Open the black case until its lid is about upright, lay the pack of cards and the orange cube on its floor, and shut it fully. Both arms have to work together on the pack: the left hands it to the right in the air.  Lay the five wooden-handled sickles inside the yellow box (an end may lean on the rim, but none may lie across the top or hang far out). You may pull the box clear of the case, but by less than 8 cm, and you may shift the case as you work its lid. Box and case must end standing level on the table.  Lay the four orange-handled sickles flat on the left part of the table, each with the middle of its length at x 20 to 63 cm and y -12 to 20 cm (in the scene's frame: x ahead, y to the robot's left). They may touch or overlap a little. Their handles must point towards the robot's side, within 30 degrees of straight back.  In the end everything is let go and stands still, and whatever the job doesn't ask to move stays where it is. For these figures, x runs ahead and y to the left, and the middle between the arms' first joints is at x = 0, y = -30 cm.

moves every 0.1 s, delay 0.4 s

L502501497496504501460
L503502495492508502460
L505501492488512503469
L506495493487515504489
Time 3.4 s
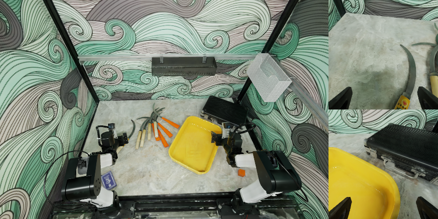C549 R589701387496541591600499504091 L427703382492550586599495512091

L509493493487518505494
L510497490485519505500
L511502487483520505500
L511503485482520504500
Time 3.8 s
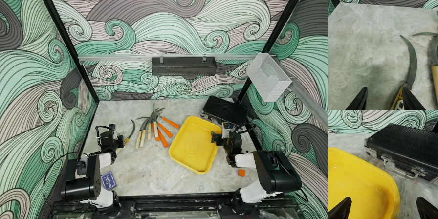C549 R589701387496541591600499504091 L428706380496559581600497507045

L511503485482520504500
L510504484482519504500
L508506486486515502500
L508509486486514502500
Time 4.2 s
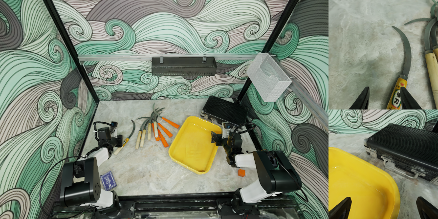C549 R589701387496541591600499504091 L429705379505570572600501492042

L507508486486514502500
L506504491488513501500
L507503491488513501500
L507504490487514501500
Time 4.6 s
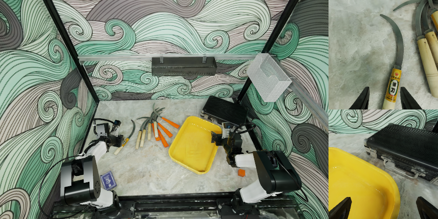C549 R589701387496541591600499504091 L431705376512579560597503476042

L507504491490511500500
L506502493493508499500
L506500494496505499500
L505498497498504498500
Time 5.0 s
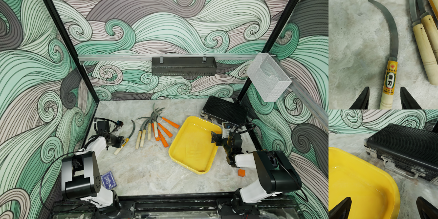C549 R589701387496541591600499504091 L432707374515586548594502466042

L504496500499503498500
L503496501
L504496502
L504496502
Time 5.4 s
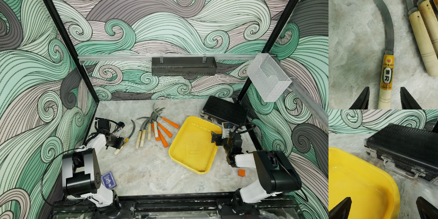C549 R589701387496541591600499504091 L432709371517590541592501460042

L504496502
L504495502
L504495502
L504496502
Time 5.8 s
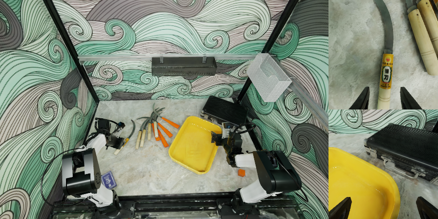C549 R589701387496541591600499504091 L432709371517590540592501460042

L504495503
L504495503
L503495503
L503496502
L504496502
L504496502
L504496502
L504496502
L504496502
L504496502
L503496502
L504496502
L503497502
L503498501
L503498501
R500491500 L505503505500505499500
R500483500 L507508509500509499500
R505476503499499497460 L508513511500509499500
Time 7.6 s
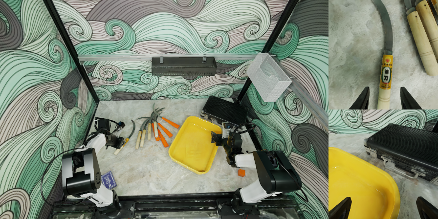C549 R589701387496541591600499504091 L433709371518590540591500459042

R510471507498498494460 L508514513501508499500
R517483511493497488460 L508513513503506499500
R521498509488495483468 L507513513504504499500
R523511508484493480478 L507513512504503499500
R524518507482493479493 L507515510503503498500
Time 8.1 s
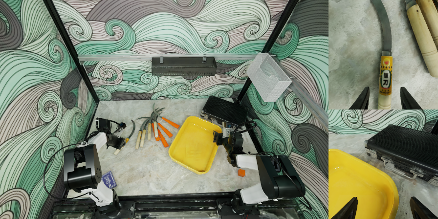C549 R589697387497541591600498504062 L433713372520591537589498455042

R524521508482492478500 L507513505501502498500
R523521508482491478500 L506509501
R523520508483491478500 L506504499
R524519508484492478500 L505503499
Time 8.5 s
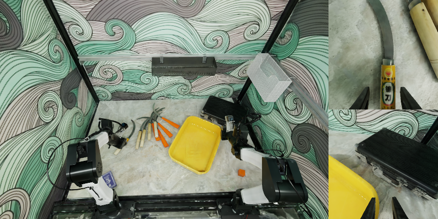C549 R597693392502547588599484507021 L434717376521590538588500452042

R524520507484493477500 L505503498500502498466
R525521506484493477500 L505503497500501499466
R526521506484493477500 L504503497500501499483
R527522506484494476500 L504503497499501499488
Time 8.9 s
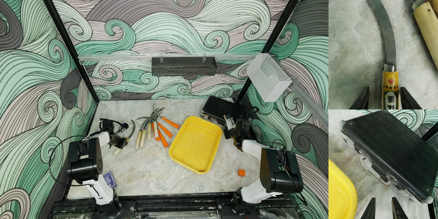C549 R604699395506560580593467518021 L434719377521590539588500452042

R525521506485494478500 L504503497499501499488
R523520505486495479500 L504503497499501499488
R517513502490497485500 L504503497
R512506500494498490500 L503503497
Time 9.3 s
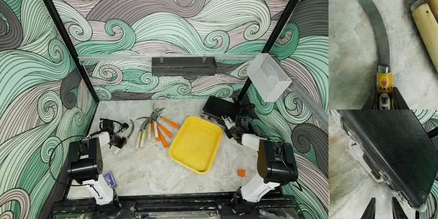C549 R610705399514568572583452530021 L435719377522589539588500452021

R508501499497499494500 L503493497
R506500500498500496500 L503484497
R505500500498501497500 L505469496
R505500500 L507455497
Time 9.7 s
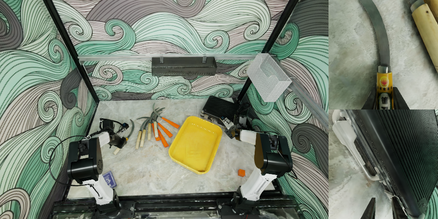C549 R614711400522573565572443540021 L435719377522589539587500452021

R504500500 L507446499
R504500501 L508444501
R503500501 L509451498
R503500501 L510460495
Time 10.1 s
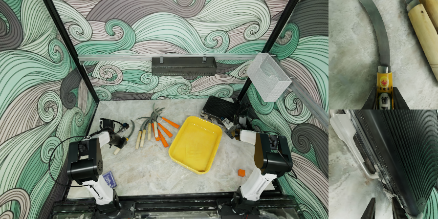C549 R615711400524573564570441541021 L436717376522590537587499451021

R503500501 L508466495
R503500501 L505470496
R503500501 L502474498501497500490
R503500501 L501475499502497501490
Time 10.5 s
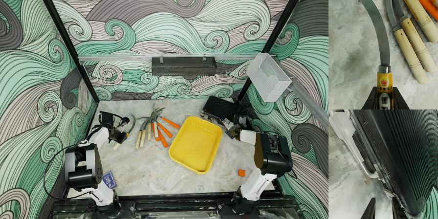C549 R615711400524573564570441541021 L439703377523589538586499449021

R502501500 L500476500502497501490
R501502499 L500475502503497501490
R501502499 L499474503503497501490
L499474503503497502490
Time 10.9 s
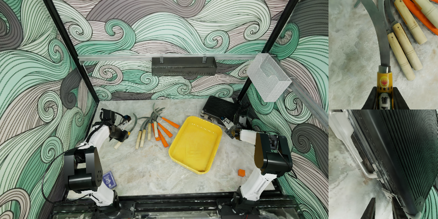C549 R616711400525573564569440541021 L442699376525590536586497449021

L499474503504498502490
L498476502504498502490
L497479502503497502490
L496481503503497502490
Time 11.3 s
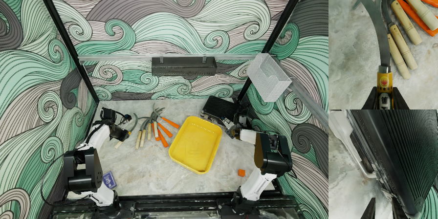C549 R616711400525573563569440541021 L443696375525590535586496449020

L496483503504497502490
L495484503504497501490
L495484503504498501490
L495484503504498501490
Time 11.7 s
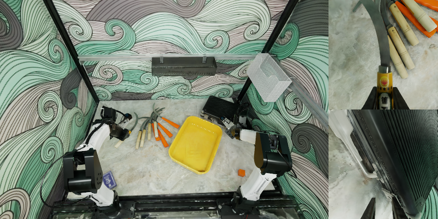C549 R616711400525573563569441541021 L444694375525590535586496449020

L495484503504498501490
L496484503504498501490
L496484503504498501490
L496485503503498501490
L496487503503498501490
L496488503503498501490
L496489503503498501490
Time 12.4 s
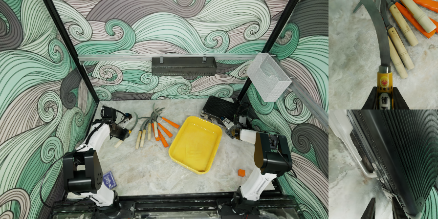C549 R616711400525573563569441541021 L444694375525590535586497449020

L496489503502498501490
L496489503502498501490
L497489503503498501490
L497490503503498501490
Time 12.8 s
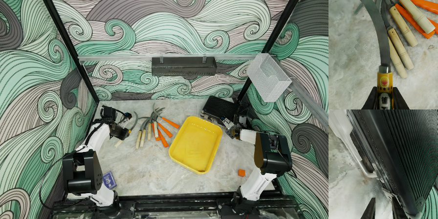C549 R616711400525573563569441541021 L444693375525590536586497449020

L496490503503498501490
L496490503503498501490
L496490503503498501490
L496490503503498501490
L496490503503498501490
L496490503503498501490
L496490503503498501490
L496490503503498501490
L497491503502498501490
L498493503
L498496502
hold
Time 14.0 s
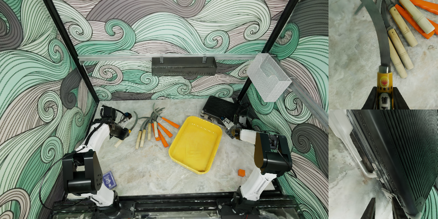C549 R616711400525573563569441541021 L444692376524590536586497449021

hold
hold
L509499498
L519499496499499500490
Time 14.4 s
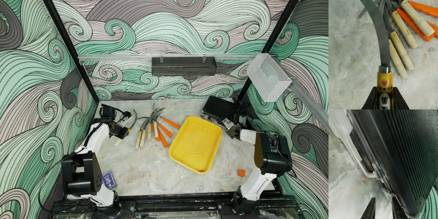C549 R616711400525573563569441541021 L444690376524589538587499450021

L532499493498499500490
L541500491497499500490
L541503490496497500490
L539504490496496500490
L538504490496495500490
L539504490496495500490
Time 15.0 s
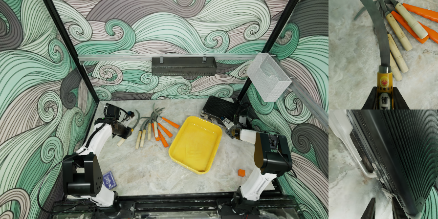C549 R616711400525573563569441541021 L450689376523590538586499449021

L528503494497495500490
L528503495497494500490
L531504496496494500490
L537505495495495500490
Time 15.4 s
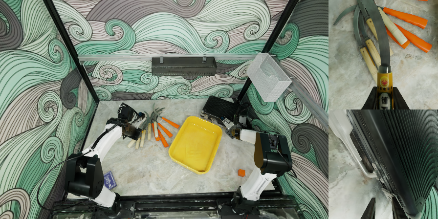C549 R616711400525573563569441541021 L465689373524591535586497449021

L531508495495497500490
L529511494494496501490
L531511494494495502490
L538510494495495502490
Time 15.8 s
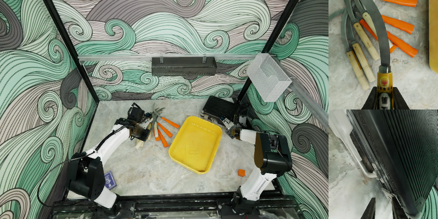C549 R616711400525573563569441541021 L476688371524591535587496451021

L531510494495497501490
L529511494495496502490
L530511495495495502490
L537511495495495502490
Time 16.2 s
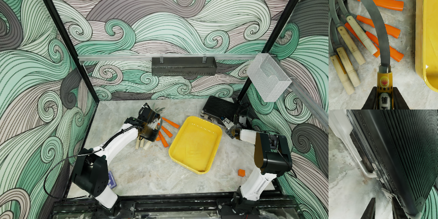C549 R616711400525573563569441541021 L488687369525591532588493452021

L531512493495497502490
L529512493495496503490
L530512493495496503490
L537512494495496503490
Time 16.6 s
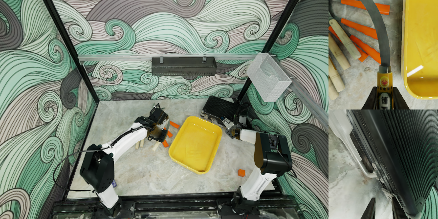C549 R616711400525573563569441541021 L499687367525592530588491454021

L529513493495497503490
L529515492495497503490
L529515492495496504490
L537514493495496504490
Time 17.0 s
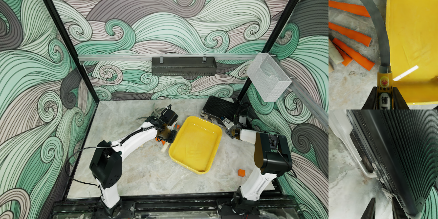C549 R616711400525573563569441541021 L511687365526592528589489455021

L529515493496497504490
L528516491495497504490
L527516491495497505490
L536515492495497504490
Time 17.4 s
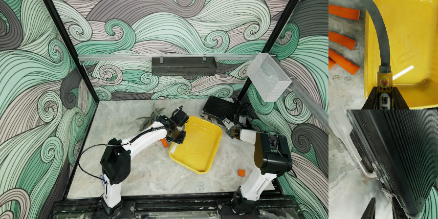C549 R616711400525573563569441541021 L523686364527593526589486456021

L528517492496497505490
L527520489495498506490
L527520490494497506490
L534519492495497506490
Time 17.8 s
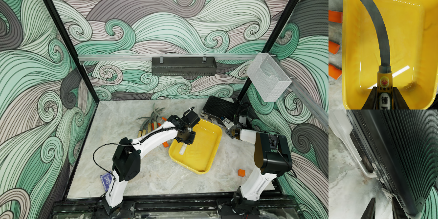C549 R616711400525573563569441541021 L535686362528593524589484458021

L525521491495497506490
L520532488494498508490
L517541487494498509490
L516540491495498508490
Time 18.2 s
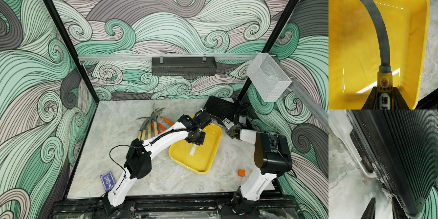C549 R616711400525573563569441541021 L548685361529593522589482459021

L508552491495498508490
L499560491495499509490
L496549496497499507490
L504534503
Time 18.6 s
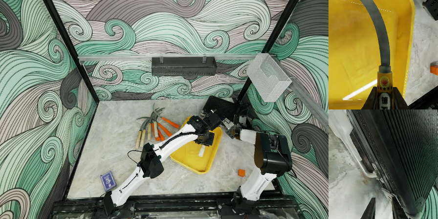C549 R616711400525573563569441541021 L559687359531593521590479461021

L510524506504499495490
L506521503503500496490
L505526502
L503530500
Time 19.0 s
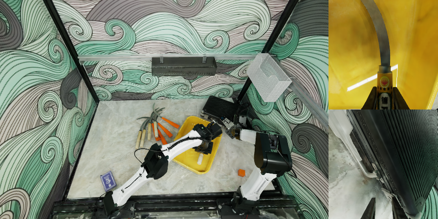C549 R616711400525573563569441541021 L558706356519597514592487463021

L500533498
L497535495497500502490
L495530493496501503490
L493526491495501504490
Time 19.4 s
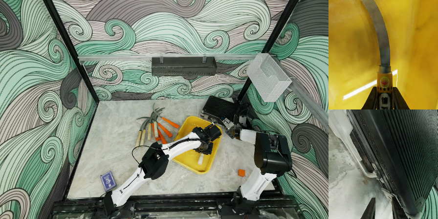C549 R616711400525573563569441541021 L560710358524595520591485462021

L492523490494501504514
L492523489494501505512
L492522490494501505509
L492519493496501504500
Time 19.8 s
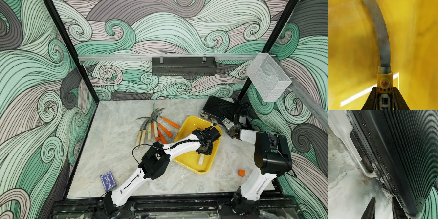C549 R616711400525573563569441541021 L561713359526594523591483462021

L492519495496500504500
L493519495497500505500
L494508495497500504500
L494498495497500504500
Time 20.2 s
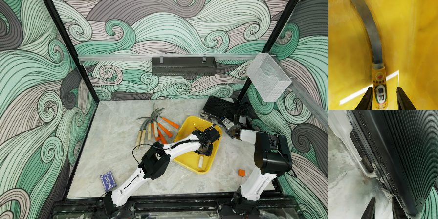C549 R616711400525573563569441541021 L561714358527594520591482462032

L492478494498500504500
L490462492498501503500
L480453487498500504500
L472446482498501505500
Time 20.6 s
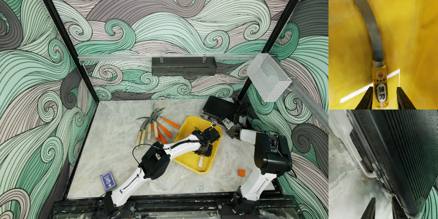C549 R616711400525573563569441541021 L561714357526595519591482462032

L461456481496498505540
L456468482495495504540
L450486483493492504532
L449502485492491505511
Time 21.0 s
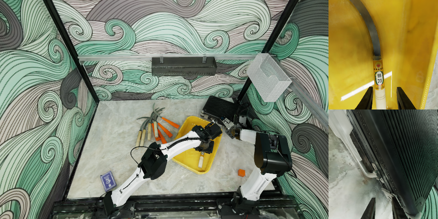C549 R616711400525573563569441541021 L559703357526595519591483463032

L450510490492490504506
L454510493493490503500
L470507495495493501500
L472504495496493500500
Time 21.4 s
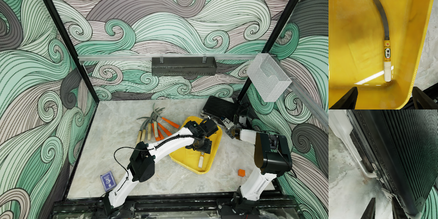C549 R616711400525573563569441541021 L547689350523596517593483467078

L468506493495493500500
L457508490494492502500
L467506494495494501500
L468505494496494501500
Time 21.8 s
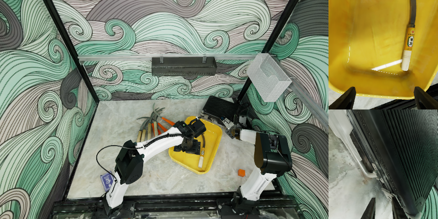C549 R616711400525573563569441541021 L533690348519597512596484477081

L466507492495493501500
L456510489493492503500
L466508492495494503500
L466507492495494502500
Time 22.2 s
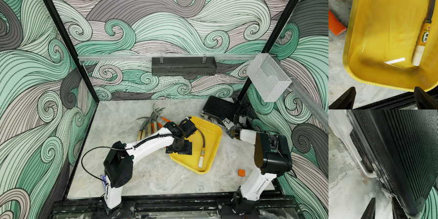C549 R616711400525573563569441541021 L522690346518598510598484485081

L462509488494494503500
L453511485492493504500
L464509490493494503500
L464508489493494503500
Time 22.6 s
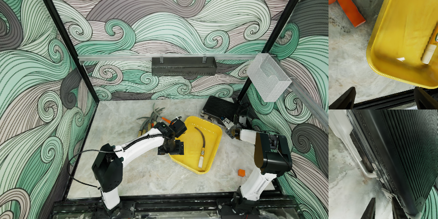C549 R616711400525573563569441541021 L511689345518598509598483493081

L461511486492495504500
L453513482491494505500
L463510486492495504500
L463509485492496504500
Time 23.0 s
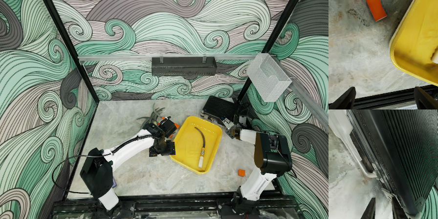C549 R616711400525573563569441541021 L500689343517598507599483502081

L461511483491497504500
L453512481490496504500
L463510483492497504500
L464509482491498504500
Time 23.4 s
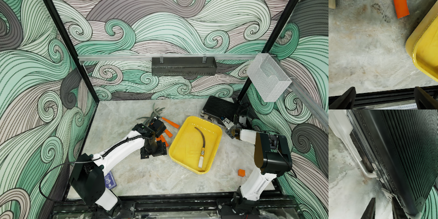C549 R616711400525573563569441541021 L489690341516599504598484511081

L461511481490498504500
L453512479489496504500
L463511481490498504500
L465509479490499503500
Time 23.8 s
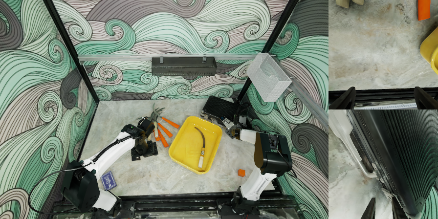C549 R616711400525573563569441541021 L478690339515599502597485520081

L463510479490499503500
L455511477488497503500
L466509479490499503500
L468510478489500502500
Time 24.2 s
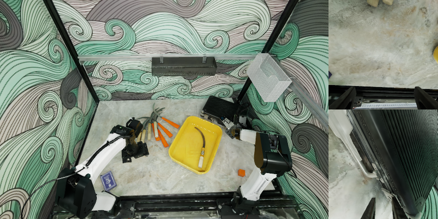C549 R616711400525573563569441541021 L466690337514599499595487528081

L465511477489499502500
L456512476488497502500
L468510478489499502500
L470512477489501502500
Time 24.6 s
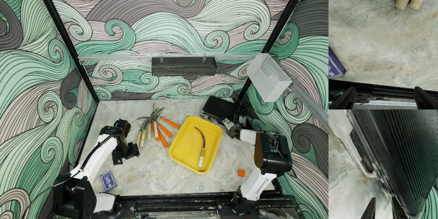C549 R616711400525573563569441541021 L455691335513599496593489535081

L468515477488500502500
L459519475487497501500
L470516478488499501500
L475519478488501501500
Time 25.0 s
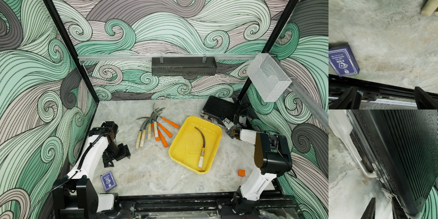C549 R616711400525573563569441541021 L444692333513599493590491543081

L479520480488502500500
L478521480488500499500
L479520483489500500500
L484518484491501500500
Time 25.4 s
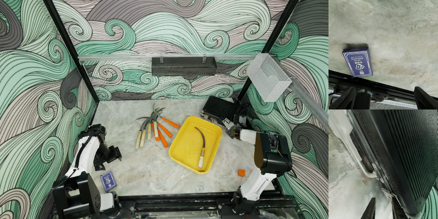C549 R616711400525573563569441541021 L432694330512599491586494550081

L490515486492502499500
L493514486492502499500
L494514487492502498500
L494514486491502498500
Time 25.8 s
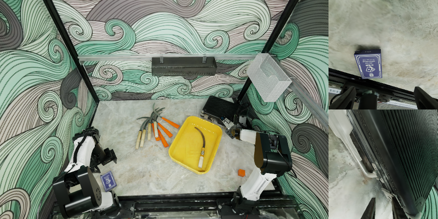C549 R616711400525573563569441541021 L425697328512598486584497554081

L494515485491501498500
L495514485491501498500
L495514485492501498500
L498512486492502498500
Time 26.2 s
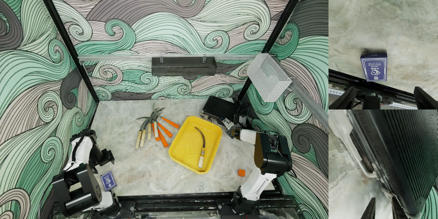C549 R616711400525573563569441541021 L422699327512598486584498555081

L501511486492502498500
L503510487492503498500
L503510487492503498500
L503510486492502497500
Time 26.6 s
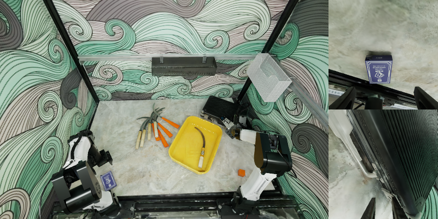C549 R616711400525573563569441541021 L419700327512598485583499556081

L504510486492502497500
L504509486492502497500
L504509486492502497500
L504509487492502497500
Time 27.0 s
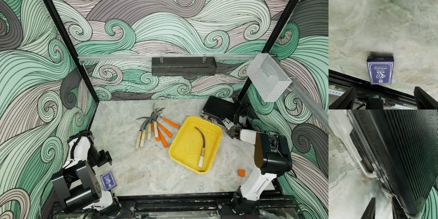C549 R616711400525573563569441541021 L419701327511598484583499556081

L504509487492502497500
L504509487493502497500
L504509487493502497500
L504509487493502497500
L504509486493502497500
L504509486493502497500
L504509486493502497500
L504508486493502497500
L504508487493502497500
L504507489493502498500
L503506490494502498500
L503506490494501498500
L503505490494501498500
L503505490494501498500
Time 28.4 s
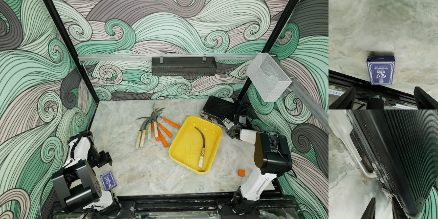C549 R616711400525573563569441541021 L419702326512598483583499555081

L503505490494501498500
L503505490494501498500
L503505490494501498500
L503505490494501498500
L503505490495501498500
L503502492496501499500
L502500495
L501500497
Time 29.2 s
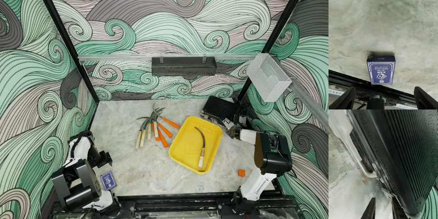C549 R616711400525573563569441541021 L419702326512598482583500555081

L501500497
L501500498
R502500503500499500500 L501500498
R503500505 L501500498
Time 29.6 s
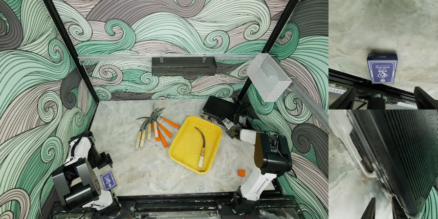C549 R616711400525573563569441541021 L419703324513597479584501555081

R504500507501498499500 L501500498
R504500508501496498500 L501500498
R504500509502494496500 L501500498
R503498510503494496500 L501499498
R503496513505493496500
R503495514505492495500
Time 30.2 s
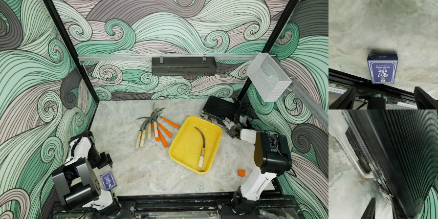C549 R617711401526573563568440542020 L419703324513597479584501555081

R503494515506493496500
R505492516507493495500
R505491518508492494500
R505490518508493494500
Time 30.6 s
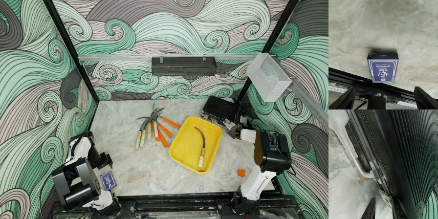C549 R619713401526573563564438546020 L420703324513597478584501555081

R505490519509493494500
R505489519509492494500
R505488518509493495500
R505488519509492494500
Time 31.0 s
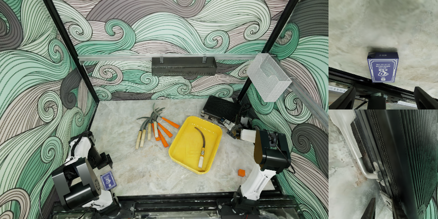C549 R619714403525572565558436550020 L420703323513597478584501554081

R505488520509492494500
R505488519509493494500
R505487520510493494500
R505486521510492494500
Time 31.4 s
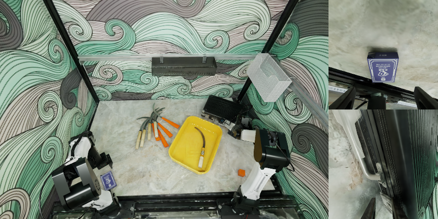C549 R621714404524570567552432552020 L420703323513597478584501554081

R504486520510493494500
R504486520510492494500
R505484521510492493500
R505484520510493494500
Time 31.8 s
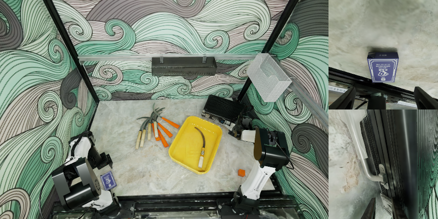C549 R622715406523568570546429554020 L420703323513597478584501554081

R505484521510493494500
R505484521511492493500
R504484521510492494500
R504483521511492494500
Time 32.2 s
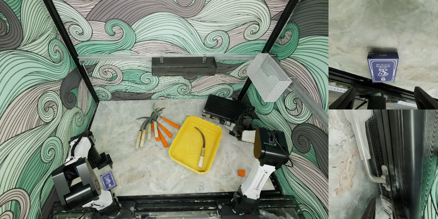C549 R623715408522565573539426555020 L420703323513597478584501554081

R504483521511492493500
R503484520510492494500
R503483521510492493500
R503483521510492493500
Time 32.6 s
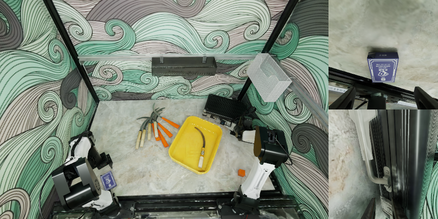C549 R625716410521562575533423555020 L420703323513597478584501554081

R502484520510492494500
R502483520511492493500
R503483520511491493500
R502483520510492493500
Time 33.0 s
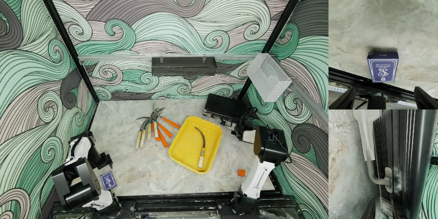C549 R626716412520559578526420554020 L420703323513597478584501554081

R502483520510492493500
R502483520510492493500
R501483519510492494500
R502483519510493495500
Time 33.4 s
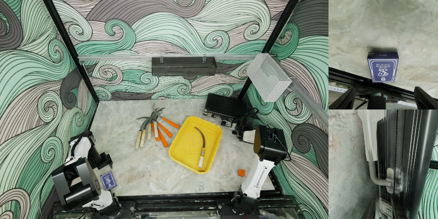C549 R628716415518556581519417553020 L420703323513597478584501554081

R502483519509494496500
R502483519509495496500
R502483519508496497500
R502483519508496498500
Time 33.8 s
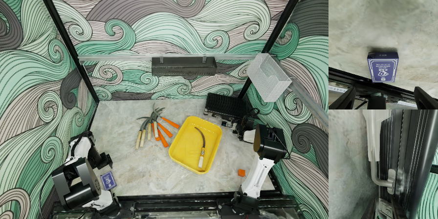C549 R629716417517554583513416552020 L420703323513597478584501554081

R501483518508496498500
R501483518508496499500
R500484517507497499500
R501485517507497499500
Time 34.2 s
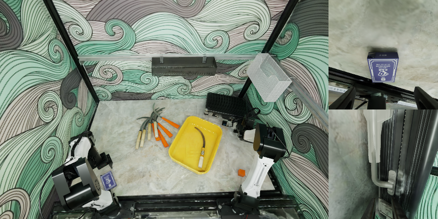C549 R631716419517552584510415551020 L420703323513597478584501554081

R501486517506497499500
R501487516506497499500
R500488516505497500500
R500489514505497500500
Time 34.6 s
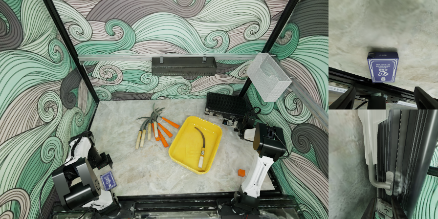C549 R632715422516551585509414550020 L420703323513597478584501554081

R499490513504497500500
R499491512504497500500
R499491511504497500500
R499492511504497500500
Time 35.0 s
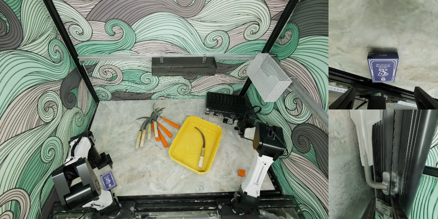C549 R633714425517549585508413549020 L420703323513597478584501554081

R499493511504497500500
R499493511504497500500
R499493510504497500500
R499493510503497500500
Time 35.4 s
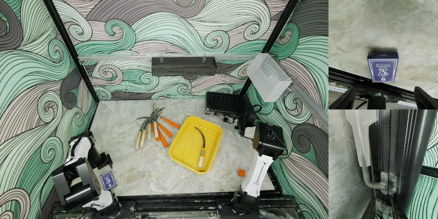C549 R634714426517549586508413548020 L420703323513597478584501554081

R499494510503498500500
R499494510503498500500
R499495510503498500500
R499495510503498501500
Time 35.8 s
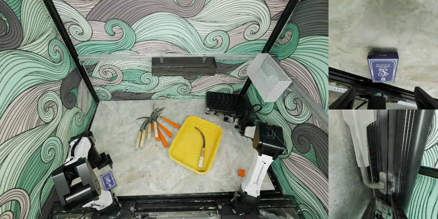C549 R634714427516548586508412548020 L420703323513597478584501554081

R499495510503498501500
R499496509503498501500
R499496509503498501500
R499496509503498501500
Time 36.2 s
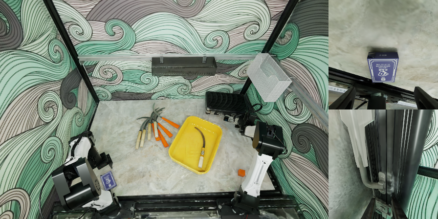C549 R635713429516548586508412547020 L420703323513597478584501554081

R500496510503498500500
R501496511503498500500
R500500500500500500500
hold
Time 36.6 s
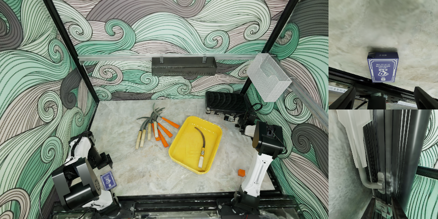C549 R635713429516548586508412547020 L420703323513597478584501554081

hold
hold
R499505499502499500516
R500511500504498499516
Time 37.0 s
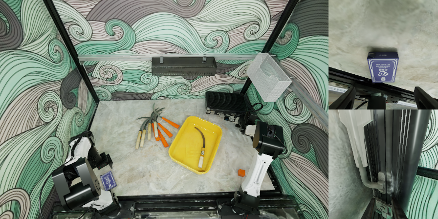C549 R635713429515549586508413548020 L420703323513597478584501554081

R501509504505498499509
R501504506505498499500
R499501506504498499500
R498498507504498499500
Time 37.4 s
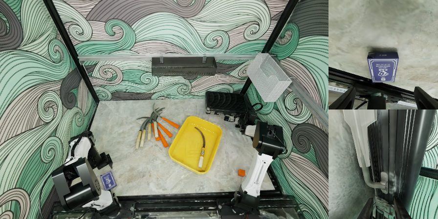C549 R635714429515549586508413549031 L420703323513597478584501554081

R499499510503498500500
R499500513503498500500
R500499514504498500500
R501497514503499499500
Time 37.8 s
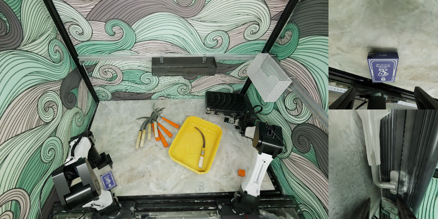C549 R636717428515548586508413548035 L420703323513597478584501554081

R501495513503500499510
R501494513503500499510
R500491511503500499518
R500490511504501499516
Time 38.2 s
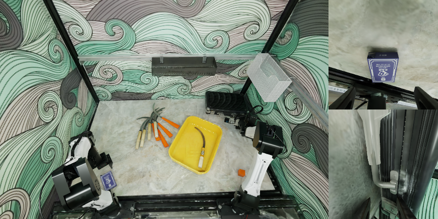C549 R636717428513548587508412548035 L420703323513597478584501554081

R500490511504502499521
R499490513505503499515
R500491512504503499519
R500491513504504499513
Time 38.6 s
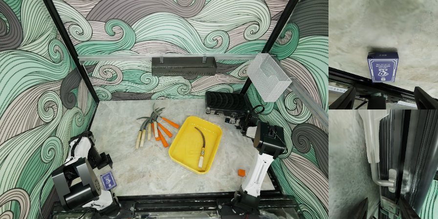C549 R636716428511549586507413549045 L420703323513597478584501554081

R500490512504504499520
R497491514503503499513
R499493513503504499518
R495496516501504499511
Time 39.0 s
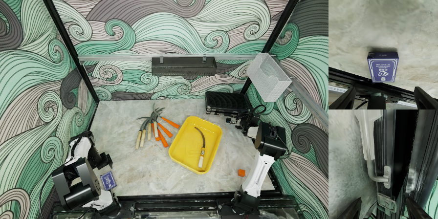C549 R636714426510548587506412548065 L420703323513597478584501554081

R499498514501505500508
R500499515501505499500
R499500515501505499500
R499500515501505499500
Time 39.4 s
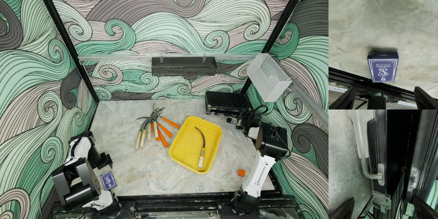C549 R636711426509546588505411546085 L420703323513597478584501554081

R500500515501505499500
R499499513501505499500
R499498511501505499500
R498497509501505499500
R500500500500500500500
hold
R499500500
R499500499
R498500498
R498499497
R498499496
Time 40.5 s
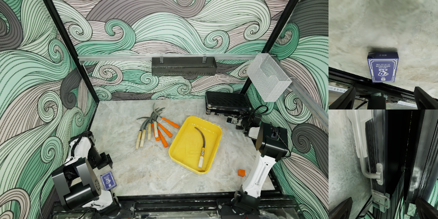C549 R636711426509546588506411546088 L420703323513597478584501554081

R498500496
R498500496
R498500496
R498500496
R498500496
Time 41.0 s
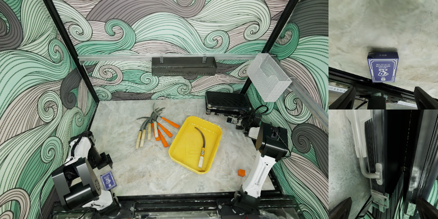C549 R637711426509546588505411545090 L420703323513597478584501554081

R498500497
R498500497
R498500498
R498500498
R498500498
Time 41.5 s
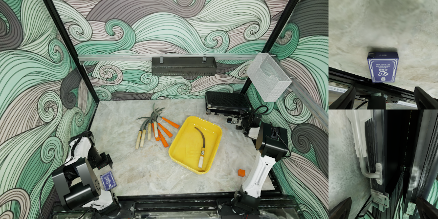C549 R637711425509545589505411545090 L420703323513597478584501554081

R498500498
R498500499
R498500499
hold
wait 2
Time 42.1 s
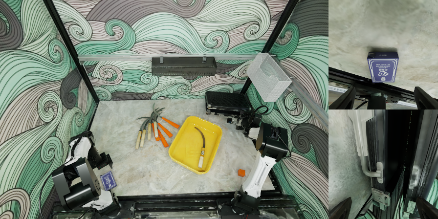C549 R637711425510546588505411546090 L420703323513597478584501554081

hold
hold
R499497499500500500460
R499494498501500500460
R499489498502500500460
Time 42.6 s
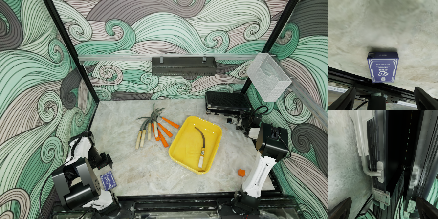C549 R637711425510546588505411546091 L420703323513597478584501554081

R500482501504500499460
R501478502505500498460
R501479502506500498478
R501482501505500499500
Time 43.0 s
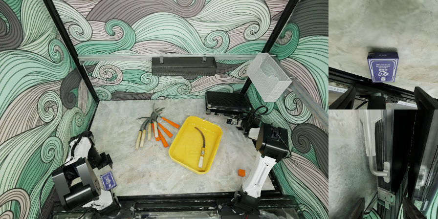C549 R636713423510549587507413549047 L420703323513597478584501554081

R501486502504500499500
R502487504504500499500
R502488504504500499500
R502489504504500499500
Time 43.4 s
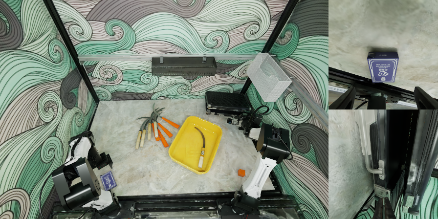C549 R636710422510548587506412548000 L420703323513597478584501554081

R502489504504500499500
R502489504504500499500
R503490507505500499500
R503490510505500499500
R504491513505500499500
R504491513505500499500
R504492516505500499500
R503496516504500499500
R503500517504500500500
R503504514
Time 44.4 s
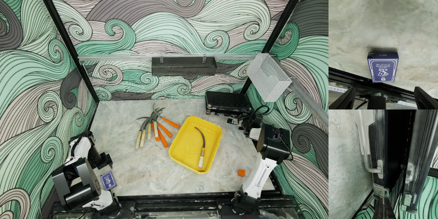C549 R636708422510547587506412547000 L420703323513597478584501554081

R504508514
R504508514
R504506516503500500500
R503506514
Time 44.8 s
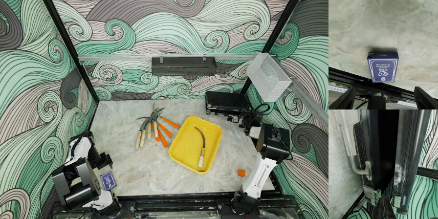C549 R636705425510545589504411544000 L420703323513597478584501554081

R503507514
R503506515
R504506517503501501500
R503506514
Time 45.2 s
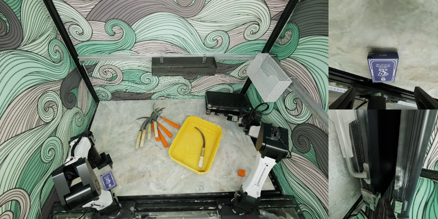C549 R636706427510544589504410544000 L420703323513597478584501554081

R503508514
R504508514
R504508516503501501500
R503508513
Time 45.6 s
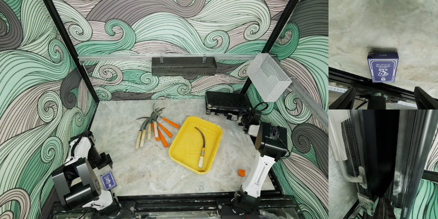C549 R637707430510543590504410543000 L420703323513597478584501554081

R502509509
R502507507
R503505507
R503505507
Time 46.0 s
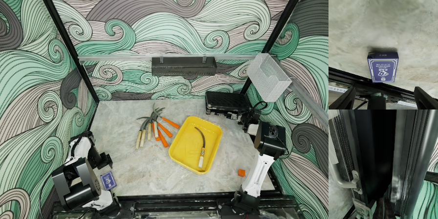C549 R637707432510543590504410542000 L420703323513597478584501554081

R503505507
R503505507
R503505507
R502504506
R502501505
R501497503
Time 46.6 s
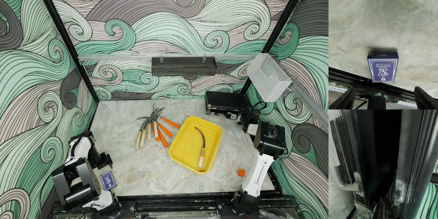C549 R637708433510543590504410543000 L420703323513597478584501554081

R501496503
R501497501
R500498501
hold
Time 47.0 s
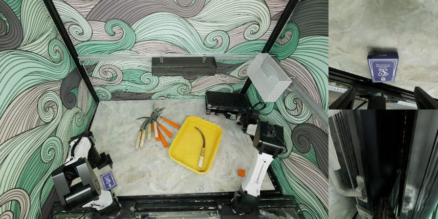C549 R637710434510542590505409542000 L420703323513597478584501554081

hold
R500496502501500499500 L500507500
R501493503503500499500 L499513499
R500490504504500499514 L499521498
R500488504505501499510 L498526497500499500500
R500486505506501499519 L497527498
R501477507509501498511 L496527500
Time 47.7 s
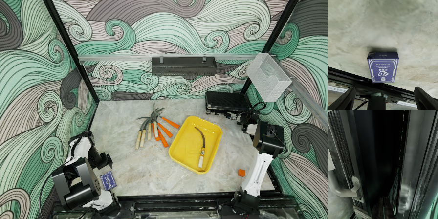C549 R638709434511541591505409541000 L420703323513597478584501554081

R501473508511501497521 L497527502
R501469509512501497516 L497526502
R500469509512501497523 L498526502
R499471508511501497515 L498525501
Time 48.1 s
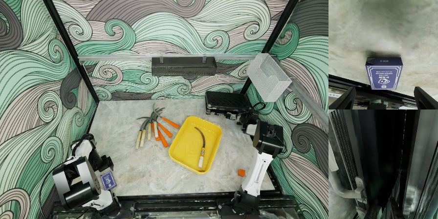C549 R638711434511542590507409542018 L420709322514597478583501555081

R499471508511501498524 L498519501
R499473507510501498517 L498513501
R498474506510501498525 L498508501500500500466
R498476505509501498516 L499506499499500500466
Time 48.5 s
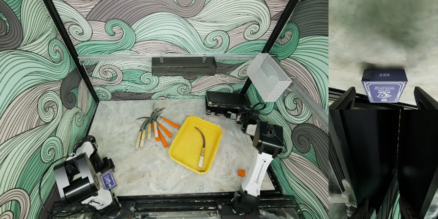C549 R638708435512538592506407537045 L420716322514597478583501555081

R498472506512502498520 L500506497498500499482
R498469506514502498512 L500506497498500499493
R498462511517503497507 L500506497498500499493
R498457514519503497500 L500506497498500499493
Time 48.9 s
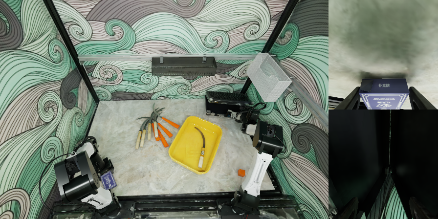C549 R638704437513532594504405531075 L419718323513597479583501555061

R497448522520503496500 L500506497
R497441529520502495500 L500506497
R497434535521502495500 L500496497
R496431536521501494500 L501486498
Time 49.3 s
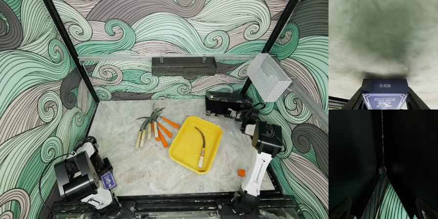C549 R639701438517526595505404526090 L419718323513597479583501555055

R496436535518501495500 L506473501
R495445533514500496500 L511461505
R493454528511499497500 L513459505
R493461530508499498500 L518463503
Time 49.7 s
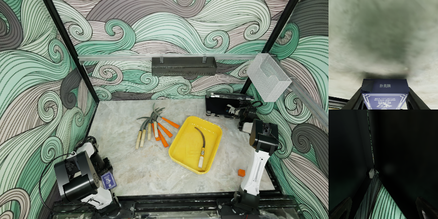C549 R639696445520518596504402517090 L419718323513597479583501555055

R492466533507498498500 L520469500497497498490
R492469537506498498500 L517479498497497498490
R492475537505498498500 L512486497498496498504
R491480537504498499500 L507492496498496498500
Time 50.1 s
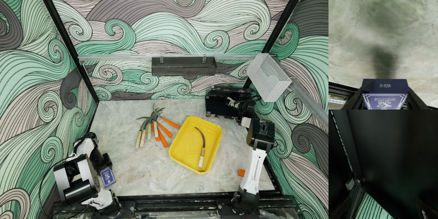C549 R639688455522509597502400509090 L420709326511597480585501553055

R490484537503498499500 L505493497499497498490
R489488534 L504494499
R489491530 L504494500500498499504
R489496519 L504494501
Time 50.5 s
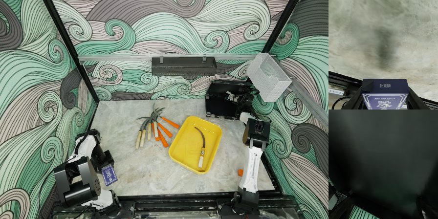C549 R640683466523505597501400505090 L424704327511597478584502554055

R491502509496498500500 L504494501501498499490
R493508493495499500500 L504494501
R492508483495499500500 L504494501501499499504
R487503470496499503500 L504494501
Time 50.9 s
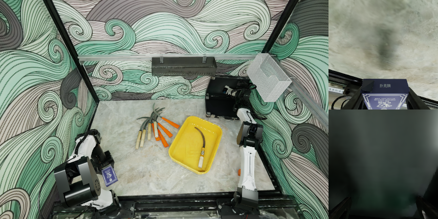C549 R639679477522499598500400499090 L424704326512597477584503554055

R484472462504499503500 L504494501501498499490
R488444472512499502500 L504494501
R484433475515499507500 L504494501
R480441474514500514500 L504494501501499499504
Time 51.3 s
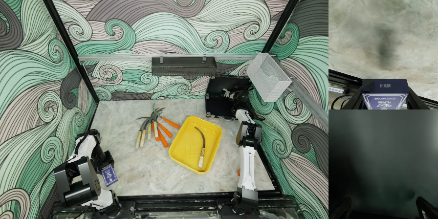C549 R637691475521511597503401510090 L424704326512597477584503554055

R473461465509499521500 L504494501
R470468465508499524500 L503495501501499499490
R469470465508500525500 L503496500
R471470465507500526500 L503496500500499499504
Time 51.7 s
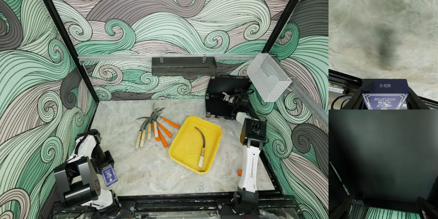C549 R633688465521512597510401510090 L424704326512597477584503555055

R473470464507501527500 L503496500
R474469464507501527500 L502496500500499499490
R474471463507502527500 L502496501
R474474463506502527500 L502496501501499499504
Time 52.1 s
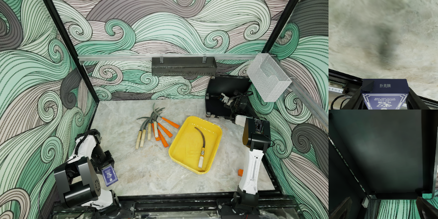C549 R623687454517515597532406509090 L424703326512597477584502554055

R473477463506502527500 L502496501
R474479463505502528500 L503496501501499499490
R474480463505502528500 L502496501
R476480464505502527500 L502496501501499499504
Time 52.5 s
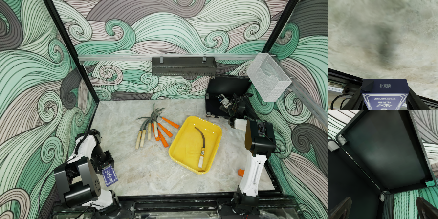C549 R614684443513519597556418508090 L424703326512597477584502555055

R484480474505502520500 L502496501
R487482477505502517500 L502496501501499499490
R489485479504502515500 L502496501
R488487478503501514500 L502497500500499499504
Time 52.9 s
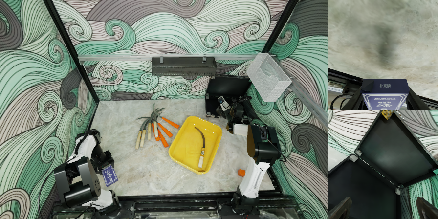C549 R604682432509522597576435508090 L424703326512597477584502555055

R488485481504501513500 L501498500
R493484485504501509500 L501499499500499500490
R495486487504501507500
R496487487503501506500 L501500500500500500504
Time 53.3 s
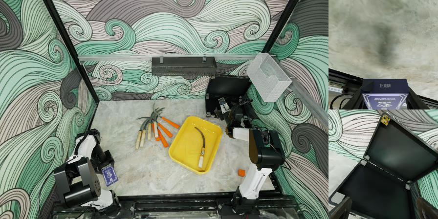C549 R599681425506522597586450506090 L424703326513597478584501555055

R495487487503501506500
R494486487503501506500 L500501499499500500490
R495486487503501506500
R496488487503501505500 L501501499499500500504
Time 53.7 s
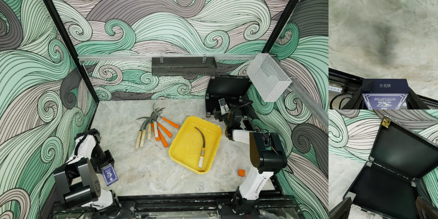C549 R597681422504522597591458506090 L425702326513597478583501555055

R498489489503501503500
R499489492503501502500 L500501499499500500490
R500488493503501501500
R501487494503501500500 L500501499499500500504
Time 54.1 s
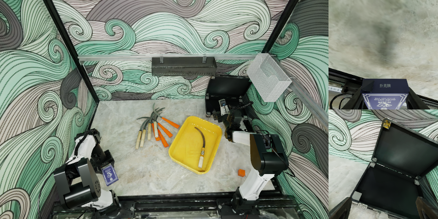C549 R594680420503522597593464505090 L425702326513597478583501555055

R501487494503501500500
R501488494503501499500 L500501500499500500490
R501488494503500499500
R501487494503500499500 L500501500500500500504
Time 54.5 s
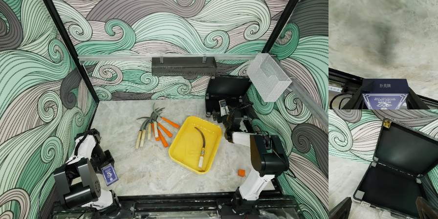C549 R594680419503523597594467505090 L425702326513597478583501555055

R501487494503500499500
R501487494503500499500 L500501500500500500490
R501488494503500499500
R501488494503500499500 L500501500499500500504
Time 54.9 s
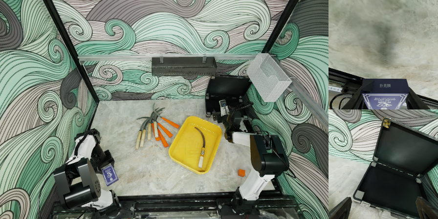C549 R594680419503523597594467505090 L425702326513597478583501555055

R501489495
R501492496 L500501500500500500490
R501493496
R501493497 L500501500500500500504
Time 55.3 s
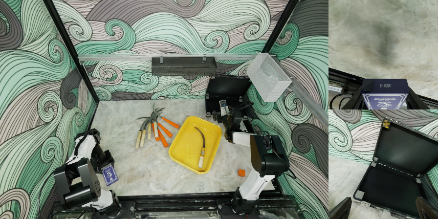C549 R594680418503522597594467505090 L425702326513597478583501555055

R500495498
R500498499 L500501500500500500490
hold
L500501500499500500504
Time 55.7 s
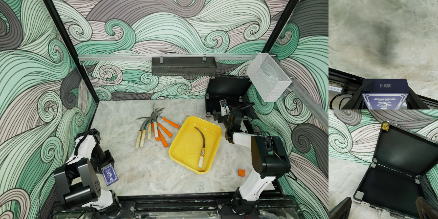C549 R594678418503521598594467504090 L425702326513597478583501555055

hold
L500501500500500500490
hold
L500501500500500500504
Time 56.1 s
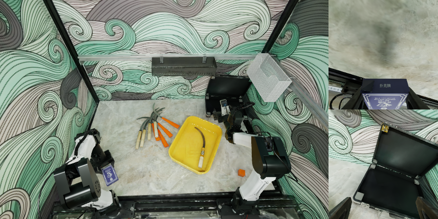C549 R594677418503520598594467504090 L425702326513597478583501555055

hold
L500501500500500500490
hold
L500501500499500500504
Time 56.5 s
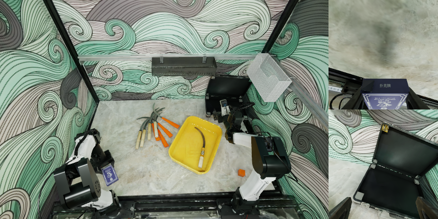C549 R594677417503520598594467504090 L425702326513597478583501555055

hold
L500501500500500500490
R493502494499499501500 L507497503
R486503488497497501500 L513493506500499500504
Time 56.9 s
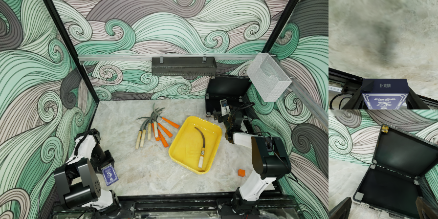C549 R594677417503520598594466504090 L425702326513597478583501555055

R476504480496495501500 L523487511500497500500
R468504476494494502500 L529481514500495500490
R468509476493494502500 L530480514499494499490
R469514474491494502500 L532482513498492499504
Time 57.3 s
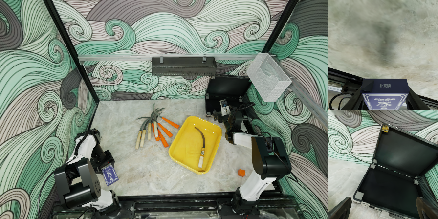C549 R593677416503520598594466504090 L426702327513597478583501555055

R470518473489494503500 L534484512497491499500
R468519471488494503500 L537486513496491499490
R467518471489494503500 L539489514497491499490
R467518470488494503500 L539491515497491499504
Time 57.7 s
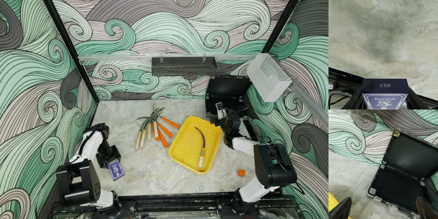C549 R584675409495521598593466512090 L434697332512597481583501555055

R468520470488495503500 L539494516497490500500
R468520470487495503500 L539496517497490500490
R469521469487495503500 L539498518497490500490
R470521469487495503500 L539499518498491500504
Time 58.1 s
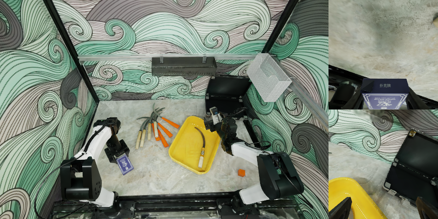C549 R572676400486527595592468523091 L445693338513597481581500559055

R470522469487496502500 L539500520499491500500
R470521469487496502500 L540500521499491500490
R470521469487496501500 L540501522500491499490
R472521469487496501500 L539501522500492499504
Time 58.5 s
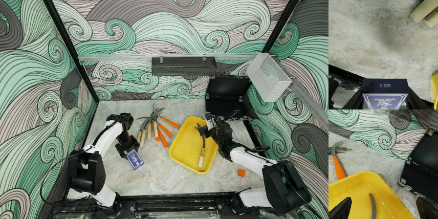C549 R561678390477533592590472533091 L458692343514597480578502563055

R472521469488496501500 L537501521500492499500
R472521469488496501500 L536501521500492499490
R472521469487496501500 L530501517500493500490
R472519470488497501500 L524501513500494500504
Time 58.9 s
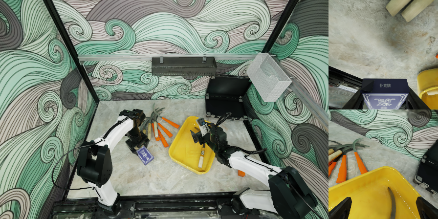C549 R549680380468538587587476543091 L470692349515597480574503567055

R472517470488497500500 L519502511500495500500
R471515471489497500500 L513501508500497499490
R471512472489497501500 L508502505
R470509474490497501500 L505502503
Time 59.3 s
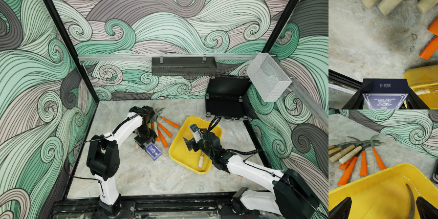C549 R537683370460544580583480552091 L480692355516597481571502571055

R469508475490497501500 L504502503499499500504
R468510475490497501500 L504502503
R469512475490497500500 L504502503500500500490
R480511484492500499500 L503502502
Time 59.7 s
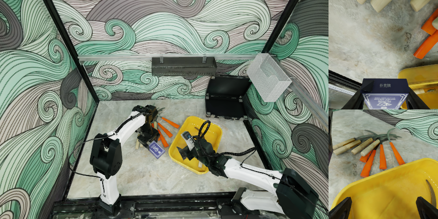C549 R527687359453551573578485561091 L483692356516597482569502573055

R482510487493500499500 L503502502499500500504
R483509488493500499500 L503502502
R481509487493500499500 L503502502500500500490
R482509487493499499500 L503502502
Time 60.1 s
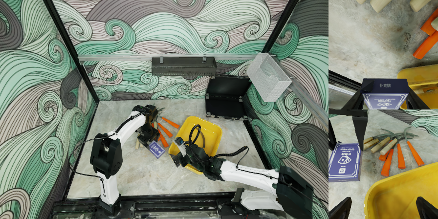C549 R516688350446554565573491568091 L483692357516597482568502573055

R486508490494500499500 L503502502
R491508494495501498500 L503502502499500500504
R492507495496501498500 L503502502
R492507496496501498500 L503502502499500500490
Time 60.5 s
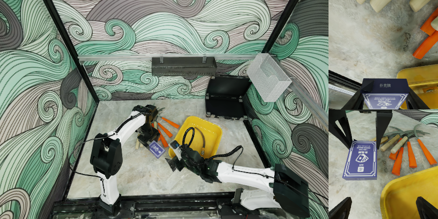C549 R510689345444556561571495570091 L483692357516597482568502573055

R492507496496501498500 L503502502
R492507496496501498500 L503502502499500500504
R492507495496501498500 L502502501
R492507496496501497500 L502502500500500500490
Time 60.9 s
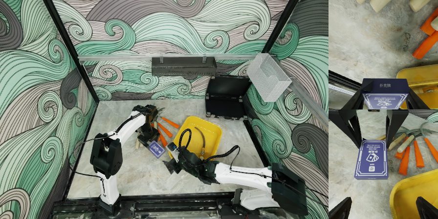C549 R507689342442557558569497572091 L483692357516597482568502573055

R495507498497501497500 L502501500
R497507500497502497500 L502501500500500499504
R499507501497502497500 L502501500
R499507501497502497500 L502501500500501499490
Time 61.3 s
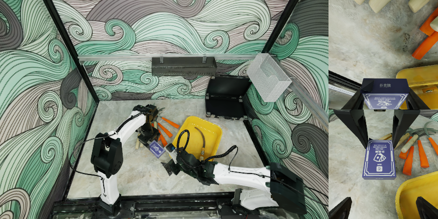C549 R505689340441557556568499573091 L484692357516597482568502573055

R499507501498502497500 L501501500
R499506501498502497500 L501501500500501500504
R499506501498502497500
R499506501498502497500 L501501500500500500490
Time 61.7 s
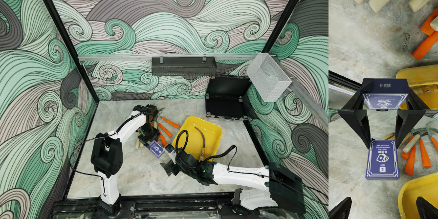C549 R504690339441558556568499573091 L484692357516597482568502573055

R499506501498502497500
R498506501498502497500
R499506501498502498500 L501501500500501500504
R500504501
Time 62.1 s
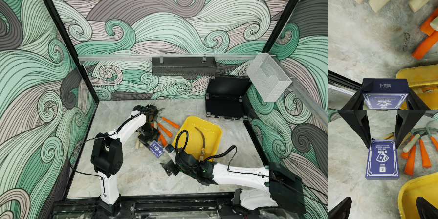C549 R504690339441558556568499573091 L484692357516597482568502573055

R501503501 L501501500500501500490
R501503501
R501502501 L501501500500501500504
R501503501
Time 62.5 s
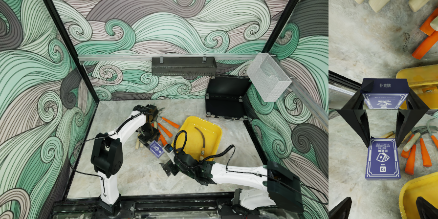C549 R504691340442559556569499573091 L484692357516597482568502574055

R501503501 L501501500500500500490
R500502501
R500502501 L500501501500500500504
R501503501
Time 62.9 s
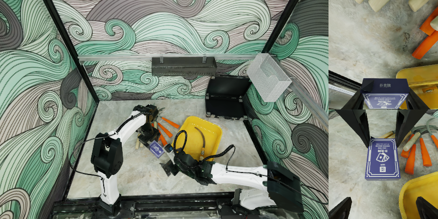C549 R504691340442559556569499572091 L484692357516597482568502573055

R500502501 L500501501500500500490
R500502501
R500502501
R500502501 L500501501500500500504
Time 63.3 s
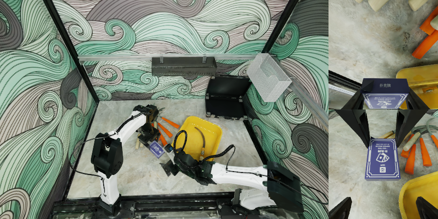C549 R504691340442559556569499572091 L484692357516597482568502573055

R500502501
R500502501 L500501501500500500490
hold
L500500501500500499504
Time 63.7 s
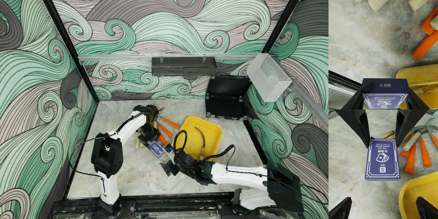C549 R504691340442560556569499572091 L484692357516597482568502573055

hold
L500500501500500499490
R496502504
R491503508501500501500 L500500500500500500504
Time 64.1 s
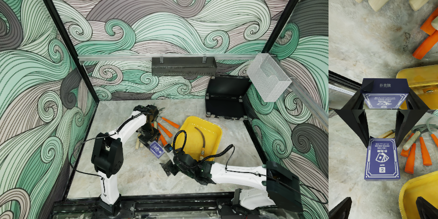C549 R504691340443560556569499572091 L484692357516597481568503573055

R487504512
R484502514503499503500 L500500501500500500490
R487497512503499504500
R487494512503499505500 L500500501500500500504
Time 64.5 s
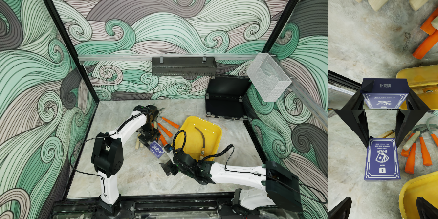C549 R503692340443561556569499572091 L484692357516597481568503573055

R487493511504499505500
R486494511504498504500 L500498501501500499490
R489496509503498503500
R490496509503498503500 L500498501501500499504
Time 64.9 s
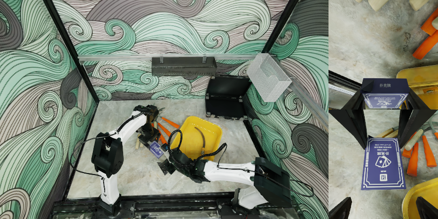C549 R500695343445561556570498571091 L484693357516597481568503573055

R490495509503498503500
R489496509503498503500 L500498501501500499490
R489496508503498503500
R491496507502498503500 L500498500500500500504
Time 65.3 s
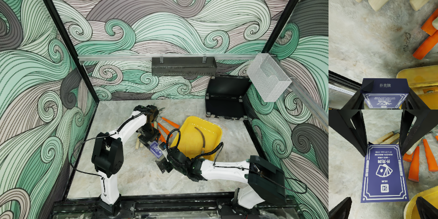C549 R498695345444560557571499571091 L484693357516597481568503573055

R494495505502498503500
R496495504502498502500 L500499499500500500490
R496495502502498502460
R496495502502497502460
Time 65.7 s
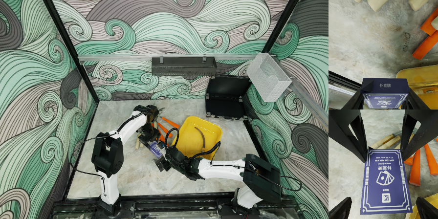C549 R495696347443559558571499571091 L484693357516597481568503573055

R496496502502498502476 L500499500500500500504
R496496502502497502488
R496496502502497502488 L500499500500500500490
R496495502502497502488
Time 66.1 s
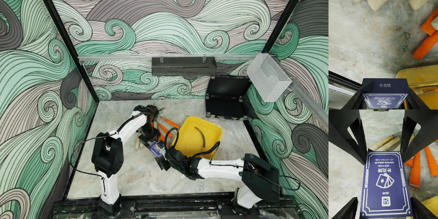C549 R495696347443558558571499570067 L484693357516597481568503573055

R496496502502497502490 L500498500500500500504
R496495502502497502490
R496496502502497502490 L500499500500500500490
R496496502502497502490
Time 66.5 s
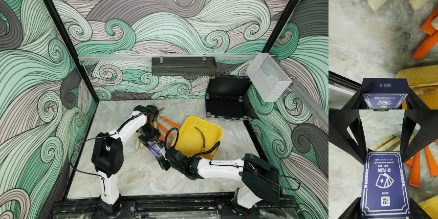C549 R495696347443558558571499570061 L484693357516597481568503573055

R496496502502497502490 L500499500500500500504
R496495502502497502490
R496496502502497502490 L500499500500500500490
R496496501502498502490
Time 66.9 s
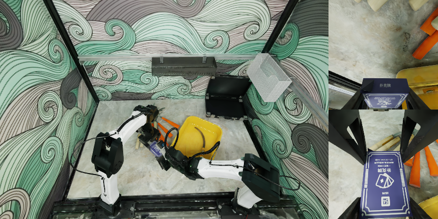C549 R495696347443558558571499570061 L484693357516597481568503573055

R496496501501498502490 L499499499500500500504
R496496501501498502490
R496496501501498502490 L500499499500500500490
R496496501501498502490
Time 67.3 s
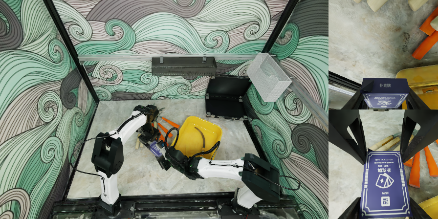C549 R495695348443558558571498571061 L484693357516597481568502573055

R496496501501498502490 L500499499500500500504
R496496501501498502490
R496496501501498502490 L500499499500500500490
R497496501
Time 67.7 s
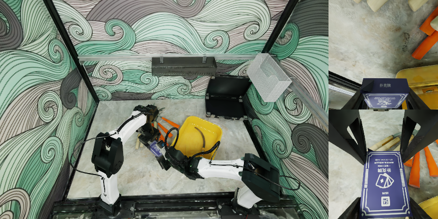C549 R495695348443558558571498571061 L484693357516597482568502573055

R497496500 L500499498500500500504
R497496500
R497496500 L500499498500501500490
R497496500
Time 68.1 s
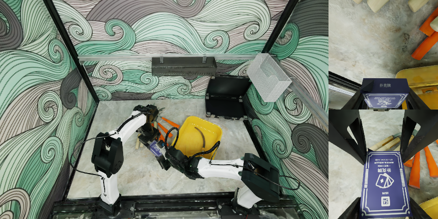C549 R495695348443558558570498571061 L484693357517597482568502574055

R497496500 L500499498500501500504
R497496500
R497496500 L500499498500501500490
R497496500
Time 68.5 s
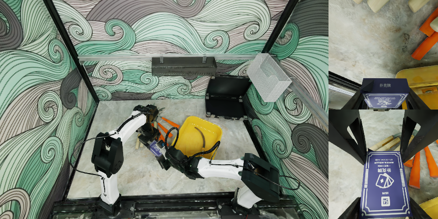C549 R495695348443558558570498571061 L484693357516597482568502574055

R497496500 L500499499500500500504
R497496500 L500499498500500500528
R497496500 L500499499500500500527
R498496501 L500499499500500500517
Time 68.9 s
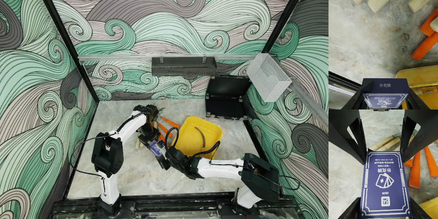C549 R495695348443558558570498571061 L484693357516597482568502574055

R502498502
R504502501
R505503500499502498490
R506504500499502498490
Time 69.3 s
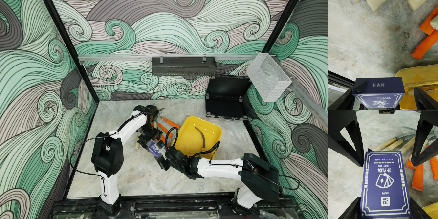C549 R493695347440556557568499573061 L484692357517597481568502573081

R506505500499502497490
R512501495499502497490 L492498507
R519498489499502497490 L486495513
R533496496498505497490 L486495524503500502500
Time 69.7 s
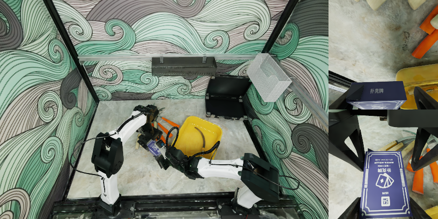C549 R492693348439554557568500573061 L484692357517597481568502573081

R545496504498507497490 L486499533505501504500
R541500507497507496490 L490507527503501505500
R542508514496508494490 L498517527505502508500
R541514515495507493490 L504521528507502510500
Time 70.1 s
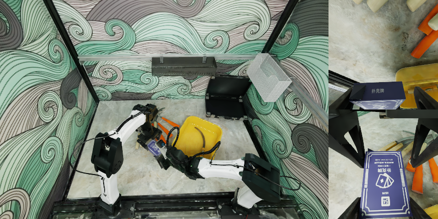C549 R494692347438554557568500573061 L483690359518597483568501573081

R546516519495508493490 L509521536511502510500
R538514512495506494490 L509518531510501508500
R535511511495505495490 L510519533512500508500
R535510512495505496490 L510519537513499509500
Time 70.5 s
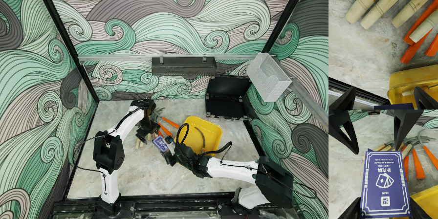C549 R503688352441552562573501568061 L481689366515598488569498573081

R542511516495506496490 L513520543516499510500
R536512510495506495490 L510519536513499509500
R534511509495505495490 L510519536513498509500
R534511510494505496490 L510518539514498509500
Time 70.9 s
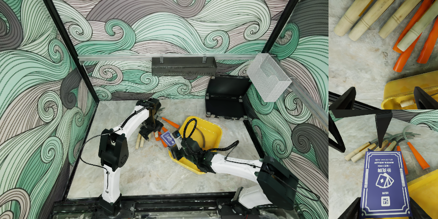C549 R513690360447554566578501563061 L485692373508600497572496570081

R539511514494506496490 L513520545516498510500
R534511510495506496490 L510519536513498508500
R531511509494504496490 L510519536513498509500
R531511510494504497490 L510518538515498509500
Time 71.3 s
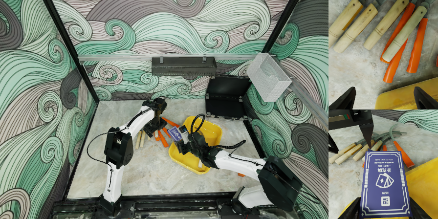C549 R523690368452554569582501557061 L488695381501600508573494568081

R536511515494505497490 L513519544517499510500
R530511511494505497490 L509518535514499509500
R527511512494505497490 L510518536514499509500
R527510514493504498490 L510517538515499509500
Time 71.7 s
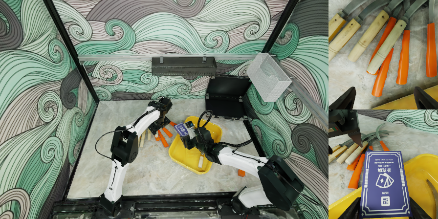C549 R532690375457555571586500551061 L492698390495598519575491566081

R532510519493505498490 L513517544518499510500
R527509514494505498490 L510518535514499509500
R526510512493505498490 L509519535514500509464
R526511513493504498490 L510517537515500510464
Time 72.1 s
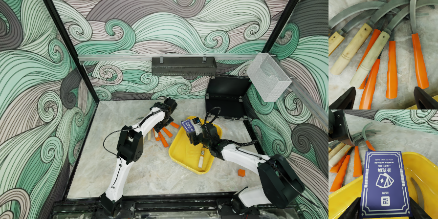C549 R542691382462556574589500546061 L496701398488595530576489564081

R531510518493505498490 L512517543518500511481
R527510513493505498490 L510516534514500509500
R525511512493505499490 L507516527512500509500
R525511513493505499490 L504513524511500508500
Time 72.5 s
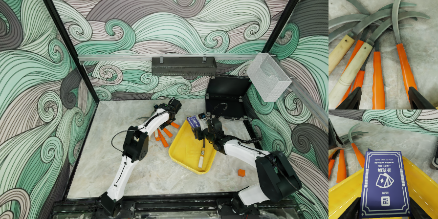C549 R551691390467557576592500540061 L500704406483590541577487562056

R531512518492506499490 L505511527512499507500
R526511512492505499490 L504512523510499506500
R526511511492505499490 L502513516507499505500
R526512512492505500490 L499513510504499505500
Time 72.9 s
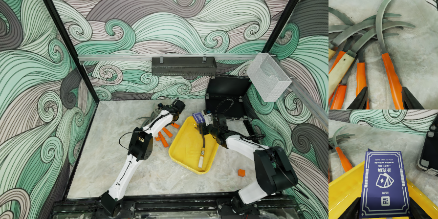C549 R561691397473557577594500534061 L504707414478583550579485559046

R531513517492506500490 L499511509504499504500
R526513511492505500490 L499511508504499503500
R525513510492505500490 L499513507503499504500
R525512512492505500490 L499514507503499504500
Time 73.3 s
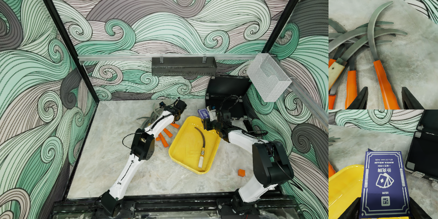C549 R570692405478558578596499527061 L505707418476580556580484558046

R530512518492506501490 L498513507503499503500
R525513511492505501490 L499513506502499503500
R526514509492506501490 L499513506502499503500
R525514510491505501490 L499513506502499503500
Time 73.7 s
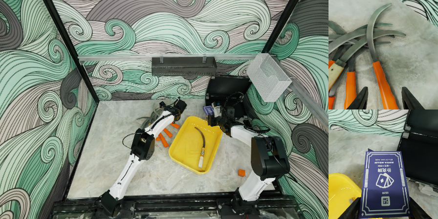C549 R579692412483559579598499521061 L505707419476579556580484558046

R530514517491506501490 L498513506502499503500
R525513511492506501490 L498513506502499503500
R525515509491506501490 L499513506502499503500
R525516510491506501490 L499513506502499503500
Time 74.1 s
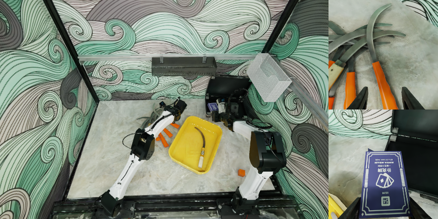C549 R588693420488559580599499515061 L505707419476579557580484557046

R531515517491507501490 L498513506502499503500
R526515509491507501490 L499513506502499503500
R528516508490507501490 L499513506502499503500
R527517509490508501490 L499513506502499503500
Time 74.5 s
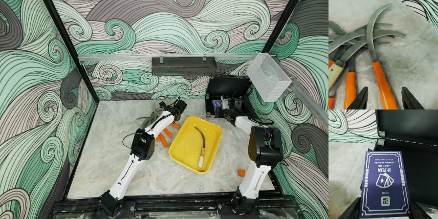C549 R597693428493560580600499510061 L505707419476579557580484557046

R532517516491509501490 L498513506502499503500
R526518508491508502490 L499513506502499503500
R528519506490508502490 L499511506502499503500
R530519508489509502490 L499510506502499503500
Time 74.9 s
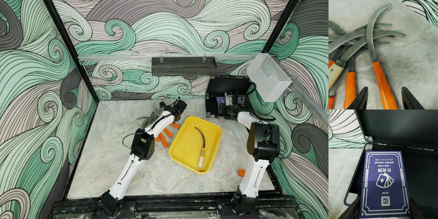C549 R605693435497560580600499504061 L505707419476579557580484557046

R534517515490510502490 L499508505502499502500
R527518507490509502490 L498508504502499502500
R524531502489509503490 L498509504502499503500
R522542501489509503490 L498509504502499503500
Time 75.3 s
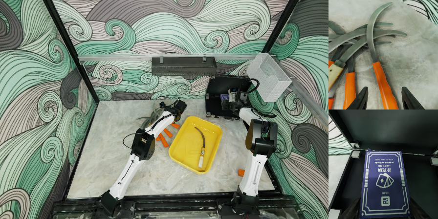C549 R614693443501561579600499499061 L505708419475579557580484558046

R516539500490507503490 L498508503502499502500
R511548495490506503490 L499508503
R506551490491505503490 L499509503
R503539491493504503490 L499505504
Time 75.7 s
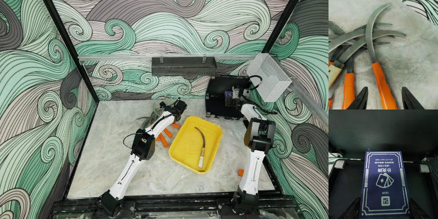C549 R623694450507561579600498493061 L505708419475578557580484558046

R502539491494504503490 L499505504
R502538491494504503490 L499506504
R502538492495504503490 L499505504
R502539491495504503490 L499506504
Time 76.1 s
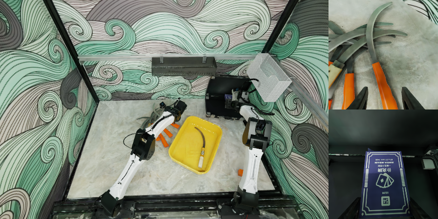C549 R625704452508564577600498491061 L505709419474578557580484558046

R501534490494504503490 L499505504
R501526490494504503490 L499506504
R501519491494504503515 L499505504
R502516491495504503515 L499505504
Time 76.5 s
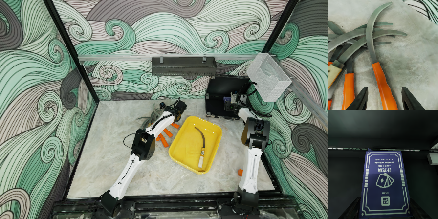C549 R626711452508564577600498491061 L505709419474578557580484558046

R501517491494504503512 L499505504
R501519489493504503500 L499505504
R501521488492504503500 L499505504
R500521488492504503500 L499506504
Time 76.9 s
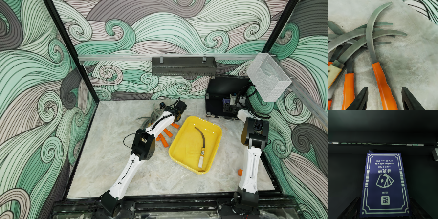C549 R626714452508563577600498491069 L505709419474578557580484558046

R500514487492504503500 L499506503
R501507487492504503500 L499506502
R500494480492504503500 L499508501
R499482474492504503500 L499507500
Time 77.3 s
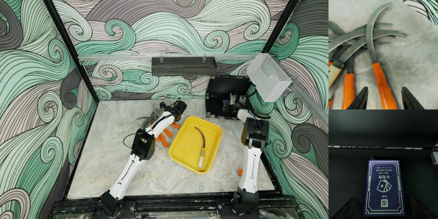C549 R626713453508562578600498491075 L505708420474578557580484558046

R498478473492504503500 L499507500
R498473470493504503500 L499507500
R499476470494504503500 L499507500
R498488467492504503500 L499507500
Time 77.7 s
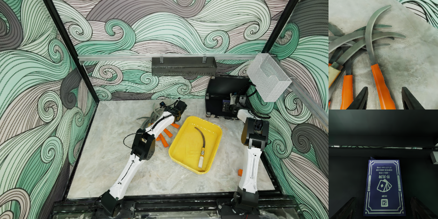C549 R626713452508563577600498491075 L505708420474577558580483558046

R499495468491504504500 L499507500
R498499471491504504500 L499507500
R499501474491503504500 L499507500
R499501476491503503500 L499507500
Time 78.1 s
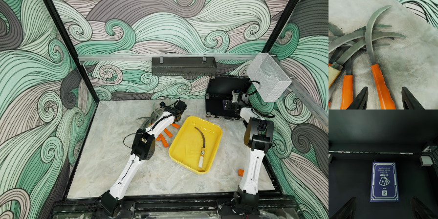C549 R625702448509561578600498491075 L505708420474577558580483558046

R499500477492503503500 L499507500
R498500476492503503500 L499507500
R497499475492503503500 L499507499
R498498476492503503500 L499507499
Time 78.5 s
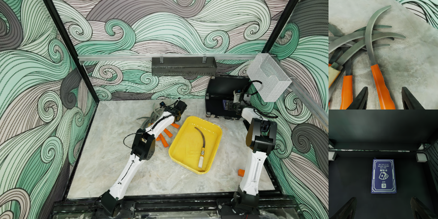C549 R625700445509562578600498490075 L505708420474577558580483558046

R499499478492503503500 L499506499
R499502480492503503500 L500502500
R499506481492503503500
R499508481492503503500
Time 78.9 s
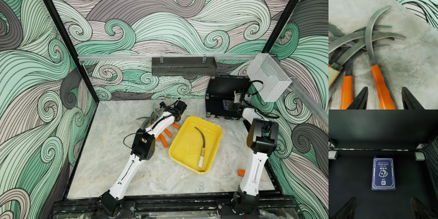C549 R625698443509562578599498490075 L505709420474577558580484558046

R499507481492503503500 L500502500
R499506482492503503500
R499504483492503503500
R499504483492503503500
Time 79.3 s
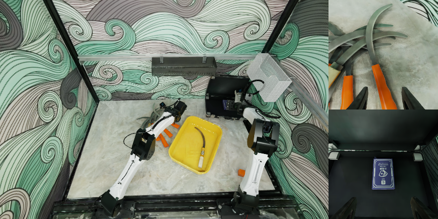C549 R625696442509562578599498490075 L505709420473577558580484558046

R499504483493503503500
R499503484493503503500
R499503484493503503500
R499503484493503503500
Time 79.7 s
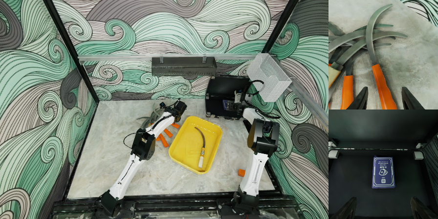C549 R625697442509563577599498490075 L505709420473577558580484558046

R500503484493503503500
R500503484493503503500
R499503485493503503500
R499505486494503503500
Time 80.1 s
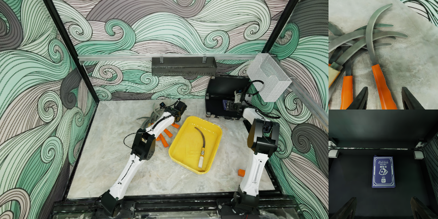C549 R625697441509563577599498490075 L505710420473577558580484558046

R499506486494503503500
R499505487494503503500
R499505487494503502500
R499505487494502502500
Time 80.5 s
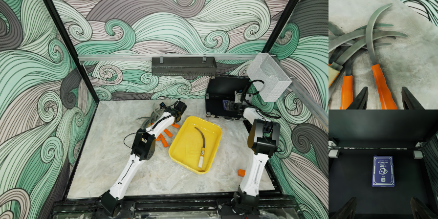C549 R625697441509564577599498490075 L505710420473577558580484558046

R499505487494502502500
R499505487494502502500
R499505487494502502500
R499505487494502502500
R499504488495502502500
R500504491496502502500
R500505494497502501500
R501506496497502501500
R501505497
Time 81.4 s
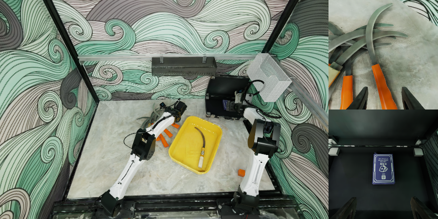C549 R624697439509565575599499490075 L505710420473577558580484558046

R500505498
R500504498
R500503499
R500503499
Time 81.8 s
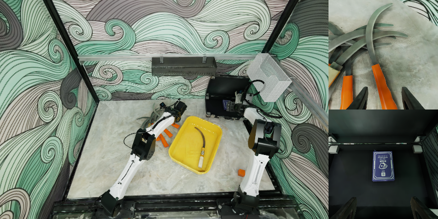C549 R624697438509567574599499488075 L505710420473577558580484558046

R499503490498501501472 L500505502502502506500
R497503481497502501472 L501509504504503512500
R495503467496503501485 L500514505503503512500
R495499461497504501500 L499515504503503510500
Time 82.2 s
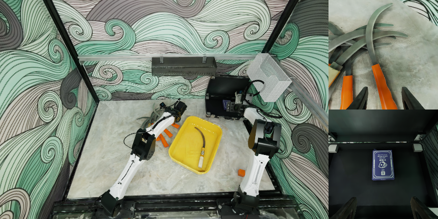C549 R624697438509567573599499488075 L505710420473577558580484558046

R496498462497505501500 L498506506503502506500
R497496464498505501500 L497499508504501502500
R497498464498505501500 L498497509505500500500
R497502460497505501500 L496502508503499499500
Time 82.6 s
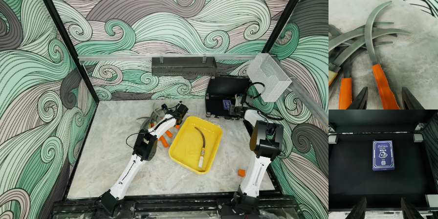C549 R623699430509571570599500487048 L505715420467574559583492555046

R499502473498505501500 L496499507503499499500
R498502473498505501500 L497501505
R498503469497505501500 L496505504
R495507459495505501500 L496509503
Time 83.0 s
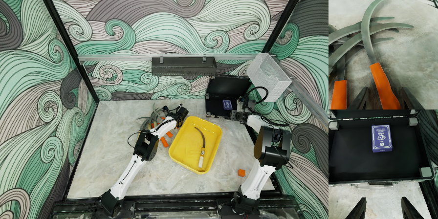C549 R621698416511574567599500483048 L504719421465571561584495554046

R498504471497504501500 L496509501498500497500
R498504470496504501500 L497509500496500497500
R497507465495505502500 L497509499495501497500
R495510455493505502500 L497509499495501496500
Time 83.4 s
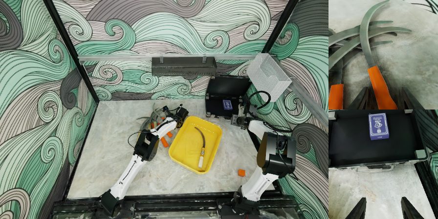C549 R620697405513575565598501480048 L504719422464568564584494554046

R496509466494504502500 L497509499495501496500
R497507467494504502500 L497509499495501496500
R496510464493505502500 L497509498495500496500
R494513453491505502500 L497509498495500496500
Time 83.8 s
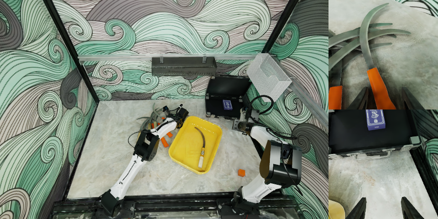C549 R619696394514576563597501476048 L504719423463567565584494554046

R496511464492504502500 L497509498495500496500
R496510465492504502500 L497509498495500496489
R496512462492505502500 L497509498495500496489
R494515452490505503500 L497509498495501496494
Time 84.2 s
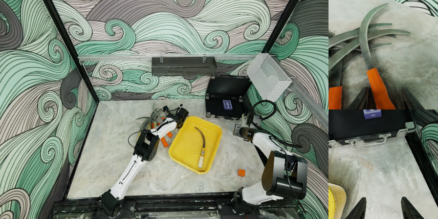C549 R617696384516578560596501473048 L504719423463566565584494553046

R496512462492504502500 L498509498495501496500
R496512463492504502500 L498509498495501496484
R494515460491504502500 L498509497495501496484
R493517451489505503500 L499509497495501496491
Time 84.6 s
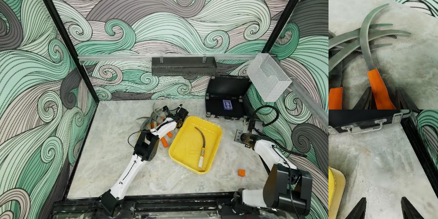C549 R616696372517580557595501470048 L504719423463566565584494554036

R495513463491504502500 L500509497495501496500
R495514462491505503500 L500509497494501496487
R494517459490505503500 L501509497494501495487
R493519450489505503500 L501509497494501495490
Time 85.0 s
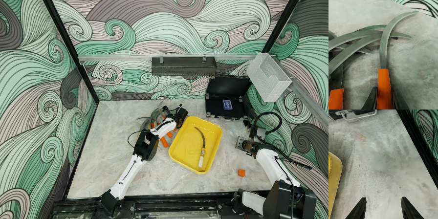C549 R615697361518582554594501467048 L503719423463566565584494554021

R495515461490504503500 L501509497494501496490
R494515460489504503500 L501509497494501496490
R493517457488504503500 L501509497494501496490
R492518452488504503500 L501509497495501496490
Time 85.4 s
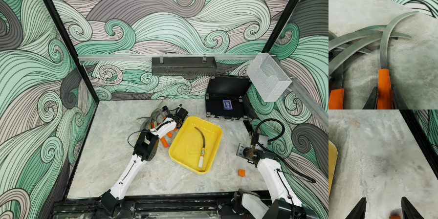C549 R613698350519584551593501463048 L503719423462566565584494554019

R493516454489504503500 L501509497495501496490
R493516458489503504500 L501509497495501496490
R494515470489502503500 L501509497495501496490
R494514480490500503500 L501509497495501496490
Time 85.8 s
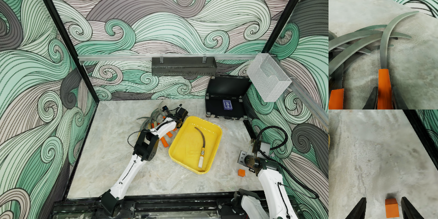C549 R612699340520586547591501460048 L503719423463566565584494554019

R495512488491498503500 L501502497495501496490
R497510491493499502500 L500495497495501496490
R496509493494498502500 L498480497495501496490
R497508494494498502500 L496467497496501496490
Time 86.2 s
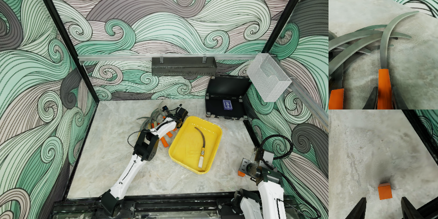C549 R612700330522587544589501455048 L503719423463566565584494554019

R497508494494498502500 L496465497497500497490
R497507495494498502500 L492460496
R497507495494498502500 L489455497
R497507495495498502500 L487453499503499497490
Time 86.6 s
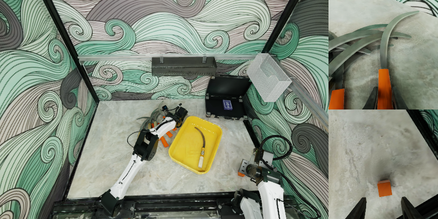C549 R611701329521588543589500455048 L503718423464568564584494554019

R497507495495498502500 L488450500504499497490
R497507495495498502500 L490450503506499497490
R496507495495498502500 L495453505507500497490
R496507496495498502500 L495457503506500498490
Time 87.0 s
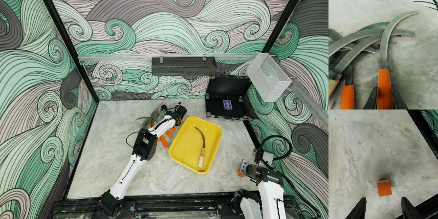C549 R611701329521588542589500455048 L501717421465573559585498553019

R496506496495499502500 L495459504506500498490
R497506497496499502500 L494458504506500497490
R497506497496499501500 L493456504506499497490
R498505497496499501500 L493455504507499497490
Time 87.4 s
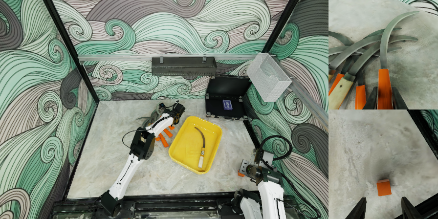C549 R611701328521588542589500455048 L499712420465573558584498554019

R498505497496499501500 L495457505507499497490
R498505497496499501500 L497460504507500497490
R498505497496499501500 L498462505507500497490
R498505497496499501500 L498463505507500498490
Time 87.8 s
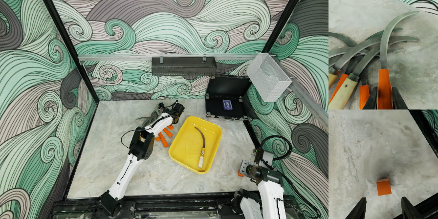C549 R611701328521589541589500455048 L497711419465574557584499554019

R498505497496499501500 L499463507508499497490
R498505497496499501500 L499462507508499497490
R498504497497499501500 L499462507508499497490
R499502498 L499462507508499497490
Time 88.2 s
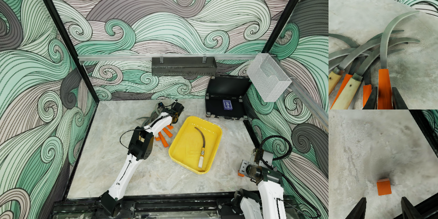C549 R611701328521589541589500455048 L497710419464574557585499553019

L499462507508499497490
L499462507508499497490
L499464507507499497490
L498471506506499498490
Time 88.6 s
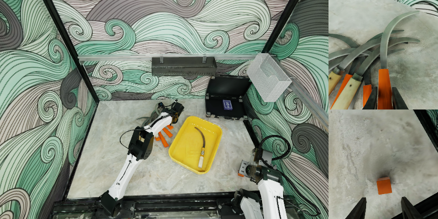C549 R611702328520590539589500455048 L497710419465574557585499553019

L498483505504499499490
L498494502
L499498502
L499498501
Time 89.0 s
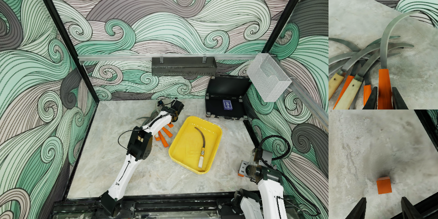C549 R611702328520590539590499456048 L497703420466573560584495553019

L499498501
L499498501
L499498501
L499498501
L499498501
L499498501
L499498501
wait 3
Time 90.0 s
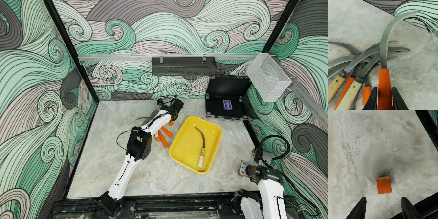C549 R611703327520590538590499456048 L497701420467572561584493554019

hold
hold
hold
R501507501500498500500 L492502497500502500490
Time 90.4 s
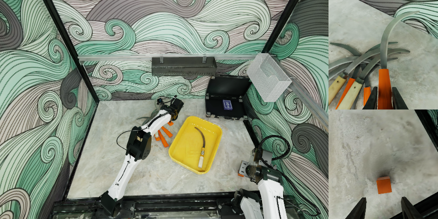C549 R611703327520590538590499456048 L496700420466571562584493554019

R502513502500495500500 L483502494500503500490
R502518503500492500500 L470502489500505500490
R503517506502491500500 L464496491502506498490
R503513509503490499500 L467494494503507496490
R502511510504491499500 L470495495504508494490
R502510510504493499500 L473499494504510494490
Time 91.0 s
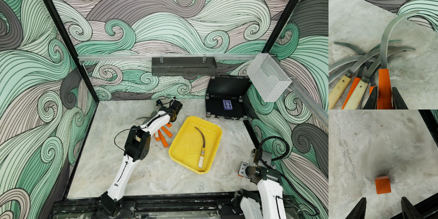C549 R611705326519591537591498458047 L493702417465572560585497553019

R502511509504494499500 L472503490502511495490
R502506508504496499500 L484502496502509495490
R501506508504497499500 L484500497503509495490
R501507508504498499500 L481501495503510495490
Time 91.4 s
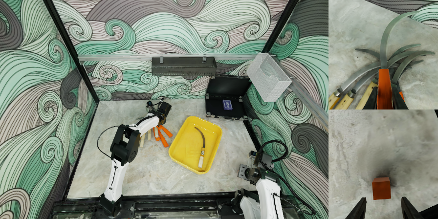C549 R611711326516592537593498464047 L478700412466571561586498550019

R501511507504499500500 L472505487501511496490
R501508506503499500500 L480503493502509496490
R501506507503499500500 L480500495503509496490
R502506507504500499500 L481502494503510496490
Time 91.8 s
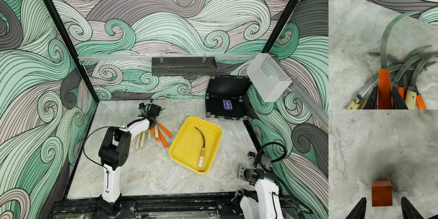C549 R612714327515591538594498467047 L467700409470571564589497546019

R502509506504500500500 L474505488501512496490
R501507505503500500500 L482503493502510496490
R502502506503500500500 L481501494502510496490
R502498507504499499500 L481502492503511496490
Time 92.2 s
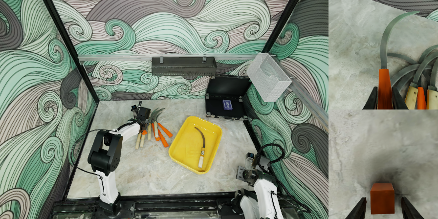C549 R611718327515591538595498468047 L457701404473571565591496541019

R501498506503499499500 L475505487502513496490
R501499505 L482504491502510497490
R500499505503500500471 L482502493503511497490
R501499504503500500471 L483502493503512496490
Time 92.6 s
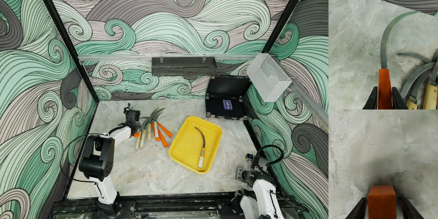C549 R612720327515591538595498468047 L446701400477572566593496537019

R500499504502500500485 L476504487502513496490
R500499504502500500490 L482502492502511497490
R500499504502500500490 L485505492503512497490
R501499503502500500490 L485510492503514497490
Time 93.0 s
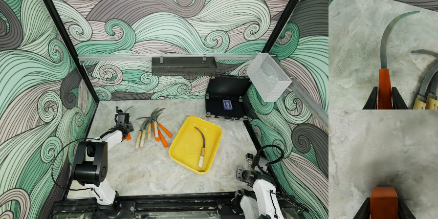C549 R612720327515591539595498468032 L436702396481572566595496532019

R501499503 L486513490502513496490
R500499504 L490523494503510497490
R500499504 L503531500504510497490
R500499504 L512536503504509496490
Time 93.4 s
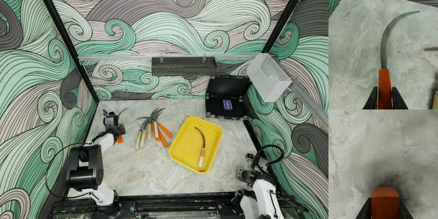C549 R612720327515591539595498468030 L425702392484573567596495528019

R501499504 L512538503503507496490
R500491504 L511531503503506496490
R500483504 L509524504504505497490
R500468504 L509516504504505497490
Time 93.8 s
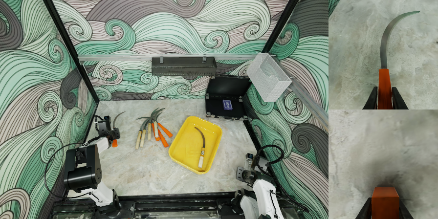C549 R612720327515591539595498468030 L419708388487573567597495524019

R501456504 L509513502503504497490
R501458504 L509510500502504496490
R498460500 L509510500502504496514
R496461496 L509512498501504496512
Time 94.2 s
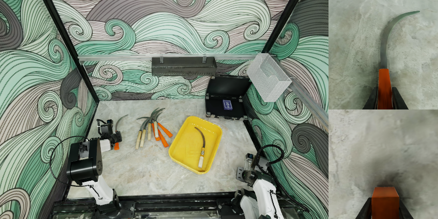C549 R612719327514591538595498468030 L420716389489573568597495522019

R496465496 L509512498500504496509
R497468497 L509514496499504496500
R496475496 L510515495499504496500
R496484497 L510515495499504496500
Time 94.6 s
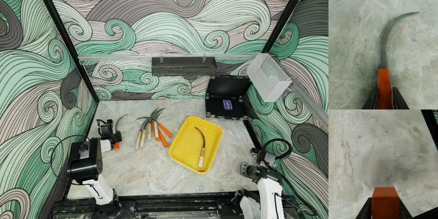C549 R613705329516589542595498468030 L419716390489571569598495521025

R497490499 L509515495499504496500
R498495499 L510507495499504496500
R499495500 L510500495499504496500
R500495502 L510491493499504496500
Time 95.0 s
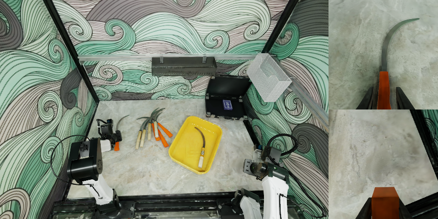C549 R612695329516590541595498468030 L419715390489570570598495521030

R500494503 L510483493499504496500
R501494504 L509479495500504496500
R501494504 L509483497500504496500
R500494504 L510490497499504496500
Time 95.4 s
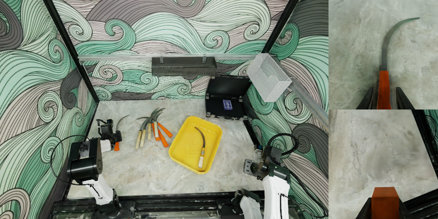C549 R612695328515591539595498468030 L419715389489571569598495521030

R500494504 L510496495499504496500
R500493504 L510496496499504496500
R501493503 L509494497500504496500
R501493503 L509492498500504496500
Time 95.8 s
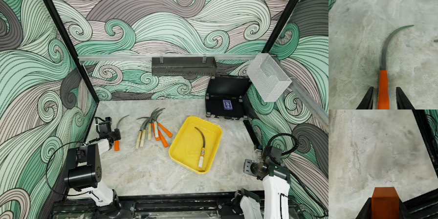C549 R612695328515591539595498468030 L419708388488571570598495521030

R501493504 L509491499501504496500
R500493504 L509494500501504496500
R500493504 L509497500501504496500
R501493504 L509500501501504496500
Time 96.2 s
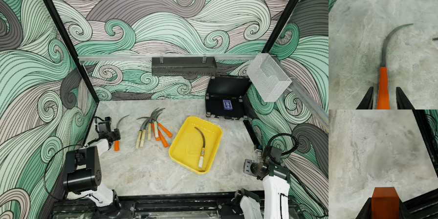C549 R612695328515591539595498468029 L420706387489572568598495521030

R501493504 L509500502501504496500
R501493504 L509499502502504496500
R501493504 L509499503502504496500
R501493504 L509499503502504496500
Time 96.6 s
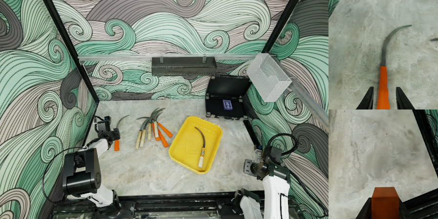C549 R612695328515591538595498468029 L420704386489572568598495521030

R500493504 L509499503502504496500
R501493504 L509499503502504496500
R501493504 L509499503502504496500
R501493504 L509499503502504496500
R500493504 L507499503502503497500
R500493504 L505499502502502498500
R500494504 L503499502
R501495503 L502499502
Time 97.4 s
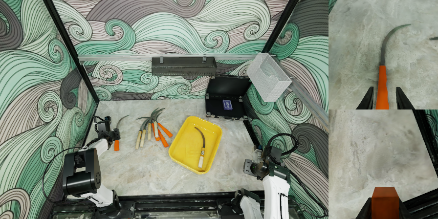C549 R612695328515591538595498468029 L421705386490573568598494520030

R501495503
R500495503
R500495503
R500495503
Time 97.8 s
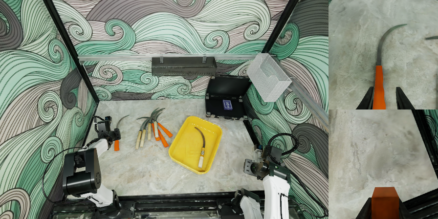C549 R612695328515591539595498468029 L422704386493572569598492518030

R500495503
R500495503
R500495503 L500502499
R500495503 L500503498
R500497502 L500503498
L500504497
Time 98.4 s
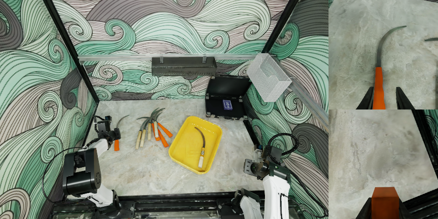C549 R612695328515591539595498468029 L422704387493571570598492518030

L501504497
L501504497
R499499510 L510504498497500500500
R499498519 L519503500495501500500
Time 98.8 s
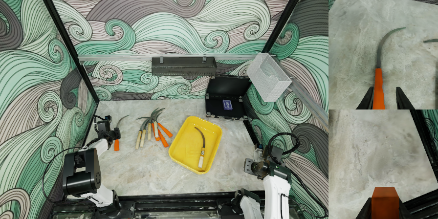C549 R612694328515590540595498468029 L422703387493571570598492518030

R499496533502499500490 L531503501492501500500
R502494544503500499490 L538502503490500500500
R504493547505502497490 L536503503489498501500
R505492550505503496490 L535509500487496502500
R506492550506503496490 L534515497484495502500
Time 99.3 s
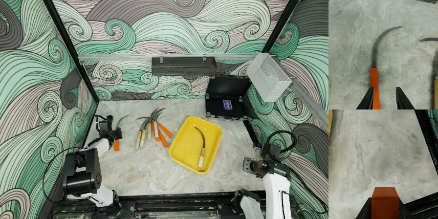C549 R610694331512591539596500471029 L426703388495571570598491515030

R506489552506503496490 L534517496483495503500
R507491539506503496490 L521515495486495503500
R505492539505503497490 L520515494486495503500
R504494540505502497490 L523516494485495504500
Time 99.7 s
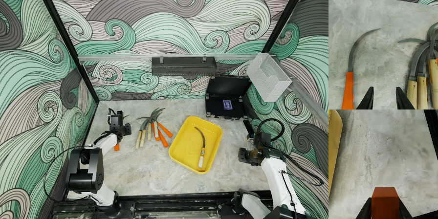C549 R608694344509592537597501475029 L441699392499574567599491511030

R503494548504501497490 L531515497485496504500
R504495537504501497490 L525515495487497504500
R504495537504502497490 L522517493487497504500
R503495539504502497490 L522519494486496505500
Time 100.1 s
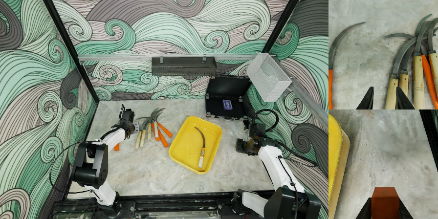C549 R608693356509591540597501475029 L452700394499580560599492512030

R501496548504501497490 L530520497485497506500
R502498537503501497490 L524519495487497505500
R502499536503501497490 L521520492487497506500
R503499538503501497490 L519522491486496506500
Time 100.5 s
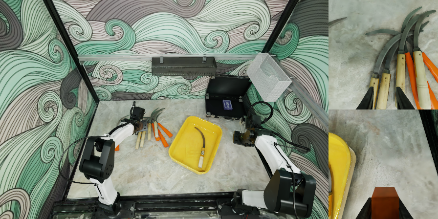C549 R608692368509590542597501477029 L464700396500584554599493511030

R501499547503500497490 L524522496486497507500
R502500536503501498490 L518521493488498506500
R501501535503501498490 L511521489488498507500
R501502537503501498490 L503520489489497507500
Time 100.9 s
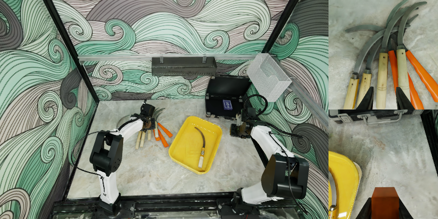C549 R607692380509590543598501479029 L475702398500588548599494510030

R500503546503500498490 L506519493490497506500
R500504536 L501519493491497506500
R500505535 L498518490492498506500
R500505537501500498490 L494516489493498506500
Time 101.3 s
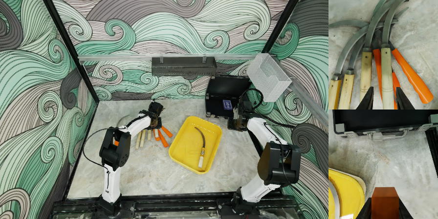C549 R606691391508589545598501480029 L484704399500591542599495510030

R499505545 L493514491494498506500
R499509531 L493514492494498506500
R499512528499500498490 L493514493495498506500
R499512529 L494514494495498506500
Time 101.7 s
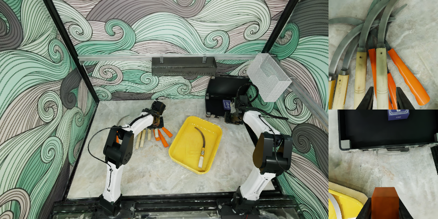C549 R605692404508588547598501482029 L487705399500592539599496511030

R499511540499500498490 L494514494495499506500
R499511530 L494514494495499506500
R498514527498500498490 L494514493495499506500
R498515527497499498490 L494514493495499506500
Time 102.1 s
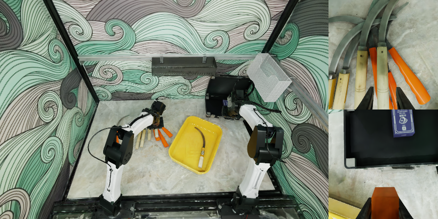C549 R604692416507587549599501484029 L486705399499592539599496511030

R498514539 L494514493495499506500
R498516528498499498490 L494514493495499506500
R497528520496499498490 L494514493495499506500
R497538515495499498490 L494513494496499505500
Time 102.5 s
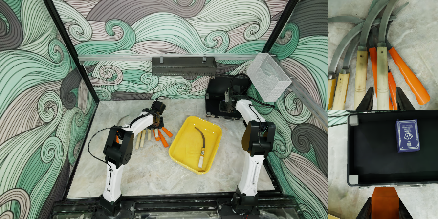C549 R604693428506586551599501485029 L486705399499592539599496511030

R498532516497499498490 L495509495497499504500
R498541509497499498490 L496503498
R499547502497500498490 L497501499
R499536502
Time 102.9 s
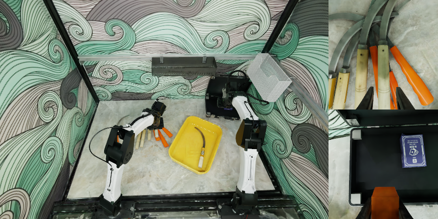C549 R603696439506585553599502486029 L486707398497593536599499511030

R500534503
R500529506
R500532505
R499534503
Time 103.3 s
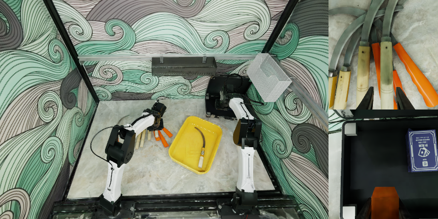C549 R603706441506587550599501487029 L485708397495594535599501512030

R499528503
R499523502
R500518502499500498515
R500516501499500498515
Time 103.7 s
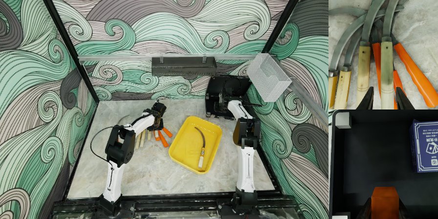C549 R603711441506586550599501487029 L485708397494594535599502512030

R500516500499500498511
R500516500
R500516500
R500517499
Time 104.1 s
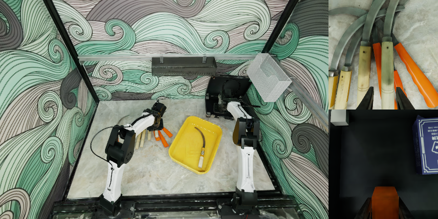C549 R602714442506586551599501487037 L485708397494594535599502512030

R500507498
R500498499498500498500
R502488500499498494528
R503478503502496490528
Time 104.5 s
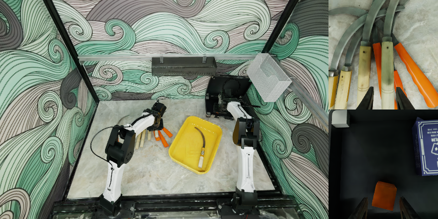C549 R602714442506585552599501487043 L485708397494594535599502512030

R505477504504494483514
R507475504506492479500
R508467507509491475500
R510458510512491473500
R512452514515491472500
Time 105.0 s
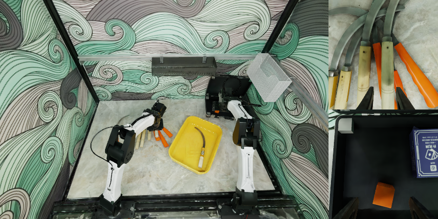C549 R603710443507585553599498489070 L485708397494594535599502512030

R513451515515491472500
R513453515515490472500
R513454515515491472500
R512454514515491472500
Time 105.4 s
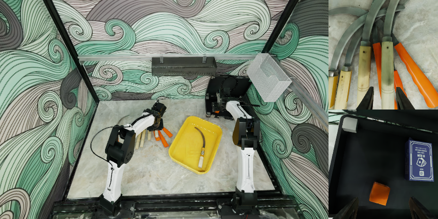C549 R604706444518580557598479499070 L485708397494594535599502512030

R511452515516491473500
R510450515516490473500
R510448514517490473500
R510447513517491473500
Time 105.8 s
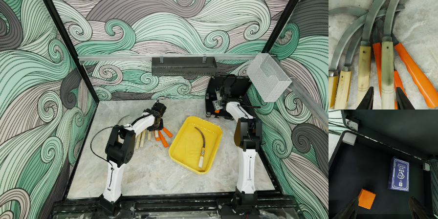C549 R606698447527569568590457507070 L485708397494594535599502512030

R510446512517491473500
R509445512518491473500
R509445512518491473500
R511446512518491473500
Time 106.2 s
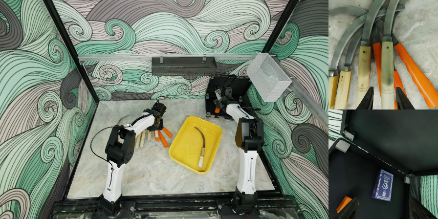C549 R608690450532555578577437513070 L485708397494594535599502512030

R512446512518491474500
R511450513517491474500
R508455514516490474500
R505462516515490474500
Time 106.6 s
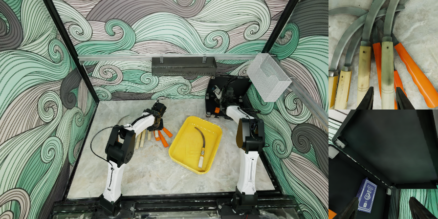C549 R609682454532538587558420513070 L485708397494594535599502512030

R504469520515489474500
R502480516512492481500
R502489516510493483500
R501492514508494485500
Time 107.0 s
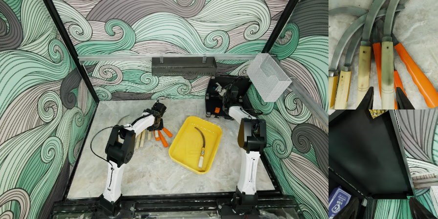C549 R612670458530518594537407507070 L485708397494594535599502512030

R501489516509494485500
R502492512508496488500
R503494510507497490500
R503496509506497491500
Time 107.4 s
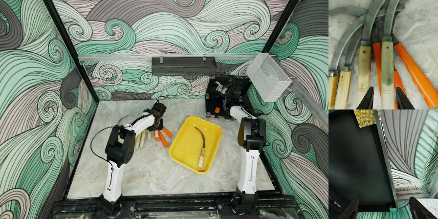C549 R613664463523505597519402500070 L485708397494594535599502512030

R502497510506497491500
R503498509506497491500
R503499509506497491500
R503501506505498494500
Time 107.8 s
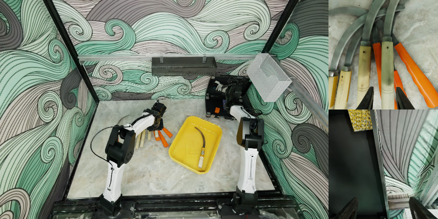C549 R613661467518497598508400496070 L485708397494594535599502512030

R503502504504499496500
R503503502503500498500
R503502501503501499500
R503503501503501499500
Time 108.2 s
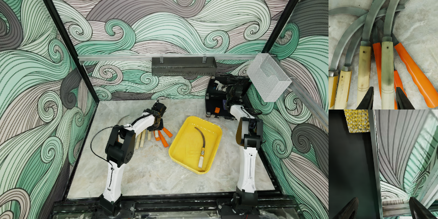C549 R613660470513492599501400492070 L485708397494594535599502512030

R503504501
R503504501
R503504501
R503504501
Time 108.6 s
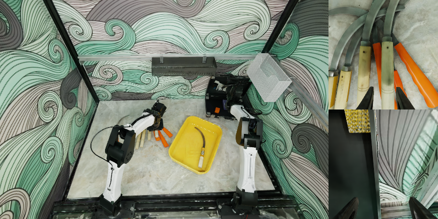C549 R613659470512491599499400491070 L485708397494594535599502512030

R503505501
R503504501
R503501500
R503498500
R502497500
R502498500
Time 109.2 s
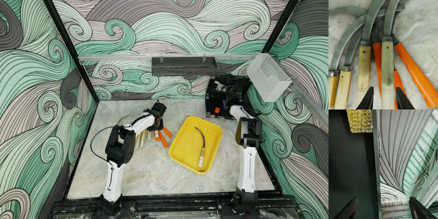C549 R613660470512490599498401490070 L485708397494594535599502512030

R502499500
hold
hold
hold
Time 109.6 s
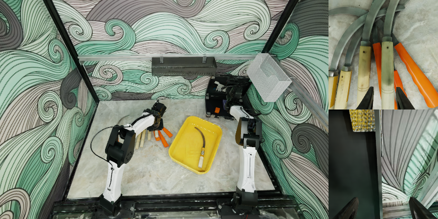C549 R613661470512489599498401489070 L485708397494594535599502512030

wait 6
R500499503
R501499507
R501501510
R501505511
R502509512496500501500
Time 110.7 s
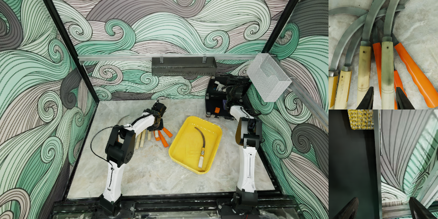C549 R613660470512489599498401489070 L485708397494594535599502512030

R502511513495500501500
R502512513495500501500
R502513512494500501500
R501514508494500501500
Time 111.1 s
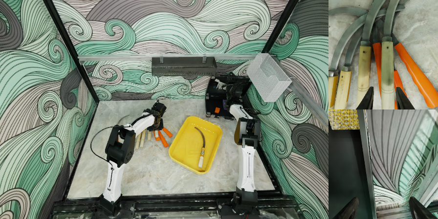C549 R614657473512484598497401484070 L485708397494594535599502512030

R501514505494500501500
R501513502495500501495
R501510502496500501495
R500509502496500501494
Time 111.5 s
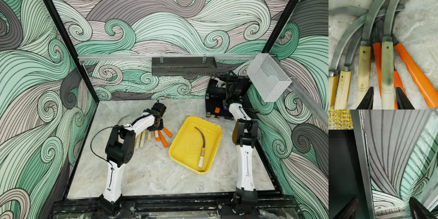C549 R614657477512484598497401484070 L485708397494594535599502512030

R500509501496500501494
R501509501496500501494
R501509501496500501494
R500509501496500501494
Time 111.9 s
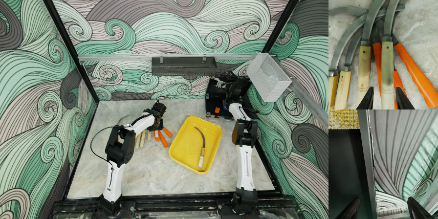C549 R614658477512485598498401485065 L485708397494594535599502512030

R500509501496500501494
R500509501496500501494
R500509501496500501494
R500509501496500501494
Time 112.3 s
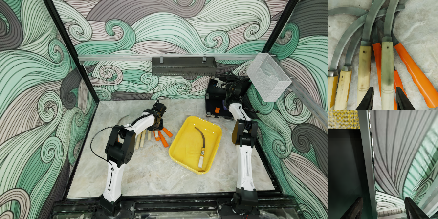C549 R614658478512485598498401486056 L485708397494594535599502512030

R500507501497500501494
R500505501498500501494
R500503500499500500494
R500502500499500500494
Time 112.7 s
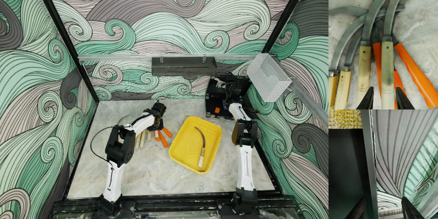C549 R614659478512487598498401487048 L485708397494594535599502512030

R500501500500500500494
R500501500500500500494
R500501500500500500494
R500501500500500500494
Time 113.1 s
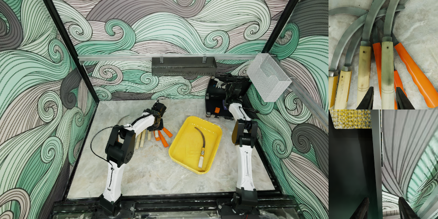C549 R614660478512489599498401489039 L485708397494594535599502512030

R500501500500500500494
R500501500500500500494
R500501500500500500494
R500501500500500500494
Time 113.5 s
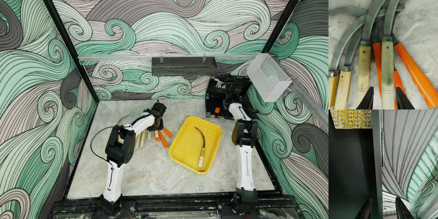C549 R614660478512489599498401489030 L485708397494594535599502512030

R500501500500500500494
R500500500500500500494
R500499499501500500494
R500497499501500500494
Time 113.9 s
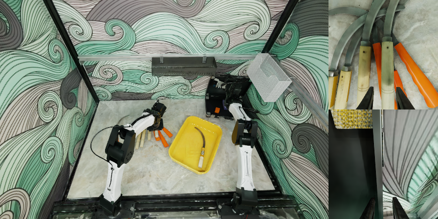C549 R614660478512489599498401489021 L485708397494594535599502512030

R500496499501500500495
R500495499501500500495
R500494499502500500495
R500494499502500500495
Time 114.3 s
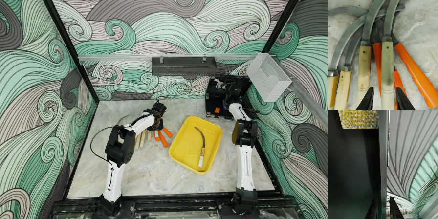C549 R614662478512490599498401490013 L485708397494594535599502512030

R500494499502500500495
R500493499502500500495
R499495490504500500507
R497498482506500499500
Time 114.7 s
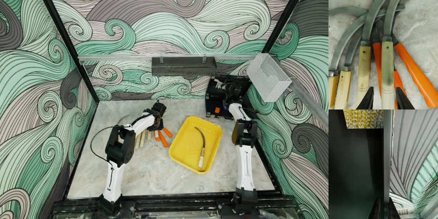C549 R614662478512491599498400491008 L485708397494594535599502512030

R496500472507500499500
R495503468506500499500
R495506466506500499500
R495508466506500499500
R495511467505500500500
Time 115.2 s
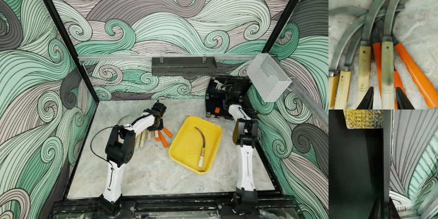C549 R614662475512486598498401487007 L485708397494594534599502512030

R495513468504501500500
R497511478
R497511481
R497512484498501501500
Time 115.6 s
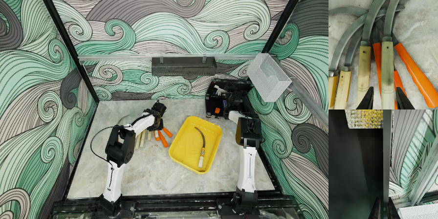C549 R612664464511477597496403477007 L485708397494594534599502512030

R497513483498501501500
R498513486
R498513489496501501500
R498513491495501501507
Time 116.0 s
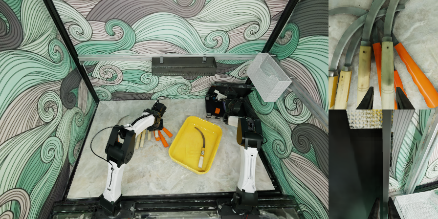C549 R612666457511471595496404471008 L485708397494594534599502512030

R498514492495501501500
R498514493495500501500
R498514493495501502500
R498514494494501502500
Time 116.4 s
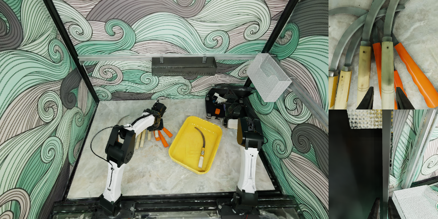C549 R611668452511467594495405468009 L485708397494594534599502512030

R499512496494501502500
R500511498494501502500
R499510500493501502500
R499510500493501502500
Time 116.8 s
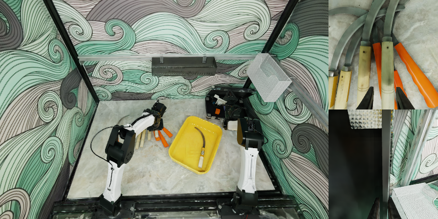C549 R611669449511466593495406466009 L485708397494594534599502512030

R499510500493501502500
R500509500493501502500
R500509500493501502500
R499510501493501502500
R499510501493501502500
R499509501493501502500
R500509501493501502500
R500509501493501502500
R500509501493501502500
R499509501493501502500
R499509501493501502500
R500509501494501502500
R501509501494501501500
R501509501494501501500
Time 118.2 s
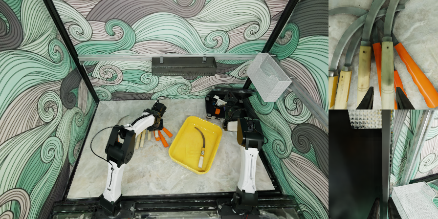C549 R611670448511466593495406466009 L485708397494594534599502512030

R501509501494501501500
R500509501494501501500
R500509501494501501500
R500509502495501501500
R501509502495501501500
R501508502496501501500
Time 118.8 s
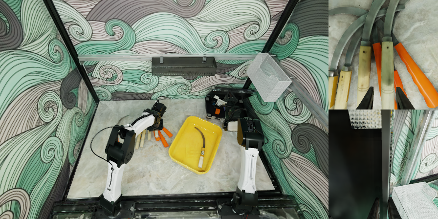C549 R611670448511467594495406467009 L485708397494594534599502512030

R501508502496501501500
R501509502496501501500
R501508502496501501500
R501508502496501501540 L502504505500499500500
R500508502496501501540 L503509510500497500500
R501504503491501502540 L504514513
R501495504489501502540 L503514515501497499500
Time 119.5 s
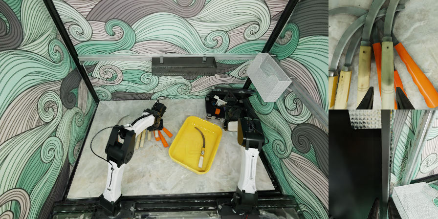C549 R611670448511467594495405468010 L485708397494594534599502512030

R501489505484501503534 L502512514502498499500
R501480506482500503515 L503510515504498498500
R501478506481500503500 L503510516504498498500
R501481506480500504500 L502511516504498498500
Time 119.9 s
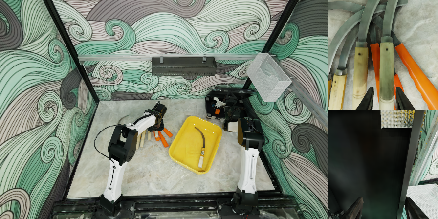C549 R611677449512478597496402478067 L485713398493595532599503513030

R500486507478500504500 L501509514503499498500
R500489506477500504500 L502506511503499498500
R499492500477500504500 L502506508
R499496495477500504500 L502506507
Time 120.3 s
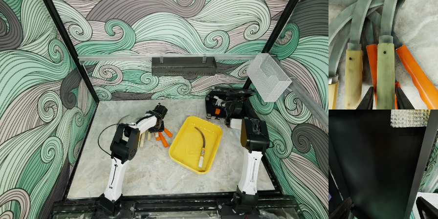C549 R611677451512500599499400500091 L486718400492595532599504513030

R497504482478501504500 L502507506501500499478
R496512472479501503500 L502506506501500499478
R495519465479501503500 L502506505501500499486
R494525463479500504500 L502506504500500499487
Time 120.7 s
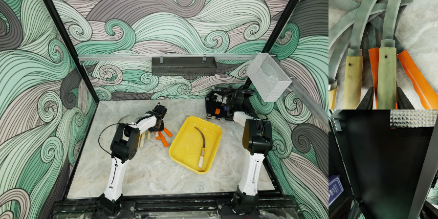C549 R611678452511525596502403525091 L486718401493594534599503514030

R494526466477500504500 L502506504500500499487
R494527468474500504500 L502506505
R494532468474500504500 L502506504
R494536467474500504500 L502506505
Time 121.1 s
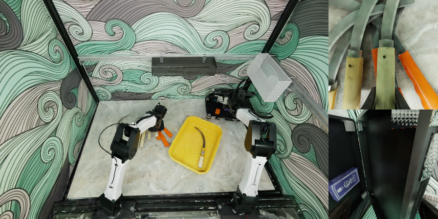C549 R610680446511543590504410543091 L486718402493594534599503514022

R494541464475500504500 L502497505
R494540465477500504500 L502489504
R495535470480500504495 L504474503
R495532475482500503495 L506460502
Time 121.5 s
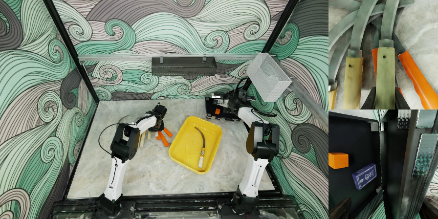C549 R609686438510560579506420560091 L486718402493594534599503514022

R496528480485501503494 L507454502
R497528485486501503494 L510450499
R497529489486500503495 L514449493
R498527492488500503500 L516451490
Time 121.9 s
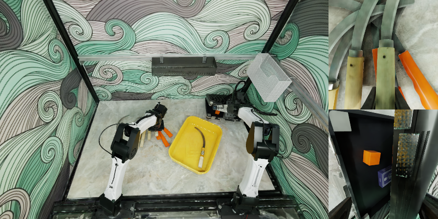C549 R608695429508575566508434574088 L486716402492594533599504514022

R498526495491501502500 L515456490
R499525497494501501500 L511462489
R499525499496501501500 L504473492
R499528500 L501482495
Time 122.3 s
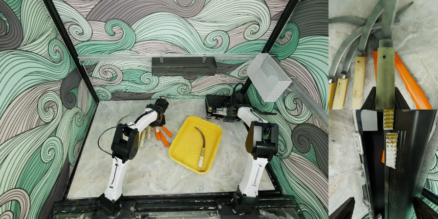C549 R608702424507583555509444583081 L489704403493594533599503514022

R499530500 L498491496
R499530501498500501500 L499491499
R499523503 L500491501
R498523501 L501490501503499499490
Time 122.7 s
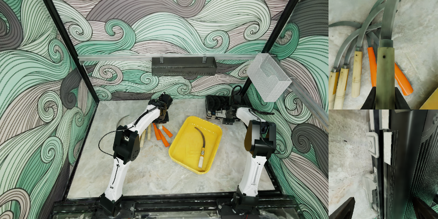C549 R608708422507587550510450586081 L493695401494594534599502513022

R499523501 L501490502503499499490
R499523501 L501490502503499499490
R499514501499501501500 L501490502503499499490
R499505501501501501500 L501490502503499499490
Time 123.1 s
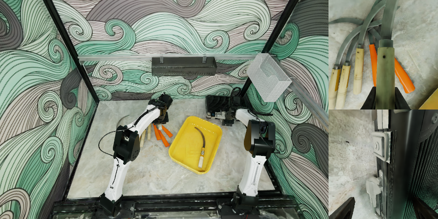C549 R608711422507586550510450586081 L492696400493595532599503514022

R502491498503500500500 L501490502503499499490
R505476495506500500500 L501490502503499499490
R506468494507501500500 L501491502503499499490
R515461488509500499500 L501491502
R522457486513500499500 L501491502
R526458482514499498500 L502491502
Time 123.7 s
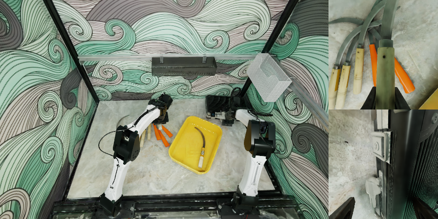C549 R608711422507586551510449585081 L492696400493594532599503514022

R518465493513498499500 L502491502
R514466498513496499500 L501491502
R511468500513495499500 L501491502
R510471496512495499500 L501491502
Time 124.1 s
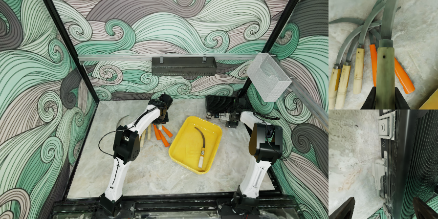C549 R613705414509584553512446584081 L492696400492594532599503515022

R511469497512496499500 L501491502
R510469501512497499500 L501491502
R505473504511496499500 L501491502
R503476505510496499500 L501491502
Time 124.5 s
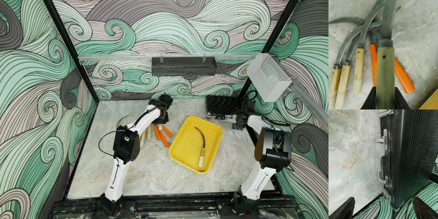C549 R619700409510581557512442580081 L492696400492594532599503515022

R503478505509496500500 L501491502
R504477504509497500500 L501492501
R504476503509497499500 L501492501
R504475503509497499500 L501492501
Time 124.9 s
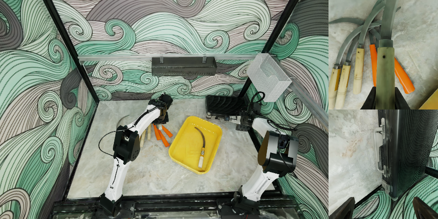C549 R623697406510578561512438578081 L492695400492594532599503515022

R503476504509497499500 L501493501
R501478506509497499500 L500493501
R500481507508497499500 L500493500
R499481508507497499500 L501493501
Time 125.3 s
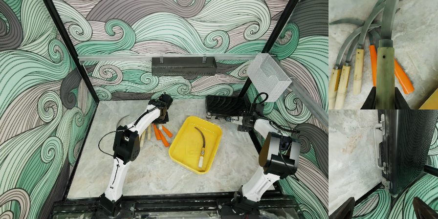C549 R625696405510577562511437577081 L492695400493594533599503515022

R499481508507497499500 L501493501
R499481508507497499500 L501493501
R499481508507497500500 L501493501
R499481508507497500500 L500493501
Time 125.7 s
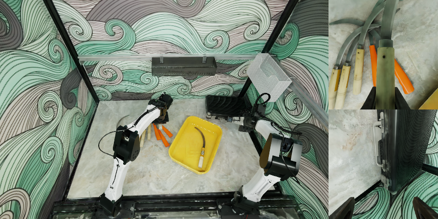C549 R626695404510577564511436576081 L492695400493594533599503515022

R499481508507497500500 L500493501
R499481508507498499500 L500493501
R499481508507498499500 L500494501
R499481508507498499500 L500493501
R499481508507498499500 L500494501
R499481508507498499500 L500496501
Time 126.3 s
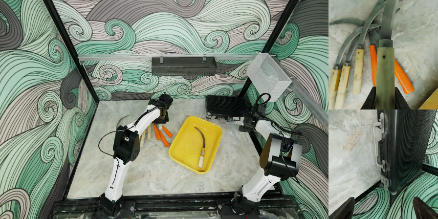C549 R626695404510577564511436576081 L492695400493594533599503515022

R499481508507498499500 L500496501
R499483508506498499500 L500496501
R499487506505498500500 L500496501
R499493505503498500500 L500496500
R500495504 L500496500
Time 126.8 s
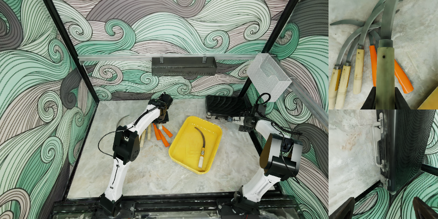C549 R626694404510576565511435575081 L492694400493594533599502515022

R501496503 L500497500
R501496503 L500498500
R501496503
R501496503
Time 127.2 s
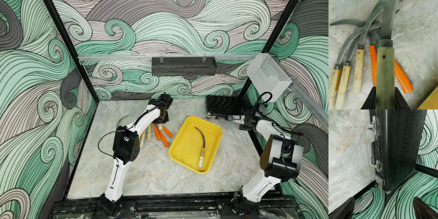C549 R625691405509573567510432573081 L492694400493594534599502515022

R501496503
R501496503
R501496502
R502496502
R502497502
R502497502
R501497502
R501497502
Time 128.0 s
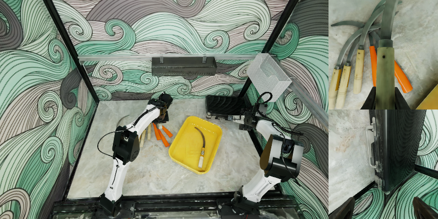C549 R625691405508573568509432572081 L492693400493594534599502515022

R501497502 L506501494499503501490
R501497502 L513501488499506501490
R501497502 L523500479500511502490
R501497502 L529499471500515503490
R501498501 L528499474500515503490
L529498475501515502490
L527500476501515503490
L526502474500516504490
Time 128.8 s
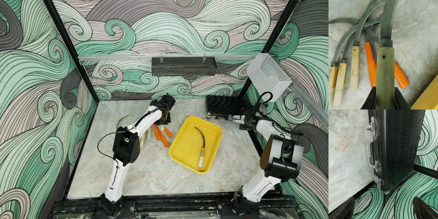C549 R625690406508573568509431572081 L497693396494594535600502510022

L530501472500517504490
L531501471500518504490
L529501472500517504490
L529503472500518504490
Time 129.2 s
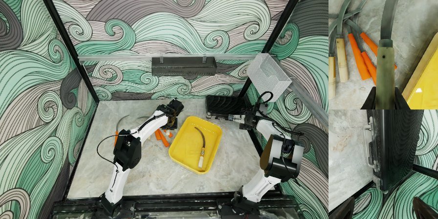C549 R625690406508572569509431572081 L507692387498593536600504494022

L528506472500519504490
L522507477500516504490
L518518481500512503490
L515527486500509502490
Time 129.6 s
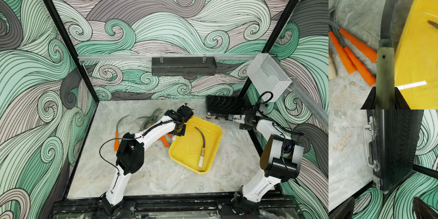C549 R625690406508572569509431572081 L519691378503593536597506477022

L509540492500506502490
L506545498500504501490
L505546502
L505547505
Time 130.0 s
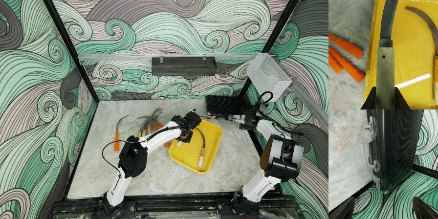C549 R625690406508572569509431572081 L527694370506593536592509463022

L505542505
L504540505
L503539504
L501540503
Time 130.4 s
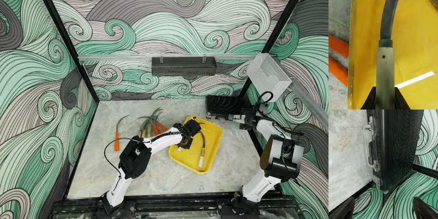C549 R625690406508572569509431572081 L527705367505594535591510460022

L499535502498501503490
L497530501498501504490
L497524500498501504514
L496523500498501504512
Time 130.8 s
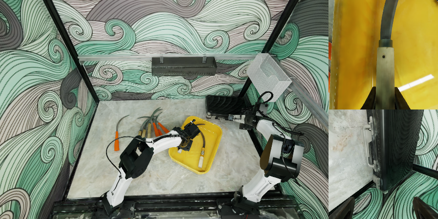C549 R625690406508572569509431572081 L529711368509592537591508460022

L495524499497501504509
L495524498497501505500
L494524497496501505500
L494524498496501505500
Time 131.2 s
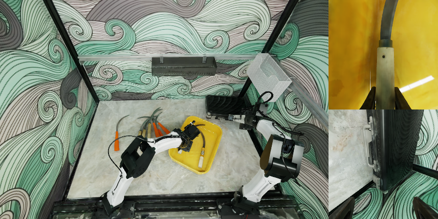C549 R625690406508572569509431572081 L529713369509592538591507460028

L494514497496501505500
L495504497496501505500
L494482495496501505500
L494460495497501504500
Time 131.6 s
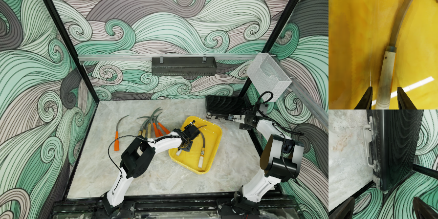C549 R625690406508572569509431572081 L530713369509592539592507460033

L485447498498500503500
L475440500498498503500
L463460508498496502500
L456484515498493502500
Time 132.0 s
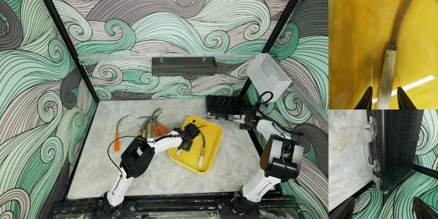C549 R625690406508572569509431572081 L529710369508592538591508460033

L450507521497491503500
L463517514495494504500
L470518515497496502500
L471514518499496500500
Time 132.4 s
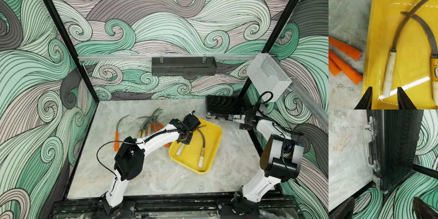C549 R625690406508572569509431572081 L525691371510591541593506463033

L467514520499495499500
L473509519499496499500
L474508521500495497500
L474509520500496497500
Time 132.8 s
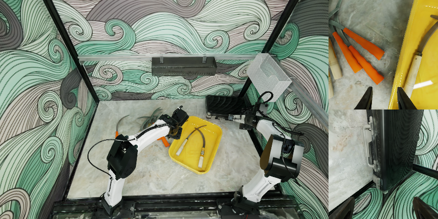C549 R625690406508572569509431572081 L511693376504592540596508473033

L469512521500495497500
L476510517499497497500
L475511519500496497500
L475512519500496497500
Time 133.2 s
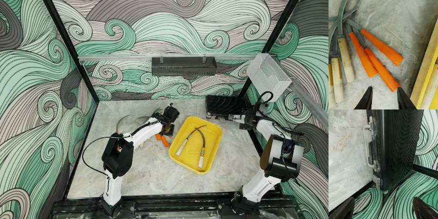C549 R625690406508572569509431572081 L501695383501591541598508481033

L470513522500495497500
L476512517499497497500
L478517517499497497500
L483523513499497497500
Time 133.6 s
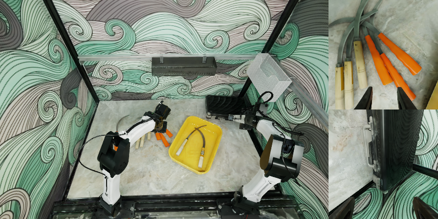C549 R626690406508572569509431572081 L490697389499590543599506489033

L485526512499498497500
L487527511498498497500
L488525511498498498500
L493523508497500498500
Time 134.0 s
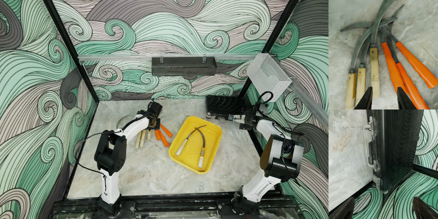C549 R625690406508572569509431572081 L481698395497589545600505498033

L496527504496500499500
L497530502495501499500
L496532501495500499500
L495533501494500500500
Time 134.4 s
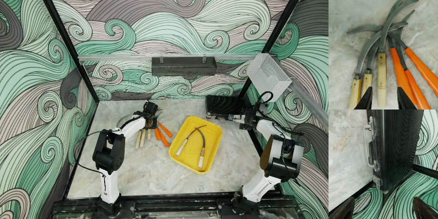C549 R625690406508572569509431572081 L476700398497588547600502503033

L496533502495500500500
L496532502495500499500
L496531501495500499500
L497528500494501500500
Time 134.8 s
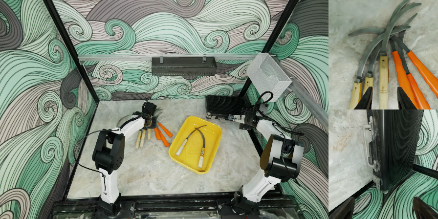C549 R625690406508572569509431572081 L474701399497587548600501504033

L499526499494501500500
L500525498494501500500
L501524498495501500500
L501523498495502500500
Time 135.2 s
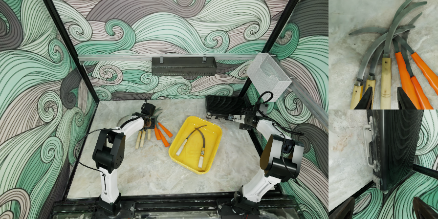C549 R625690406508572569509431572081 L473703400496587549600501505033

L500523498495501500500
L500524498494501500500
L500524497494502500500
L500524497494502500500
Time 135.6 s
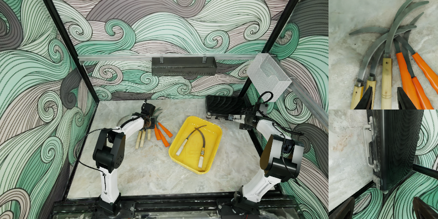C549 R625690406508572569509431572081 L473704400496587549600501505033

L500524497494501500500
L500524497494501500500
L500524497494501500500
L500524497494502500500
L500524497494502500500
L500524497494501500500
L500524497494501500500
L500524497494501500500
L500524497494502500500
L500524497494502500500
L500524497494501500500
L500524497494501500500
L500524497494501500500
L500524497494502500500
L500524497494502500500
L500524497494501500500
L500524497494501500500
L500524497494501500500
L501529502494502500500
L502533506494503500500
L503539508494503500500
L503539510495503499500
L503535512497503499500
L503532512498503498500
L502532511498503499500
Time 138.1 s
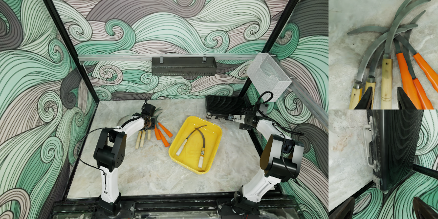C549 R625690406508572569509431572081 L473707401496588547600502505033

L502533510498502499500
L502530507497502499500
L502525504497502499500
L501520503497502499500
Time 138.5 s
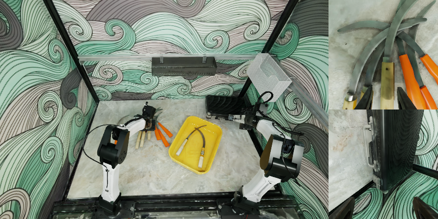C549 R625690406508572569509431572081 L473713403496589546600502505033

L501518502497502499500
L500519501496502499475
L500519500496502499475
L500520500496502500487
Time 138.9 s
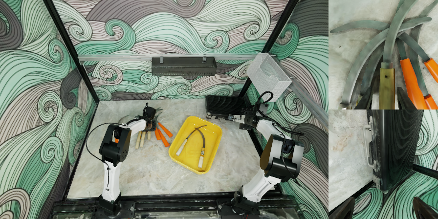C549 R625690406508572569509431572081 L473717404496588547600502505033

L500519500496502500490
L500519500496502500490
L500520500495502500490
L500510500496502500490
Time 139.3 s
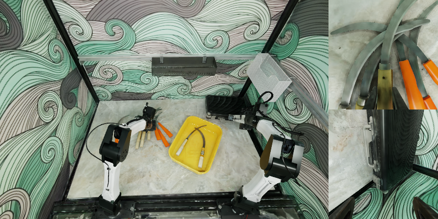C549 R625690406508572569509431572081 L474716405497588548600501505019

L500500500496502500490
L503479499496502500490
L506459498496502499490
L512444495497502499490
L517436490497502499490
L519447486497502499490
L515464484495501500490
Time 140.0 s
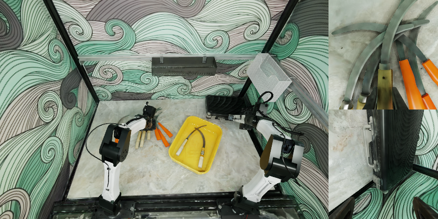C549 R625690406508572569509431572081 L474714405496589546600502505019

L505488486493500501490
L498502490493499502490
L496507494495499502490
L498507497496499501490
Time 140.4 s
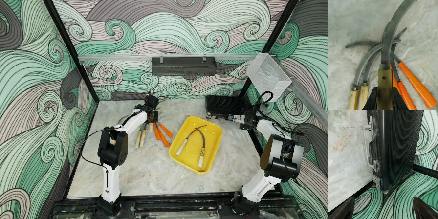C549 R625690406508572569509431572081 L480693406499587549600500502019

L499505499
L500505500
L500505501
L500504501
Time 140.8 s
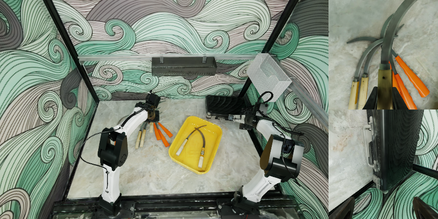C549 R625690406508572569509431572081 L480690403498589546600501502019

L501504502
L500504502
L500504502
L501504502
L501504502
L501504502
L501504502
L501504502
L500504502
L500506501
L500506501
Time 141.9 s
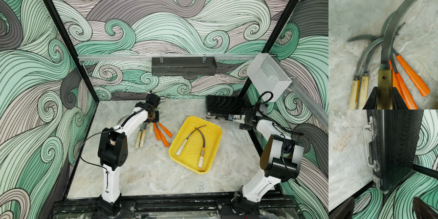C549 R625690406508572569509431572081 L480690402498589545600501503019

L501506502
L500505502
L501506501
L501506501
L500506502
L500506502
L508506497499502500490
L517505492499504500490
L529505484499506500490
L537506478499508500490
L536505476499508500490
L534503477499507500490
L533500479500507499490
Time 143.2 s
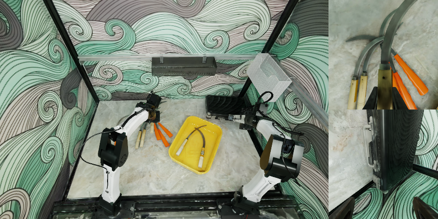C549 R625690406508572569509431572081 L483690401498589545600501501019

L534500478500507499490
L524500483500505500490
L525500483500505500490
L526501482500505500490
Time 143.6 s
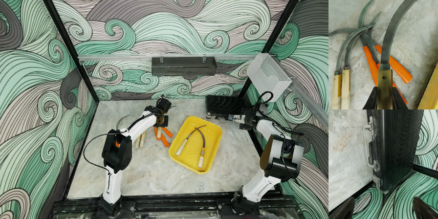C549 R625690406508572569509431572081 L496691394503590544600502491019

L532500479500506500490
L525501483500505500490
L527501483499505500490
L528501484499505500490
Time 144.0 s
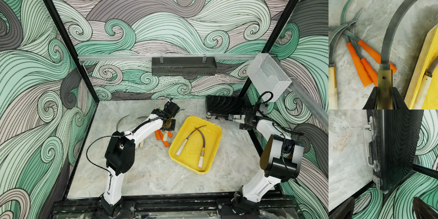C549 R625690406508572569509431572081 L506691388506590544599501483019

L533501482500506500490
L526506486499505501490
L528513483498506503490
L529517483497506503490
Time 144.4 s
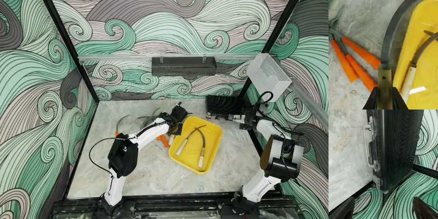C549 R625690406508572569509431572081 L516690382510589544597501476019

L534519481497507504490
L525519485497505504490
L523529486497505503490
L519538488497504503490
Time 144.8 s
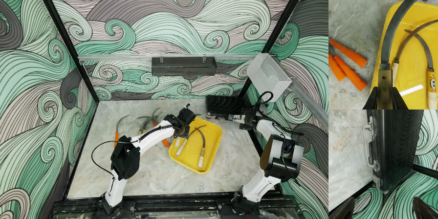C549 R625690406508572569509431572081 L526687376515588545595499469019

L514537493497502503490
L509550496497501503490
L506558497497501503490
L503551499498500503490
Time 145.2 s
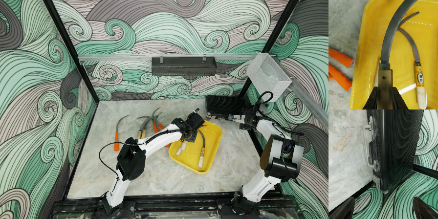C549 R625690406508572569509431572081 L535688371518588544593500462019

L504552501
L505553502
L504552502
L503551501
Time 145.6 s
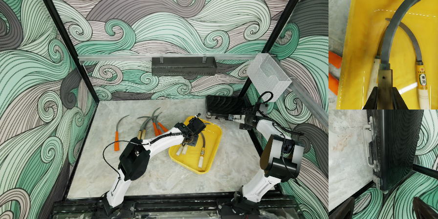C549 R625690406508572569509431572081 L537697369517589542592500461019

L503544501
L503539501
L502531501
L501527500
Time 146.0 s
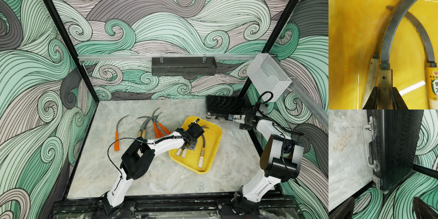C549 R625690406508572569509431572081 L537708369517589542592501461019

L499523499498500502514
L498522498498500503512
L497523498498500503509
L496523497497500503500
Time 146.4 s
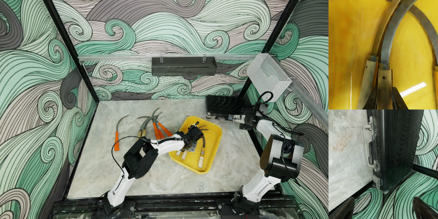C549 R625690406508572569509431572081 L538714369518589543592500461019

L496524497497500504500
L496524496497500504500
L495515496497500504500
L495506496497500504500
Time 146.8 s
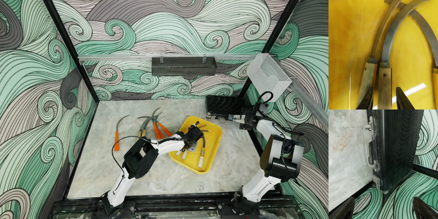C549 R625690406508572569509431572081 L539714370519588544592499461030

L495485495497500504500
L495464494497500503500
L490446494
L482436493
L468452496498498502500
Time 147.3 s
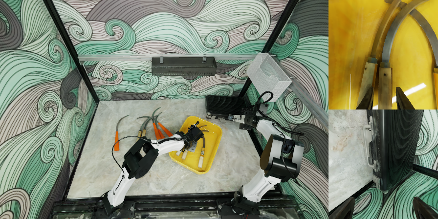C549 R625690406508572569509431572081 L538713370518588543592500461030

L457474501498496503500
L449496504496495504500
L445512507495495506500
L448515507496496505500
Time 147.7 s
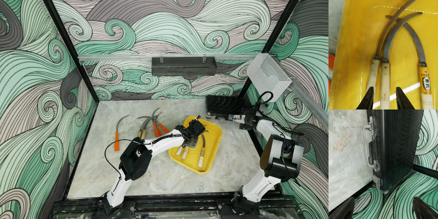C549 R625690406508572569509431572081 L537697369519588544592499462030

L453513507497498503500
L471508504
L473504507499500499500
L472505508499500498500
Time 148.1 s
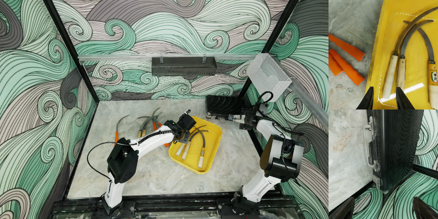C549 R625690406508572569509431572081 L522691371514588545595501469030

L463508507498499499500
L472506506
L472506507499500499500
L471508507499501499500
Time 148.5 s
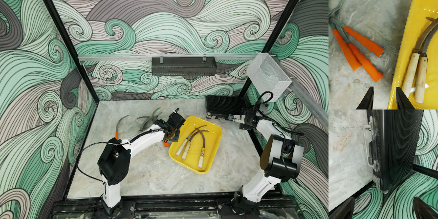C549 R625690406508572569509431572081 L509692373510589544596502474030

L463512507498500499500
L472509507
L474510507499500499500
L473513507499501499500
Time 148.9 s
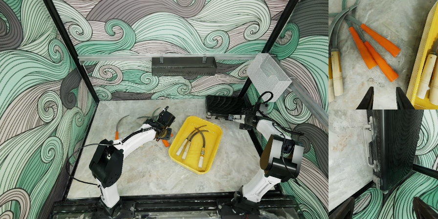C549 R625690406508572569509431572081 L498692375508589545598502478030

L466517506498500499500
L473513506
L475514507499500498500
L475516507500501498500
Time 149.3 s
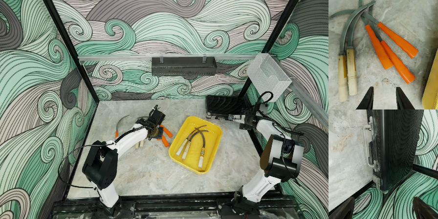C549 R625690406508572569509431572081 L487694378506589545598502483030

L468521507499500498500
L475517507
L479516507500501498500
L484517506500502498500
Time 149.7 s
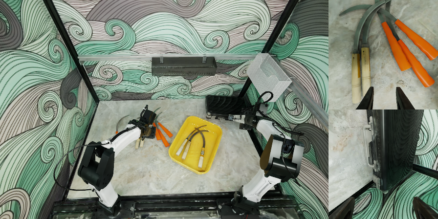C549 R625690406508572569509431572081 L476697380504589545599502487030

L483520504
L483518505499501499500
L487517504
L494515502499502499500
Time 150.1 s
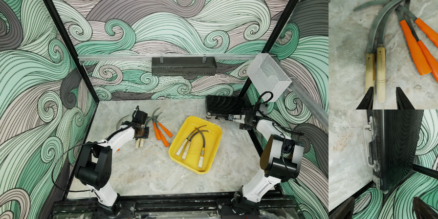C549 R625690406508572569509431572081 L466701382502589545600502491030

L495517500498503499500
L495517500497502498500
L494518500497502498500
L494519499497502499500
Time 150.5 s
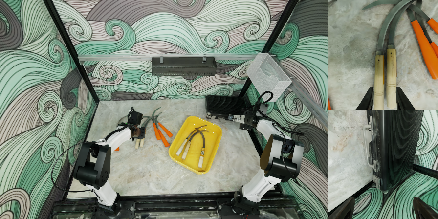C549 R625690406508572569509431572081 L460703383501589546600502493030

L495520498497502499500
L495521498496502499500
L497519498496502499500
L499518498496503499500
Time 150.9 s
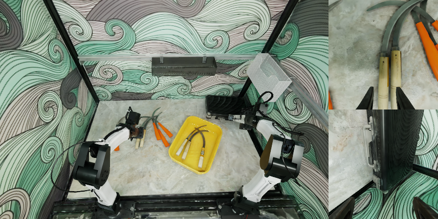C549 R625690406508572569509431572081 L458704384501588547600502494030

L501518497496503499500
L501519497496503499500
L501519496495503499500
L501519496495503499500
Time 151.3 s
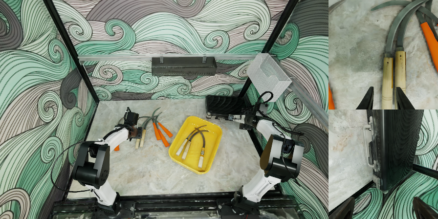C549 R625690406508572569509431572081 L456705385500588548600502495030

L501519496495503499500
L501518496495503499500
L501518496495502499500
L501518496495502499500
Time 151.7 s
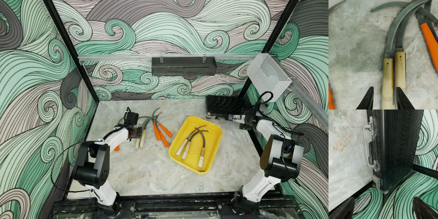C549 R625690406508572569509431572081 L456705385501588548600502495030

L501518496495502499500
L501518496495502499500
L501518496495502499500
L501516496496502499500
L501509497498502499500
L501503499
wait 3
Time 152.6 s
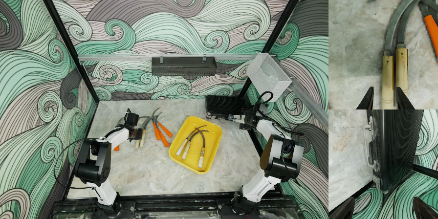C549 R625690406508572569509431572081 L456709384502590544600501493030

hold
hold
L500505504
L500510509
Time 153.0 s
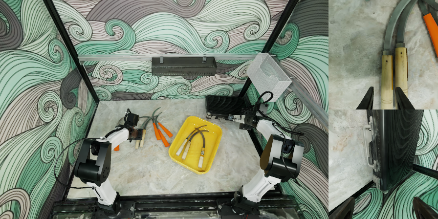C549 R625690406508572569509431572081 L456709384503590544600501493030

L500515511
L501517512
L502514513
L502513513
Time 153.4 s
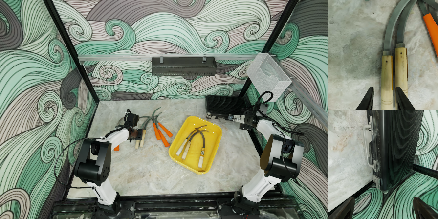C549 R625690406508572569509431572081 L456710384503590544600501492030

L502514512
L501515510
L500510508
L500505505
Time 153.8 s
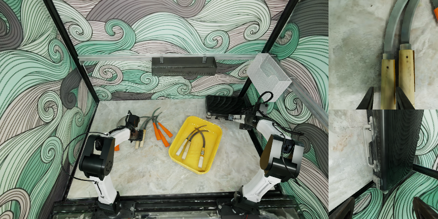C549 R625690406508572569509431572081 L456716386503590543600500492030

L499505501
L499505500
L498505499498500501478
L498505498498500501478
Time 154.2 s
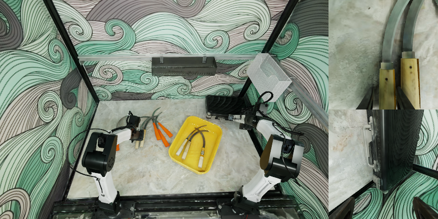C549 R625690406508572569509431572081 L457719389504589545600500492030

L499505498498501501488
L499505498498500501488
L499505498498500500488
L499496498
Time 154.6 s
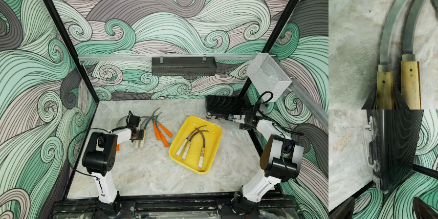C549 R625690406508572569509431572081 L457719390504589546600500492021

L499486498
L502465497
L505444497
L514426497
L520418497
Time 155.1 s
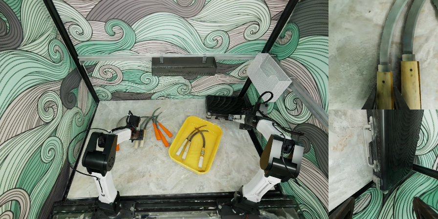C549 R625690406508572569509431572081 L457719390504589546600500491021

L521432493
L516451489
L504473488497497502490
L499483490497496502490
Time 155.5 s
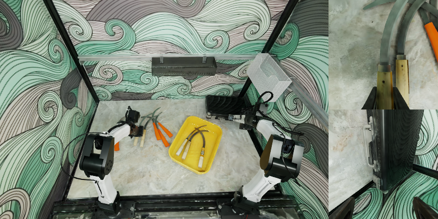C549 R625690406508572569509431572081 L458707390504590544600500491021

L498486494499497502490
L499484499502497501490
L500482502503498500490
L501482502504498500490
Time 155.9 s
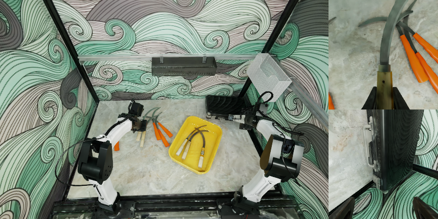C549 R625690406508572569509431572081 L464695389506590543599499489021

L501482502504498500490
L501482503504498500490
L501482503504498500490
L501482503504498500490
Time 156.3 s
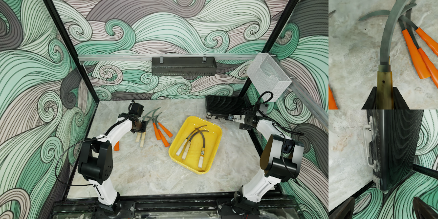C549 R625690406508572569509431572081 L463696388504591541599500490021

L501482503504498500490
L501482503504498500490
L501483503504498500490
L500486502503498500490
L500492501
L499497500
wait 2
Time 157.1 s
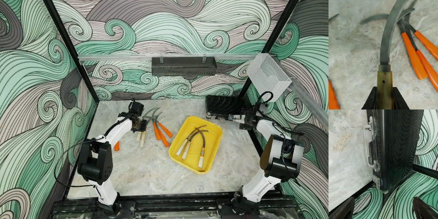C549 R625690406508572569509431572081 L464693388504590543600500491021

hold
hold
hold
hold
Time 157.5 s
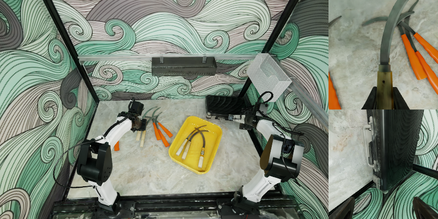C549 R625690406508572569509431572081 L463691388503590544600500492021

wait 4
L509499497500501500490
L517499494500502500490
L530500490500503500490
L537500488500504500490
L535500489
L535501489500502500490
L534503489500501500490
L536506488499502501490
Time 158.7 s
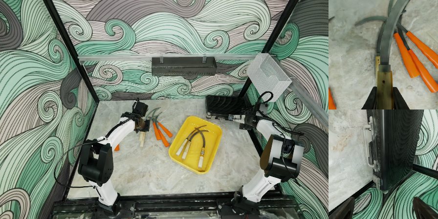C549 R625690406508572569509431572081 L470691386504590544599501488021

L538508488498502501490
L539510489497502502490
L538515488497502502490
L537518487496502503490
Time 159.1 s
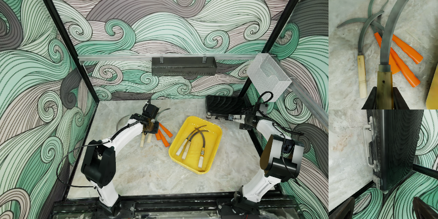C549 R625690406508572569509431572081 L484689383508589545599500483021

L536519486496502503490
L537517489496501503490
L538517489497501504490
L538517488497501504490
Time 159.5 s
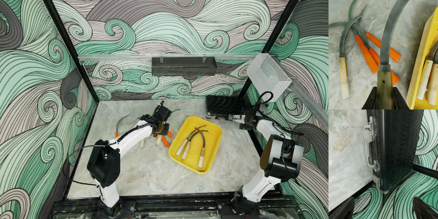C549 R625690406508572569509431572081 L498686379512588546597499477021

L536518487497502504490
L535519487497502504490
L535519488497502505490
L536519488497502505490
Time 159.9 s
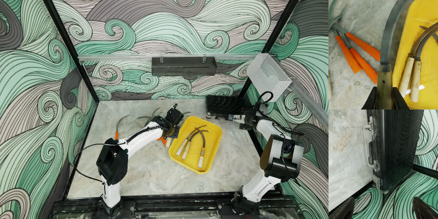C549 R625690406508572569509431572081 L513686375514588546596498473021

L537522487497502505490
L536524486497503506490
L533526487497503506490
L526538490497502506490
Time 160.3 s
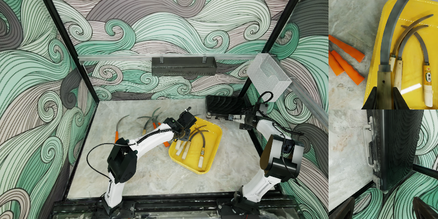C549 R625690406508572569509431572081 L527686371517588545595498468020

L520549492497500506490
L509560496497499506490
L505565501498499505490
L501567503499499504490
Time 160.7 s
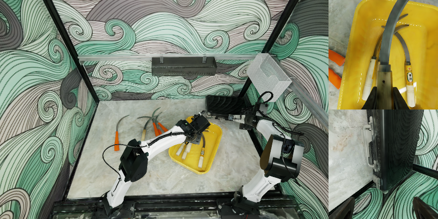C549 R625690406508572569509431572081 L541687367520587544593497463020

L500568504499499504490
L500561504500499503490
L499554504
L498546503
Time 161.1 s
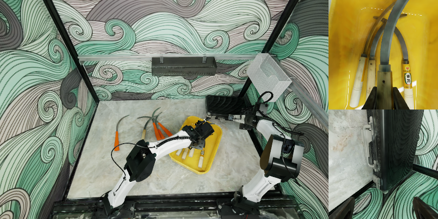C549 R625690406508572569509431572081 L545698364518589542593499463020

L498542503
L497537503499499503490
L495534501499499504490
L493531500498499504514
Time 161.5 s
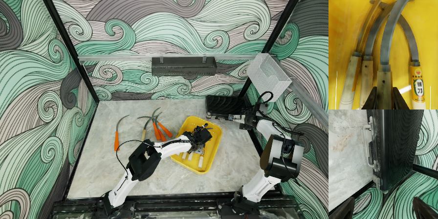C549 R625690406508572569509431572081 L545710364517589542593500463020

L492528500498499504512
L492528499498499505509
L491528499498499505500
L490529499498499506500
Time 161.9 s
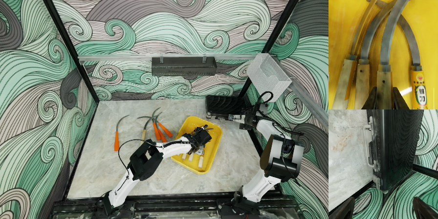C549 R625690406508572569509431572081 L547713365519588543593498463021

L490529499498499506500
L490520498497499506500
L490510498497499506500
L489490496497500506500
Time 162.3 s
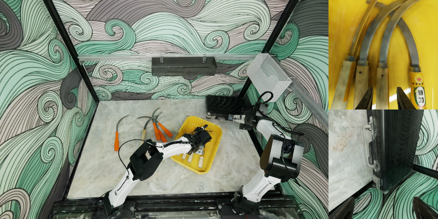C549 R625690406508572569509431572081 L547712365520588544593498463032

L490469496498500505500
L484453496498499504510
L476442495499499504510
L463457500498498504505
L453478506498496504500
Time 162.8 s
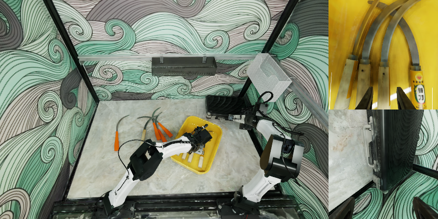C549 R625690406508572569509431572081 L547710365518589543593499463032

L446500510497495506500
L457516508496496507500
L462520508496498506500
L463518509497499505500
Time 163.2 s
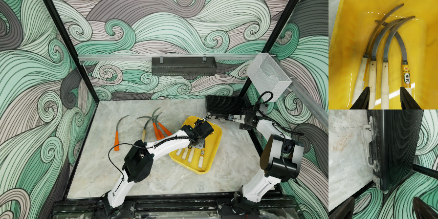C549 R625690406508572569509431572081 L543691365520587545593497464041

L457515510498499503500
L468508510
L468506512499499500500
L468508512499500500500
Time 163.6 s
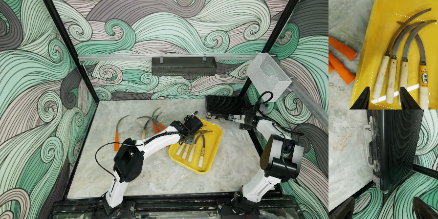C549 R625690406508572569509431572081 L529691368513589544596500471041

L461513511498499501500
L469513509
L469512510498500501500
L469513510498500501500
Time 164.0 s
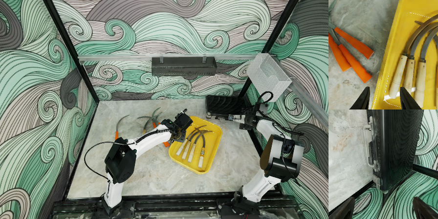C549 R625690406508572569509431572081 L518690372511589545597501475041

L461516510498500501500
L469514508
L469515509498500501500
L470516510499500500500
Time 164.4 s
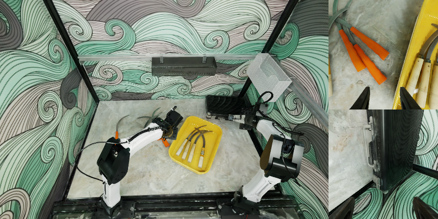C549 R625690406508572569509431572081 L507691376509589545598501479041

L464521510498500500500
L470519507
L472519508499500500500
L472521509499501500500
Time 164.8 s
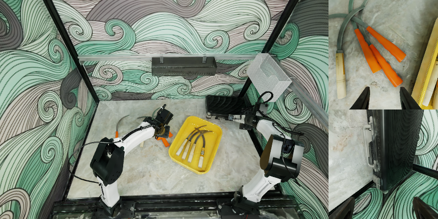C549 R625690406508572569509431572081 L496693379507589545599501483041

L466525510499500500500
L472521508
L475522507499500500500
L480521506
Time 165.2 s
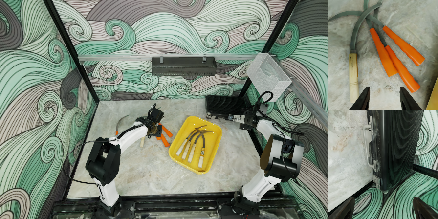C549 R625690406508572569509431572081 L485696383505589545599501487041

L481523504498502499500
L480523504498501500500
L483522503
L490521500498502500500
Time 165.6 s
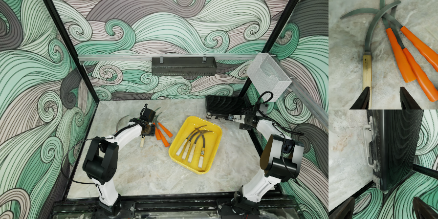C549 R625690406508572569509431572081 L475700386503589545600501491041

L492522498497502500500
L492522498497502500500
L491522498496502500500
L491523498496501500500
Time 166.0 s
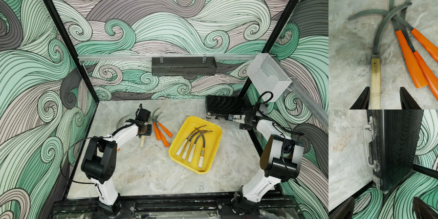C549 R625690406508572569509431572081 L470702388502588547600501493041

L491524497496501500500
L491526497495502500500
L493526495495502501500
L495524495495502501500
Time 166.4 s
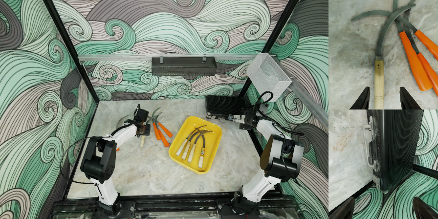C549 R625690406508572569509431572081 L468703389503588548600501493041

L498525494495503501500
L498525493494502501500
L498525493494502501500
L498525493494502501500
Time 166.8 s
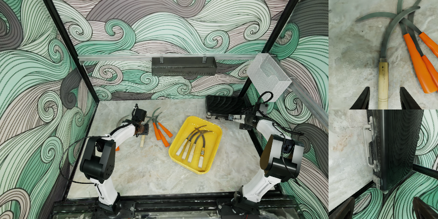C549 R625690406508572569509431572081 L466703390503587548600500494041

L498525493494502501500
L498525493494502501500
L498525493494502501500
L498525493494502501500
L498522493495502501500
L498513495497501500500
L500503499
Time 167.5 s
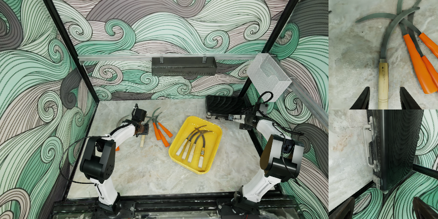C549 R625690406508572569509431572081 L466704390503587549600500494041

L500499502
hold
hold
hold
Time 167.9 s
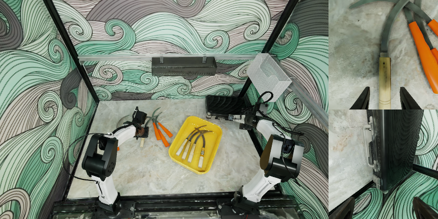C549 R625690406508572569509431572081 L465710388502590544600501493041

hold
L500505503
L501511506500499500500
L502517507
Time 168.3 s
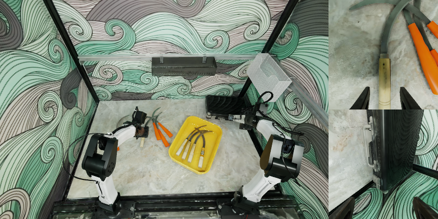C549 R625690406508572569509431572081 L465709388503590544600501493041

L501520507
L501518507
L501517507
L501517507
L501517507
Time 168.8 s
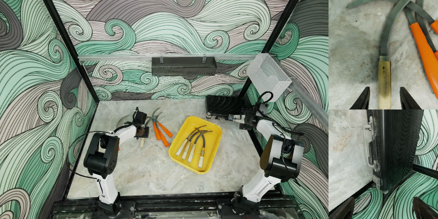C549 R625690406508572569509431572081 L465713390503590544600501493041

L501512505
L501506504
L500505501
L499505499
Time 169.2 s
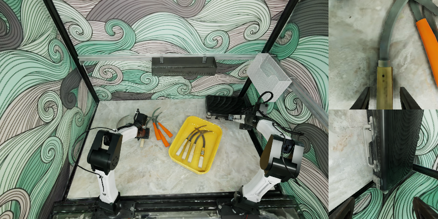C549 R625690406508572569509431572081 L465719391502590544600501493041

L499505499499499501467
L499505498498499501467
L500505498498499500483
L501506497498500500488
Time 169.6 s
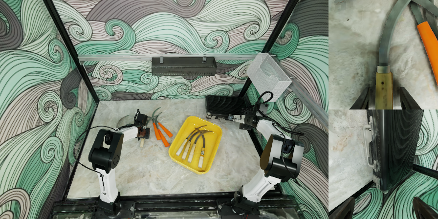C549 R625690406508572569509431572081 L466720393503589545600500493041

L500506497498500500488
L500506497498500500488
L500496497
L500486497
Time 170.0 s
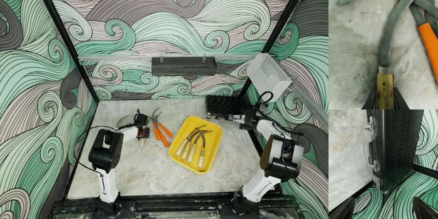C549 R625690406508572569509431572081 L465719393502589546600501494021

L503465496
L506444496
L514427495
L520418494
L522431491
L516448487
L504471487497497502490
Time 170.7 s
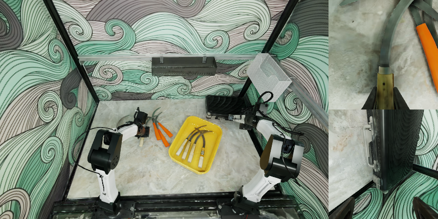C549 R625690406508572569509431572081 L465714393502590543600501494021

L498482490498496502490
L496485494500496502490
L498484498502497501490
L499482500503497500490
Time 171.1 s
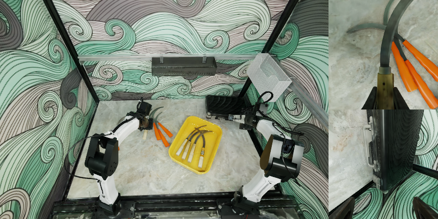C549 R625690406508572569509431572081 L473695393505589545600499491021

L500482501503498500490
L500482501503498500490
L501481502504498500490
L501481503504498499490
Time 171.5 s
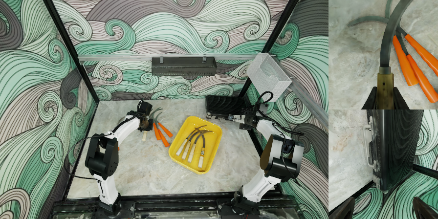C549 R625690406508572569509431572081 L472696391503591541600501492021

L501481503504498499490
L501481503504498499490
L501481503504498499490
L501481503504498499490
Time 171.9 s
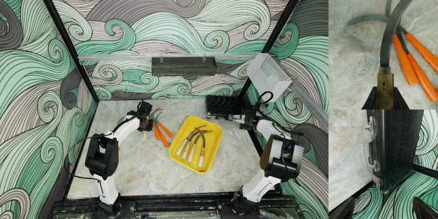C549 R625690406508572569509431572081 L472696390502591541600501492020

L501481503504498499490
L501482503504498500490
L501486501503498500490
L500491500
L500497499
L499498499
L500498500
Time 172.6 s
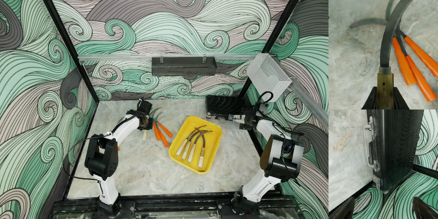C549 R625690406508572569509431572081 L472693391502590543600500494020

L500498500
L500497500
L500498500
L500498500
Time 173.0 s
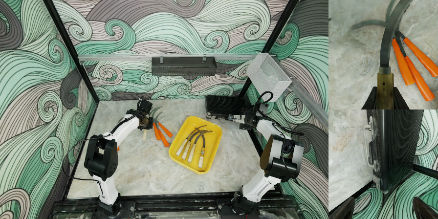C549 R625690406508572569509431572081 L472692391502590543600500494020

L500497500
L508497497501501500490
L516497494501502500490
L529497488501503500490
L537497485501504500490
L536497485501503500490
L535497486501502501490
L534499486501502501490
L536501486500502501490
L538505484499502502490
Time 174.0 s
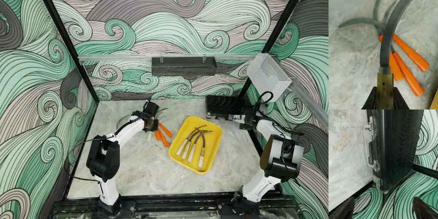C549 R625690406508572569509431572081 L482692387505590543599500489020

L538508485499502502490
L537513485498502503490
L536516484497502503490
L537515484497502504490
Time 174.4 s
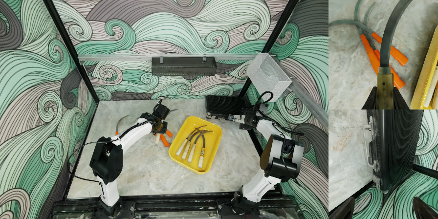C549 R625690406508572569509431572081 L495688382508589545599499484020

L537514484498502504490
L537513484498502504490
L536514484498502504490
L536514484498502504490
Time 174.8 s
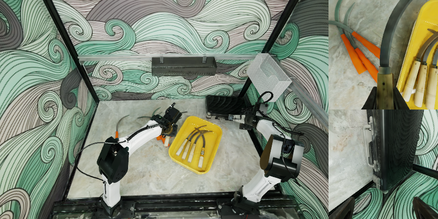C549 R625690406508572569509431572081 L509688377511588545598499479020

L536515484498502504490
L536516483498502505490
L535516483498502505490
L535518483498502505490
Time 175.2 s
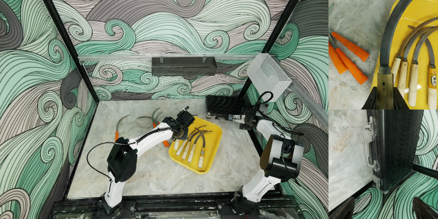C549 R625690406508572569509431572081 L524687372514588545596498474020

L534521483498502505490
L532522484498502506490
L526534486498502506490
L520545488498501506490
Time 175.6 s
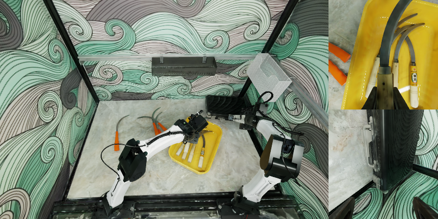C549 R625690406508572569509431572081 L538687367517588544595497469020

L509557493499500507490
L505563499499499505490
L500567501500499505490
L500566503500499503490
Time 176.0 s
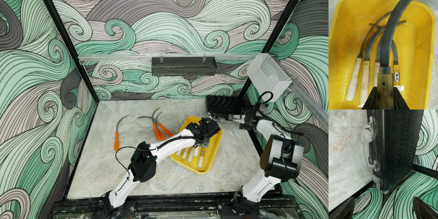C549 R625690406508572569509431572081 L551689362519588543594497465021

L502557504
L503548505
L502541505
L500539504
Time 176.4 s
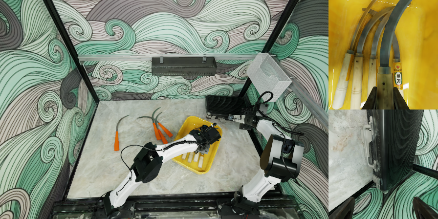C549 R625690406508572569509431572081 L552703360516590541593500464021

L498534502501499503490
L496530501500499504490
L494526501500499504514
L493524501500499504512
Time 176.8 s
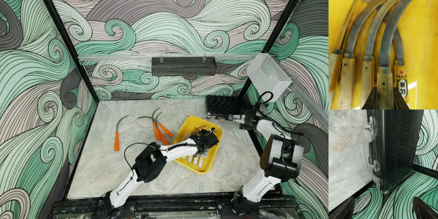C549 R625690406508572569509431572081 L553712361517589542593499464021

L493524500499499505509
L492524500499499505500
L492523500499499505500
L492523500499499505500
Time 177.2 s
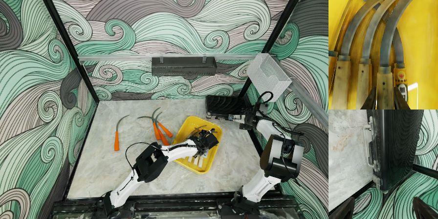C549 R625690406508572569509431572081 L554714361518589543593498464027

L492513499499499505500
L493504499499499505500
L492482497499499505500
L492461497499499505500
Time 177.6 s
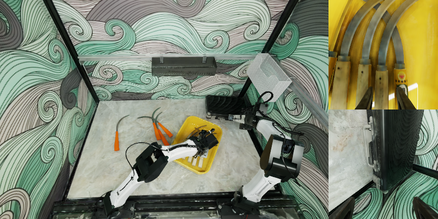C549 R625690406508572569509431572081 L554714361518588543593498465032

L487449498500499504507
L480445499500499504508
L468461507499492505505
L461475518499485504500
L464492519499485504500
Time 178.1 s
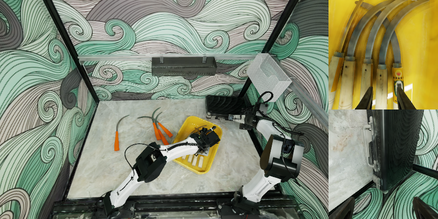C549 R625690406508572569509431572081 L554706362518589543594498465033

L460503525498483504500
L461504527499483503500
L461504527500482502500
L459504529500481502500
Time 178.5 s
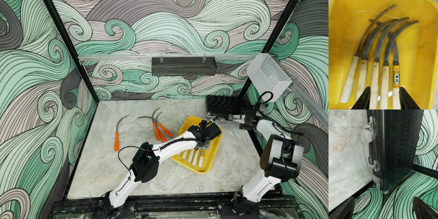C549 R625690406508572569509431572081 L549692364516588544596497471039

L458505530500481502500
L459505529500481502500
L458506529500481502500
L459506529499481502500
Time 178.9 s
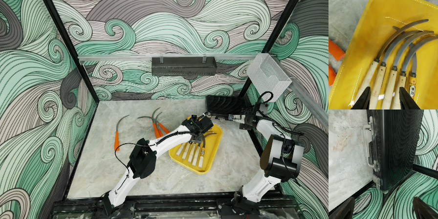C549 R625690406508572569509431572081 L539692372508589545599497488039

L460507528499482502500
L461508529499481502500
L461512530499481502500
L463516528498482503500
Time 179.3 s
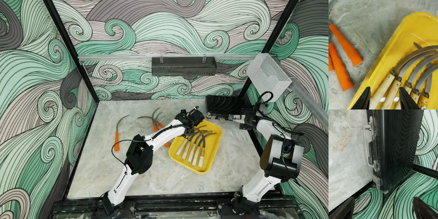C549 R625690406508572569509431572081 L528692382501589546600496507039

L463528527497481504500
L464537526496480504500
L468539521495482505500
L472541518496483504500
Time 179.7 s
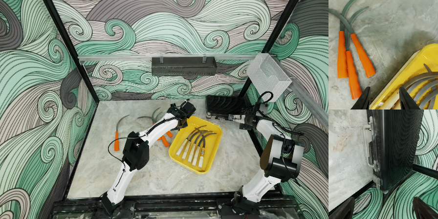C549 R625690406508572569509431572081 L517689392496588548596491525039

L476540514496484504500
L479538510497486504500
L482536509497488504500
L483533507497490504500
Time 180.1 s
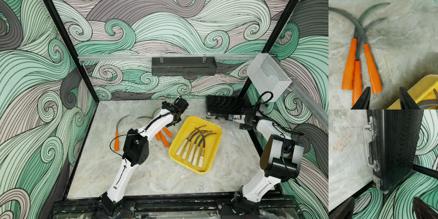C549 R625690406508572569509431572081 L508693401488588546590490543039

L486531507497492504500
L488529506497493504500
L489528505498494504500
L489528503497494505500
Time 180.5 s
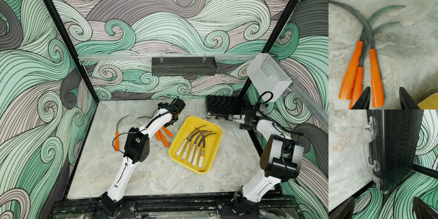C549 R625690406508572569509431572081 L503699404483589543584490554039

L488529502497494505500
L488531502497495505500
L488529501496496505500
L489527500496497505500
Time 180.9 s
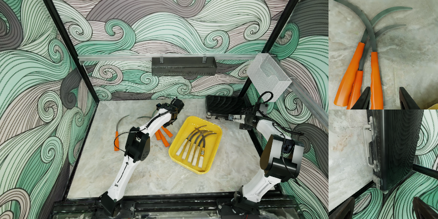C549 R625690406508572569509431572081 L502702406481589542580489559039

L489527499496497506500
L490526498496498506500
L491525498496498506500
L491524498496499506500
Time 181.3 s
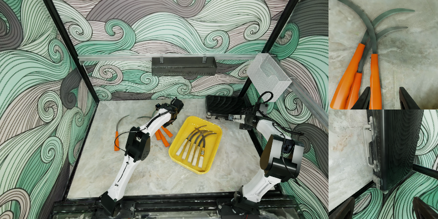C549 R625690406508572569509431572081 L501703407480589542578488562039

L491524498496499506500
L491523498496499506500
L491523498496499505500
L491523498496499505500
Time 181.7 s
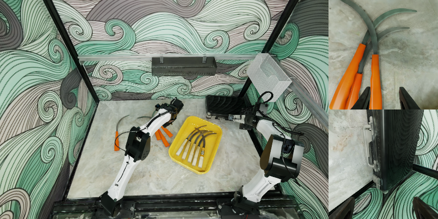C549 R625690406508572569509431572081 L501704407480589542577488562039

L491523498496499506500
L491523498496499506500
L491523498496499506500
L491523498496499506500
L491523498496499506500
L492521498496499505500
L494513498497499503500
L496504498
L498499499
L498498499
L498499499
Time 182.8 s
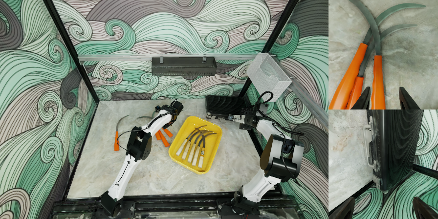C549 R625690406508572569509431572081 L500709407476589539577492563039

L498499499
L498498499
L498499498
L498499498
L498499498
L498499498
L498499498
L495504501
L492509503500498501500
L490515504
L491521504
L493523504
L496523504
L497523504
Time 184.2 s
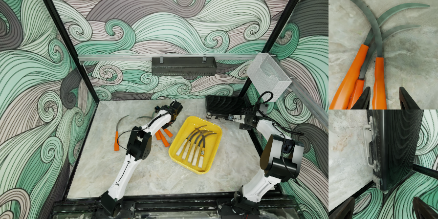C549 R625690406508572569509431572081 L498711408476589539576493564039

L497523504
L498518503
L499512501
L499508500
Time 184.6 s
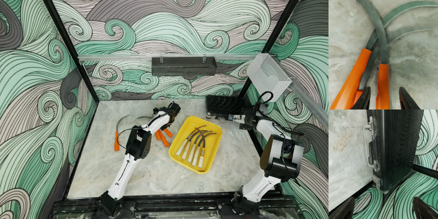C549 R626690406508572569509431572081 L496716409475589538575493566039

L499509498
L498509497498502501469
L498509497498502501469
L498509497497502501484
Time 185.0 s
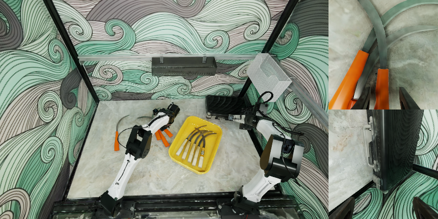C549 R625690406508572569509431572081 L495719410475588539575492566039

L499508497497502501492
L499508497497502501492
L499508497497502501492
L499501497497502501490
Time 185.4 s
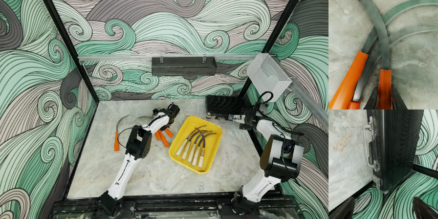C549 R625690406508572569509431572081 L495719411475588540575492566017

L499494497497502501490
L496478497
L494463497
L487452496
L481447495
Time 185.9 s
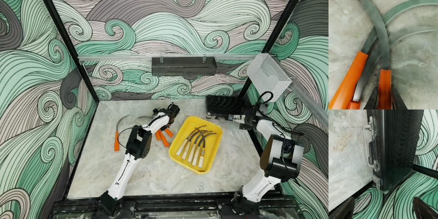C549 R626690406508572569509431572081 L495719411475588540575492566017

L481450493
L484448495501501497490
L493455496503502496490
L500465496503502496490
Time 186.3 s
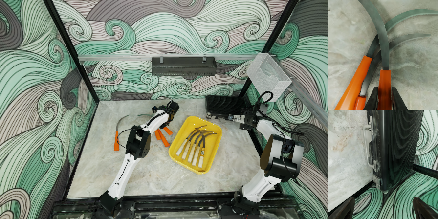C549 R626690406508572569509431572081 L493714411473589538575495566017

L504474496502503496490
L503480496501502497490
L503481496501502497490
L504480496501502497490
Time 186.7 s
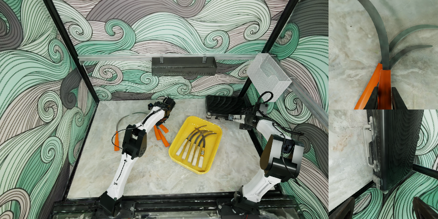C549 R626690406508572569509431572081 L487706410471589537575497567017

L504480497502502497490
L504480497502502497490
L505480498502502496490
L504480497502502496490
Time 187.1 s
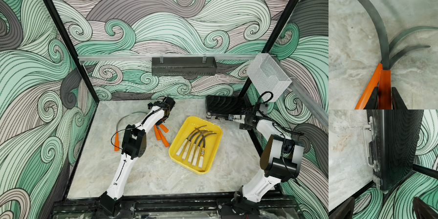C549 R626690406508572569509431572081 L487705410472589537575497566017

L504480497502502496490
L504480497502502497490
L504480497502502497490
L504480497502502497490
L504480497502502497490
L504480497502502497490
L504480497502502497490
L504480497502502497490
L504479497502502497490
L503480498502501497490
L501484498502501497490
L501490499
L502493498
L503493499
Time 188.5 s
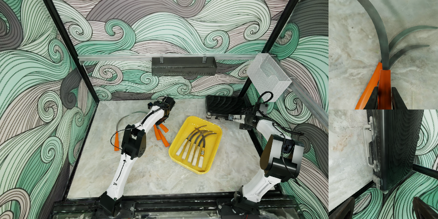C549 R626690406508572569509431572081 L487704410473589537575496566017

L502493499
L492493497501503499490
L483494495501506499490
L472492494502509498490
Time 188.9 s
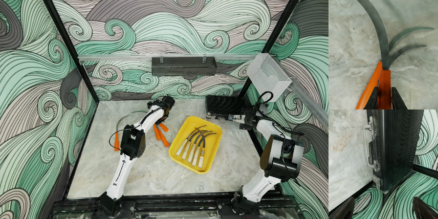C549 R626690406508572569509431572081 L487702409473589537575495566017

L465488499504512496490
L465487503506513495490
L467488505506515495490
L470491505506516496490
L470494503505518496490
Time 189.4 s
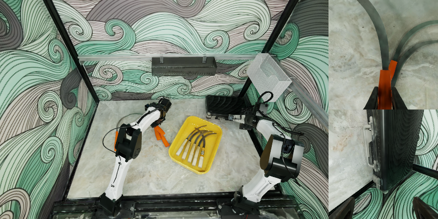C549 R626690406508572569509431572081 L480704404473590534579500562017

L481494504505514497490
L480493504505515497490
L477493504506516497490
L470495499505517497490
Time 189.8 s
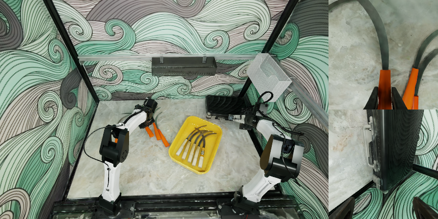C549 R626690406508572569509431572081 L465703401479591537585498553017

L476493502505513497490
L476491504506514497490
L476492504506516497490
L471495499505518497490
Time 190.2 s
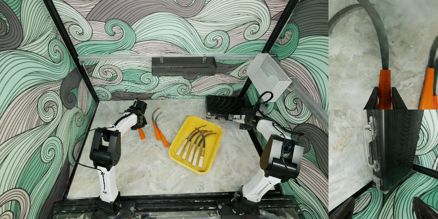C549 R626690406508572569509431572081 L455704398485591539591497542017

L477494501505514498490
L477493502505515498490
L476493501505516498490
L471494499505518497490
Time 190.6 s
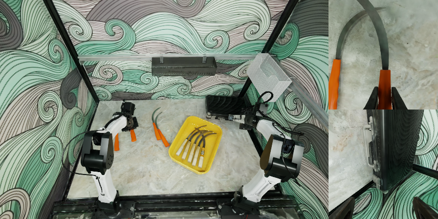C549 R626690406508572569509431572081 L444704396491591540594495533017

L476494500505514498490
L476494500505515498490
L477495499505517498490
L472495497505519498490
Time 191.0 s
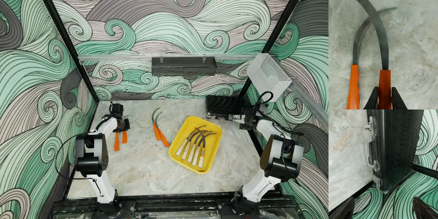C549 R626690406508572569509431572081 L433704393496591540597494522017

L477495498505515498490
L477499497504516498490
L477503497503518497490
L478505498503518497490
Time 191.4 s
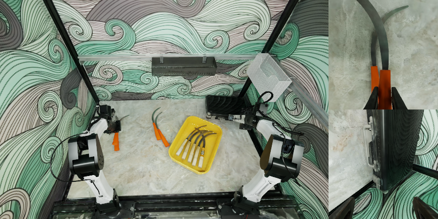C549 R626690406508572569509431572081 L421704391501591541599493512017

L483519501503513497490
L494534504503510497490
L504530506503508497490
L508530506503506497490
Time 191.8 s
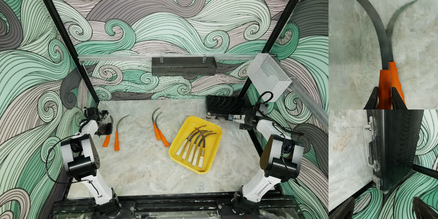C549 R626690406508572569509431572081 L411704388506591542600493501017

L506525509504504497490
L505523510504503498490
L505526509503503497490
L505520507503503497490
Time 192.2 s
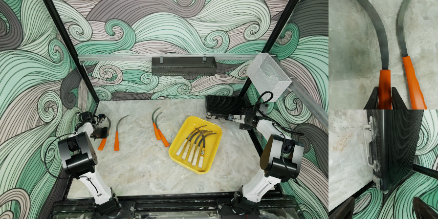C549 R626690406508572569509431572081 L406711386509591540600492494017

L505513507503502497490
L505508507503502497514
L506506507503502497512
L506506505503502497509
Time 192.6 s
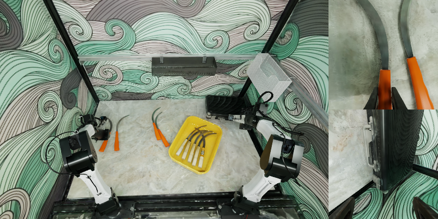C549 R626690406508572569509431572081 L406717386510591541599493493017

L506507504502502497500
L506507504502502497500
L506507504502502496500
L506498503502502496500
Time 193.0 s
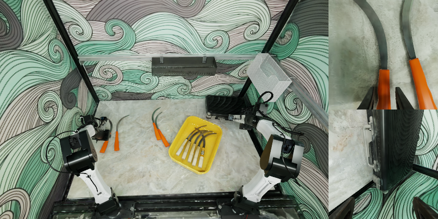C549 R626690406508572569509431572081 L406718387509590542599493492028

L507490503501502496500
L508471500501502497500
L508452497502502497500
L520452503504499498511
L534463507504497499511
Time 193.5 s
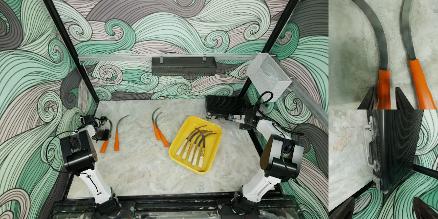C549 R626690406508572569509431572081 L406718387510590542599493492028

L545482509502495499506
L549496509500493498500
L545502507499490499500
L540500510501488500500
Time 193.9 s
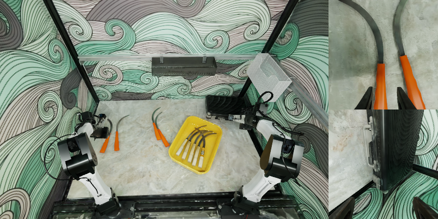C549 R626690406508572569509431572081 L408707386509590543599493492035

L539496514503487500500
L539494515504487500500
L538494515504486500500
L539495516504487500500
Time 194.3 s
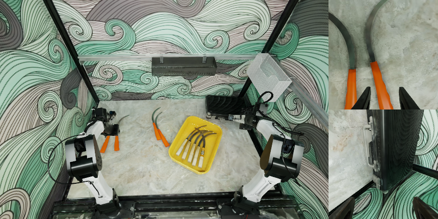C549 R626690406508572569509431572081 L424706388508591540600494494038

L539495518505487500500
L539495521505487500500
L539499521504486500500
L540504520502486501500
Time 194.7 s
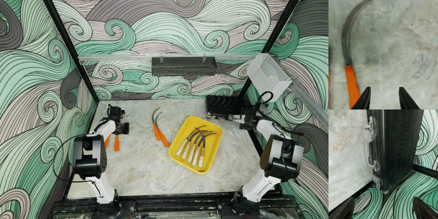C549 R626690406508572569509431572081 L438706390503592540600496501038

L540507516501486501500
L540509515500487501500
L539510513500487501500
L538511512500487501500
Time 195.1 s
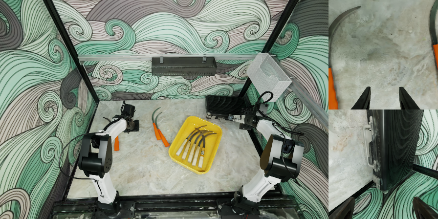C549 R626690406508572569509431572081 L452704395499590543600497509038

L535512510500487501500
L529512509500488501500
L523512508500489501500
L517511506499491501500
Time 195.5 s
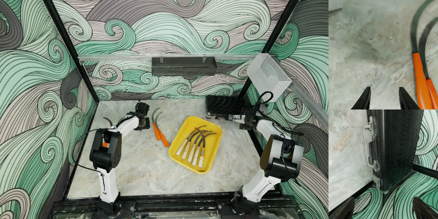C549 R626690406508572569509431572081 L466705399494590544599499516038

L514511505499492501500
L510510504499494501500
L509510503500495501500
L509510503500495502500
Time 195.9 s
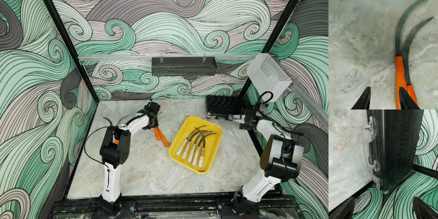C549 R626690406508572569509431572081 L476706402490589543597500524038

L510510504500496501500
L511510504500496501500
L510511503499496501500
L509511503499496501500
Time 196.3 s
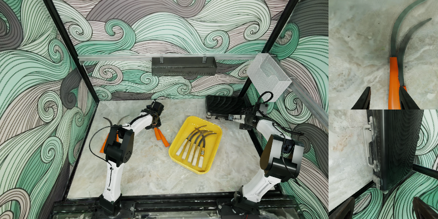C549 R626690406508572569509431572081 L479707403487590543596500528038

L507510503500497501500
L504510502
L502509502
L502509502
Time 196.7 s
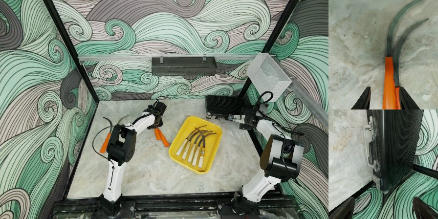C549 R626690406508572569509431572081 L482707404486589543595501530038

L502509502
L502509502
L503508502
L503505502
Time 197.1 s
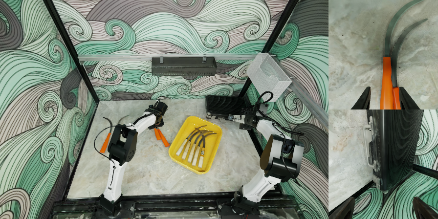C549 R626690406508572569509431572081 L483708404486589543595501530038

L502500502
L501498503
L501498503
L501498503
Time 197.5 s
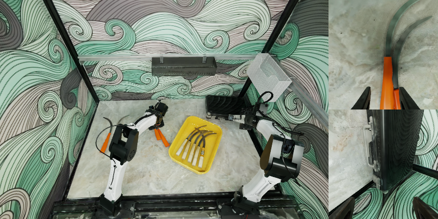C549 R626690406508572569509431572081 L483710404484590541595502532038

L501498503
L501498503
L501498503
L501498502
L501499502
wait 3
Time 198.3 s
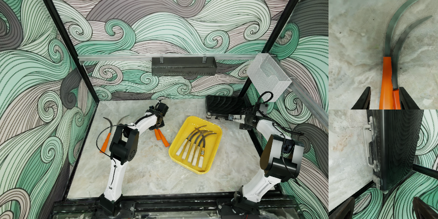C549 R626690406508572569509431572081 L483710404484590542595502532038

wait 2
L500502501501501495493
L501504503502501490493
L501507503504502484500
L501505502504503480500
L502499506505503483500
L506492512507503486500
L507496510506504491500
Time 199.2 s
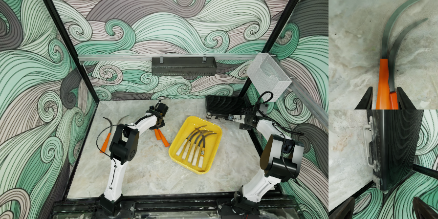C549 R626690406508572569509431572081 L484712405487589543595498532032

L505503506504504494500
L504508503502504496500
L501512503501503497500
L500512500499503498500
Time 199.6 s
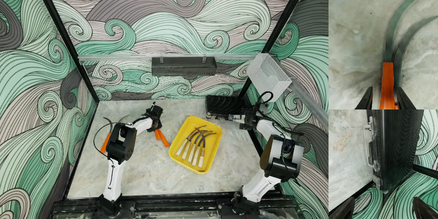C549 R626690406508572569509431572081 L483717406498589545593486533032

L498513497498503499500
L498511495497503499500
L499508495498503499500
L499508494497503499476
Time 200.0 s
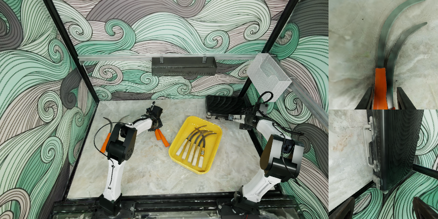C549 R626690406508572569509431572081 L484717409501587550593481531032

L499508494497503500476
L498508494497503500488
L498508494497503500493
L498508494497503500493
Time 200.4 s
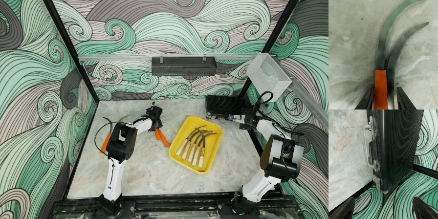C549 R626690406508572569509431572081 L484718409502587550593481531026

L498508494497503500493
L498501494497503500490
L498494494497502500490
L495479493497501500490
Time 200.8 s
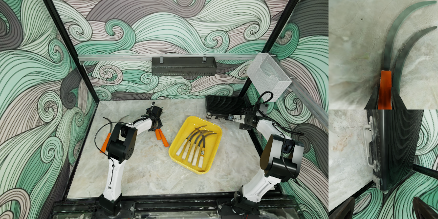C549 R626690406508572569509431572081 L484718409502587550593481531016

L493463493
L485450492
L479440491
L479440494
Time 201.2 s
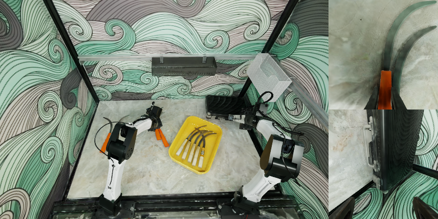C549 R626690406508572569509431572081 L484718410502587549594481530016

L483445497503501498490
L492459498503502498490
L498472497502502498490
L502477498503502498490
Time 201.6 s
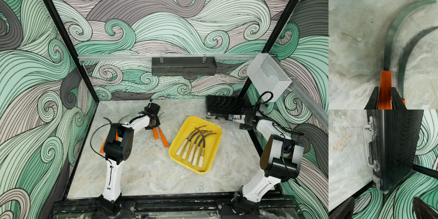C549 R626690406508572569509431572081 L479711407501589545594484531016

L503477500503502497490
L503476501504501497490
L502476501504501497490
L502476501504501498490
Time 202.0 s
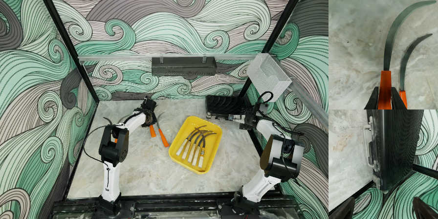C549 R626690406508572569509431572081 L476705407501590544594484531016

L502476501504501498490
L502476501504501498490
L502476502505501498490
L502476502505501497490
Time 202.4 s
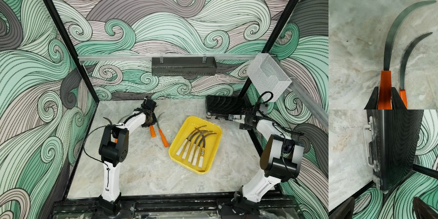C549 R626690406508572569509431572081 L476705406501590544594484531016

L502477502504501497490
L502480502504500498490
L501483502503500498490
L501483502503500498490
L501483502503500498490
L501483502504500498490
L501482502504500498490
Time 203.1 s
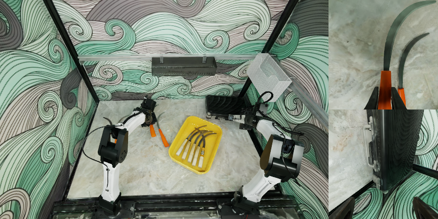C549 R626690406508572569509431572081 L476704406502590544594483530016

L501483502504500498490
L501486502503500498490
L501489502
L501489502
L501490502
L501489502
L501489502
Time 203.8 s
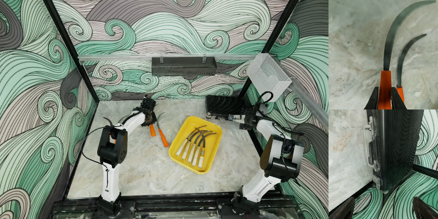C549 R626690406508572569509431572081 L476702406502589545594482530016

L492490499502501500490
L484491495502501501490
L471493490501502503490
L462496485501503505490
L462497486501504505490
L462498487502505505490
L463498487502506505490
L462499486502507505490
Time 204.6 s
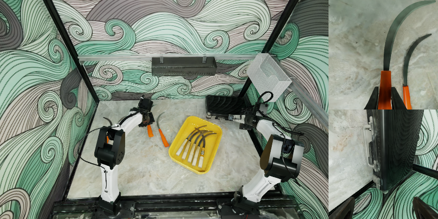C549 R626690406508572569509431572081 L471701404501589545594484529016

L475497491502506504490
L475497492502506504490
L472499490502506504490
L465501485501506505490
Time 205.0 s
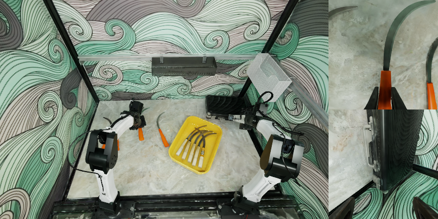C549 R626690406508572569509431572081 L457702398497590543596490527016

L472500489501505504490
L474503491502505504490
L474508491502506504490
L477511489501506504490
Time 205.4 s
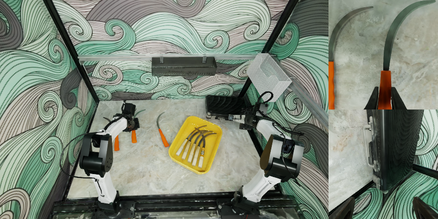C549 R626690406508572569509431572081 L447703394495590542597495524016

L483520494502504503490
L493527500503503501490
L499529503504503500490
L501529504503502500490
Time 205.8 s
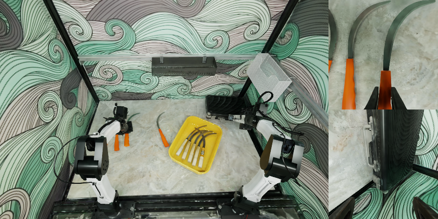C549 R626690406508572569509431572081 L437705390492591541598499521016

L503529505
L502529502
L502525498
L501521494497501500490
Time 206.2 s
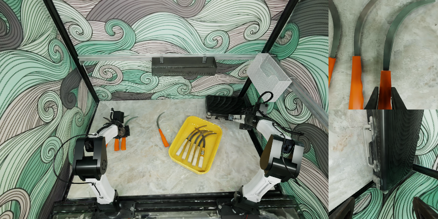C549 R626690406508572569509431572081 L433712388491590542598501519016

L501519492496501500514
L501518491495501500512
L501517491495501500509
L501516492496501500500
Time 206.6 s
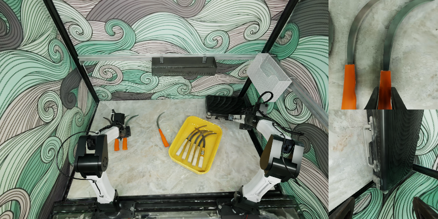C549 R626690406508572569509431572081 L434715391492588547598500518016

L501515492496501500500
L501515492496500500500
L501506492496500500500
L501496492496500500500
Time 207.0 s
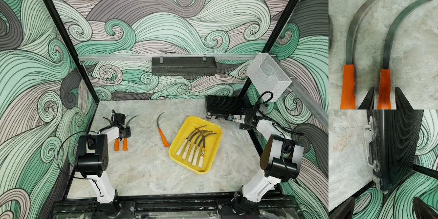C549 R626690406508572569509431572081 L434716391492588547598500518027

L504477488496500500512
L508456487498500500512
L521457492500497500507
L535470495501495500500
L544492494498493500500
L529505491496492500500
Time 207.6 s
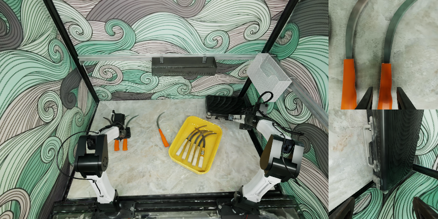C549 R626690406508572569509431572081 L434714388492590543598501518035

L524506495497490500500
L526506499497489501500
L535506501498488501500
L529507499498491501500
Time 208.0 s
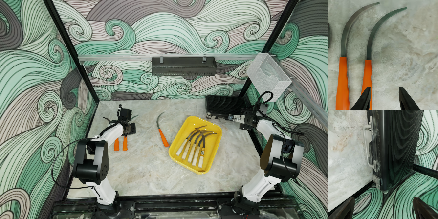C549 R626690406508572569509431572081 L446703388492588546599500516038

L527508498498490501500
L526508498498489502500
L533508501498488502500
L527508499498491502500
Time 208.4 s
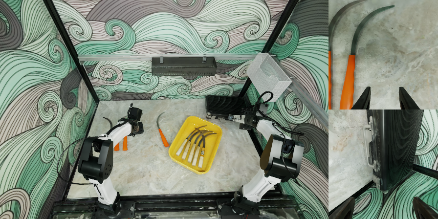C549 R626690406508572569509431572081 L457702389490589545598499522038

L526510497498490502500
L525512497497489503500
L532513499498488503500
L525513497498491503500
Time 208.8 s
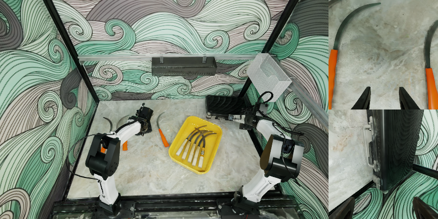C549 R626690406508572569509431572081 L468703390488589544596499527038

L522514495498491503500
L516514496498491503500
L517513499498491504500
L516515497498492504500
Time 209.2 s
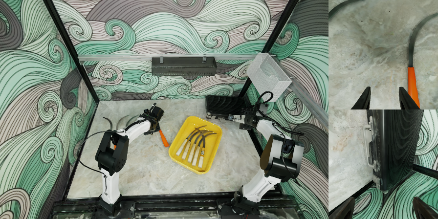C549 R626690406508572569509431572081 L480703391486589544594498533038

L513514495498493504500
L505513495498494504500
L502512496498494504500
L502511497498495504500
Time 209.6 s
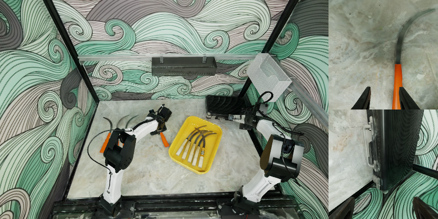C549 R626690406508572569509431572081 L488705392485589543593498538038

L504512497499496504500
L505513497498496505500
L505513496498496505500
L505513497498496505500
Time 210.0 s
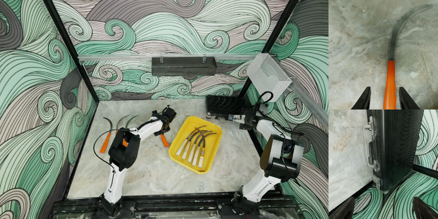C549 R626690406508572569509431572081 L492706392483589542591498541038

L500512496498497505500
L497511496498497505500
L495510496499498505500
L495510497499498504500
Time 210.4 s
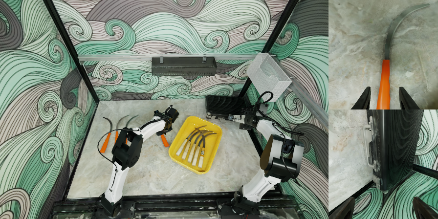C549 R626690406508572569509431572081 L495707392483589541590498543038

L496511497499498504500
L496511497499498504500
L496511497499498504500
L496511497499498504500
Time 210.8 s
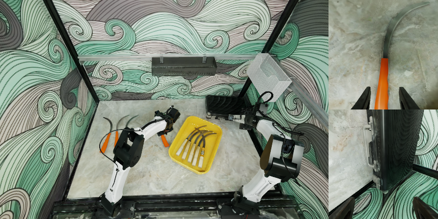C549 R626690406508572569509431572081 L496707392482589541590498543038

L496511497499498504500
L496510497499499504500
L497508496499499503500
L497505497
L497503497
L497503497
L497504497
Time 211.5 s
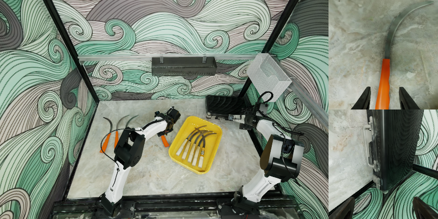C549 R626690406508572569509431572081 L495708392480589541590500545038

L497504497
L498504497
L498504497
L498504497
L498504497
L498504497
L498504497
L498503497
L498503498
L499502498
L499501499
hold
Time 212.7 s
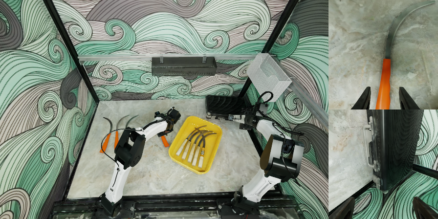C549 R626690406508572569509431572081 L495709392479589541589501545038

hold
L500506502499504501500
L501512505499508501500
L501517507499508500500
L501519509500507500500
L502519510500505498500
L501518511501504498500
L501517511501503497500
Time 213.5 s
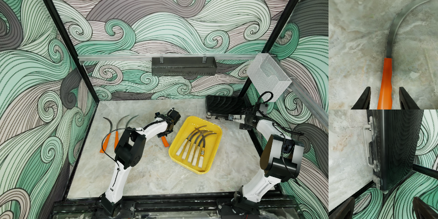C549 R626690406508572569509431572081 L495711391478589540590503543038

L501517511501502497500
L502510509501502497500
L502505507500502497500
L501504505499502497500
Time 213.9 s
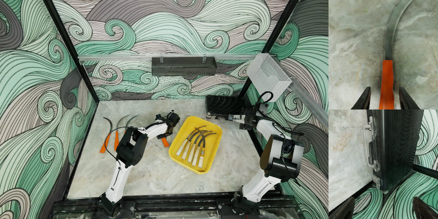C549 R626690406508572569509431572081 L495718392478589540592505539038

L501504504499501498500
L501505504499501498469
L501504504499501497469
L502505503499501497484
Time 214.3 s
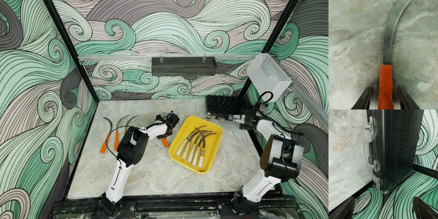C549 R626690406508572569509431572081 L495720394479588542592504539038

L503505503499501496491
L503505503498501496491
L503505503498501496491
L503498503499501496490
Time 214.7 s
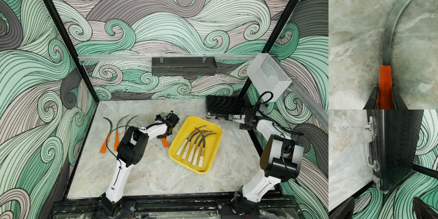C549 R626690406508572569509431572081 L494720394478588542592505539018

L503491503499501496490
L500476503498501496490
L497460504498502496490
L490447506500501496490
L483439506501501496490
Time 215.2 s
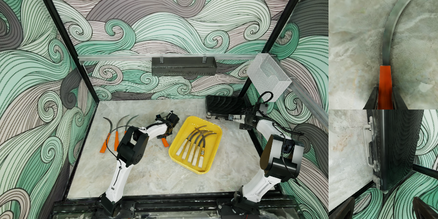C549 R626690406508572569509431572081 L494720394478588542592505539018

L483440506502502496490
L486444506503502495490
L494457505503503495490
L499470503502503495490
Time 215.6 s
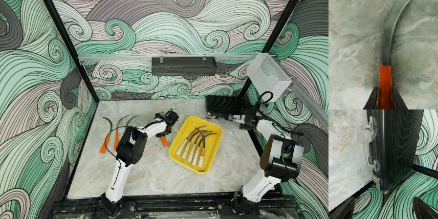C549 R626690406508572569509431572081 L492715394477589539592507539018

L503476503502503495490
L504476505503502495490
L504475506504502495490
L504475506504502495490
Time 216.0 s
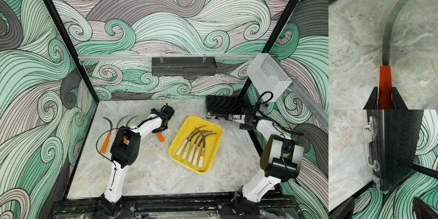C549 R626690406508572569509431572081 L487706394477589538592507539018

L504475507504502495490
L504475507504502495490
L504475507504501494490
L504476507504501494490
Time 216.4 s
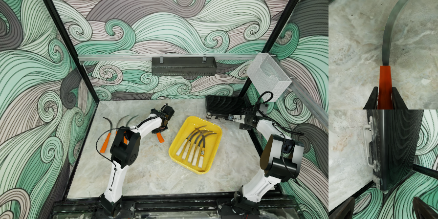C549 R626690406508572569509431572081 L487706394477590537592508538018

L504476507504501494490
L504476507504501494490
L504476507504501494490
L503478506504501495490
L502482504504501497490
L502489502502501498490
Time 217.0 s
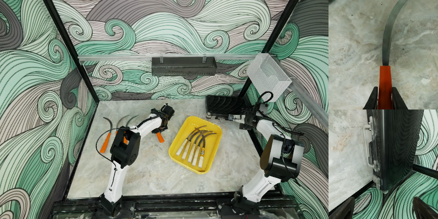C549 R626690406508572569509431572081 L487706394477590537592508538018

L502497501
hold
hold
hold
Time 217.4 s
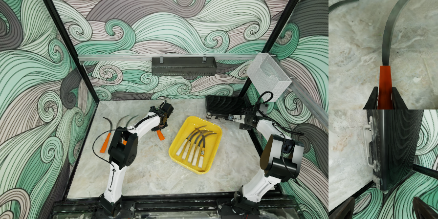C549 R626690406508572569509431572081 L487701395481589540592503538018

L492500500501502500490
L484501499501503500490
L470502497501505500490
L461503496501506500490
L465504498501506500490
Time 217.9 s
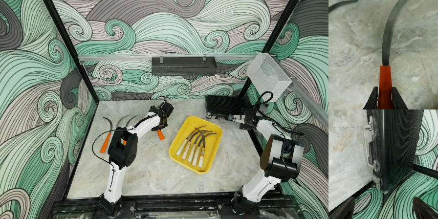C549 R626690406508572569509431572081 L487700395481590540593502538018

L467504499502508499490
L468506499502509499490
L466507497501510499490
L463506498502510499490
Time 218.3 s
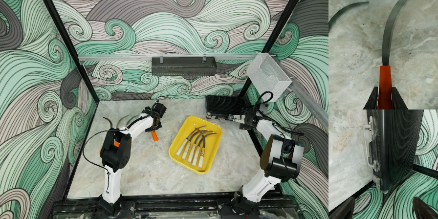C549 R626690406508572569509431572081 L477700393482590540593503535018

L463505499502510499490
L465506498502511499490
L468513499502511499490
L469521499502511499490
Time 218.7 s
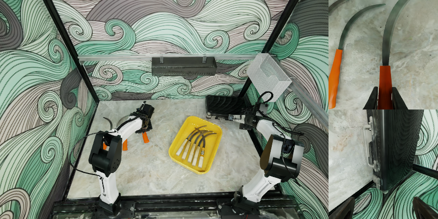C549 R626690406508572569509431572081 L464701391484590540595503530018

L482519500502509499490
L494526502502508499490
L504531505503506499490
L507534504503504499490
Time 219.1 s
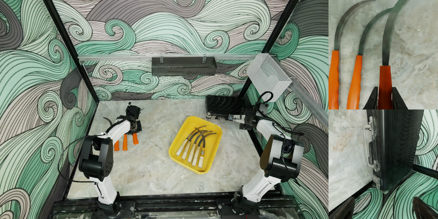C549 R626690406508572569509431572081 L450703389488590541597502525018

L505536503501503499490
L504535503
L504533502
L504527500
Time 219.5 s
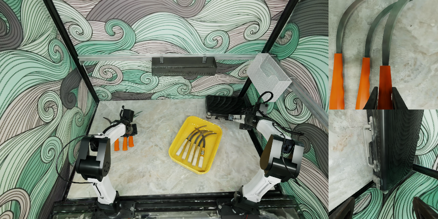C549 R626690406508572569509431572081 L445708389490590543598502520018

L504522499
L503517499499501499514
L503516498499501499512
L503517497498501500509
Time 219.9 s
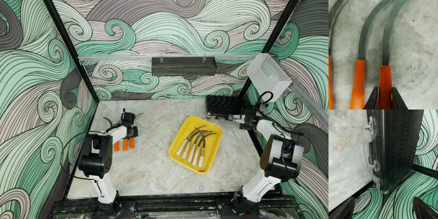C549 R626690406508572569509431572081 L445715389491589544598501518018

L503518496
L503518495
L502518495
L502509495
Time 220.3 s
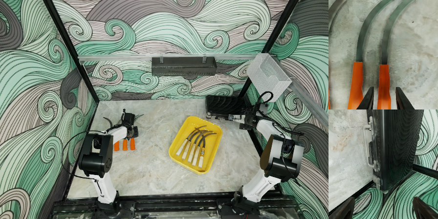C549 R626690406508572569509431572081 L446715390491589545598500518029

L501500495
L502481490
L503461487
L505448477500500499540
L508447467500500499540
L508465463498500500532
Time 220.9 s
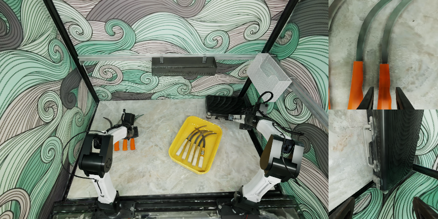C549 R626690406508572569509431572081 L446715389491589544598501518029

L506482465495499500512
L502500476494498501506
L500510484494498501500
L499512491495498501500
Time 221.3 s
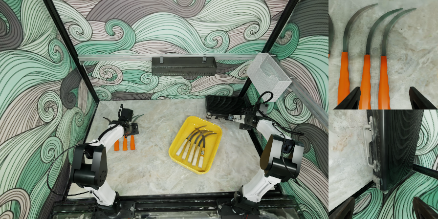C549 R626690406508572569509431572081 L447697385492588548599500517070

L500511494497498501500
L500510495497498501500
L500510496
L500510497
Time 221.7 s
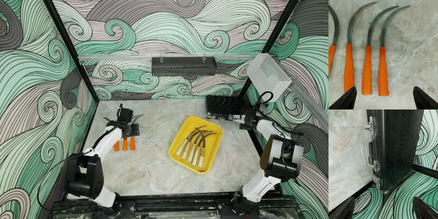C549 R626690406508572569509431572081 L448692379493589546599500516079

L501509497
L501509498
L501509498
L501509498
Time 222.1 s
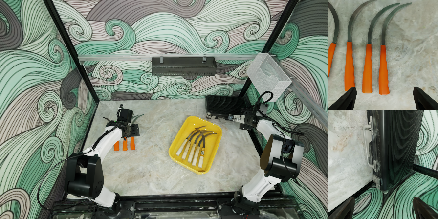C549 R626690406508572569509431572081 L448692378493589545599500517079

L501509498
L501509498
L500509498
L500509498
L500508499
L500507499
L500507499
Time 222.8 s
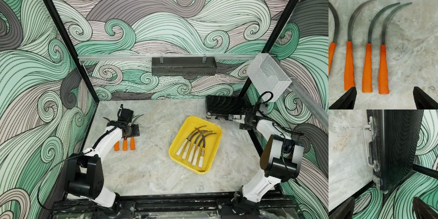C549 R626690406508572569509431572081 L448692378492589545599500517079

L500507499
L500507499
L500507499
L500506500
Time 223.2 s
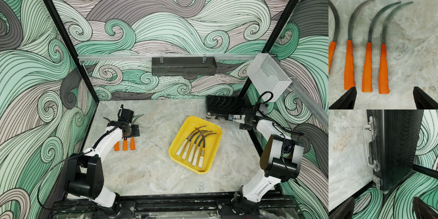C549 R626690406508572569509431572081 L448693377491589544598501518079

L500504501
L500502502
hold
hold
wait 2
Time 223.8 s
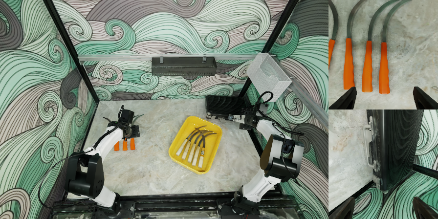C549 R626690406508572569509431572081 L448694377491590543598501518079

hold
hold
hold
hold
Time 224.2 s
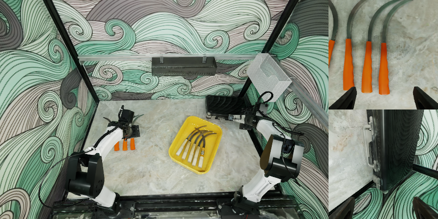C549 R626690406508572569509431572081 L448694377491590543598501518079

hold
hold
hold
hold
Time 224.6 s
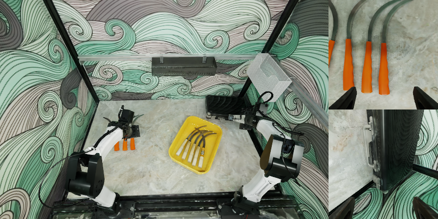C549 R626690406508572569509431572081 L448694377491590543598501518079

hold
hold
hold
hold
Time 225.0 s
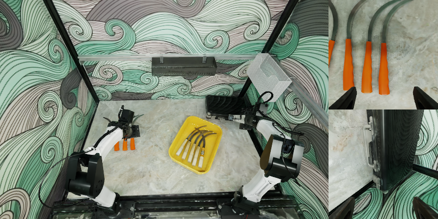C549 R626690406508572569509431572081 L448694377491590543598501518079

done
